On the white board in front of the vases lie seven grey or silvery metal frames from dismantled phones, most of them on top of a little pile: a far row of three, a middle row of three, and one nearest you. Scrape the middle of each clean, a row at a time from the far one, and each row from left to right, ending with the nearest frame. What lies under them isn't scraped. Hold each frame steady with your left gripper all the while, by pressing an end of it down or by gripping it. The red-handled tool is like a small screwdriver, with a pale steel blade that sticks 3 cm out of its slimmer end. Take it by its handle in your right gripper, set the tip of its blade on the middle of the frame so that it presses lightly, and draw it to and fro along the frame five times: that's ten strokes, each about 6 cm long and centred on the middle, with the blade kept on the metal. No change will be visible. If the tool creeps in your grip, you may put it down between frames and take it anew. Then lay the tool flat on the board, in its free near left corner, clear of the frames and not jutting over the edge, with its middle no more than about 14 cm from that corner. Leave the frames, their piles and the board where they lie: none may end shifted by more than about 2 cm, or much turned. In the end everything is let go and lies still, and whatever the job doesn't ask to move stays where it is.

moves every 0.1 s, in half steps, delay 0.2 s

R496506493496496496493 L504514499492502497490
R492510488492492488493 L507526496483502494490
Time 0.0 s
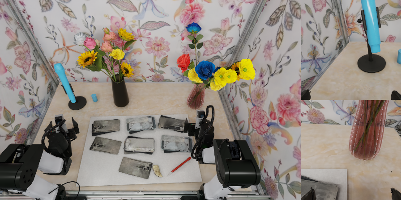C550 R566696381499530595600495502094 L398684370464506593592520535093

R479524459479474468490 L523556487461508484486
R467534435468458451494 L536580477442512472491
R457534412466442439491 L553574481436518463486
R450538402463432433493 L562566484434520458490
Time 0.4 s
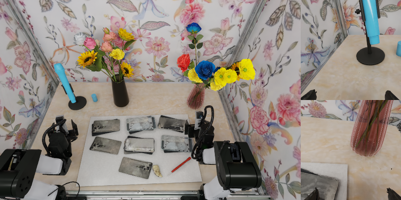C550 R565697377496536593598486510082 L400687368466518592593520530075

R449544395463428436490 L567558490437524458485
R451548393464428438493 L567548493439524458490
R454552390467426443490 L565544494442524458486
R454552388465424448493 L567536496445524458490
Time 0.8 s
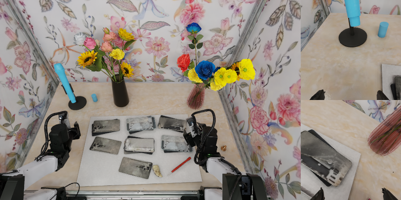C550 R558695365481548586582459541069 L408690370482545587598508516056

R452548389466422455490 L562536497447524457485
R452538392469420460494 L562538497445526458490
R452526398469416469491 L558536498445524458486
R452520398467416476493 L557532500448524458491
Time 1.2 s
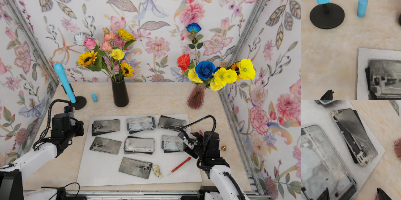C550 R552701351467565569550450570057 L416693372503567574600492504038

R451518396461414487490 L555530501448524458486
R449518392453416497493 L552530501448524458490
R449518392446418512490 L552532501445524458485
R449514392440420523493 L551530499445526458490
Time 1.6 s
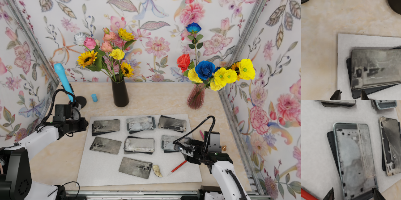C550 R546703340454578542513459590045 L423698376523581554596473498020

R453512402439430534490 L545528499449526462490
R455504413440442541494 L540524499455524466495
R467498438453464535500 L527514503469518475500
R478494458464482525500 L515508508479510484500
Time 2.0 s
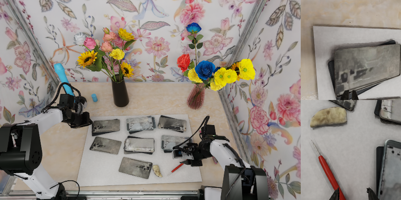C550 R540710329440580498482489598033 L428703380542585531590457497001

R487486474480494516500 L507502502489506491500
R491484481485500511500 L503500500496504496500
R492482483487502509500 L502500496
R492482483487502509500 L502498496
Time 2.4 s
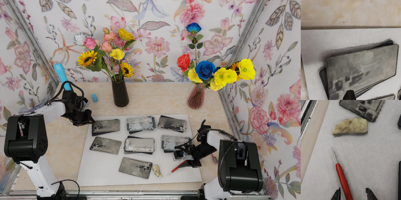C550 R539712326436575485475497597033 L429705382547585524588453497001

R492482483487502509500 L502500496
R492482483487502509500 L502500496
R491482481487502509500
R492482483487502509500
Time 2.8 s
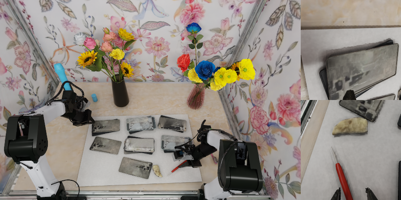C550 R539712326436575486475497597033 L429705382547585524588452496001

R492484483487502509500
R492488483488500505500
R495492486490500504500
R498494489
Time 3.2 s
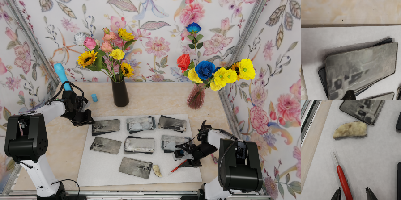C550 R538710326433573484476500597033 L429705382548585523587451496001

R499498493
hold
hold
hold
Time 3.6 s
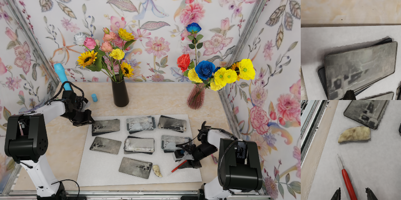C550 R538709324432571481476503597033 L429705382548585522587451496001

hold
R497514497494498500500
R495526494487494501500
R493538501499494501500
R492544512516494499500
R494538511523494498500
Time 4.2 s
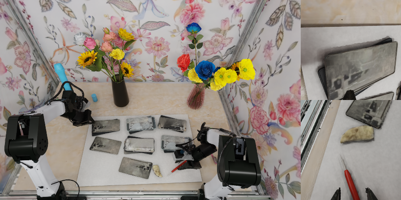C550 R538712323432569476475509596033 L429705382548585522587451496001

R497534500514496498500
R499528499507498499500
R500526497503500500500
R500524497
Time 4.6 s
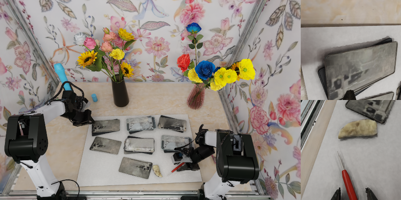C550 R537717323433571480474503596033 L429705382548585522587451496001

R500522497503498497500
R506520500505496493500
R511522500506496489500
R517528501506496486500
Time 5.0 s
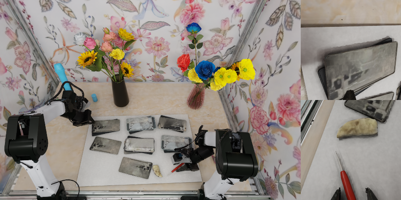C550 R537718323432570479474503597033 L429705382548585522587451496001

R520532501506494483500
R520532501506494483492
R520532501506494483492
R520532498505496482470
R520532498505496482474
R520532498505496482489
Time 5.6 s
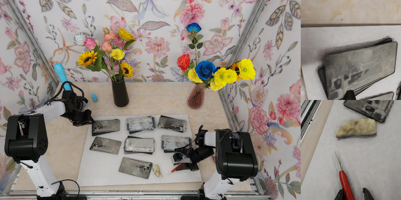C550 R536718324431570480474502596011 L429705382548585522587451496001

R518532499506496483490
R518532499506496483490
R518532499506496483490
R518532499506496483490
R518532499506496483490
R518532499506496483490
R518532499506496483490
R518532499506496483490
R518532499506496483490
R518532499506496483490
R508512503505500493490
R498492504504504502490
R498482507518500499490
R497470508533496497490
R478448517544488498490
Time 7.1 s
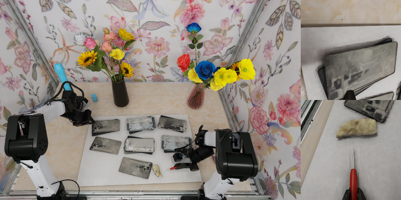C550 R537717324431570481474501597011 L429705382548585522587451496001

R459438527547482498490
R431436537516496496490
R416434550485516498490
R404438567445550493490
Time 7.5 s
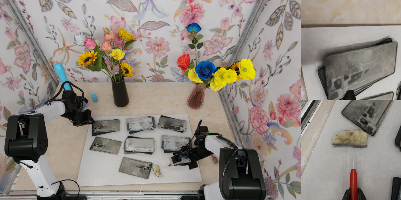C550 R531708326434574490465481592011 L429705382548585523587451496001

R399446571417576489490
R395456566399592484490
R393460563392600480490
R391464565391604476490 L503500500
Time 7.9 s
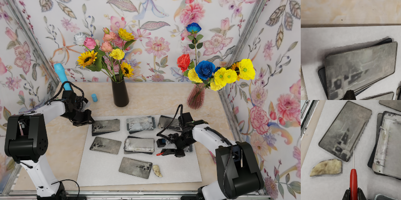C550 R515699337434574483486510598011 L429705382548585523587451496001

R388466565389604474490 L506502500
R387472566391606473490 L509512498497500500500
R387476566391608470490 L510522496496500501500
R384480566395608469490 L509530498
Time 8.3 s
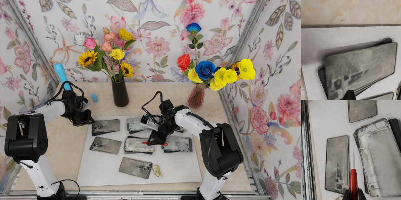C550 R498695347435572476533556576011 L429705382548584523587451496001

R384482569395608469490 L507532499497498503500
R381488571398608469490 L506532497
R379492573399608470490 L502534493
R378500574423588481490 L502536487
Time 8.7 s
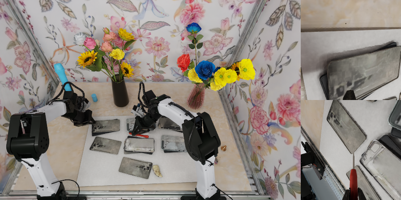C550 R480693357433570473568571517011 L429708384547585524588452497001

R377506576444568492490 L504538483
R384516574480538505490 L502528482
R386524575506514516490 L501520483
R411530560519502518490 L499518482494500503500
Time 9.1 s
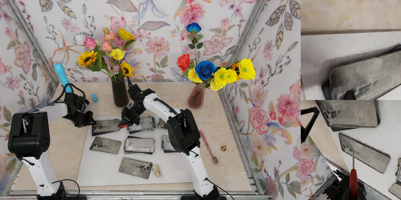C550 R462694368430567475571563469011 L429711384547585524588452498001

R427530551526496519490 L500520476490500504500
R455526531518498513490 L498526472488500505500
R469518520514498509490 L498530469486500505500
R477508516512500508490 L499530466484500504500
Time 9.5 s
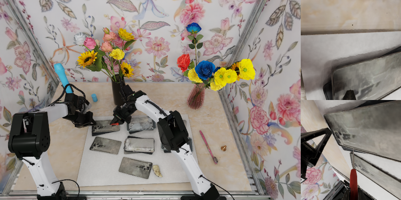C550 R453702373428565477569567471011 L429711384546585524588453498001

R481506512511500506490 L499530463484500504500
R481506512511500506490 L500524467486500502500
R483506511510500505490 L500524467486500502500
R483506511510500505490 L501524466486500502500
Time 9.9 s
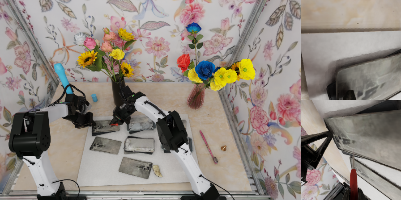C550 R452703373427565478568567472011 L428713383545586523589454499001

R483506511510500505490 L501524466486500502500
R483506511510500505490 L501524466486500502500
R483506511510500505490 L500524467487500501500
R484506509508500503490 L501522469489500502500
R490508507 L500522470489500502500
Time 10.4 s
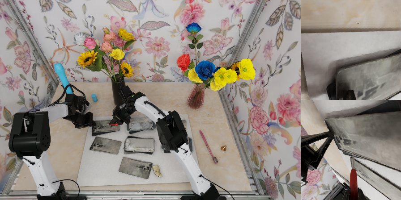C550 R451702374426564479568569473011 L428713383545586523589454499001

R495508507 L500522470489500502500
R501508507 L500522470489500502500
R503504506 L500522470489500502500
R503502503 L501522469487500501500
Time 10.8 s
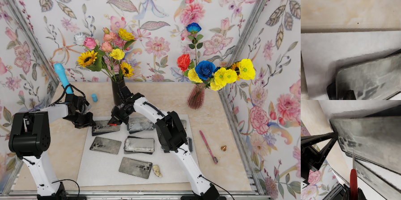C550 R450703374426564480567570475011 L428713383545586523589454499001

L501522469487500501500
L501522469487500501500
L500522470489500502500
R506516503496500498490 L500522470489500502500
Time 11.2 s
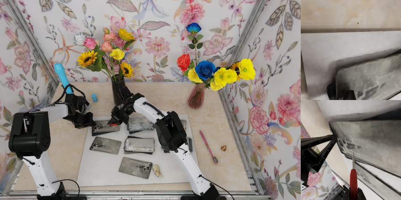C550 R450704375426564480567570475011 L428713383545586523589454499001

R510534505493502495490 L500522470489500502500
R506528503494500497490 L500522470489500502500
R501510501 L501522469487500501500
R538518503493508487490 L501522469487500501500
R576534506485516475490 L500522470489500502500
R581540496483516475490 L500522470487500504500
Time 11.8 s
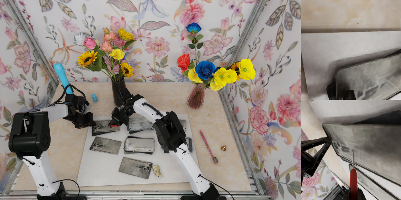C550 R450706374426564479567569474011 L428713383545586523589454499001

R578544488481514471490 L500522470487500504500
R536546480487506477490 L500520470489500502500
R497548476491498481490 L500522470489500502500
R488550475494498481490 L500522470489500502500
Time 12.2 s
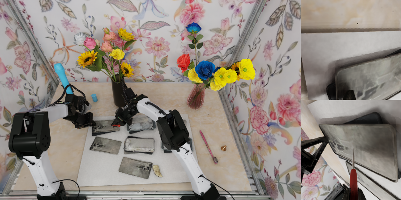C550 R454706375425563479566569471011 L428713383546586523588453499001

R487550482495498483490 L500522470489500502500
R483552478495496483490 L500522470487500504500
R477552478495496486490 L500522470487500504500
R474554475495496486490 L500522470487500504500
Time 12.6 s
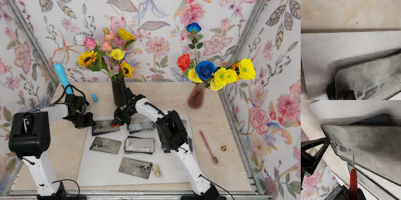C550 R451706375426563479567569473011 L429713383546586523588453498001

R476556471495494486490 L500522470487500504500
R480556478495496486490 L500522470487500504500
R484554482495498486490 L500520470487500504500
R531548496488508478490 L500522470487500504500
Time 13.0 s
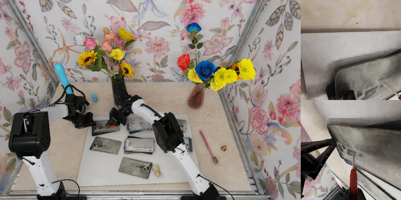C550 R445707375425562479566572478011 L429713383546586523588453499001

R573540506483516472490 L500522470487500504500
R591540501480518469490 L500520470487500504500
R598540491477518469490 L500522470487500504500
R609538495477520467490 L500522470487500504500
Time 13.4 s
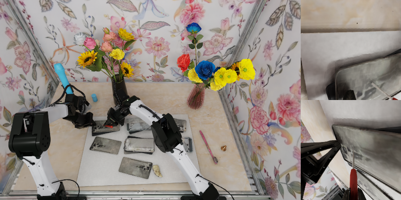C550 R445707374424562479565572478011 L429713383546586523588453499001

R613536496479522465490 L500520470489500502500
R569540486483512472490 L500520470487500504500
R524546473487502477490 L500520470487502504500
R497548473491498481490 L498520472487500504500
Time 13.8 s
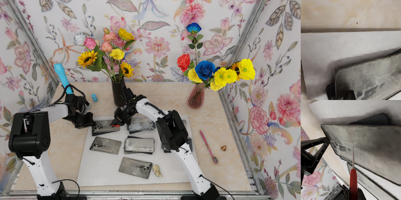C550 R455706375425563480566569471011 L429713383546586524588453499001

R490548480492498483490 L498520472487500504500
R480550478494496484490 L498520472487500504500
R476552476495496486490 L498520472487500504500
R477552475494496484490 L498522472487500504500
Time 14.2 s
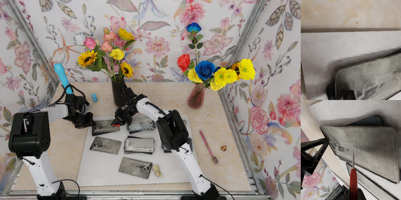C550 R452706375425564480567569472011 L429713383546586524588453499001

R480554475494496484490 L498520472487500504500
R473556473495494486490 L498520472487502504500
R469558469495492488490 L498520472487502504500
R503550486492502483490 L498520472487500504500
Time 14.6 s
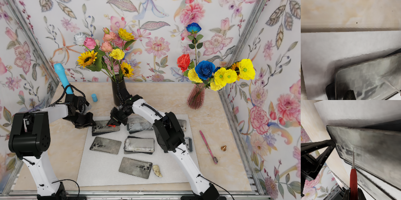C550 R446707375425563479566571477011 L429713383546586524588453499001

R541542503490510477490 L498520472487500504500
R572542502483514472490 L498520472487500504500
R588542492480516469490 L498520472487500504500
R611538496477520467490 L498520472487500504500
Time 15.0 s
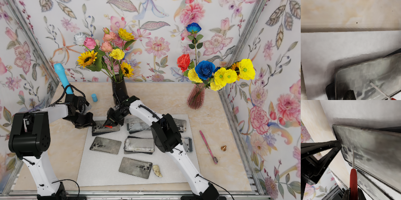C550 R443707374424562479565573479011 L429713383546586523588453499001

R620534501476522465490 L498520472487500504500
R595538494479518468490 L498520472487502504500
R569542483481512471490 L498522472487500504500
R525544474487504477490 L498520472487500504500
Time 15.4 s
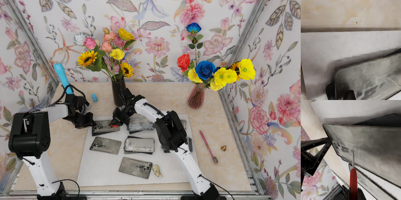C550 R453706375425563479566570472011 L429713383546586523588453499001

R494548470491498481490 L498520472487500504500
R488548473491498481490 L498520472487500504500
R484550477494498481490 L498520472487500504500
R480550475494496484490 L498520472487500504500
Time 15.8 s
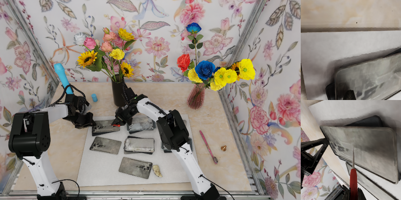C550 R453706375425563480567569472011 L429713383546586523588453499001

R480552475494496484490 L498520472487500504500
R476554474493494487490 L498520472487502504500
R473556471493494487490 L498520472487500504500
R484554477494498484490 L498520472487500504500
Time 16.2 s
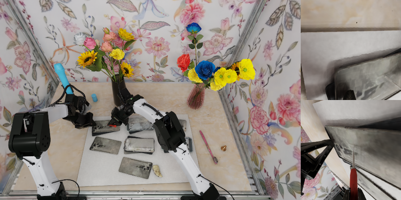C550 R447707375425563479566571476011 L429713383546586523588453499001

R495550486494500484490 L498520472487500504500
R538546497487508477490 L498520472487500504500
R575542505483516472490 L498520472487500504500
R589540499480518472490 L498520472487500504500
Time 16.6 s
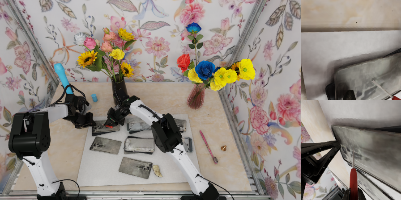C550 R443707375425562479566572479011 L429713383546586523588453499001

R598536494477518469490 L498520472487500504500
R606542495476520465490 L498520472487500504500
R611546493476520462490 L498520472487500504500
R574520492485514475490 L498520472487500504500
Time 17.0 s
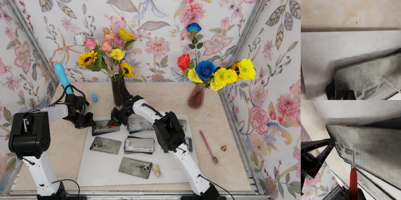C550 R450707375425562479566571474011 L429713383546586523588453499001

R538494495495506488490 L498520472487502504500
R521496494498504491490 L498520472487500504500
R519498494498504491490 L498520472487500504500
R519498494496504490490 L498520472487500504500
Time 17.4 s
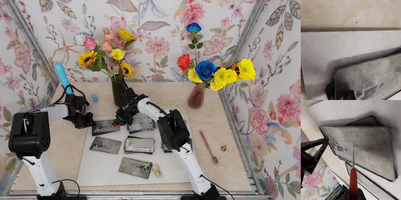C550 R455706375425563480566569471011 L429713383546585523588453499001

R519498494496504490490 L498520472487500504500
R519496494496504490490 L498520472487500504500
R519498494496504490490 L498520472487500504500
R519498494496504490490 L498520472487500504500
R514498495496502493490 L498520472487500504500
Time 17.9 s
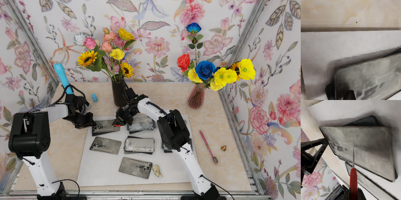C550 R455706375426564480567569471011 L429713383546585523588453499001

R510498496497502494490 L498520472487500504500
R506500497 L498520472487500504500
L498520472487500504500
L498520472487502504500
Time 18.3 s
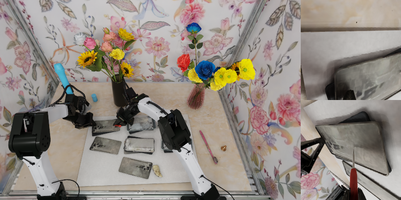C550 R457706374428566480569566469011 L429713383546585523588453499001

L497520473487500504500
L498520472487500504500
R479506492500494506490 L498520472487500504500
R457512483501490510490 L497520473487500504500
R450510487502488509490 L497520473487500504500
R448510494505490509490 L498520472487500504500
R438512492507488510490 L498522472487500504500
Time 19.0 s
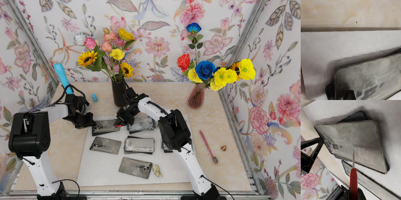C550 R457706374428567480569565469011 L429713383546585523588453499001

R437514487507486510490 L497520473487500504500
R437514490507486513490 L498520472487500504500
R441516492507488513490 L497520473488500505500
R437518487507486513490 L498520472488500505500
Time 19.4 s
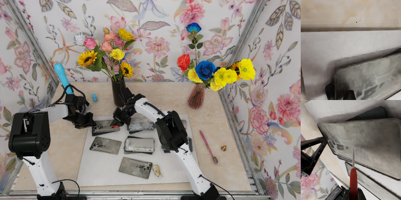C550 R451706374428566479569567473011 L429713383546585523588453499001

R431520484508486514490 L497522473488500505500
R452516498507490510490 L497520473488500505500
R478510512505498506490 L497520473488500505500
R515506519500504500490 L497522473488500505500
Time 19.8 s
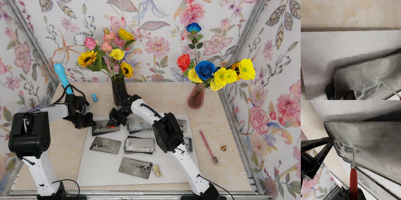C550 R446707373427565478568569477011 L429713383546585523588453499001

R539506519497508497490 L497520473488502505500
R556504516493510495490 L497520473488500505500
R569500518492512494490 L497520473488500505500
R558502512495510494490 L497520473488500505500
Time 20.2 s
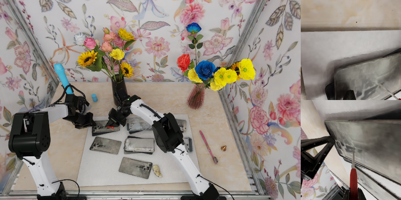C550 R449706373427565478568568474011 L429713383546585523588452499001

R544502503496508496490 L497520473488500505500
R493508490501496501490 L497520473488500505500
R451512482505488509490 L497520473488500505500
R440512488507486510490 L497520473488500505500
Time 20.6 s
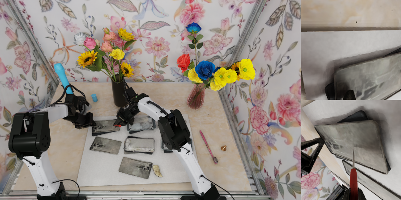C550 R458706374428566479569565468011 L429713383547585523588452499001

R438512495509488510490 L497520473488500505500
R438514492508488512490 L497520473488500505500
R438514492508488512490 L497522473488500505500
R438516495508488512490 L497520473488500505500
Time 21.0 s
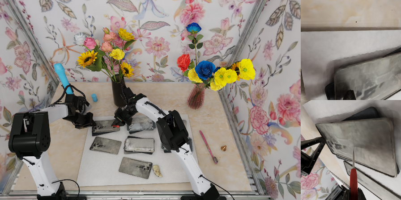C550 R453706373428566479570566471011 L429713383547585523588452499001

R437516493508488512490 L497520473488500505500
R435518489507486513490 L497520473488500505500
R431518487508486514490 L497520473488500505500
R472512504505494509490 L497520473488500505500
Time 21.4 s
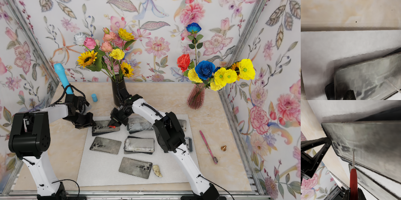C550 R447706373428566479569568475011 L429713383547585523588452499001

R515504522501504501490 L497520473488500505500
R537504520496508498490 L497520473488500505500
R548504508493508495490 L497520473488500505500
R562502511493510493490 L497520473488500505500
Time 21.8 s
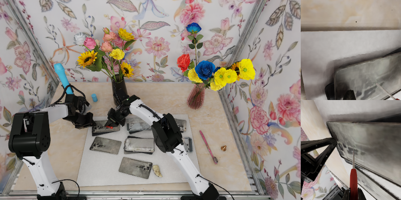C550 R446707373426564478568569476011 L429713383547585523588452499001

R566500515493512493490 L497520473488500505500
R544500509496508496490 L497520473488500505500
R523498501 L497520473488500505500
R503500497 L497520473488500505500
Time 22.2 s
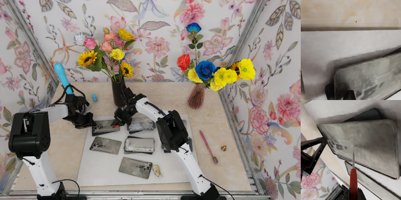C550 R456706374428566479569565468011 L429713383547585523588452499001

R497500497 L497520473488500505500
R493500498 L497520473488500505500
R492500500 L497520473488500505500
R492500500 L497520473488500505500
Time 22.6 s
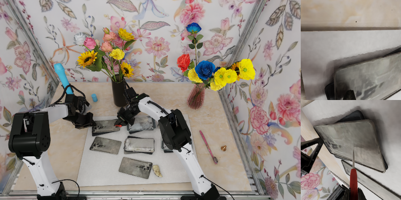C550 R458706374428566480569565468011 L429713383547585523588452499001

R492500500 L497522473488500505500
R493500501 L497520473488500505500
R494500503 L497520473488500505500
R494500503 L497520473488500505500
R494500503 L497520473488500505500
R496500504 L497520473488500505500
R498500504 L497520473488500505500
R497500503 L497520473488500505500
L497520473488500505500
R490458501508496512490 L497512481493500504500
R480416499515492522490 L496502490497500503500
R486402497515494522490 L501468510510502499500
R490392493516494520490 L506434530524502494500
R493392493516494520490 L509408522531504496500
R492400494515494519490 L512384513536504497500
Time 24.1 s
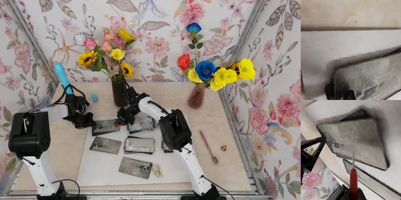C550 R458702374427566481568566469011 L429713383547585523588452499001

R509420498513492518490 L532382511534504496500
R527436500516488518490 L552396515530502494500
R562448497519480521490 L594436519516500491500
R592450500524474524490 L623462528507496490500
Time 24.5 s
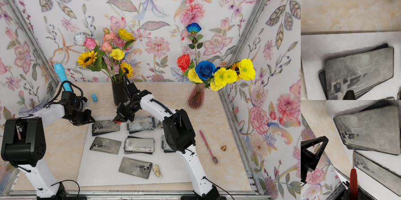C550 R458695374425565484566570473011 L432700383547582532588453492001

R622448505527474529490 L653466530505494487500
R634446504531474534490 L668464538506490486500
R629448498532478535490 L665460544509490483500
R616448496531482537490 L659456546511488482500
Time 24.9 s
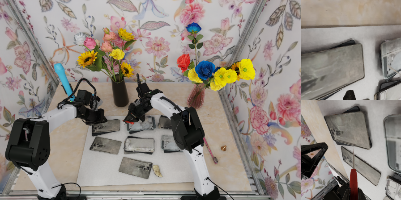C550 R478696375424563483565573481011 L455700381549583527587451492001

R584452496526488531490 L626468542509490483500
R558456498519492526490 L599482537508494488500
R527468500510494520490 L559494535507498490500
R508476500504496516490 L537500537507502493500
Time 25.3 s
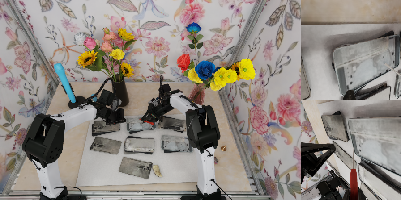C550 R497696377420559488560579487011 L477701381552582525585448494001

R496486498499494514490 L518496538509500495500
R492498500497496514490 L514492536510500493500
R493510501492496512490 L506496527507498496500
R493520501491496511490 L501506518503498500500
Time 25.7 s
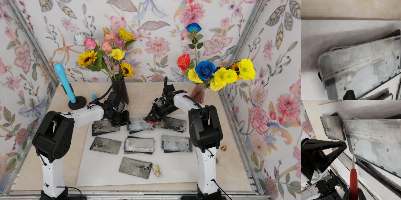C550 R499697377420559487560579487011 L479707382550584521586449496001

R494516500493498510490 L497514514500498503500
R496504501495498510490 L494520508498496504500
R496496501498498510490 L491524502497496506500
R497498500497498508490 L485534495493496510500
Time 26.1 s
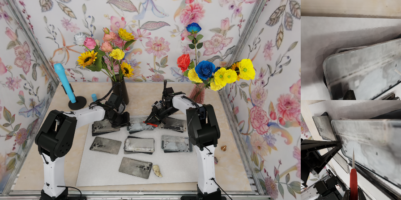C550 R499702376421559485561578484011 L479710382549585520587450498001

R497496500497498508490 L486532497494496508500
R497496500497498508490 L486532497494498508500
R499494501497498508490 L486532497494498508500
R499492501498498510490 L486532497494498508500
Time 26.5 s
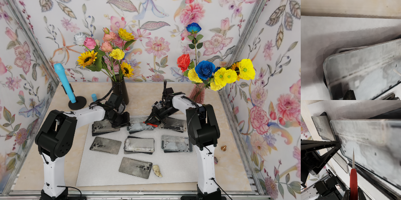C550 R499703376421559484561577483011 L479710382549585520587450498001

R497492503500498508490 L486532497494496508500
R496488504501498510490 L486532497494496508500
R494486503501498510490 L486532497494498508500
R494486503502498509490 L486532497494498508500
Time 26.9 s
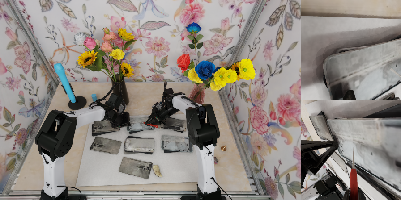C550 R500704376421559483561577482011 L479710382549585520587450498001

R496490504 L486532497494498508500
R497494503 L486532497494498508500
L486532497494498508500
L486532497494498508500
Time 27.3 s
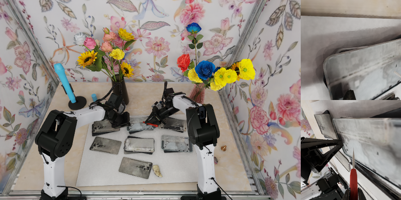C550 R499702376419556483558580483011 L479710382549585520587450498001

L486532497494498508500
L486532497494498508500
R509522498494502497490 L486532497494498508500
R516542496487504495490 L486532497494498508500
R511536498490504495490 L486532497494498508500
R504522499493502495490 L486532497494498508500
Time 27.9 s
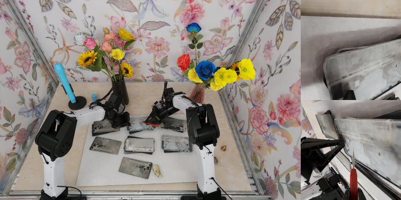C550 R500703377419556483558579482011 L479710382549585520587450498001

R530518494493508490490 L486532497494498508500
R563530491488514478490 L486532497494498508500
R567534487488516478490 L486532497494498508500
R562534481488514478490 L486532497494498508500
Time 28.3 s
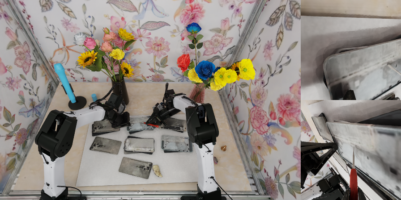C550 R502705377418554483557579478011 L479710382549585520587450498001

R522538477491502478490 L486532497494498508500
R484540477492492480490 L486532497494498508500
R473540476495490480490 L486532497494498508500
R471540480495490480490 L486532497494498508500
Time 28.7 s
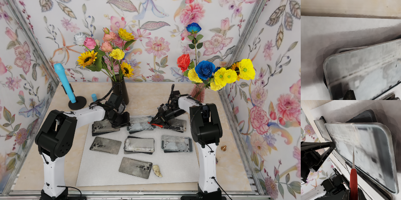C550 R506705377416553485555579474011 L479710382549585520587450498001

R468542477494490481490 L486532497494498508500
R470542482495490483490 L486532497494498508500
R467544479495490483490 L486532497494498508500
R466544477495490483490 L486532497494498508500
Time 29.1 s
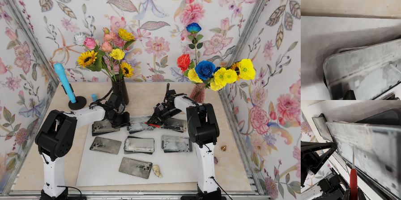C550 R500705377418554482557579479011 L479710382549585520587450498001

R468544480495490483490 L486532497494498508500
R474544483494492481490 L485532495494498508500
R519538491491504478490 L486532497494498508500
R561534493488514475490 L486532497494498508500
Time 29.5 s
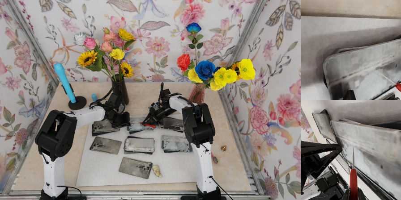C550 R494706377419554479558580485011 L479710382549585520587450498001

R580532489485518475490 L486532497494498508500
R587532485485520475490 L486532497494498508500
R593530485486522473490 L486532497494498508500
R593528485488522473490 L485532495494498508500
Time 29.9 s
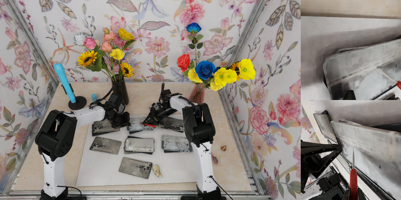C550 R499706377417552481556581480011 L479710382549585520587450498001

R550534481488510475490 L485532495494498508500
R508538476491500478490 L485532495494498508500
R481538477492492480490 L485532495494498508500
R473540479495490480490 L485532495494498508500
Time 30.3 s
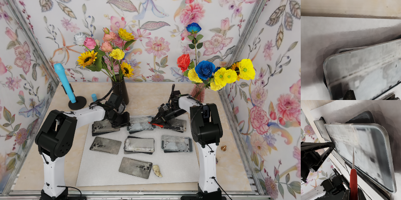C550 R507705378416553486555579474011 L479710382549585520587450498001

R464540479495488480490 L485532495494498508500
R466542477494490481490 L485532495494498508500
R468542477492490483490 L485532495494498508500
R471542478492492483490 L485532495494498508500
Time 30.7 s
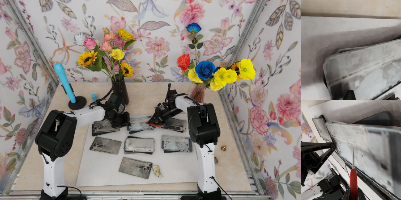C550 R501705377418555483557579479011 L479710382549585520587450498001

R464544479494490484490 L486532497494498508500
R459544476494488484490 L485532495494498508500
R491542484492496480490 L485532495494498508500
R530536491490506477490 L485532495494498508500
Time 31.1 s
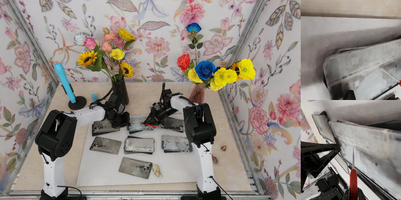C550 R495706377419555479558580484011 L479710382549585520587450498001

R561534490487514477490 L485532495494498508500
R574532486487518477490 L485532495494498508500
R593530485485522475490 L485532495494498508500
R601530489486524473490 L485532495494498508500
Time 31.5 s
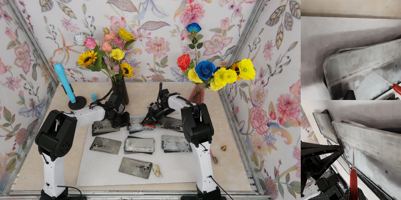C550 R496706377418553479556581482011 L479710382549585520587450498001

R576530488487518474490 L485532495494498508500
R549532482490512477490 L485532495494498508500
R507536475491500478490 L485532495494498508500
R480540472492492480490 L485532495494498508500
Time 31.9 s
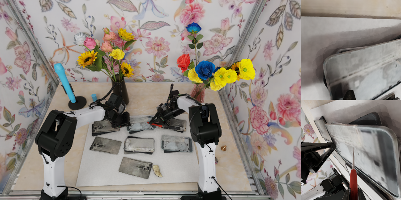C550 R506705378416553485555580475011 L479710382549585520587450498001

R474538475492490480490 L485532495494498508500
R468538477494490479490 L485532495494498508500
R467540476492490480490 L485532495494498508500
R470542476492490483490 L485532495494498508500
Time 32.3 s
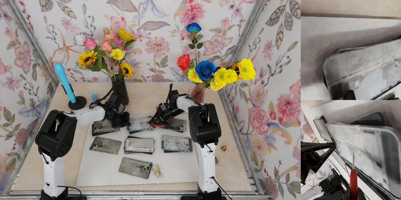C550 R502705377418554483557580478011 L479710382549585520587450498001

R468542477492490483490 L485532495494498508500
R464542476494490484490 L485532495494498508500
R474542478492492483490 L485532495494498508500
R485542481491496481490 L485532495494498508500
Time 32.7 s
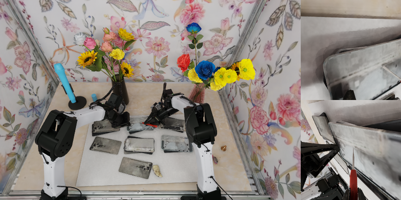C550 R497706377419555480558580483011 L479710382549585520587450498001

R526538490490506477490 L485532495494498508500
R563532491488516475490 L485532495494498508500
R575530490487518477490 L485532495494498508500
R583530486485520478490 L485532495494498508500
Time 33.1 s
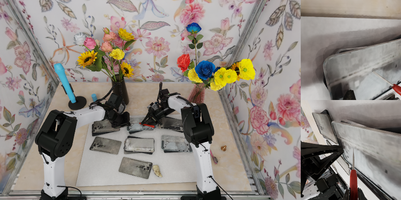C550 R494706377419554479557580484011 L479710382549585520587450498001

R588532487486522473490 L485532495494498508500
R589536481484520471490 L485532495494498508500
R557518488492512480490 L485532495494498508500
R524498494500504492490 L485532495494498508500
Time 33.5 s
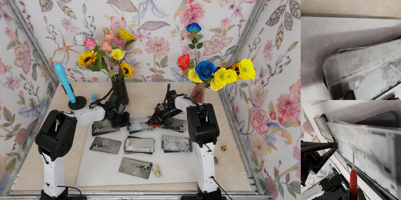C550 R504705377417553484555580476011 L479710382549585520587450498001

R509500492500502492490 L485532495494498508500
R506502489502500490490 L485532495494498508500
R506502489500500489490 L485532495494498508500
R506502489500500489490 L485532495494498508500
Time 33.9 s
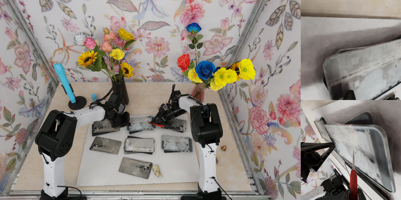C550 R507705378416553486555579474011 L479710382549585520587450498001

R506502489500500489490 L485532495494498508500
R506502489500500489490 L485532495494498508500
R507502490500500492490 L485532495494498508500
R506504492499500493490 L485532495494498508500
R503504494 L485532495494498508500
R502504496 L485532495494498508500
R502504496 L485532495494498508500
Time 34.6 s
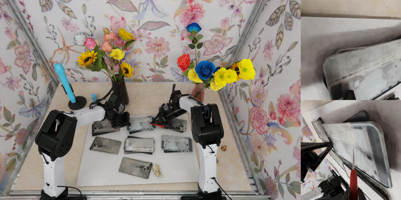C550 R508705377418556487557578475011 L479710382549585520587450498001

R502502496 L485532495494498508500
R500502497 L485532495493498510500
L485532495494498508500
L485532495494498508500
L485532495494498508500
L485532495493498510500
L485532495494498508500
R479498503504496504490 L485532495494498508500
R457494507508492509490 L485532495493498510500
R450496505507490507490 L485532495494498508500
R447500505508488506490 L485532495494498508500
R450500511510488507490 L485532495494498508500
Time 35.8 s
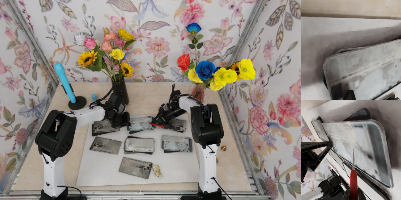C550 R506705376419556485558578475011 L479710382549585520587450498001

R453500516509490510490 L485532495494498508500
R454500518509490510490 L485532495494498508500
R453500514509490510490 L485532495494498508500
R446502512509488510490 L485532495494498508500
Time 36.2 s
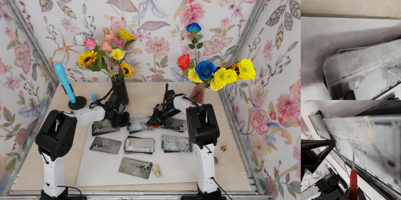C550 R500705375420557481560578480011 L479710382549585520587450498001

R440502509508486512490 L485532495494498508500
R462500518508492509490 L485532495494498508500
R488498522507500507490 L485532495494498508500
R527496524504508504490 L485532495493498510500
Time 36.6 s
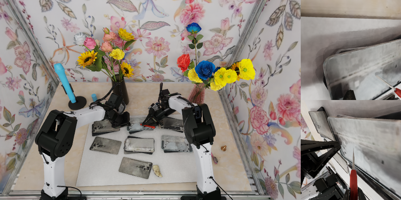C550 R494705375421557478560578485011 L479710382549585520587450498001

R549492523503514503490 L485532495494498508500
R567492523503518503490 L485532495494498508500
R574492521501520501490 L485532495494498508500
R559492519504516502490 L485532495494498508500
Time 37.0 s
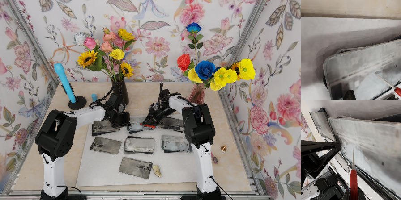C550 R499705376419556480559578480011 L479710382549585520587450498001

R545492516506512503490 L485532495494498508500
R498496507507500507490 L485532495494498508500
R462500503507492510490 L485532495494498508500
R450500505508488509490 L485532495494498508500
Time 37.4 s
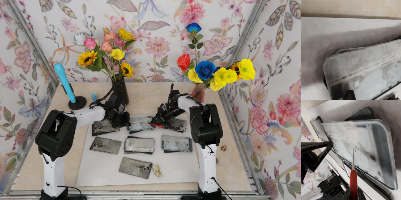C550 R507705377419556485558577474011 L479710382549585520587450498001

R447500508511488509490 L485532495494498508500
R447500513511488509490 L485532495493498510500
R450502516511488509490 L485532495493498510500
R450500519511488512490 L485532495494498508500
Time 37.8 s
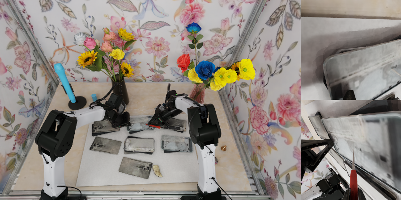C550 R502705375420557482560577478011 L479710382549585520587450498001

R450502513511488512490 L485532495494498508500
R446502509509488510490 L485532495494498508500
R443502509511486512490 L485532495494498508500
R481498520510496507490 L485532495494498508500
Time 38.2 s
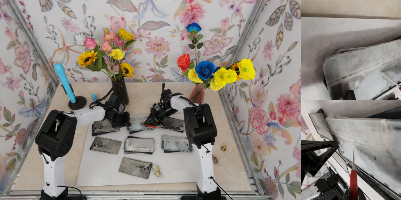C550 R496705375420557479560578482011 L479710382549585520587450498001

R521494529507508505490 L485532495494498508500
R546494526504514504490 L485532495494498508500
R557494524503516503490 L485532495494498508500
R564490522506518503490 L485532495494498508500
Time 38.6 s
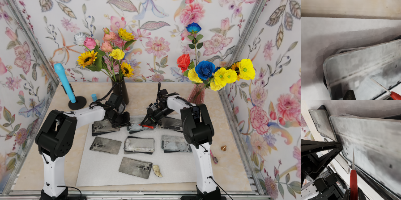C550 R495705375420556479560578482011 L479710382549585520587450498001

R567488525507518502490 L485532495494498508500
R549496515503512500490 L485532495494498508500
R529504505500506500490 L485532495494498508500
R508504500 L485532495494498508500
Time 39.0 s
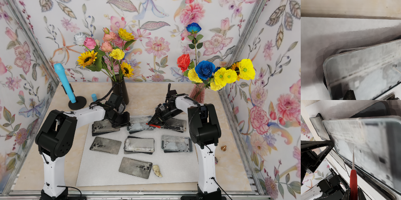C550 R506705377419557485559577475011 L479710382549585520587450498001

R501504499 L485532495494498508500
R503504500 L485532495494498508500
R503504500 L485532495494498508500
R503504500 L485532495494498508500
R503504500 L485532495494498508500
R503504500 L485532495494498508500
R503504500 L485532495494498508500
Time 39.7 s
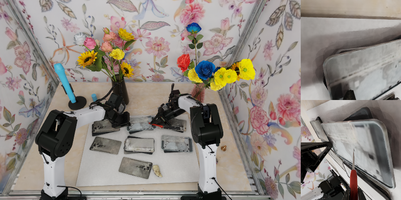C550 R507705377419557485558577474011 L479710382549585520587450498001

L485532495494498508500
L485532495494498508500
L485532495494498508500
L485532495494498508500
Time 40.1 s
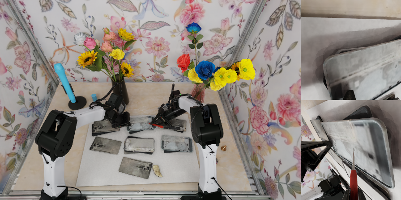C550 R507705376418556485558578475011 L479710382549585520587450498001

R488456511514498512490 L490520498497498506500
R477412519527496527490 L496508504500498503500
R481404515529498522490 L509472513509500495500
R484400512529498520490 L520436522516504485500
R485406511526498519490 L522414518520504484500
R486420508522498518490 L522392515525504483500
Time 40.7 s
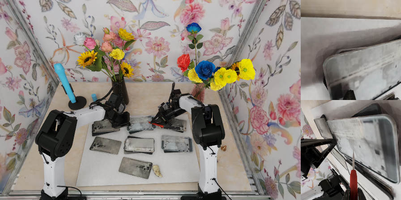C550 R507700376417555489556580479011 L479710382549585520587450498001

R501438510519500518490 L538398511520504487500
R515446513519504518490 L553416508513504491500
R546450517525510518490 L587442512501502499500
R569452518530516518490 L614458517496498504500
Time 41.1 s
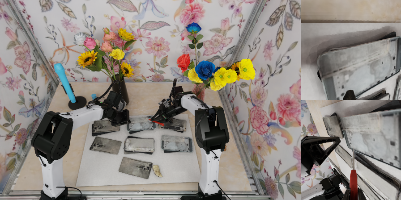C550 R508695376417555492556581482011 L481703382551583523586448496001

R591452517535522517490 L640474526494494508500
R603452520539526516490 L645490522491490514500
R600452520540526514490 L642488524497488511500
R594454519541524512490 L633480527503488506500
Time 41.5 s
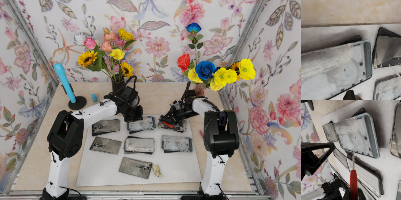C550 R525696375417555507552582478011 L503700385548585520587452495001

R567458517535516511490 L602490523506490500500
R547462516529510511490 L581504520506492497500
R519474518521502511490 L550520516503496497500
R503484519514498512490 L534526523504498496500
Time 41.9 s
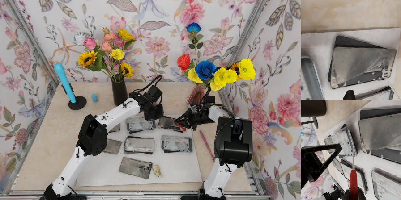C550 R540696374419554523549584475011 L525701387546586522588454495001

R493496522507496513490 L516522520503500497500
R492514524502496514490 L510512520
R493526525498498513490 L501512513501498499500
R496526525497498511490 L493522507498498504500
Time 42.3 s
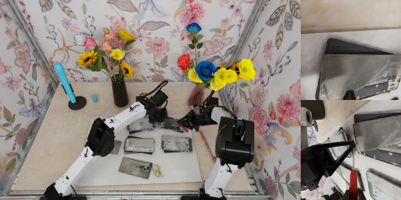C550 R542699374419555523549583473011 L527710388544588520590456497001

R498512524502498509490 L486536502495498507500
R499504525504500507490 L480548499494498511500
R501496521506500503490 L479542498494496511500
R502496520506500503490 L472548493494496514500
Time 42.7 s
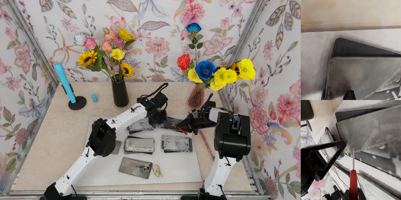C550 R542706373419555518548581466011 L526713387541589518591458498001

R501492521506500503490 L473548495494496514500
R498490521505500506490 L473548495494496514500
R498486521507500507490 L473548495492496515500
R496484522507500507490 L473546495492496515500
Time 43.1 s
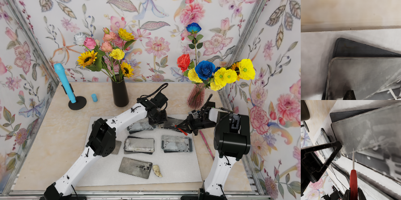C550 R542707373420557518549580465011 L526713387541589518591458498001

R496484522507500507490 L473546495494496514500
R496484522510500507490 L475546496494496514500
R498484521508500506490 L475546496494496514500
R496484517507500507490 L473548495494498514500
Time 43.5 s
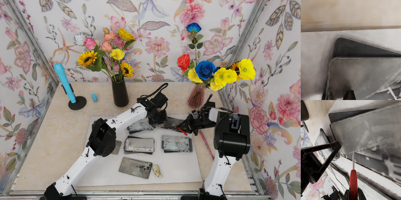C550 R542708374420557518549580465011 L526713387541589518591458498001

R497486514505500506490 L473546495494498514500
R495492507504500504490 L473546495494496514500
R499496501 L473548495494496514500
L473548495494496514500
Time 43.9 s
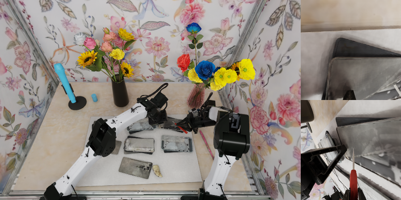C550 R542706376419555519547582467011 L526713387541589518591458498001

L473548495494496514500
L473548495494496514500
L473548495494498514500
R505522490491502502490 L473548495494496514500
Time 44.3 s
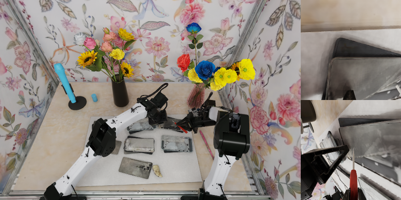C550 R542705376418554520547582468011 L526713387541589518591458498001

R508542482484504504490 L473548495494496514500
R506538486486502502490 L473546495494496514500
R500528492490500501490 L473548495494498514500
R522520483490506493490 L473548495494498514500
R548528469484514485490 L473548495494496514500
R554530467484516485490 L473546495494496514500
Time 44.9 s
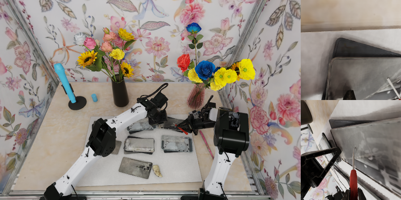C550 R543709375417553519544582463011 L526713387541589518591458498001

R551530467484514485490 L473548495494496514500
R511532474484502485490 L473548495494498514500
R475534479485490487490 L473548495494498514500
R465534483486486485490 L473548495494498514500
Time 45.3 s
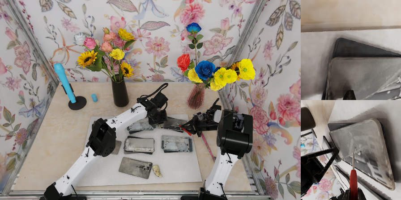C550 R549709374417551524539582459011 L526713387541589518591458498001

R464534484486484485490 L473548495494496514500
R465536486486484485490 L473546495494496514500
R468536486488486487490 L473548495492496515500
R464536484488486487490 L473548495494498514500
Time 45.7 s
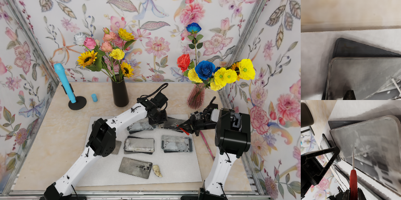C550 R544709375417552519543582462011 L526713387541589518591458498001

R461538484488484487490 L473546495494498514500
R465538486486486485490 L475546496494498514500
R469538487486488485490 L473548495494496514500
R511534479487500482490 L473548495494496514500
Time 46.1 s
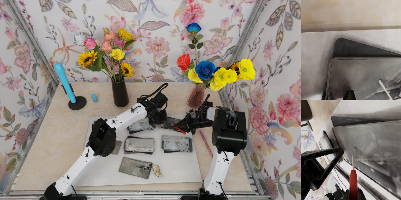C550 R538709376416552515545583466011 L526713387541589518591458498001

R548530472484512480490 L473546495494496514500
R565530467484518482490 L473548495494498514500
R572530463484520482490 L473548495494498514500
R578528464482522481490 L473548495494498514500
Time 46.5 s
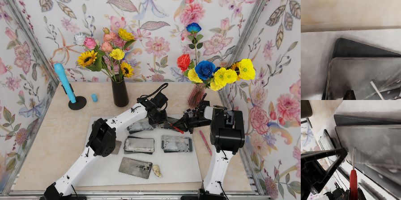C550 R539709376416551515544583465011 L526713387541589518591458498001

R578528464484522480490 L473548495494496514500
R540530469484510482490 L472548493494496514500
R501532475485498487490 L472548493492496515500
R474534481485488487490 L473548495492498515500
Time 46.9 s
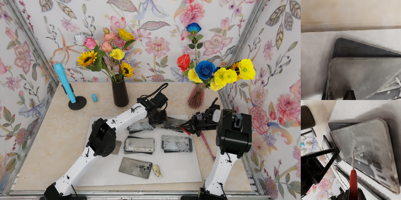C550 R549709374418551524539582459011 L526713387541589519591458498001

R462534483486484485490 L473548495492498515500
R458536484486484485490 L475546496494498514500
R461536484486484485490 L475546496494496514500
R467536484485486487490 L475546496494496514500
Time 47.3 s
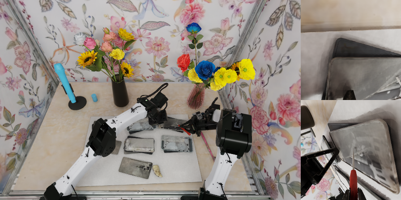C550 R545709375417552521543582462011 L526713387541589518591458498001

R468536486488486487490 L475546496494496514500
R462538486488484487490 L475546496494498514500
R455538484488484487490 L475546496494498514500
R484536482486492485490 L475546496494498514500
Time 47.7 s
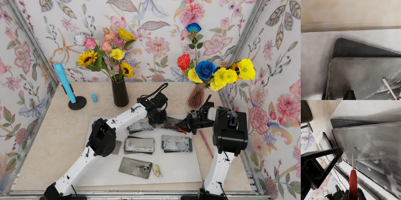C550 R540709376416553516545582465011 L526713387541589518591458498001

R518534478485502481490 L475546496494496514500
R549532474484512482490 L475546496494496514500
R564530469484518482490 L476546495494498514500
R581530464482524481490 L475546496494498514500
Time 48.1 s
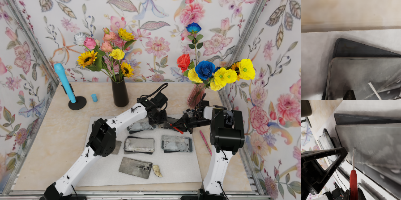C550 R537709376416552514546583467011 L526713387541589519591458498001

R584528461481524479490 L475546496494498514500
R562528467484518480490 L475546496494496514500
R540530469485510484490 L475546496492496512500
R498532474485496487490 L475546496494496514500
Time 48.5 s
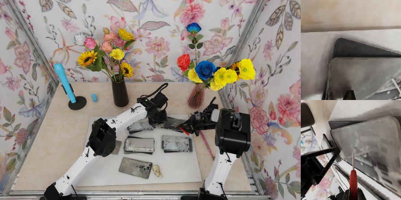C550 R548709375417552523540582460011 L526713387541589519591458498001

R473534479485488487490 L475546496494498514500
R465534483485486487490 L475546496494498514500
R464534484486484485490 L475546496494498514500
R464536484486484485490 L475546496494496514500
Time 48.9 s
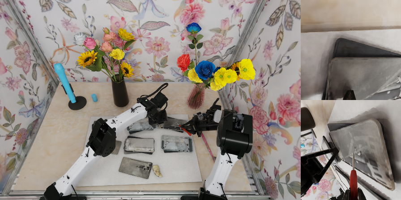C550 R547709375418552522542582461011 L526713387541589519591458498001

R465536483486486488490 L475546496492496512500
R462536483486486488490 L475546496492498512500
R460536483486484488490 L475546496494498514500
R467536484486486485490 L476546495494498514500
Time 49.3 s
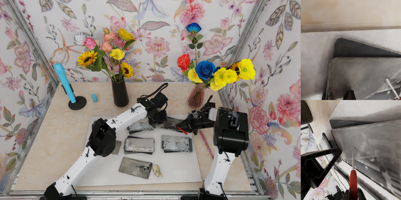C550 R541709376417553517545582465011 L526713387541589519591458499001

R478536485486490485490 L475546496492496512500
R518534475484502482490 L475546496492496512500
R551530470482514481490 L475546496494498514500
R564530466482518484490 L475546496494498514500
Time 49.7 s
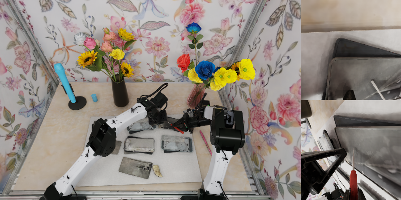C550 R537709377416553514547582468011 L526713387541589519591458499001

R571528462482520484490 L475546496494498514500
R574532462482522481490 L475546496492496512500
R571534459480520478490 L475546496492496512500
R546518474489512485490 L475546496494498514500
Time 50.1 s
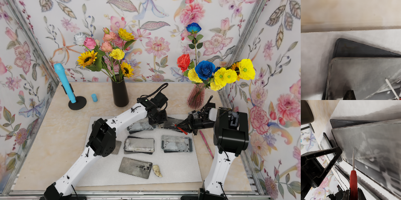C550 R545709375417551520541583462011 L526713387541589519591458499001

R522500491498504491490 L476546495494498514500
R505502490498500491490 L476546495494498514500
R502504490498498491490 L476546495492498512500
R502504490498498491490 L475546496492496512500
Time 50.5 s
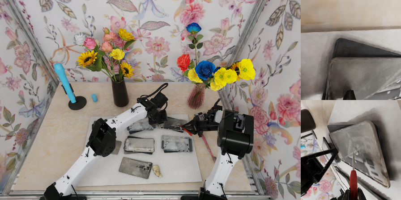C550 R550709374418552524539582459011 L526713387541589519591458499001

R502504490498498491490 L475546496492496512500
R502504490498498491490 L475546496494498514500
R502504490498498491490 L476546495494498514500
R502504490498498491490 L476546495494498514500
R502504490498498491490 L475546496492496512500
R500504492497500494490 L475546496492496512500
R499506493 L475546496494498514500
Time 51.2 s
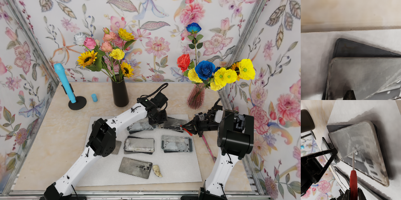C550 R550709374419554524542581459011 L526713387541589519591458499001

R500506494 L476546495494498514500
R500504497 L476546495494498514500
R500504497 L475546496492496512500
R499504499 L475546496492496512500
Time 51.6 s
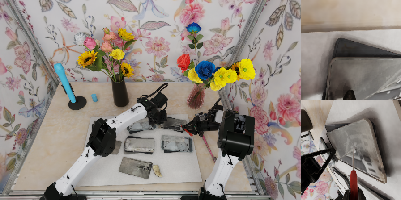C550 R550709374420555524543581459011 L526713387541589519591458499001

R499504499 L475546496494498514500
R499504499 L475546496494498514500
R500504497 L475546496494498514500
R500504497 L475546496492496512500
R500504497 L476546495492498512500
L475546496494498514500
R484498506500494503490 L476546495494498514500
R468496516504490507490 L475546496492496512500
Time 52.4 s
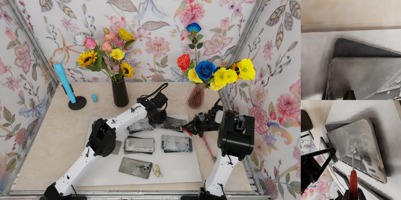C550 R550709374420555525543581459011 L526713387541589519591458499001

R461498517503488506490 L475546496492496512500
R457500515503486503490 L475546496494498514500
R458500517503486503490 L475546496494498514500
R462500518504486504490 L475546496494498514500
R462500518506488503490 L476546495492498512500
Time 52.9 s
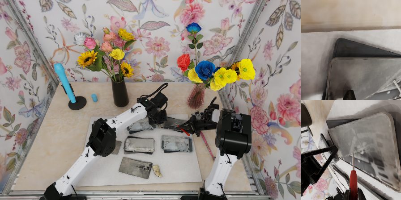C550 R545709374418554520545581462011 L526713387541589519591458499001

R464500517504488502490 L476546495492498512500
R458500517506486503490 L475546496492498512500
R454502521506484503490 L475546496492498512500
R474500519504490502490 L475546496492496512500
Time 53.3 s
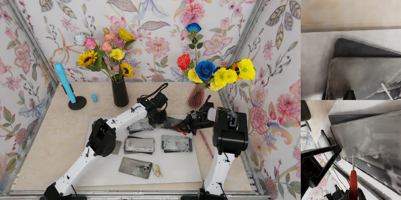C550 R539709375417554515547581465011 L526713387541589519591458499001

R495498515504498499490 L476546495492498512500
R529496508503508497490 L476546495492498512500
R554494502502516496490 L476546495494498514500
R568494497500520497490 L475546496492498512500
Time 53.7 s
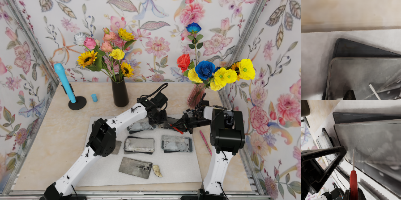C550 R536709376417554513548582467011 L526713387541589519591458499001

R578494496500524497490 L475546496492496512500
R565492500503520497490 L475546496492498512500
R552494498503516497490 L476546495494498514500
R511496506504502499490 L476546495494498514500
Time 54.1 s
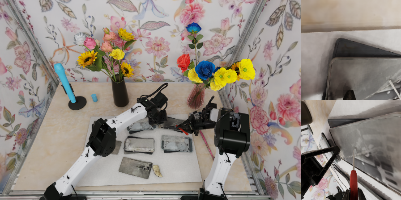C550 R546709374418553521542581460011 L526713387541589519591458499001

R475498512504490502490 L476546495492498512500
R463500515506486500490 L475546496492496512500
R461500517506486500490 L476546495492498512500
R460500518506486500490 L476546495494498514500
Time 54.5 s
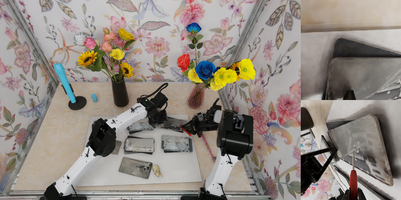C550 R547709374418554522543581460011 L526713387541589519591458499001

R462500521507486502490 L476546495494498514500
R462500521507486502490 L475546496492496512500
R462500521507486502490 L475546496492496512500
R459502521507486502490 L476546495492498512500
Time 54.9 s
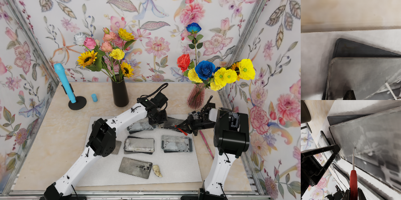C550 R541709374417554517546581464011 L526713387541589519591458499001

R454502521506484503490 L476546495494498514500
R489500515504496499490 L476546495494498514500
R526496511503506497490 L475546496492498512500
R551496505503514497490 L475546496492498512500
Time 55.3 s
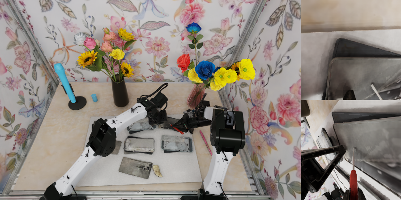C550 R536709376417554512548582468011 L526713387541589519591458499001

R561496498501518499490 L476546495492498512500
R571492497503522497490 L476546495492498512500
R574490500504522496490 L476546495492498512500
R554496497502516496490 L476546495492498512500
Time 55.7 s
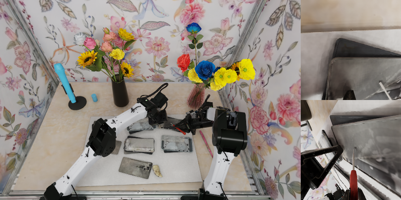C550 R542709374417553518544582462011 L526713387541589519591458499001

R530504494499508496490 L476546495492498512500
R513504496 L476546495492498512500
R507502499 L476546495492498512500
R507502499 L476546495492498512500
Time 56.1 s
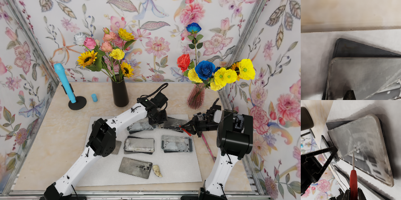C550 R548709374418553523541581459011 L526713387541589519591458499001

R507502499 L476546495492498512500
R507502499 L476546495492498512500
R507502499 L476546495492498512500
R506502497 L476546495492498512500
R507502499 L476546495492498512500
R507502499 L476546495492498512500
R504502499 L476546495492498512500
R503502500 L476546495492498512500
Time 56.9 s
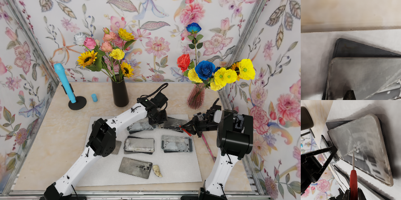C550 R548709373418553523542581459011 L526713387541589519591458499001

L476546495492498512500
L476546495492498512500
L476546495492498512500
R491456511517498506490 L483530496497498508500
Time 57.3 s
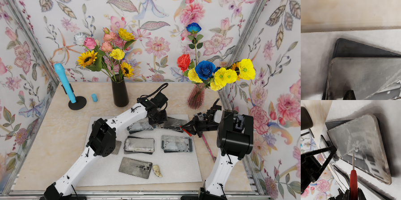C550 R549709373419554523542581459011 L526713387541589519591458499001

R484410521535496514490 L493516498500498506500
R483396502538496511490 L512458508509502492500
R482388487539498510490 L532400517518504478500
R483398472536498510490 L523384517518502478500
R482412468533498513490 L516366515521500478500
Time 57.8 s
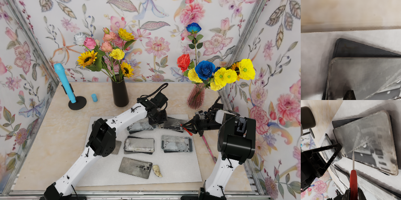C550 R549702372421555527545582465011 L526713387541589519591458499001

R471434478523494514490 L499364514519502480500
R458450484516488518490 L484370512516506482500
R426458487505476517490 L462386505518512484500
R396460482498466518490 L438404500518520487500
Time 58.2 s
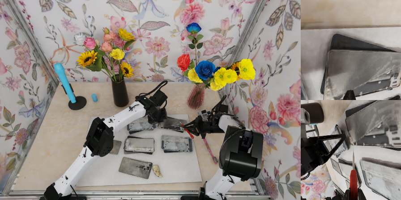C550 R549695366423555532546583470011 L525705386543588520590457498001

R350458475491452517490 L397422486516526488500
R327454477487444515490 L379420484520532484500
R299456476481436512490 L351424474528534480500
R281460468476432509490 L337424471532534476500
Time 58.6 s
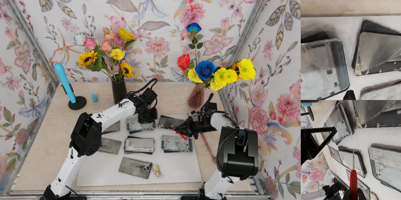C550 R531693360418557510553581474011 L506703380540590514592460493001

R268462463477432505490 L324428466541528473500
R264464459479434503490 L322432469548522472500
R277466458486442505490 L329440470555514474500
R289470457490450507490 L337444476558506477500
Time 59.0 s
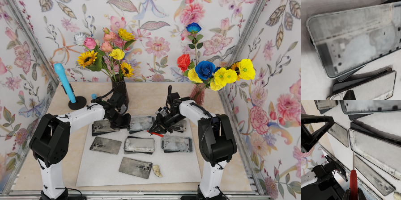C550 R495691355426561473565575490011 L470701369545588515589457487001

R321472459494462511490 L365446483557500483500
R344472464497468514490 L384448487556496487500
R382478470496478517490 L421474497537498490500
R409484475495484518490 L448504502520498492500
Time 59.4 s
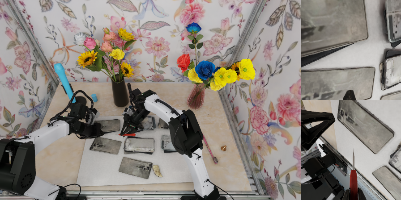C550 R466690351437564456567573509011 L440700360547582532588454488001

R440500479489490515490 L484526521502504493500
R452510487487492515490 L503542530492506494500
R458524490485494514490 L511534530492508494500
R462532491484496512490 L511514536500506494500
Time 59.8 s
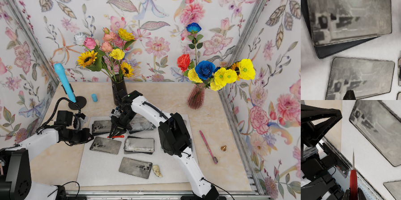C550 R457693349440564453567573513011 L433708356546584529588453494001

R468534492485496511490 L507496529506504495500
R469534493487496509490 L504496516506504497500
R471522495490498509490 L501500507501502499500
R473514495491498511490 L500510500497502500500
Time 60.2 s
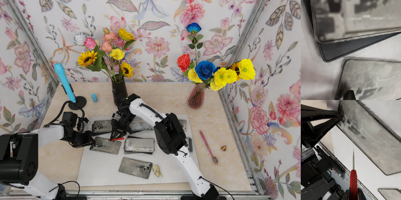C550 R458702349443565450571570510011 L433714356547586522588453498001

R476504492491498511490 L496516490493502501500
R478502491491498511490 L494522481489502502500
R476498489491498511490 L492520480490502504500
R474492489491498514490 L492520483491502505500
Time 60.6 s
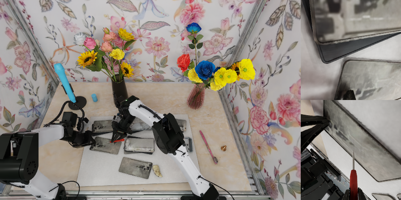C550 R458706350446567450574567509011 L433714356548585521587451499001

R471488489491498517490 L492520483491502505500
R471486489491498517490 L492520483491502505500
R468486489491498517490 L492520483491502505500
R468486489491498517490 L492520483493502507500
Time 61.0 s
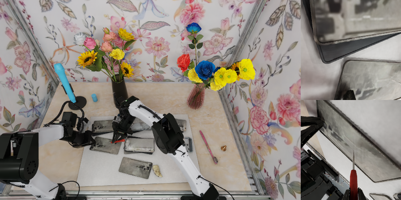C550 R459707350447568450575566509011 L433714356548585521587451499001

R472486490491498517490 L492520483493502507500
R475482488491498517490 L492520483493502507500
R479480489492498515490 L492520483493502507500
R482482492495498513490 L492520483493502507500
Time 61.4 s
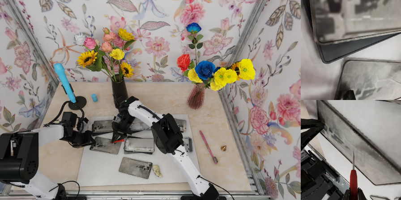C550 R458707350445566449574567508011 L433714356548585521587451499001

R487488495497500508490 L492520483493502507500
R493496498 L492520483493502507500
R500500500 L492520483491502505500
L492520483493502507500
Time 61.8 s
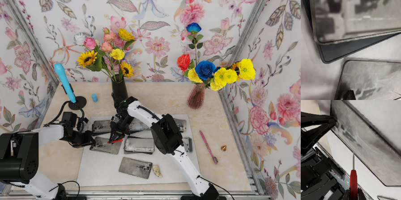C550 R455705349442562447569572507011 L433714356548585521587451499001

R504504499 L492520483493502507500
R504504499 L492520483493502507500
R504504499 L492520483493502507500
R504504499 L492520483493502507500
R504502499 L492520483493502507500
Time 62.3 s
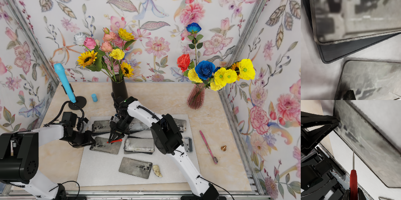C550 R455705349442561447569572507011 L433714356548585521587451499001

L492520483493502507500
L492520483493502507500
L492520483493502507500
L492520483493502507500
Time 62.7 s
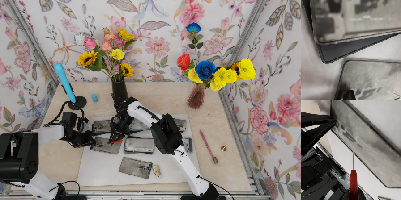C550 R455706348442561446570571506011 L433714356548585521587451499001

L492520483493502507500
L492520483493502507500
R511518509497502497490 L492520483493502507500
R521540514493504493490 L492520483493502507500
R514532512495504494490 L492520483493502507500
R507526510499502496490 L492520483493502507500
R538530506494506484490 L492520483493502507500
R572536502490510471490 L492520483493502507500
R572538493488508473490 L492520483493502507500
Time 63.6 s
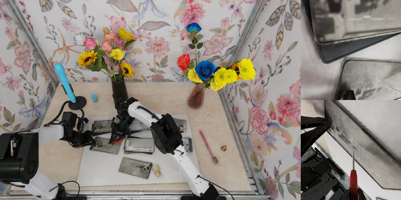C550 R456708349443562446571570505011 L433714356548585521587451499001

R564538487494504473490 L492520483493502507500
R520542492502498482490 L492520483493502507500
R483546496509492489490 L492520483493502507500
R473548503512490489490 L492520483493502507500
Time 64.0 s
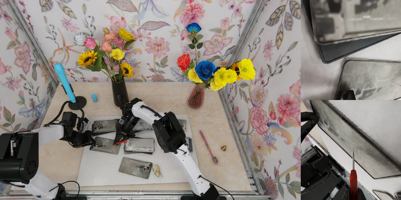C550 R461708348441559444572569498011 L433714356548585521587451499001

R467548509513490491490 L492520483493502507500
R463552504513490493490 L492520483493502507500
R460556501512490495490 L492520483493502507500
R474552507509494492490 L492520483493502507500
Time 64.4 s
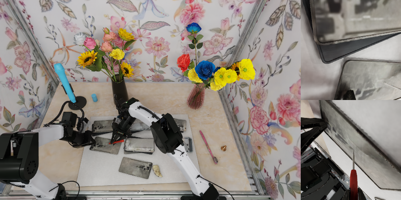C550 R455708350442561446570571505011 L433714356548585521587451499001

R492548512508498488490 L492520483493502507500
R546540506497506476490 L492520483493502507500
R591532498487512465490 L492520483493502507500
R610530483482514462490 L492520483493502507500
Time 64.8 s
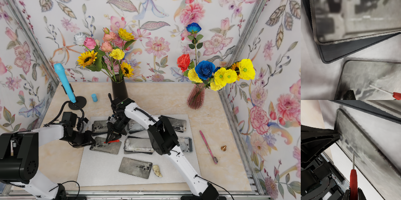C550 R450709350441561447567574509011 L433714356548585521587451499001

R617528482482514460490 L492520483493502507500
R561536487494506473490 L492520483493502507500
R506544492504496483490 L492520483493502507500
R477546502510492488490 L492520483493502507500
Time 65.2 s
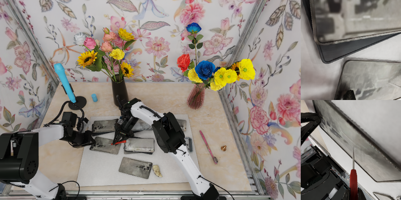C550 R462708348442559445572569498011 L433714356548585521587451499001

R467548509513490491490 L492520483493502507500
R462552505513490493490 L492520483493502507500
R463554501510492493490 L492520483493502507500
R466554504510492493490 L492520483493502507500
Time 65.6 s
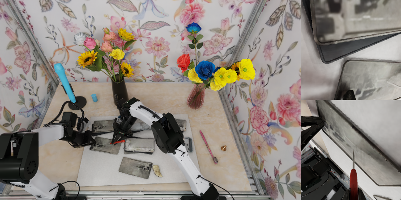C550 R456708349442561446570571504011 L433714356548585521587451499001

R466552510512494495490 L492520483493502507500
R517544509502502482490 L492520483493502507500
R568534506491510470490 L492520483493502507500
R604530494483514464490 L492520483493502507500
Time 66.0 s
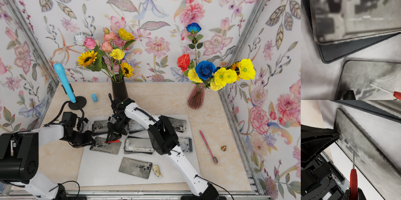C550 R450709351441561447567574510011 L433714356548585521587451499001

R625528483479516459490 L492520483493502507500
R588534484489508467490 L492520483493502507500
R540538485498500477490 L492520483493502507500
R493544495506494486490 L492520483493502507500
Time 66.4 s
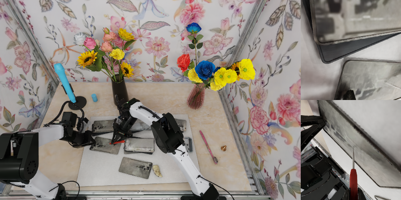C550 R461708348441559445572570498011 L433714356548585521587451499001

R474548502510492488490 L492520483493502507500
R462550505513490491490 L492520483493502507500
R462552503512490492490 L492520483493502507500
R460554501512490495490 L492520483493502507500
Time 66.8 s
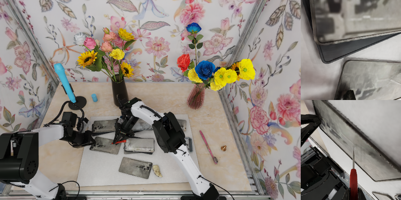C550 R457708349442561446571570503011 L433714356548585521587451499001

R456558502512492495490 L492520483493502507500
R497548508505498487490 L492520483493502507500
R539538513497506476490 L492520483493502507500
R585534501489512467490 L492520483493502507500
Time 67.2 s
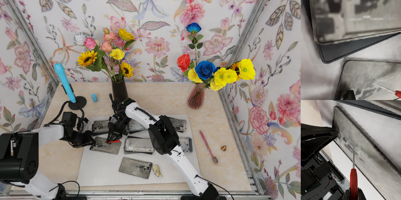C550 R449709350441561447567574510011 L433714356548585521587451499001

R615530486480514461490 L492520483493502507500
R611532482483512461490 L492520483493502507500
R581534485490508468490 L492520483493502507500
R524542491499498479490 L492520483493502507500
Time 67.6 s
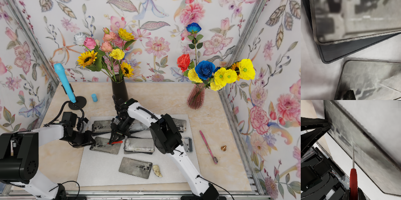C550 R459708348441560445571571501011 L433714356548585521587451499001

R483548496508492488490 L492520483493502507500
R472548504510492488490 L492520483493502507500
R467550506510492491490 L492520483493502507500
R463552501510492493490 L492520483493502507500
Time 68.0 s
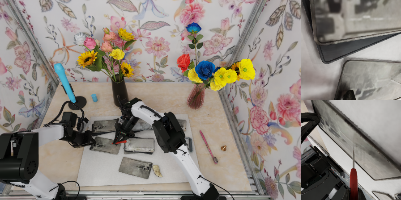C550 R458708349442560446571570502011 L433714356548585521587451499001

R457558501512490495490 L492520483493502507500
R478550509509496489490 L492520483493502507500
R504542516505500485490 L492520483493502507500
R559536505494508473490 L492520483493502507500
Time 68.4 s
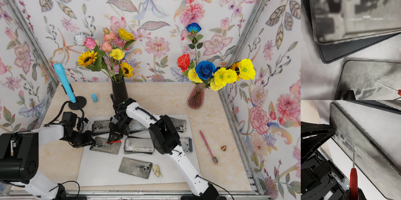C550 R450709350441561447567574509011 L433714356548585521587451499001

R596532496484512465490 L492520483493502507500
R611530485482514462490 L492520483493502507500
R613530483483514461490 L492520483493502507500
R554538488494504473490 L492520483493502507500
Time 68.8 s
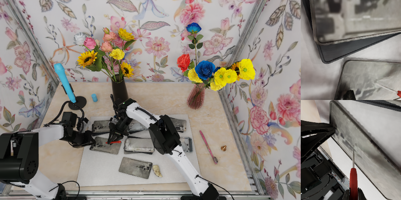C550 R456708349441560445570572503011 L433714356548585521587451499001

R499546493505496485490 L492520483493502507500
R474548502509492489490 L492520483493502507500
R464550508512492492490 L492520483493502507500
R462552505510490493490 L492520483493502507500
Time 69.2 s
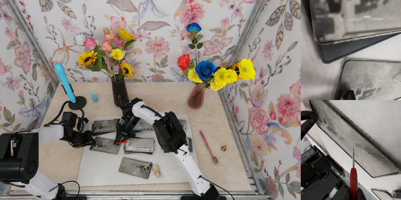C550 R460708349442561445572569501011 L433714356548585521587451499001

R462554503510492493490 L492520483493502507500
R467554506510492493490 L492520483493502507500
R474552507510494491490 L492520483493502507500
R522542507501502480490 L492520483493502507500
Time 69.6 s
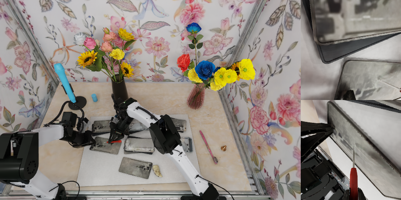C550 R452709350441561447568573508011 L433714356548585521587451499001

R572532502490510468490 L492520483493502507500
R605534490483514461490 L492520483493502507500
R622536482482514457490 L492520483493502507500
R587520485486510470490 L492520483493502507500
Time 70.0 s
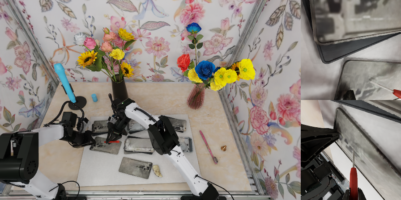C550 R453709349441560446568573506011 L433714356548585521587451499001

R547504486489506485490 L492520483493502507500
R523506490493502490490 L492520483493502507500
R519508491496502490490 L492520483493502507500
R517508495498500489490 L492520483493502507500
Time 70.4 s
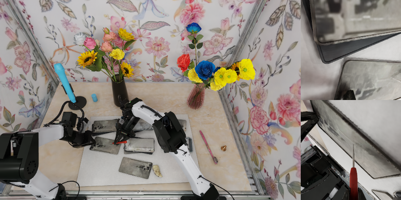C550 R461708348441559444572570498011 L433714356548585521587451499001

R517508495499500487490 L492520483493502507500
R516508496499500487490 L492520483493502507500
R517508495499502487490 L492520483493502507500
R516508496499500490490 L492520483493502507500
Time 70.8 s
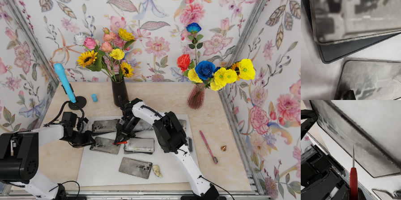C550 R462708348441559444572570498011 L433714356548585521587451499001

R516508496499500490490 L492520483493502507500
R511508498500500492490 L492520483493502507500
R510508499499500493490 L492520483493502507500
R508508500500500494490 L492520483493502507500
R506508500 L492520483493502507500
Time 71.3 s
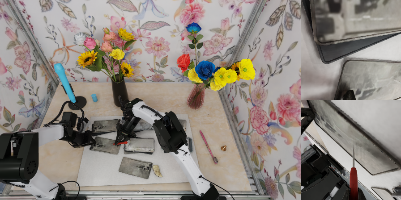C550 R462707347443560444573568498011 L433714356548585521587451499001

R506508500 L492520483493502507500
R490454507506500516490 L493512493497502506500
R471400513514500536490 L493502501500502503500
R477392508516500535490 L501474518513502499500
R480388505517500533490 L508446536526504493500
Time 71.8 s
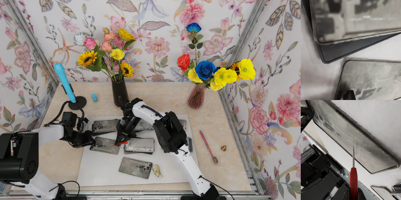C550 R463707347444561444574567498011 L433714356548585521587451499001

R480394505514500533490 L510420529537506493500
R479408506513500532490 L510394520547506495500
R487426512511506530490 L529392517546506493500
R496436520510512529490 L546406517537504493500
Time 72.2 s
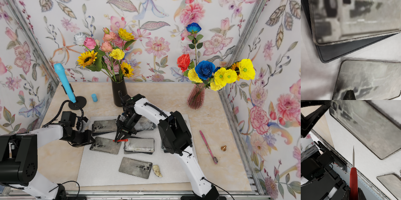C550 R464696347441562448571571503011 L433709357548583528587451495001

R520440525514526533490 L585442522520502490500
R535436535521538538490 L616464529508498488500
R558434531526548544490 L645470530502494485500
R565428538533554548490 L660466535502490482500
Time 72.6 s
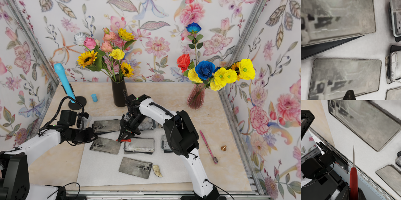C550 R472696345436562455572569493011 L444701356551580532586450487001

R567432531536552551490 L660454541506486480500
R564434528538548550490 L655448545509484478500
R544444522532534544490 L624460541508486482500
R529452517528522537490 L599476534505492485500
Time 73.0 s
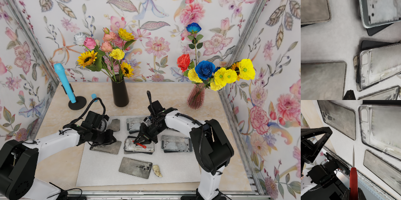C550 R491695342422560482563574477011 L469703354554581525584447490001

R502462517520506528490 L562490535505496490500
R490476512512498522490 L541498536505500493500
R478484517506492519490 L527496538507500493500
R475494520505492517490 L523490536507500493500
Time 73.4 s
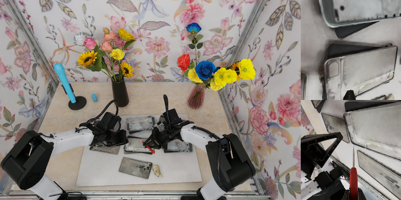C550 R498696342419558494557577471011 L478707354553582521585447494001

R477506519499492514490 L514490527507498496500
R476506522501494513490 L509494519506498497500
R478496523505494514490 L504498513504498499500
R478488523508496514490 L500506508501496501500
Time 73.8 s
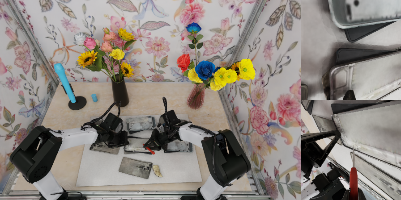C550 R499703341421560489560572465011 L478712354550584519586449496001

R479480522509496516490 L494512503500496506500
R479478519511496515490 L489520497497496508500
R478476517509494516490 L486520499498496507500
R475474517511494517490 L486518499498496507500
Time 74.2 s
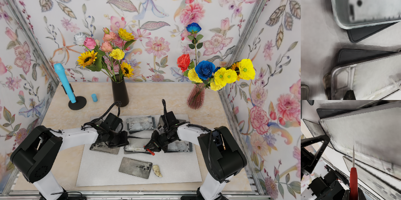C550 R500706341423563489562569463011 L478712354550584519586449497001

R475474517509494519490 L486518499498496507500
R475472517510494520490 L487518498498496507500
R475474517509494519490 L487518498498496507500
R475474517509492519490 L487518498498498507500
R477474516509494519490 L486518499500498508500
R480474513509494516490 L486518499500498508500
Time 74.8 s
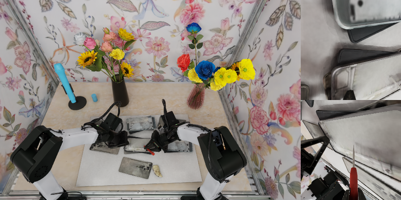C550 R499706341423562489561570463011 L478712354550584519586449498001

R484474509508494514490 L487518498498498507500
R487480507507496510490 L486518499498496507500
R493486504505496506490 L487518498500498508500
R497494500 L487518498498498507500
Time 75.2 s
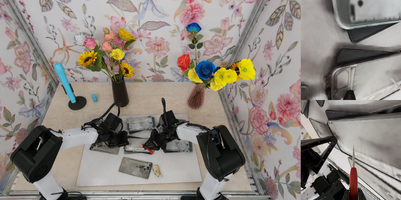C550 R497703343419558489558574466011 L478712354550584519586449498001

L487518498498498507500
L486518499498496507500
L487518498498498507500
R509518498494502497490 L487518498498498507500
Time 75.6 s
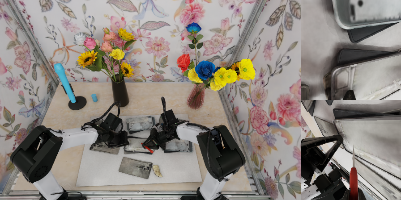C550 R497703343418557489557575467011 L478712354550584519586449498001

R516536496487504495490 L487518498500498508500
R511534498489504494490 L487518498498498507500
R507528499489502494490 L487518498498498507500
R535528487488510487490 L486518499498496507500
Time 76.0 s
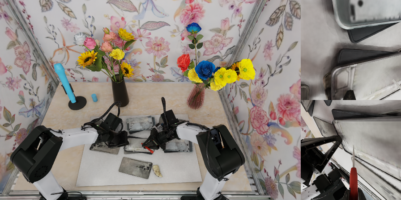C550 R497705344419557489557574465011 L478712354550584519586449498001

R563536477484520480490 L487518498498498507500
R570534476485522481490 L487518498498498507500
R568530473488522484490 L487518498500498508500
R525530477489508485490 L487518498498498507500
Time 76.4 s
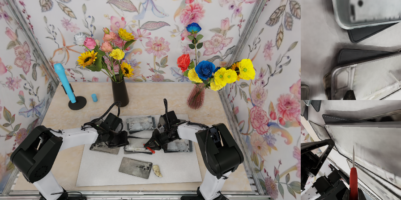C550 R502706343419558491557573461011 L478712354550584519586449498001

R487530480489494491490 L487518498498498507500
R474530486491490490490 L487518498498498507500
R472530490489492488490 L487518498498498507500
R476532489491494487490 L487518498498498507500
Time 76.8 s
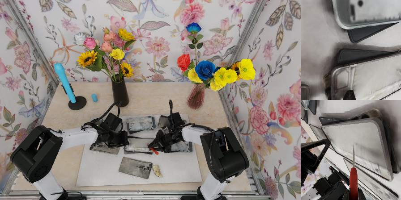C550 R502706343419558491557573462011 L478712354550584519586449498001

R478532491491494487490 L487518498498498507500
R476532492491494487490 L489518497498498507500
R476532492492494488490 L489518497498498507500
R478534491491494487490 L487518498498498507500
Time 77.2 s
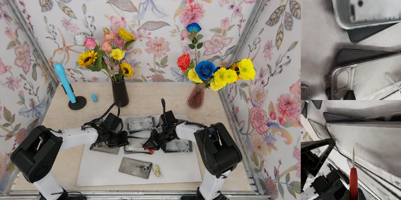C550 R496706344420558487559573466011 L478712354550584519586449498001

R478536491491494487490 L487518498498498507500
R516534488487506482490 L487518498498498507500
R556534484484518480490 L489518497498498507500
R577534478484524480490 L487518498498498507500
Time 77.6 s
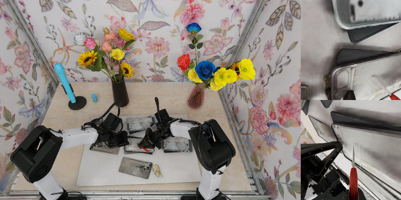C550 R491706345420558484560574470011 L478712354550584519586449498001

R585532471484526480490 L487518498498498507500
R588532471485528481490 L487518498498498507500
R590530471485528481490 L489518497498498507500
R556530475486518485490 L489518497498498507500
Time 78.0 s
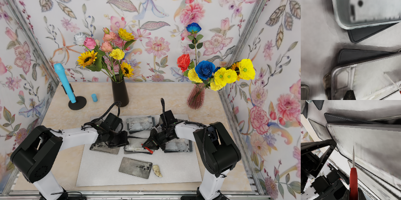C550 R499706343419558489558573464011 L478712354550584519586449498001

R518528481488506490490 L487518498498498507500
R487528482488496490490 L487518498498498507500
R474530483488492490490 L487518498498498507500
R469530487488490490490 L487518498498498507500
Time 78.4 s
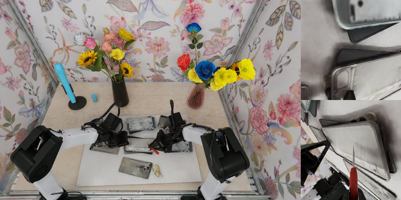C550 R504706343419559493556573460011 L478712354550584519586449498001

R474530489489492488490 L487518498498498507500
R478532491489494488490 L489518497498498507500
R479532489489494488490 L489518497498498507500
R474532489491494487490 L487518498498498507500
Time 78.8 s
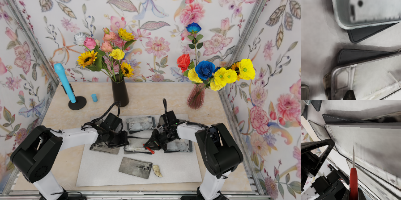C550 R497706344420558488558573465011 L478712354550584519586449498001

R468532489492492488490 L487518498498498507500
R491534487489498485490 L487518498498498507500
R516536491485506481490 L487518498498498507500
R550534487485518481490 L487518498498498507500
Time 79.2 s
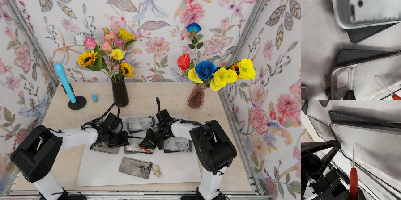C550 R491706344420558483560574470011 L478712354550584519586449498001

R573532482484524480490 L489518497498498507500
R592532476484528480490 L489518497498498507500
R595530473484530480490 L487518498498498507500
R577530475487526482490 L487518498498498507500
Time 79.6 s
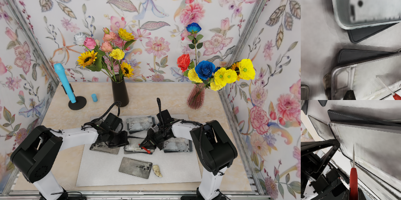C550 R497706344419558487558574465011 L478712354550584519586449498001

R563528474486522485490 L487518498498498507500
R521528478486508488490 L487518498498498507500
R485528481488496490490 L487518498498498507500
R474528486488492490490 L489518497498498507500
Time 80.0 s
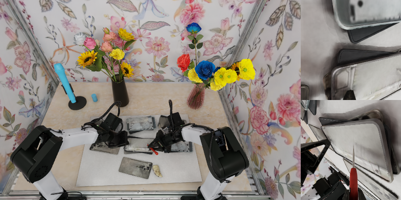C550 R504706343419559494556573460011 L478712354550584519586449498001

R472530490488492490490 L489518497498498507500
R478530491489494488490 L487518498498498507500
R478530491489494488490 L487518498498498507500
R476530489491494487490 L487518498498498507500
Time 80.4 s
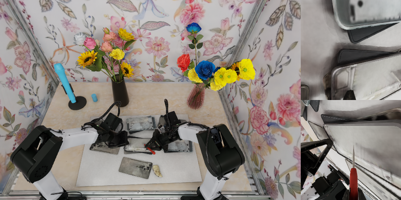C550 R499706344419558489558573464011 L478712354550584519586449498001

R475532490492494488490 L489518497498498507500
R476532489491494487490 L487518498498498507500
R476534492491494487490 L487518498498498507500
R515534489487506482490 L487518498498498507500
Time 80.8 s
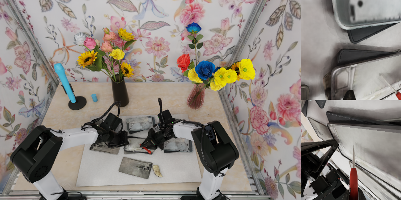C550 R493706344420558485559574468011 L478712354550584519586449498001

R554534485484518480490 L487518498498498507500
R573532479484522480490 L489518497498498507500
R582530474484524482490 L489518497498498507500
R588532471484526480490 L487518498498498507500
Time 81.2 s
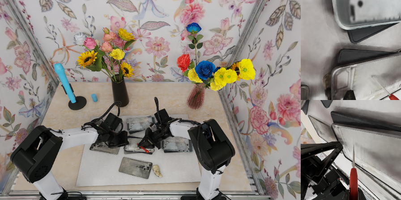C550 R494706344420558485559574467011 L478712354550584519586449498001

R590538468483528478490 L487518498498498507500
R559520476489520488490 L487518498498498507500
R526502487497508500490 L487518498498498507500
R509502489 L487518498498498507500
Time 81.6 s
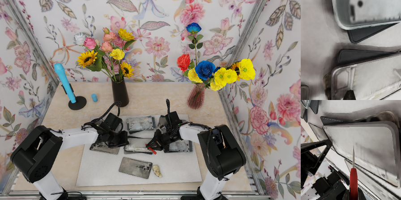C550 R504706343420559493557572461011 L478712354550584519586449498001

R506504492 L487518498498498507500
R505504490 L489518497498498507500
R506504492 L489518497498498507500
R506504492 L487518498498498507500
R507504490 L487518498498498507500
R506504492 L487518498498498507500
R506504492 L489518497498498507500
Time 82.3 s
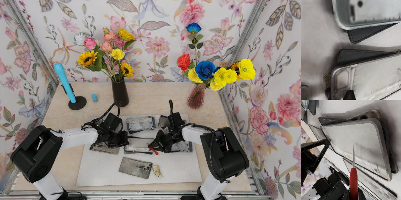C550 R504706343419559493556572460011 L478712354550584519586449498001

R503504494 L487518498498498507500
R502504496 L487518498498498507500
R503504497 L487518498498498507500
R501504499 L489518497498498507500
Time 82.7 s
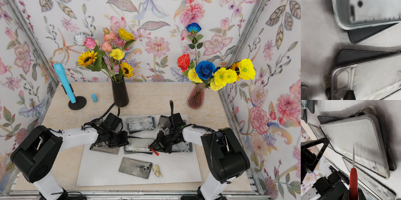C550 R505706342419558493556573460011 L478712354550584519586449498001

R501504499 L489518497498498507500
R501504499 L487518498498498507500
R501504499 L487518498498498507500
R501504499 L487518498498498507500
R501504499 L487518498498498507500
R501504499 L487518498498498507500
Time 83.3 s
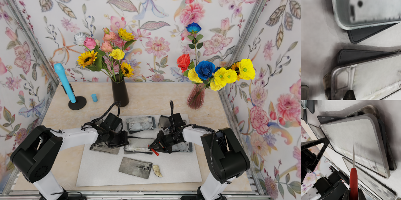C550 R504706342419558493556572459011 L478712354550584519586449498001

R503504500 L487518498498498507500
L489518497498498507500
L489518497498498507500
L487518498498498507500
L487518498498498507500
L487518498498498507500
L489518497498498507500
R486506499499496499490 L486518497498498507500
R472510499497492500490 L487518498498498507500
R463508501497488500490 L487518498498498507500
R459508505499488499490 L489518497498498507500
R459508503499488499490 L489518497498498507500
R459510500499488499490 L486518497498498507500
R459510500497488500490 L487518498498498507500
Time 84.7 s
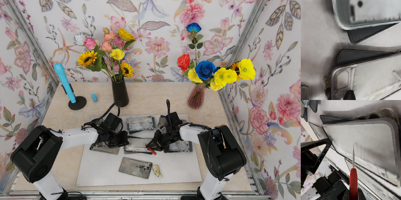C550 R500706343419558490557573463011 L478712354550584519586449498001

R457510501497488500490 L487518498498498507500
R456510500497488500490 L489518497498498507500
R453510499497486500490 L487518498498498507500
R466512499496490498490 L487518498498498507500
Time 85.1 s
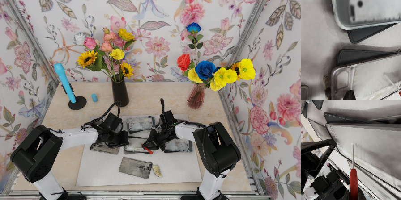C550 R495707344420558487559574466011 L478712354550584519586449498001

R482514498493496495490 L487518498498498507500
R519512494493506493490 L489518497498498507500
R549510491492514491490 L487518495498498507500
R564510484492518491490 L487518498498498507500
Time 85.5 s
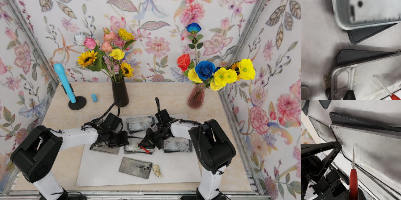C550 R492707345420557484559574469011 L478712354550584519586449498001

R570508482490520493490 L486518497498498507500
R563508486493520493490 L486518497498498507500
R554506488495518494490 L489518497498498507500
R516506491497506497490 L487518498498498507500
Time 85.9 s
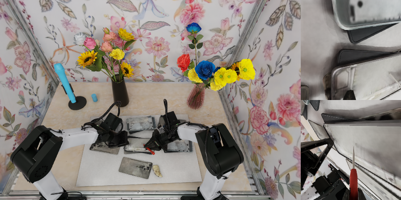C550 R501706343419557491556573462011 L478712354550584519586449498001

R476504495497492500490 L486518497498498507500
R459506500497486500490 L486518497498498507500
R455508504499486499490 L487518495498498507500
R456508502499486499490 L487518495498498507500
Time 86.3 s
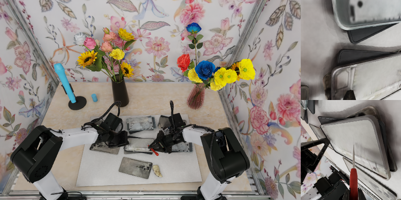C550 R503706343419558492556573461011 L478712354550584519586449498001

R457508501499488499490 L487518495498498507500
R457508501497488500490 L486518497498498507500
R459510500497488500490 L486518497498498507500
R453510499497486500490 L486518497498498507500
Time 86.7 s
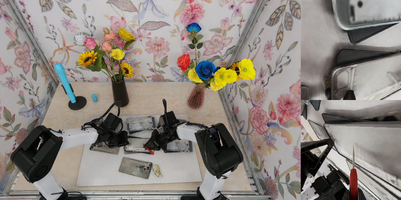C550 R497707344419558488558573465011 L478712354550584519586449498001

R448510499499486501490 L486518497498498507500
R476512498496494496490 L489518497498498507500
R510512496492504491490 L487518495498498507500
R537510493492512491490 L486518497498498507500
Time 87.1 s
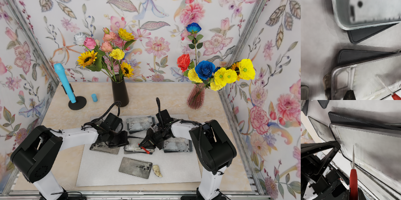C550 R491707344420558484559574469011 L478712354550584519586449498001

R554508485490516493490 L486518497498498507500
R569508483490520493490 L486518497498498507500
R569508486492522491490 L487518495498498507500
R557508488493518493490 L487518495498498507500
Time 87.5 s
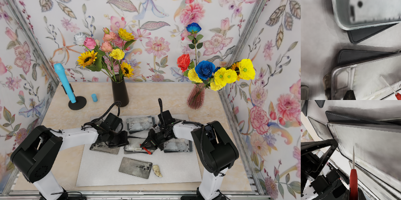C550 R497706343419557488558574465011 L478712354550584519586449498001

R546508491495516494490 L487518495498498507500
R523504492496508496490 L486518497498498507500
R503502494499500499490 L486518497498498507500
R496502496 L486518497498498507500
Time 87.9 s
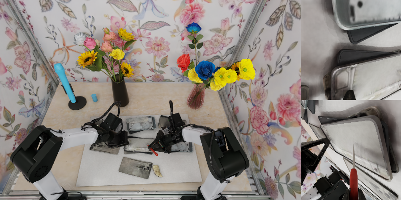C550 R505706342419558494555573459011 L478712354550584519586449498001

R496502496 L487518495498498507500
R497502497 L487518495498498507500
R497502497 L486518497498498507500
L486518497498498507500
L486518497498498507500
L487518495497498508500
L487518495498498507500
R490468509511496509490 L490514498500498506500
R481436518525494518490 L493512504
R484422515530496518490 L506482516507500496500
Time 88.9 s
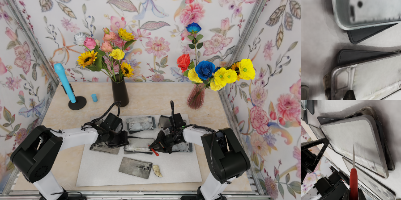C550 R505706342419558494555572459011 L478712354550584519586449498001

R487408512536496518490 L521452529516500488500
R487412509536496518490 L512436516509500492500
R490428504530494515490 L503420503503500497500
R496456498531488510490 L514406509506500495500
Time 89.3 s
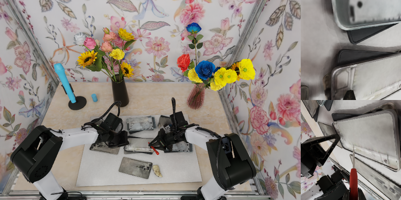C550 R504697343417555500552579467011 L478712354550584519586449498001

R503472494535484506490 L529398520513500491500
R515482486551472499490 L551414529516498488500
R526484481565462497490 L568428527518496487500
R539486475584448491490 L585440522515496486500
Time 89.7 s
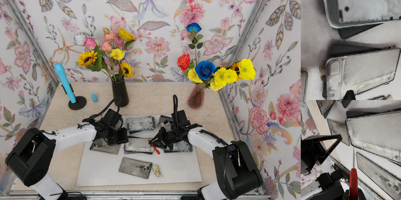C550 R505695342417556501554581479011 L480703355549585519587450499001

R551488472597438487490 L593452518512496489500
R561490466608426482490 L600460520509496492500
R568492462616418478490 L604460518509496492500
R571494459616412475490 L600458517507496490500
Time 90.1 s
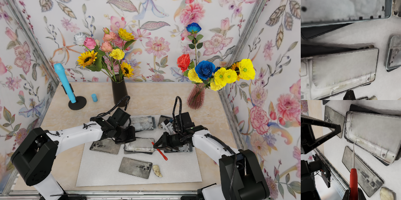C550 R513694338422562503561576524011 L492700354550584520586449497001

R573496458613408472490 L594458514507496490500
R567494460602410472490 L576464512505496493500
R562494462592414473490 L562472508504498496500
R554502473579426476490 L538482506501498499500
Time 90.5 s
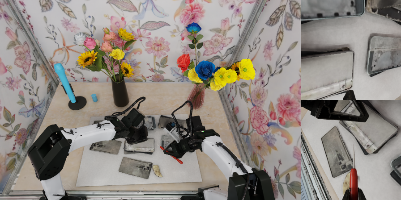C550 R525694333430571507548540578011 L505699354550584521586449496001

R548512481567436479490 L521492502500500500500
R533532497556454487490 L510492502500500500500
R524546511549466491490 L508488503
R510556523540480499490 L514480506504500496500
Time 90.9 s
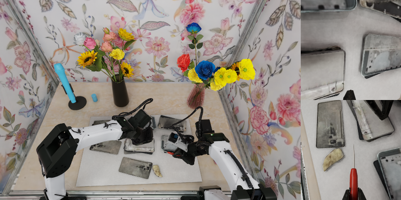C550 R534696329437577510524507597011 L508701353547586518588453498001

R503558536534492504490 L517476509506500495500
R499558528521498505490 L517476509505502493500
R499556517510502505490 L518474511506502492500
R500534506504502504490 L519474512506502492500
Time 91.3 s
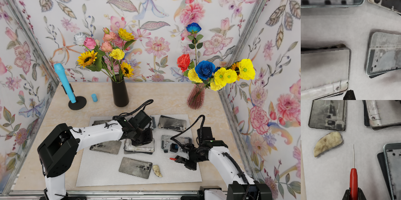C550 R536708328439578511517500599011 L507702352545587518589454499001

R500518497501502504490 L519474512507500490500
R497502503504502504490 L519474512506500492500
R495496507505502506490 L517478509506500492500
R494494508507500507490 L515482508505502493500
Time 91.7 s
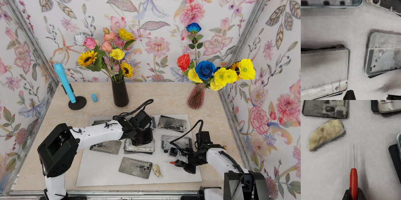C550 R537714326440580509518503598011 L508701352546587518588453498001

R494494508507500507490 L510488505503502494500
R494492508507500507490 L506492503
R494492508507500507490 L504494502
R493492507507500507490 L503496500
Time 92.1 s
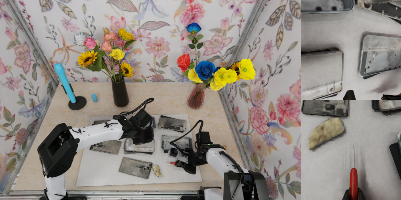C550 R537714326441580509518503598011 L509700353548586520587452497001

R493492507505500509490
R493492504504500507490
R494492505504500504490
R496496501
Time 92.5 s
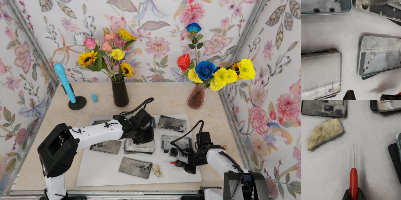C550 R537714327439579510518501598011 L509699354549585520587451497001

hold
hold
hold
hold
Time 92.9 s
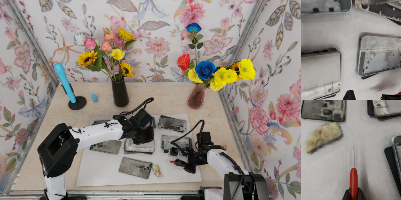C550 R536713327438578512518500598011 L510699354549585520587451497001

R500506500
R500512500
R500512500
R500516500
R501518501
R501518501
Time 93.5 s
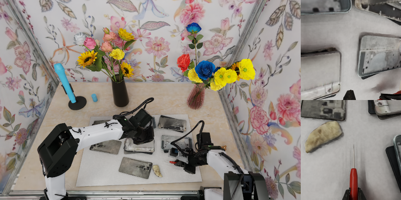C550 R536714327438578512518499598011 L510699354549585520587451497001

R501518501
R500518503
R500518503
R500518503
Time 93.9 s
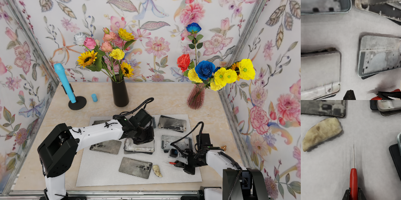C550 R536717327438578512518500598011 L510699354549585520587451497001

R501518504
R501518501
R504524499
R500500500500500500490
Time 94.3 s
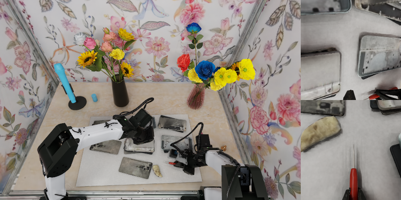C550 R536718328437577512518499598011 L510699354549585520587451497001

R500500500
hold
hold
R503500500501500499514
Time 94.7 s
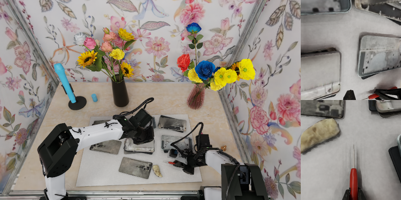C550 R535718328436576512518499598011 L510699354549585520587451497001

R503500500501500499514
R503496500499500499525
R504492499499500499514
R509482498499500499512
R511470500501500499505
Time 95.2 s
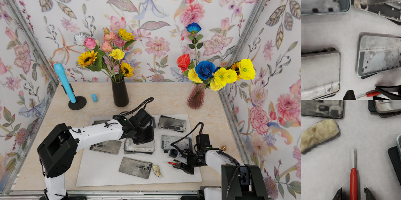C550 R535718328436576512518500598036 L510699354549585520587451497001

R514460503
R515456502
R513462499
R510468496
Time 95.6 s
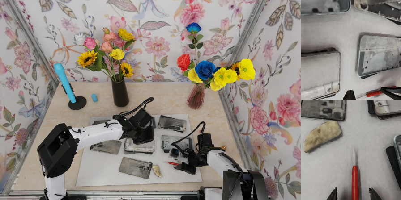C550 R537713328437576514519498598041 L510699354549585520587451497001

R506478495
R504484499
R503488500
R503488506
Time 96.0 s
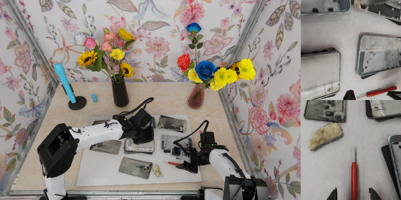C550 R538710327437576512518499598041 L510699354549585520587451497001

R502488509
R501488510
R502490509
R500496503
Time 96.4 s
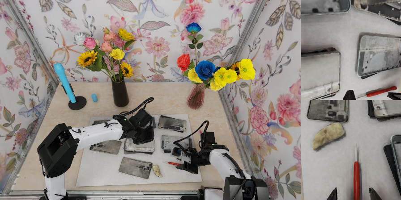C550 R538710327437577512518499598041 L510699354549585520587451497001

hold
hold
hold
R491510508502500509500
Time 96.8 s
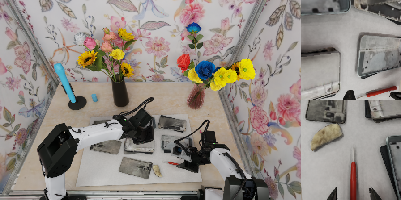C550 R538709327437576513518499598041 L510699354549585520587451497001

R484520518505500517500
R474532522506498524494
R468540521507498529494
R477540508502500520494
R487536498498500510500
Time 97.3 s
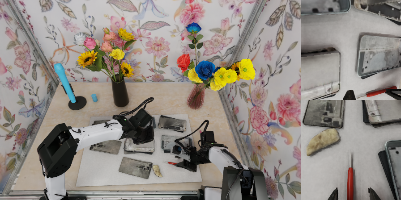C550 R535713329430570512517501599036 L510699354549585520587451497001

R495528494
R498528491
R499526490494502500500
R501526486493502498500
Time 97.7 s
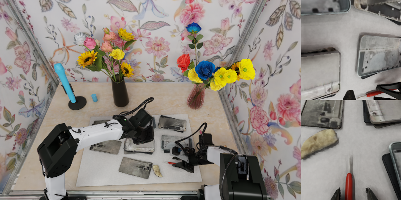C550 R534717330427567512517501599033 L510699354549585520587451497001

R503524486493502495500
R506524483492502491500
R511528479489502488495
R515534475488504487495
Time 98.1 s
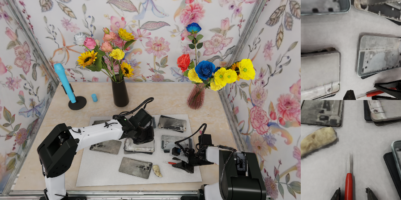C550 R534718330427567512517501599033 L510699354549585520587451497001

R515534475489504485494
R514536477489504485500
R515536478489504485472
R515536478488504484474
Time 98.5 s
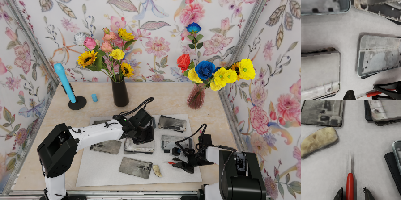C550 R534718330426567511517502599026 L510699354549585520587451497001

R516534479488502484490
R516534479489502483490
R516534479488504484490
R516534479488504484490
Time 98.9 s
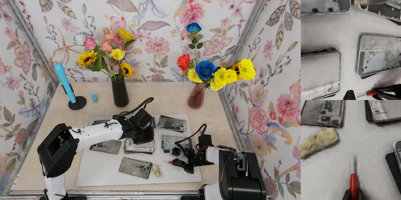C550 R534718329426566511517502599011 L510699354549585520587451497001

R516534479488504484490
R516534479488502484490
R516534479489502485490
R516534479488502484490
R516534479488504484490
R516534479489504483490
R516534479488504484490
R507518490495502491490
R500502500500502500490
R502500496
R503496492494502497490
R503484489490504498490
R503472486485506498490
R508460488465518497490
R509454486445532499490
R515454489419548498490 L497498500
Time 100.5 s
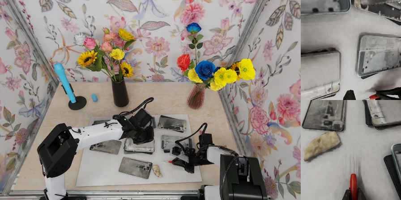C550 R534713329426566511518504598011 L510699354549585520587451497001

R516458488401558499490
R521458494395562498490 L513502499
R521462497391564500490 L530508497
R525468501391562497490 L563516510500498503500
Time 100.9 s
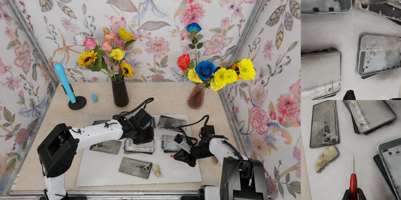C550 R536703333426567504538536585011 L509699353549585520587451497001

R524470505392562498490 L594526522498494504500
R528476512392560498490 L601540532500492506500
R532482517392560498490 L584552529498492507500
R533496524395560498490 L545562519498492504500
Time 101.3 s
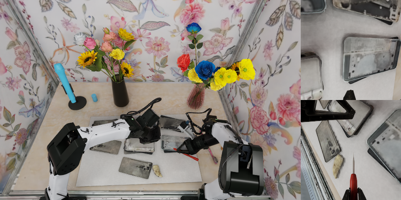C550 R539697338425566496557568545011 L522700355550584520586450495001

R534508525398560499490 L521564516501494501500
R530528524414550498490 L505560512
R526542525431540499490 L504558510
R519552518455524498490 L498554507498496504500
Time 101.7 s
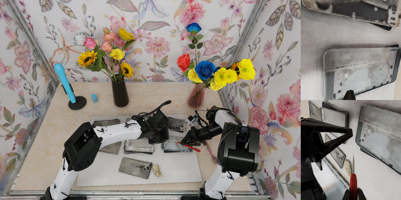C550 R545697346422562490562578495011 L527707356549585520587451495001

R514556512475512499490 L493548504495496507500
R508548503487504498490 L490546501495496510500
R506540500493502498490 L486546497494496511500
R503528494494500500490 L482554492491496514500
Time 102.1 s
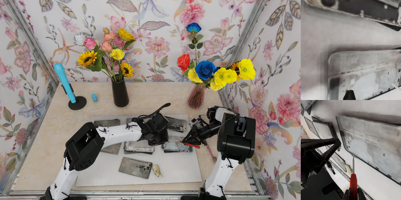C550 R547704349420559487560576476011 L527710356549585520587451496001

R502522490490500501490 L475562490491494517500
R499518487490500501490 L472564488489496518500
R499514487490500501490 L472562488489496518500
R499512487492500500490 L478552491492496515500
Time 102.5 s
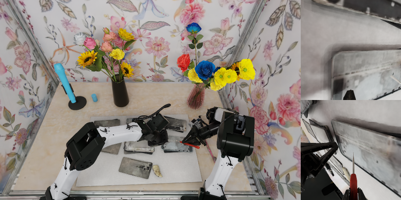C550 R547706349420559487560576476011 L526712356547587518588453497001

R499512487492500500490 L482550492494496514500
R499512487492500500490 L480550494494496514500
R499510487492500500490 L479550495492494515500
R500510489492500500490 L479550495492494515500
R500506492 L480550494494494514500
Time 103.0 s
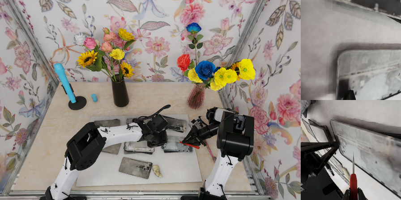C550 R547706349420559487560576476011 L526713355546587518589454497001

R500504494 L480548494494496514500
R500502494 L479548495494496514500
R502500496 L479548495494496514500
L479548495494496514500
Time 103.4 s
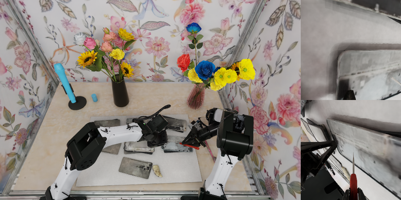C550 R547707348420558486560576474011 L526713356546587518588453497001

L479548495494496514500
L480548494494498514500
R503508503496500501490 L480548494494498514500
R504518504493502504490 L480548494494498514500
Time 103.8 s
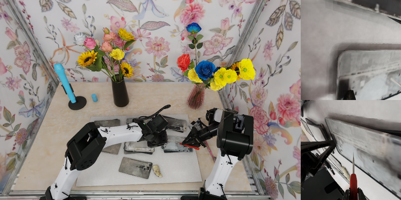C550 R547707348420559485560575474011 L526713356546587518588453498001

R513520499493504498490 L480548494494498514500
R523516495498502491490 L479548492494498514500
R550522489501510486490 L480546494494496514500
R577530483499520482490 L479548492494496514500
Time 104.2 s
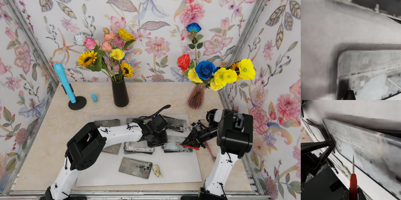C550 R547708348418556485557576468011 L526713356546587518588453498001

R553530489502510485490 L479546495494498514500
R520530501505492485490 L478548493494498514500
R485530511508476485490 L478548493494498514500
R468532513509466483490 L479548492494498514500
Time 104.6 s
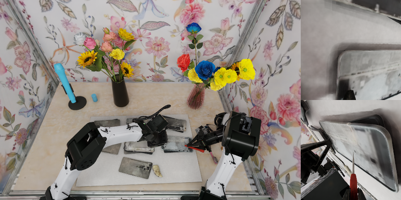C550 R554708346416553493551575459011 L526713356546587518588453498001

R461532514511466485490 L479548492494498514500
R464532514511468485490 L479548492494498514500
R463532515512468486490 L479548492494498514500
R457534518512466486490 L479548492494498514500
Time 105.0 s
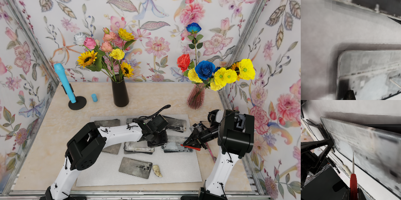C550 R547708347418555483558575468011 L526713356546587518588453498001

R491532511511480485490 L479546492494498514500
R527530503506494480490 L479548492494498514500
R572528493504516483490 L479548492494498514500
R602528487504532483490 L479546492494498514500
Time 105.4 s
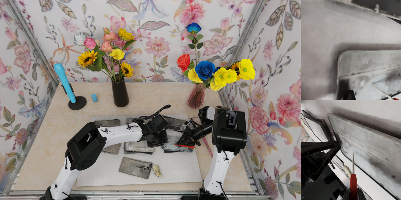C550 R541708348420556476560576475011 L526713356546587518588453498001

R598528489504530483490 L479548492494498514500
R577528495505520482490 L479548492494498514500
R521530505508492482490 L479548492494498514500
R483532511509474483490 L479548492494498514500
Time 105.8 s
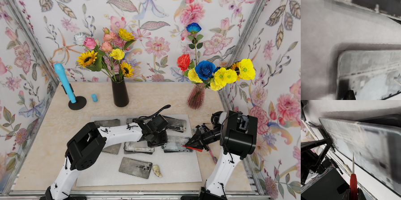C550 R553708346416553491552575459011 L526713356546587518588453498001

R470532514512468484490 L478548493494498514500
R464532517512466484490 L478546493494498514500
R464532517512468486490 L479546492494498514500
R461532520513468488490 L479548492494498514500
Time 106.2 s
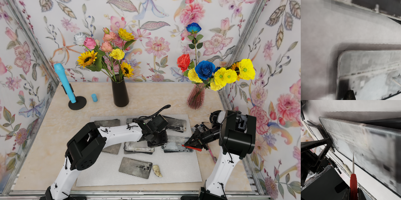C550 R548708346418555484557575466011 L526713356546587518588453498001

R471532516512472486490 L479548492494498514500
R487532512511476482490 L479548492494498514500
R537530502508500482490 L479548492494498514500
R575528493505518482490 L479546492494498514500
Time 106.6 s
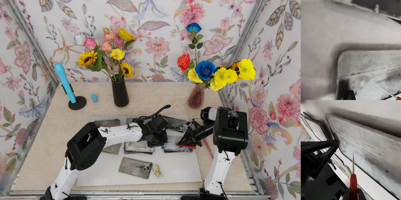C550 R542708348421556476561575474011 L526713356546587518588453498001

R597528487504530483490 L479546492494498514500
R608528488505534482490 L479548492494498514500
R559530500506512483490 L479548492494498514500
R508530509506490486490 L479546492494498514500
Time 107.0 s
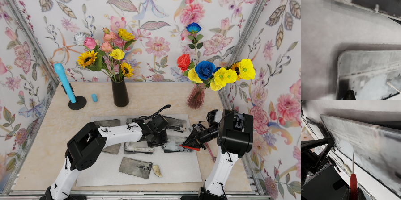C550 R551708345416554489554575461011 L526713356546587518588453498001

R477530516511472485490 L479548492494498514500
R465532518512466484490 L479546492494498514500
R462532518511468485490 L478548493494498514500
R464532517512470486490 L478548493494498514500
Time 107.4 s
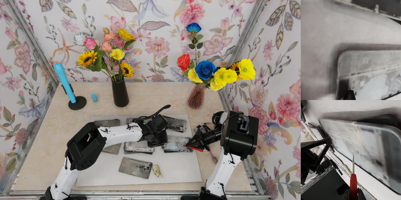C550 R550708346417555486556575464011 L526713356546587518588453498001

R462532518512470486490 L479548492494498514500
R460534518513468488490 L479548492494498514500
R502532509509484483490 L479548492494498514500
R545528499506502480490 L479548492494498514500
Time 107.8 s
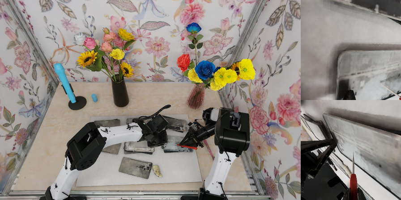C550 R542708348420556477560575473011 L526713356546587518588453498001

R587528491504522483490 L479546492494498514500
R612528486504536483490 L479546492494498514500
R588528492505526482490 L479548492494498514500
R551528499506508483490 L479548492494498514500
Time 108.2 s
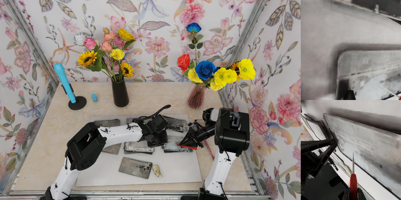C550 R548708346417554485555576464011 L526713356546587518588453498001

R501530510509484483490 L479548492494498514500
R475532515511472485490 L478548493494498514500
R465532516512466484490 L478546493494498514500
R464532517512468484490 L479548492494498514500
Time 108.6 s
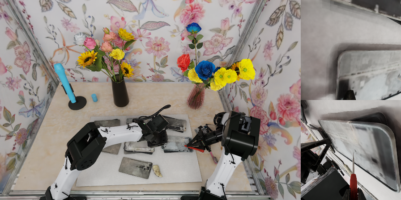C550 R552708346417554489554575461011 L526713356546587518588453498001

R462532518512468486490 L479548492494498514500
R457534521513466488490 L479548492494498514500
R480532516512476486490 L479548492494498514500
R507530507511484482490 L479548492494498514500
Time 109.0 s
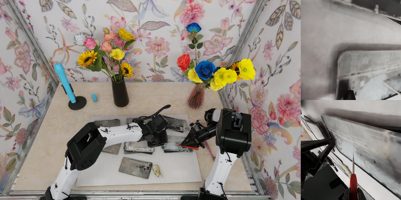C550 R544708347420556479560575472011 L526713356546587518588453498001

R557530497505508482490 L479548492494498514500
R590528488504524483490 L479548492494498514500
R601528486504532483490 L479548492494498514500
R597526490505528482490 L479548492494498514500
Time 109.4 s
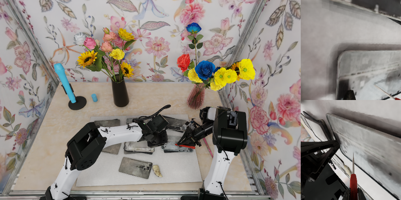C550 R545708347418554481557576469011 L526713356546587518588453498001

R540530502508502482490 L479548492494498514500
R492530512508480485490 L479548492494498514500
R473532514512470484490 L478546493494498514500
R464532517512466484490 L478548493494498514500
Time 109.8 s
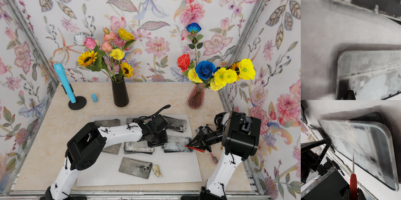C550 R553708345416554491552575459011 L526713356546587518588453498001

R464532517512468486490 L478548491494498514500
R464532520512470486490 L478548491494498514500
R467532517512470486490 L479548492494498514500
R470532514513472485490 L479548492494498514500
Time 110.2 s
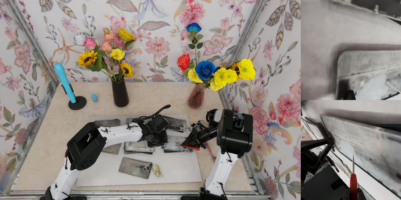C550 R545708347419555481558575469011 L526713356546587518588453498001

R517530506509490483490 L478548491494498514500
R558528498506510483490 L479546492494498514500
R588530490504524483490 L478548493494498514500
R608532485504534480490 L478548493494498514500
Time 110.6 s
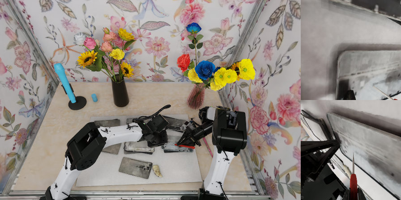C550 R542708347420555477560575473011 L526713356546587518588453498001

R578520496506524486490 L479548492494498514500
R541508509507512493490 L478546491494498514500
R516510515509500492490 L478548491494498514500
R509510513509496492490 L478548491492498515500
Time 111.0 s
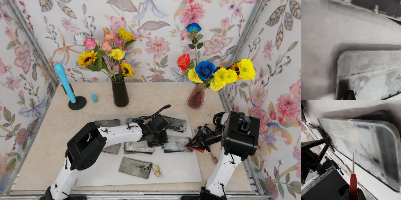C550 R554708345416554492552575459011 L526713356546587518588453498001

R508510512509496492490 L478548491494498514500
R509510513509496492490 L478548491494498514500
R508510512509496492490 L476548492492498515500
R508510512509496492490 L478548493494498514500
R508510512509496492490 L479548492494498514500
R509510513509496492490 L478548491494498514500
R508510512507498493490 L478548491492498515500
R507510510507498493490 L476548492492498515500
R505510506506498495490 L478548491494498514500
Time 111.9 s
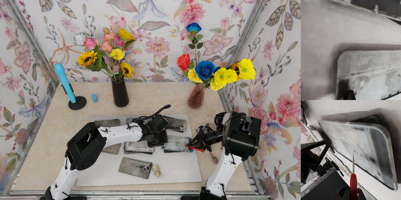C550 R554708346417555492553575460011 L526713356546587518588453498001

R505510506506498495490 L478548491492498515500
R493476498507500502490 L485534495495498510500
R482442492510504507490 L493520501498498507500
R482428489520502501490 L514472512506498492500
R482418484527502497490 L536424524515500478500
R480426478523502498490 L529410522515498478500
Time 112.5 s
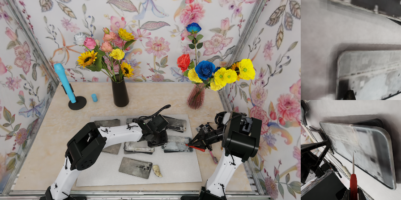C550 R555705347418558495555575465011 L526713356546587518588453498001

R478438476515502502490 L522396518517498477500
R466460472504498507490 L505390512517498477500
R452474468497496508490 L490392507515498478500
R417482457494488505490 L461410490515500478500
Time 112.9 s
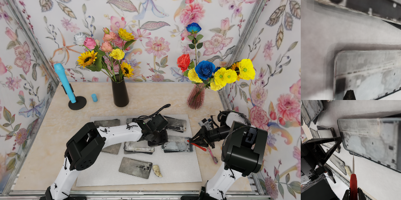C550 R554697346422563504560576476011 L526708356549585520587451497001

R390482449496480501490 L443426479515502481500
R357482436500468500490 L410438461516502479500
R337482430503458500490 L397436453519504477500
R325486422500452500490 L385436443522506471500
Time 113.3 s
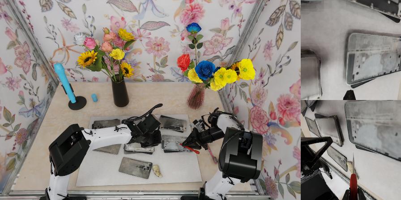C550 R539696340425566493566574487011 L514704350550584522586450497001

R324486420499450501490 L386436444527506467500
R343488424494458503490 L399440449530504464500
R363486433491466502490 L409442454531502463500
R399486455490478504490 L439464469525502471500
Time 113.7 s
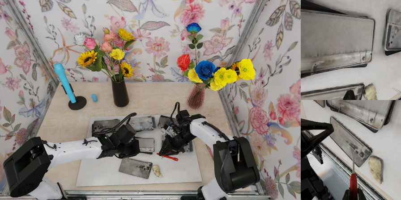C550 R511696326434569470568572513011 L488702336554580527584446495001

R425490466490484504490 L457488480516502482500
R460502477487492501490 L494516497503504494500
R479510484483494499490 L514534506494506505500
R488522490480498496490 L525528512494506505500
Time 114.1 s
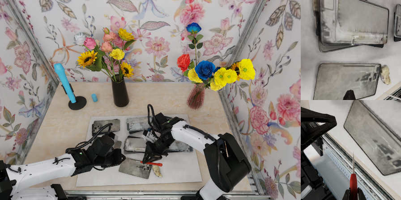C550 R497696320439569461567571521011 L475704330556576531581442494001

R490530493478498493490 L526514514496506501500
R490530493478498493490 L519496509500506497500
R490528495479500495490 L510498502499506499500
R493518493483500496490 L500504494497506503500
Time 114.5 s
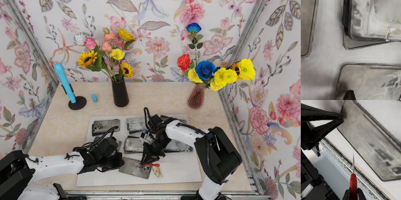C550 R496703321443569456571569516011 L474714329548584524587450499001

R496508490487500498490 L493514487494504505500
R495500491490500501490 L484522480490504509500
R495496491493500501490 L474530472487504512500
R496494490491500502490 L474530472487504512500
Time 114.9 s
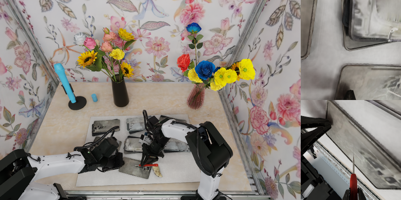C550 R496707321445570454573567514011 L474714329548584524587451498001

R496492487491500502490 L476530471487504512500
R496490487490500504490 L477528472488504511500
R495490486490500504490 L477528472488504511500
R496490484490500504490 L476528474488504511500
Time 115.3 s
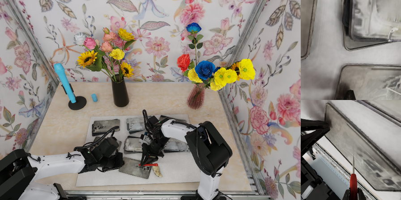C550 R496707322445570454573566514011 L474714329548584524587451498001

R495490486490500504490 L476528474488504511500
R496490487491500502490 L477528472488504511500
R498492489491500502490 L477528472488504511500
R499494493 L477528472488504511500
R499496496 L476528474488504511500
L476528474488504511500
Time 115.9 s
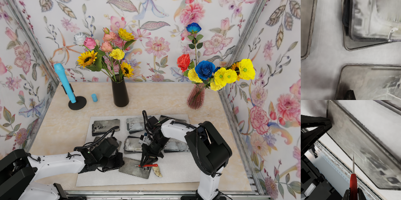C550 R496706320445568452573568512011 L474714329548584524587451498001

L476528474488504511500
L477528472488504511500
L477528472488504511500
R502510511499502499490 L477528472488504511500
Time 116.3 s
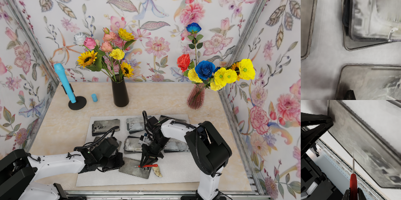C550 R496706320444567451573568511011 L474714329548584524587451498001

R503520521496504496490 L476528474488504511500
R503522519495504494490 L476528474488504511500
R504518507496502496490 L477528472488504511500
R540516493496506487490 L477528472488504511500
R573520482497512479490 L477528472488504511500
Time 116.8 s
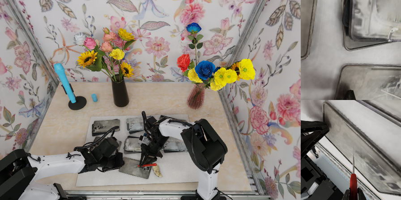C550 R495709321445567449574567509011 L474714329548584524587451498001

R577522483498514480490 L476530474487504512500
R571522486504512483490 L476528474488504511500
R523524498508500488490 L477528472488504511500
R484524506509488492490 L477528472488504511500
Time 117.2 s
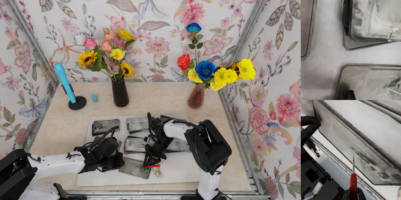C550 R501708320443565451575567502011 L474714329548584524587451498001

R468524513512484492490 L477528472488504511500
R465526518512484492490 L476528474488504511500
R465528518513486493490 L476528474488504511500
R461528520512486495490 L476528474488504511500
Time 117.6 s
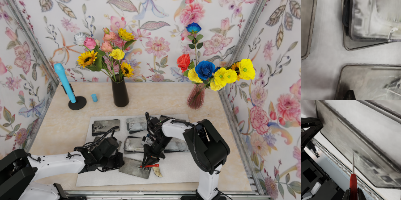C550 R496709321445566449574567508011 L474714329548584524587451498001

R475528515509490492490 L477528472488504511500
R493528510506492486490 L477528472488504511500
R548526494501506480490 L477528472488504511500
R591522484497516476490 L476528474488504511500
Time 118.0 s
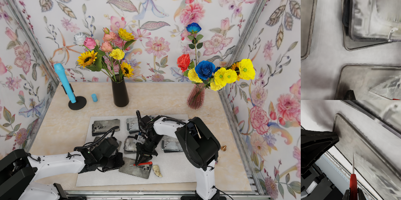C550 R489709323447567448572568513011 L474714329548584524587451498001

R613522475497522479490 L476528474488504511500
R621520475498526477490 L476528474488504511500
R563522491505510485490 L477528472488504511500
R507522505510496491490 L477528472488504511500
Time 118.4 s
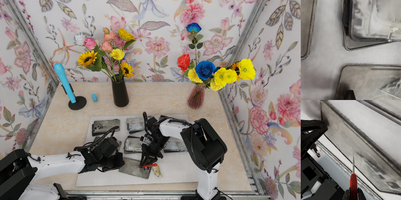C550 R499708320443565450574567502011 L474714329548584524587451498001

R474524513512486492490 L477528472488504511500
R464526517512484492490 L476530474487504512500
R462528518510484493490 L476528474487504512500
R464528517512486495490 L477528472488504511500
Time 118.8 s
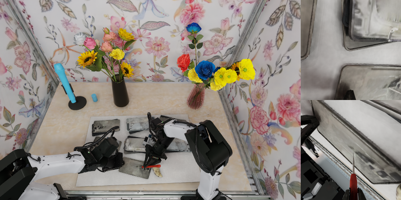C550 R497708321445567450574567506011 L474714329548584524587451498001

R467530517510488493490 L477528472488504511500
R470530514510488491490 L477528472488504511500
R520526504505498485490 L476528474488504511500
R570524490500510476490 L476528474488504511500
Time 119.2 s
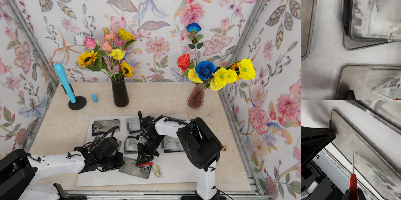C550 R489709323447566448572568513011 L474714329548584524587451498001

R607522478497520476490 L476528474488504511500
R630520470495526474490 L477528472488504511500
R588520484502518482490 L477528472488504511500
R543522499509506489490 L477528472488504511500
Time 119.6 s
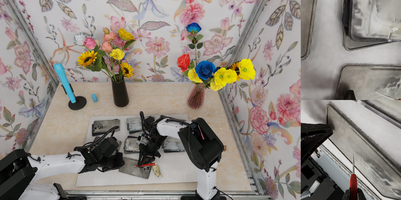C550 R497708320444565449574567504011 L474714329548584524587451498001

R494524508510492493490 L476528474488504511500
R470526511510484493490 L476528474488504511500
R460526518513482493490 L476528474488504511500
R462526518513484493490 L477528472488504511500
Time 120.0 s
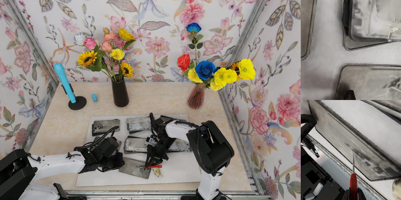C550 R499708320444566450575566503011 L474714329548584524587451498001

R462528518513486493490 L477528472488504511500
R455530519512486495490 L477528472488504511500
R495528510508494488490 L476528474488504511500
R540526499501504480490 L476528474488504511500
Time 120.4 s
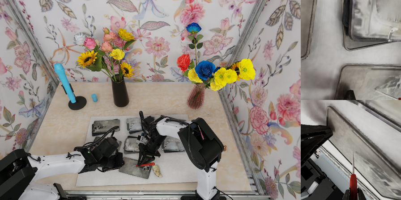C550 R490709322447567448573568512011 L474714329548584524587451498001

R590524485497516476490 L476528474488504511500
R621520473494522476490 L477528472487504512500
R611520476499522479490 L476530471487504512500
R583520486504516483490 L477528472488504511500
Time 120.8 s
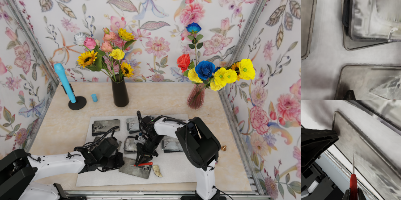C550 R494709321444565448573568507011 L474714329548584524587451498001

R524522500509500489490 L476528474488504511500
R480524510510488493490 L476528474488504511500
R465524516510484493490 L477528472488504511500
R462526518512484492490 L477528472488504511500
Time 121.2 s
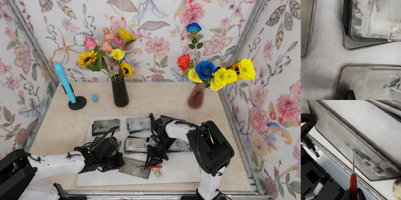C550 R500708320443566451575566502011 L474714329548584524587451498001

R464528517513486493490 L477528472488504511500
R458528517513486496490 L476528474488504511500
R480528513509490489490 L476528474488504511500
R505526509504496483490 L476528474488504511500
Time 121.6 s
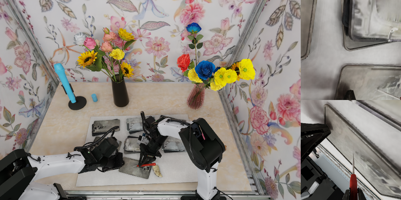C550 R492709322446567448573568511011 L474714329548584524587450498001

R558524495499508479490 L477528472488504511500
R598522483497518476490 L477528472488504511500
R616522475497524479490 L477528472488504511500
R617520477499524479490 L476528474488504511500
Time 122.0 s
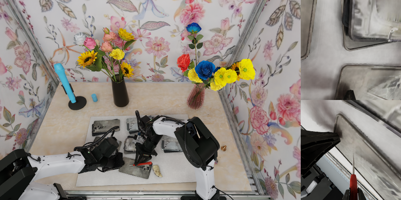C550 R492709322446566448573568510011 L474714329548584524587450498001

R554520494506508486490 L476528474488504511500
R498522507510492493490 L476528474488504511500
R470524514510484493490 L477528472488504511500
R461526517512482492490 L477528472488504511500
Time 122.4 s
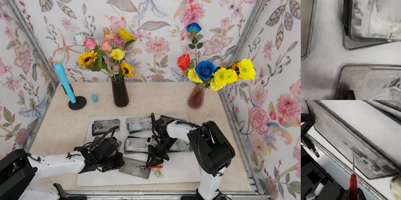C550 R502708320443566451575566501011 L474714329548584524587450498001

R461528517513484493490 L477528472488504511500
R464528517513486493490 L476528474488504511500
R468528516510488493490 L476528474488504511500
R474530516509490492490 L476528474488504511500
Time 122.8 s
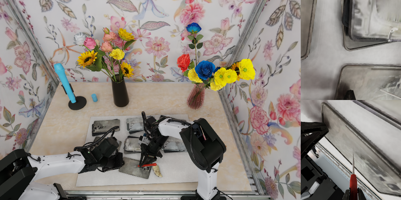C550 R493709322446567448573567510011 L474714329548584524587450498001

R525526501504500483490 L477528472488504511500
R574522489498512477490 L477528472488504511500
R608524479497520476490 L476528471487504512500
R626524474498524474490 L474530472487504512500
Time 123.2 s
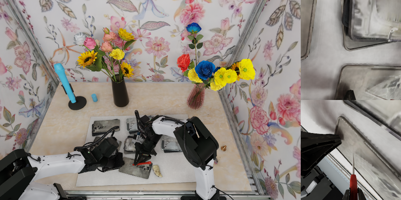C550 R489709322446566447572568512011 L474714329548584524587450498001

R587512480499518484490 L476528474488504511500
R546502485499510493490 L477528472488504511500
R522504491 L477528472488504511500
R516504491 L477528472488504511500
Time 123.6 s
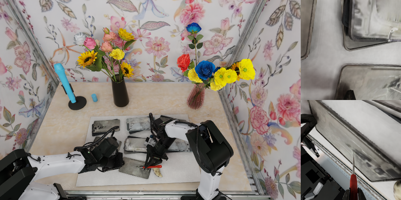C550 R502708319443566451575566501011 L474714329548584524587450498001

R516504491 L476528474488504511500
R516504491 L476528474488504511500
R517504492 L476528474488504511500
R517504492 L477528472488504511500
R514504495 L477528472488504511500
R510504499 L477528472488504511500
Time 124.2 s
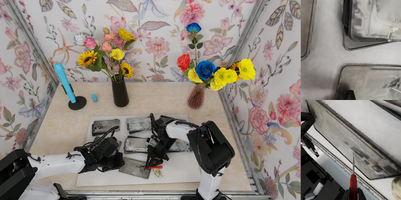C550 R502708318443566451575566501011 L474714329548584524587450498001

R508504500 L476528474488504511500
R507504502 L476528474488504511500
R506504500 L476528474488504511500
R504504502 L477528472488504511500
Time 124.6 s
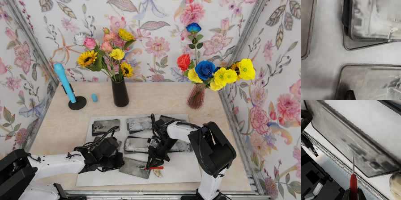C550 R503708318443566451576565501011 L474714329548584524587450498001

R503504500 L477528472488504511500
R503504500 L477528472488504511500
R503504500 L476528474488504511500
L476528474488504511500
L476528474487504512500
L476528471487504512500
L477528472488504511500
L477528472488504511500
L476528474488504511500
L476528474488504511500
L476528474488504511500
R486470502505500514490 L481524477490504509500
R470438503509500530490 L485520481493504507500
R474424502516498532490 L504490499502504496500
R479418503521498532490 L523460517509504486500
R479422501521498532490 L507444502502504496500
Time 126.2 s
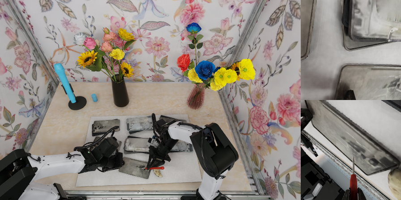C550 R503706318442567454575567503011 L474714329548584524587450498001

R476432498519496529490 L491426487496504504500
R457450504529484525490 L471408492497510500500
R436466513543474520490 L450406499500518494500
R397474521573460520490 L395422510506534489500
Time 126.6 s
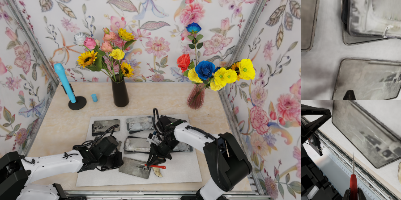C550 R503698319437568462570571511011 L473707328547585522588452499001

R361468535598450521490 L355432514511548485500
R320454546619450529490 L311434528515550486500
R294444554629454534490 L291434532516552491500
R280440550626468539490 L303440537509540495500
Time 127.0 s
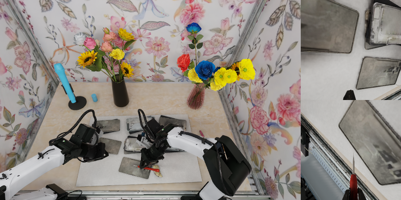C550 R490701318447580473563559551011 L447699336549584523587450498001

R274440547617478542490 L303448543502526496500
R285450541600490544490 L356462532499512496500
R293454532587496545490 L429474514497508494500
R319464522567500547490 L490482495499508496500
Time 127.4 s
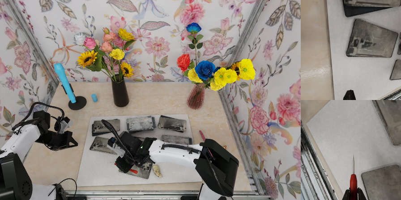C550 R463701320442581507546525585011 L411694346548585520587451500001

R338470510552500547490 L500486497
R375484500532496541490 L501484501
R403496492517492536490 L501484504
R431496493510492529490 L501484504
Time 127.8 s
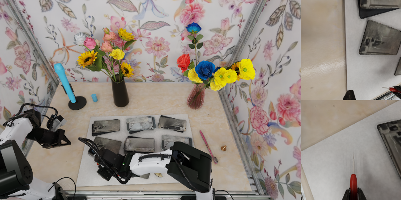C550 R445708321436572528544504589011 L410694345550585516586450498001

R448500494506494521490 L503484506506502497500
R465502491505494514490 L503484506506502497500
R475506490504496507490 L501484507506500497500
R474498486502494509490 L501484507506500497500
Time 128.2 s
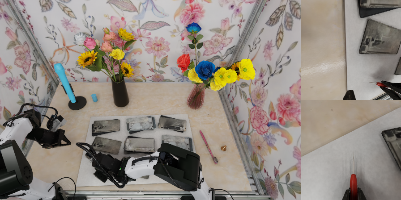C550 R442713323435569532546502589011 L410694345550585515586450498001

R470488485502492511490 L501488507
R467484482501490513490 L504490504
R465484480499490514490 L503494503
R467484479499490514490 L503494503
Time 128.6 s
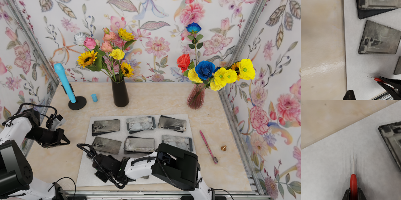C550 R443715324437570534548500588011 L410693346551585516586449497001

R465482480499490514490 L501496501
R468484480501490513490
R474486486500492511490
R480486494500494508490
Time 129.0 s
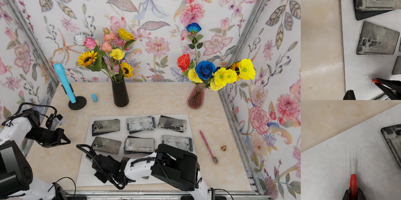C550 R442715322435568533546501589011 L410692346551584517586449497001

R487488498500496506490
R492492500
R496494501
R497494503
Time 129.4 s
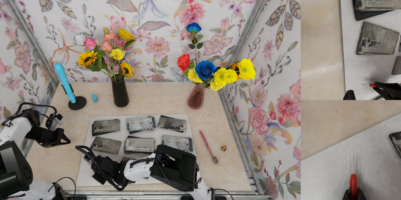C550 R439714321432566531543503590011 L410692346551584517586449497001

R497496503
R497496503
R500496503
hold
hold
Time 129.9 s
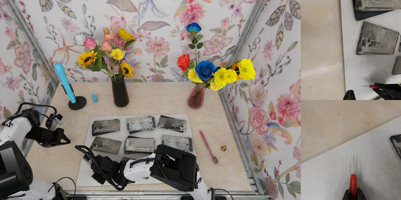C550 R439713321431566530543503590011 L410692346551584517586449497001

hold
R501506501
R501512501
R501512501
R501516501
R500518500
R500516500
R500520500
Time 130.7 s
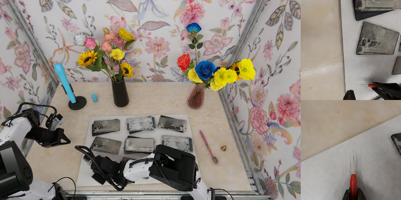C550 R439715321431566530543503590011 L410692346551584517586449497001

R503522500
R503522500
R506524500
R506526500
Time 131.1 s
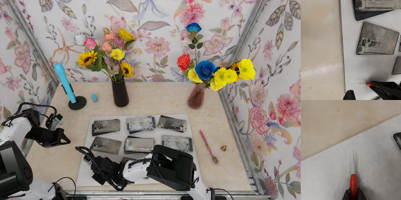C550 R438717321431566530543503590011 L410692346551584517586449497001

R508526500
R510528499
R511534498
R514538498
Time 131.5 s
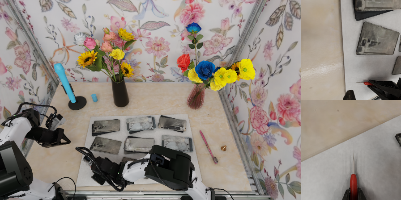C550 R437717322430564531543503590011 L410692346551584517586449497001

R500500500500500500490
R500500500500500500490
hold
hold
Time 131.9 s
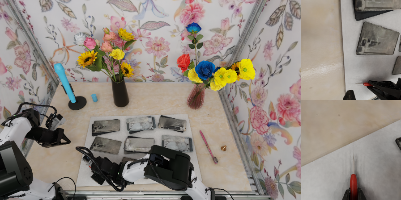C550 R436717322428563531543504590011 L410692346551584517586449497001

R501502499499500499514
R501502499499500499514
R504494499499500499525
R507484496500500500514
R513464493500500500512
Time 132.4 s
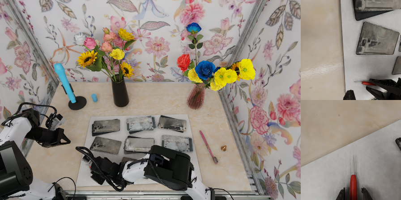C550 R436717322429563531543504590029 L410692346551584517586449497001

R517442492500500500505
R523418490
R525406488
R526420487
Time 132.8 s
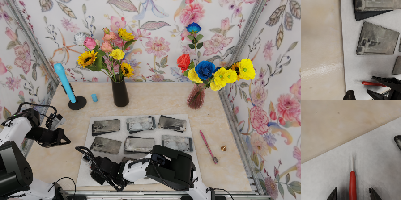C550 R438712321430564531543504590041 L410692346551584517586449497001

R527444486
R523472487
R517488489
R514492492
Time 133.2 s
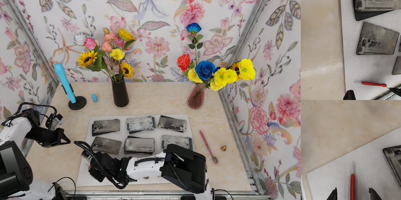C550 R439702321428562531542504590041 L410692346551584518586449497001

R510488493
R507486493
R507484493
R506484495
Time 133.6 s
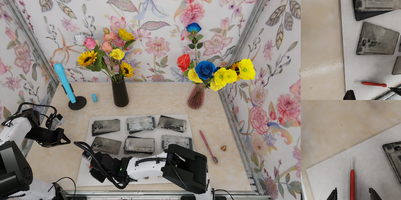C550 R440703320430564531542503591041 L410692346551584518586449497001

R507490499
R507500502
R507508502
R504508502
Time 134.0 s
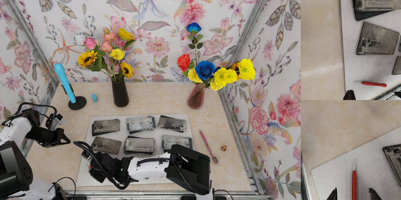C550 R441700319428563531542504591041 L410692346551584518586449497001

R501504501
hold
hold
hold
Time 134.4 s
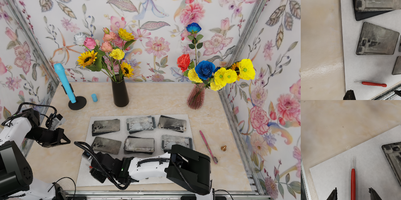C550 R441700320429563531542503591041 L410692346551584518586449497001

hold
hold
hold
hold
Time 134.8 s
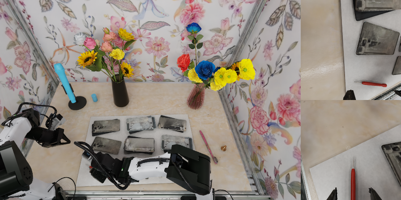C550 R441700320429563531542503590041 L410692346551584518586449497001

hold
hold
hold
hold
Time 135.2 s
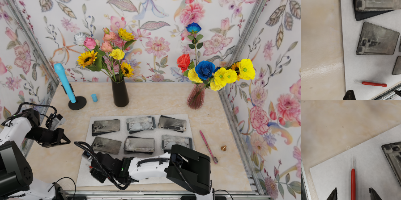C550 R441700320429563531542503590041 L410692346551584518586449497001

hold
hold
hold
hold
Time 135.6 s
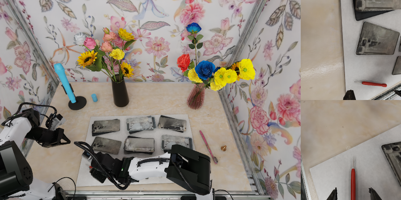C550 R441700320429563531542503590041 L410692346551584517586449497001

done
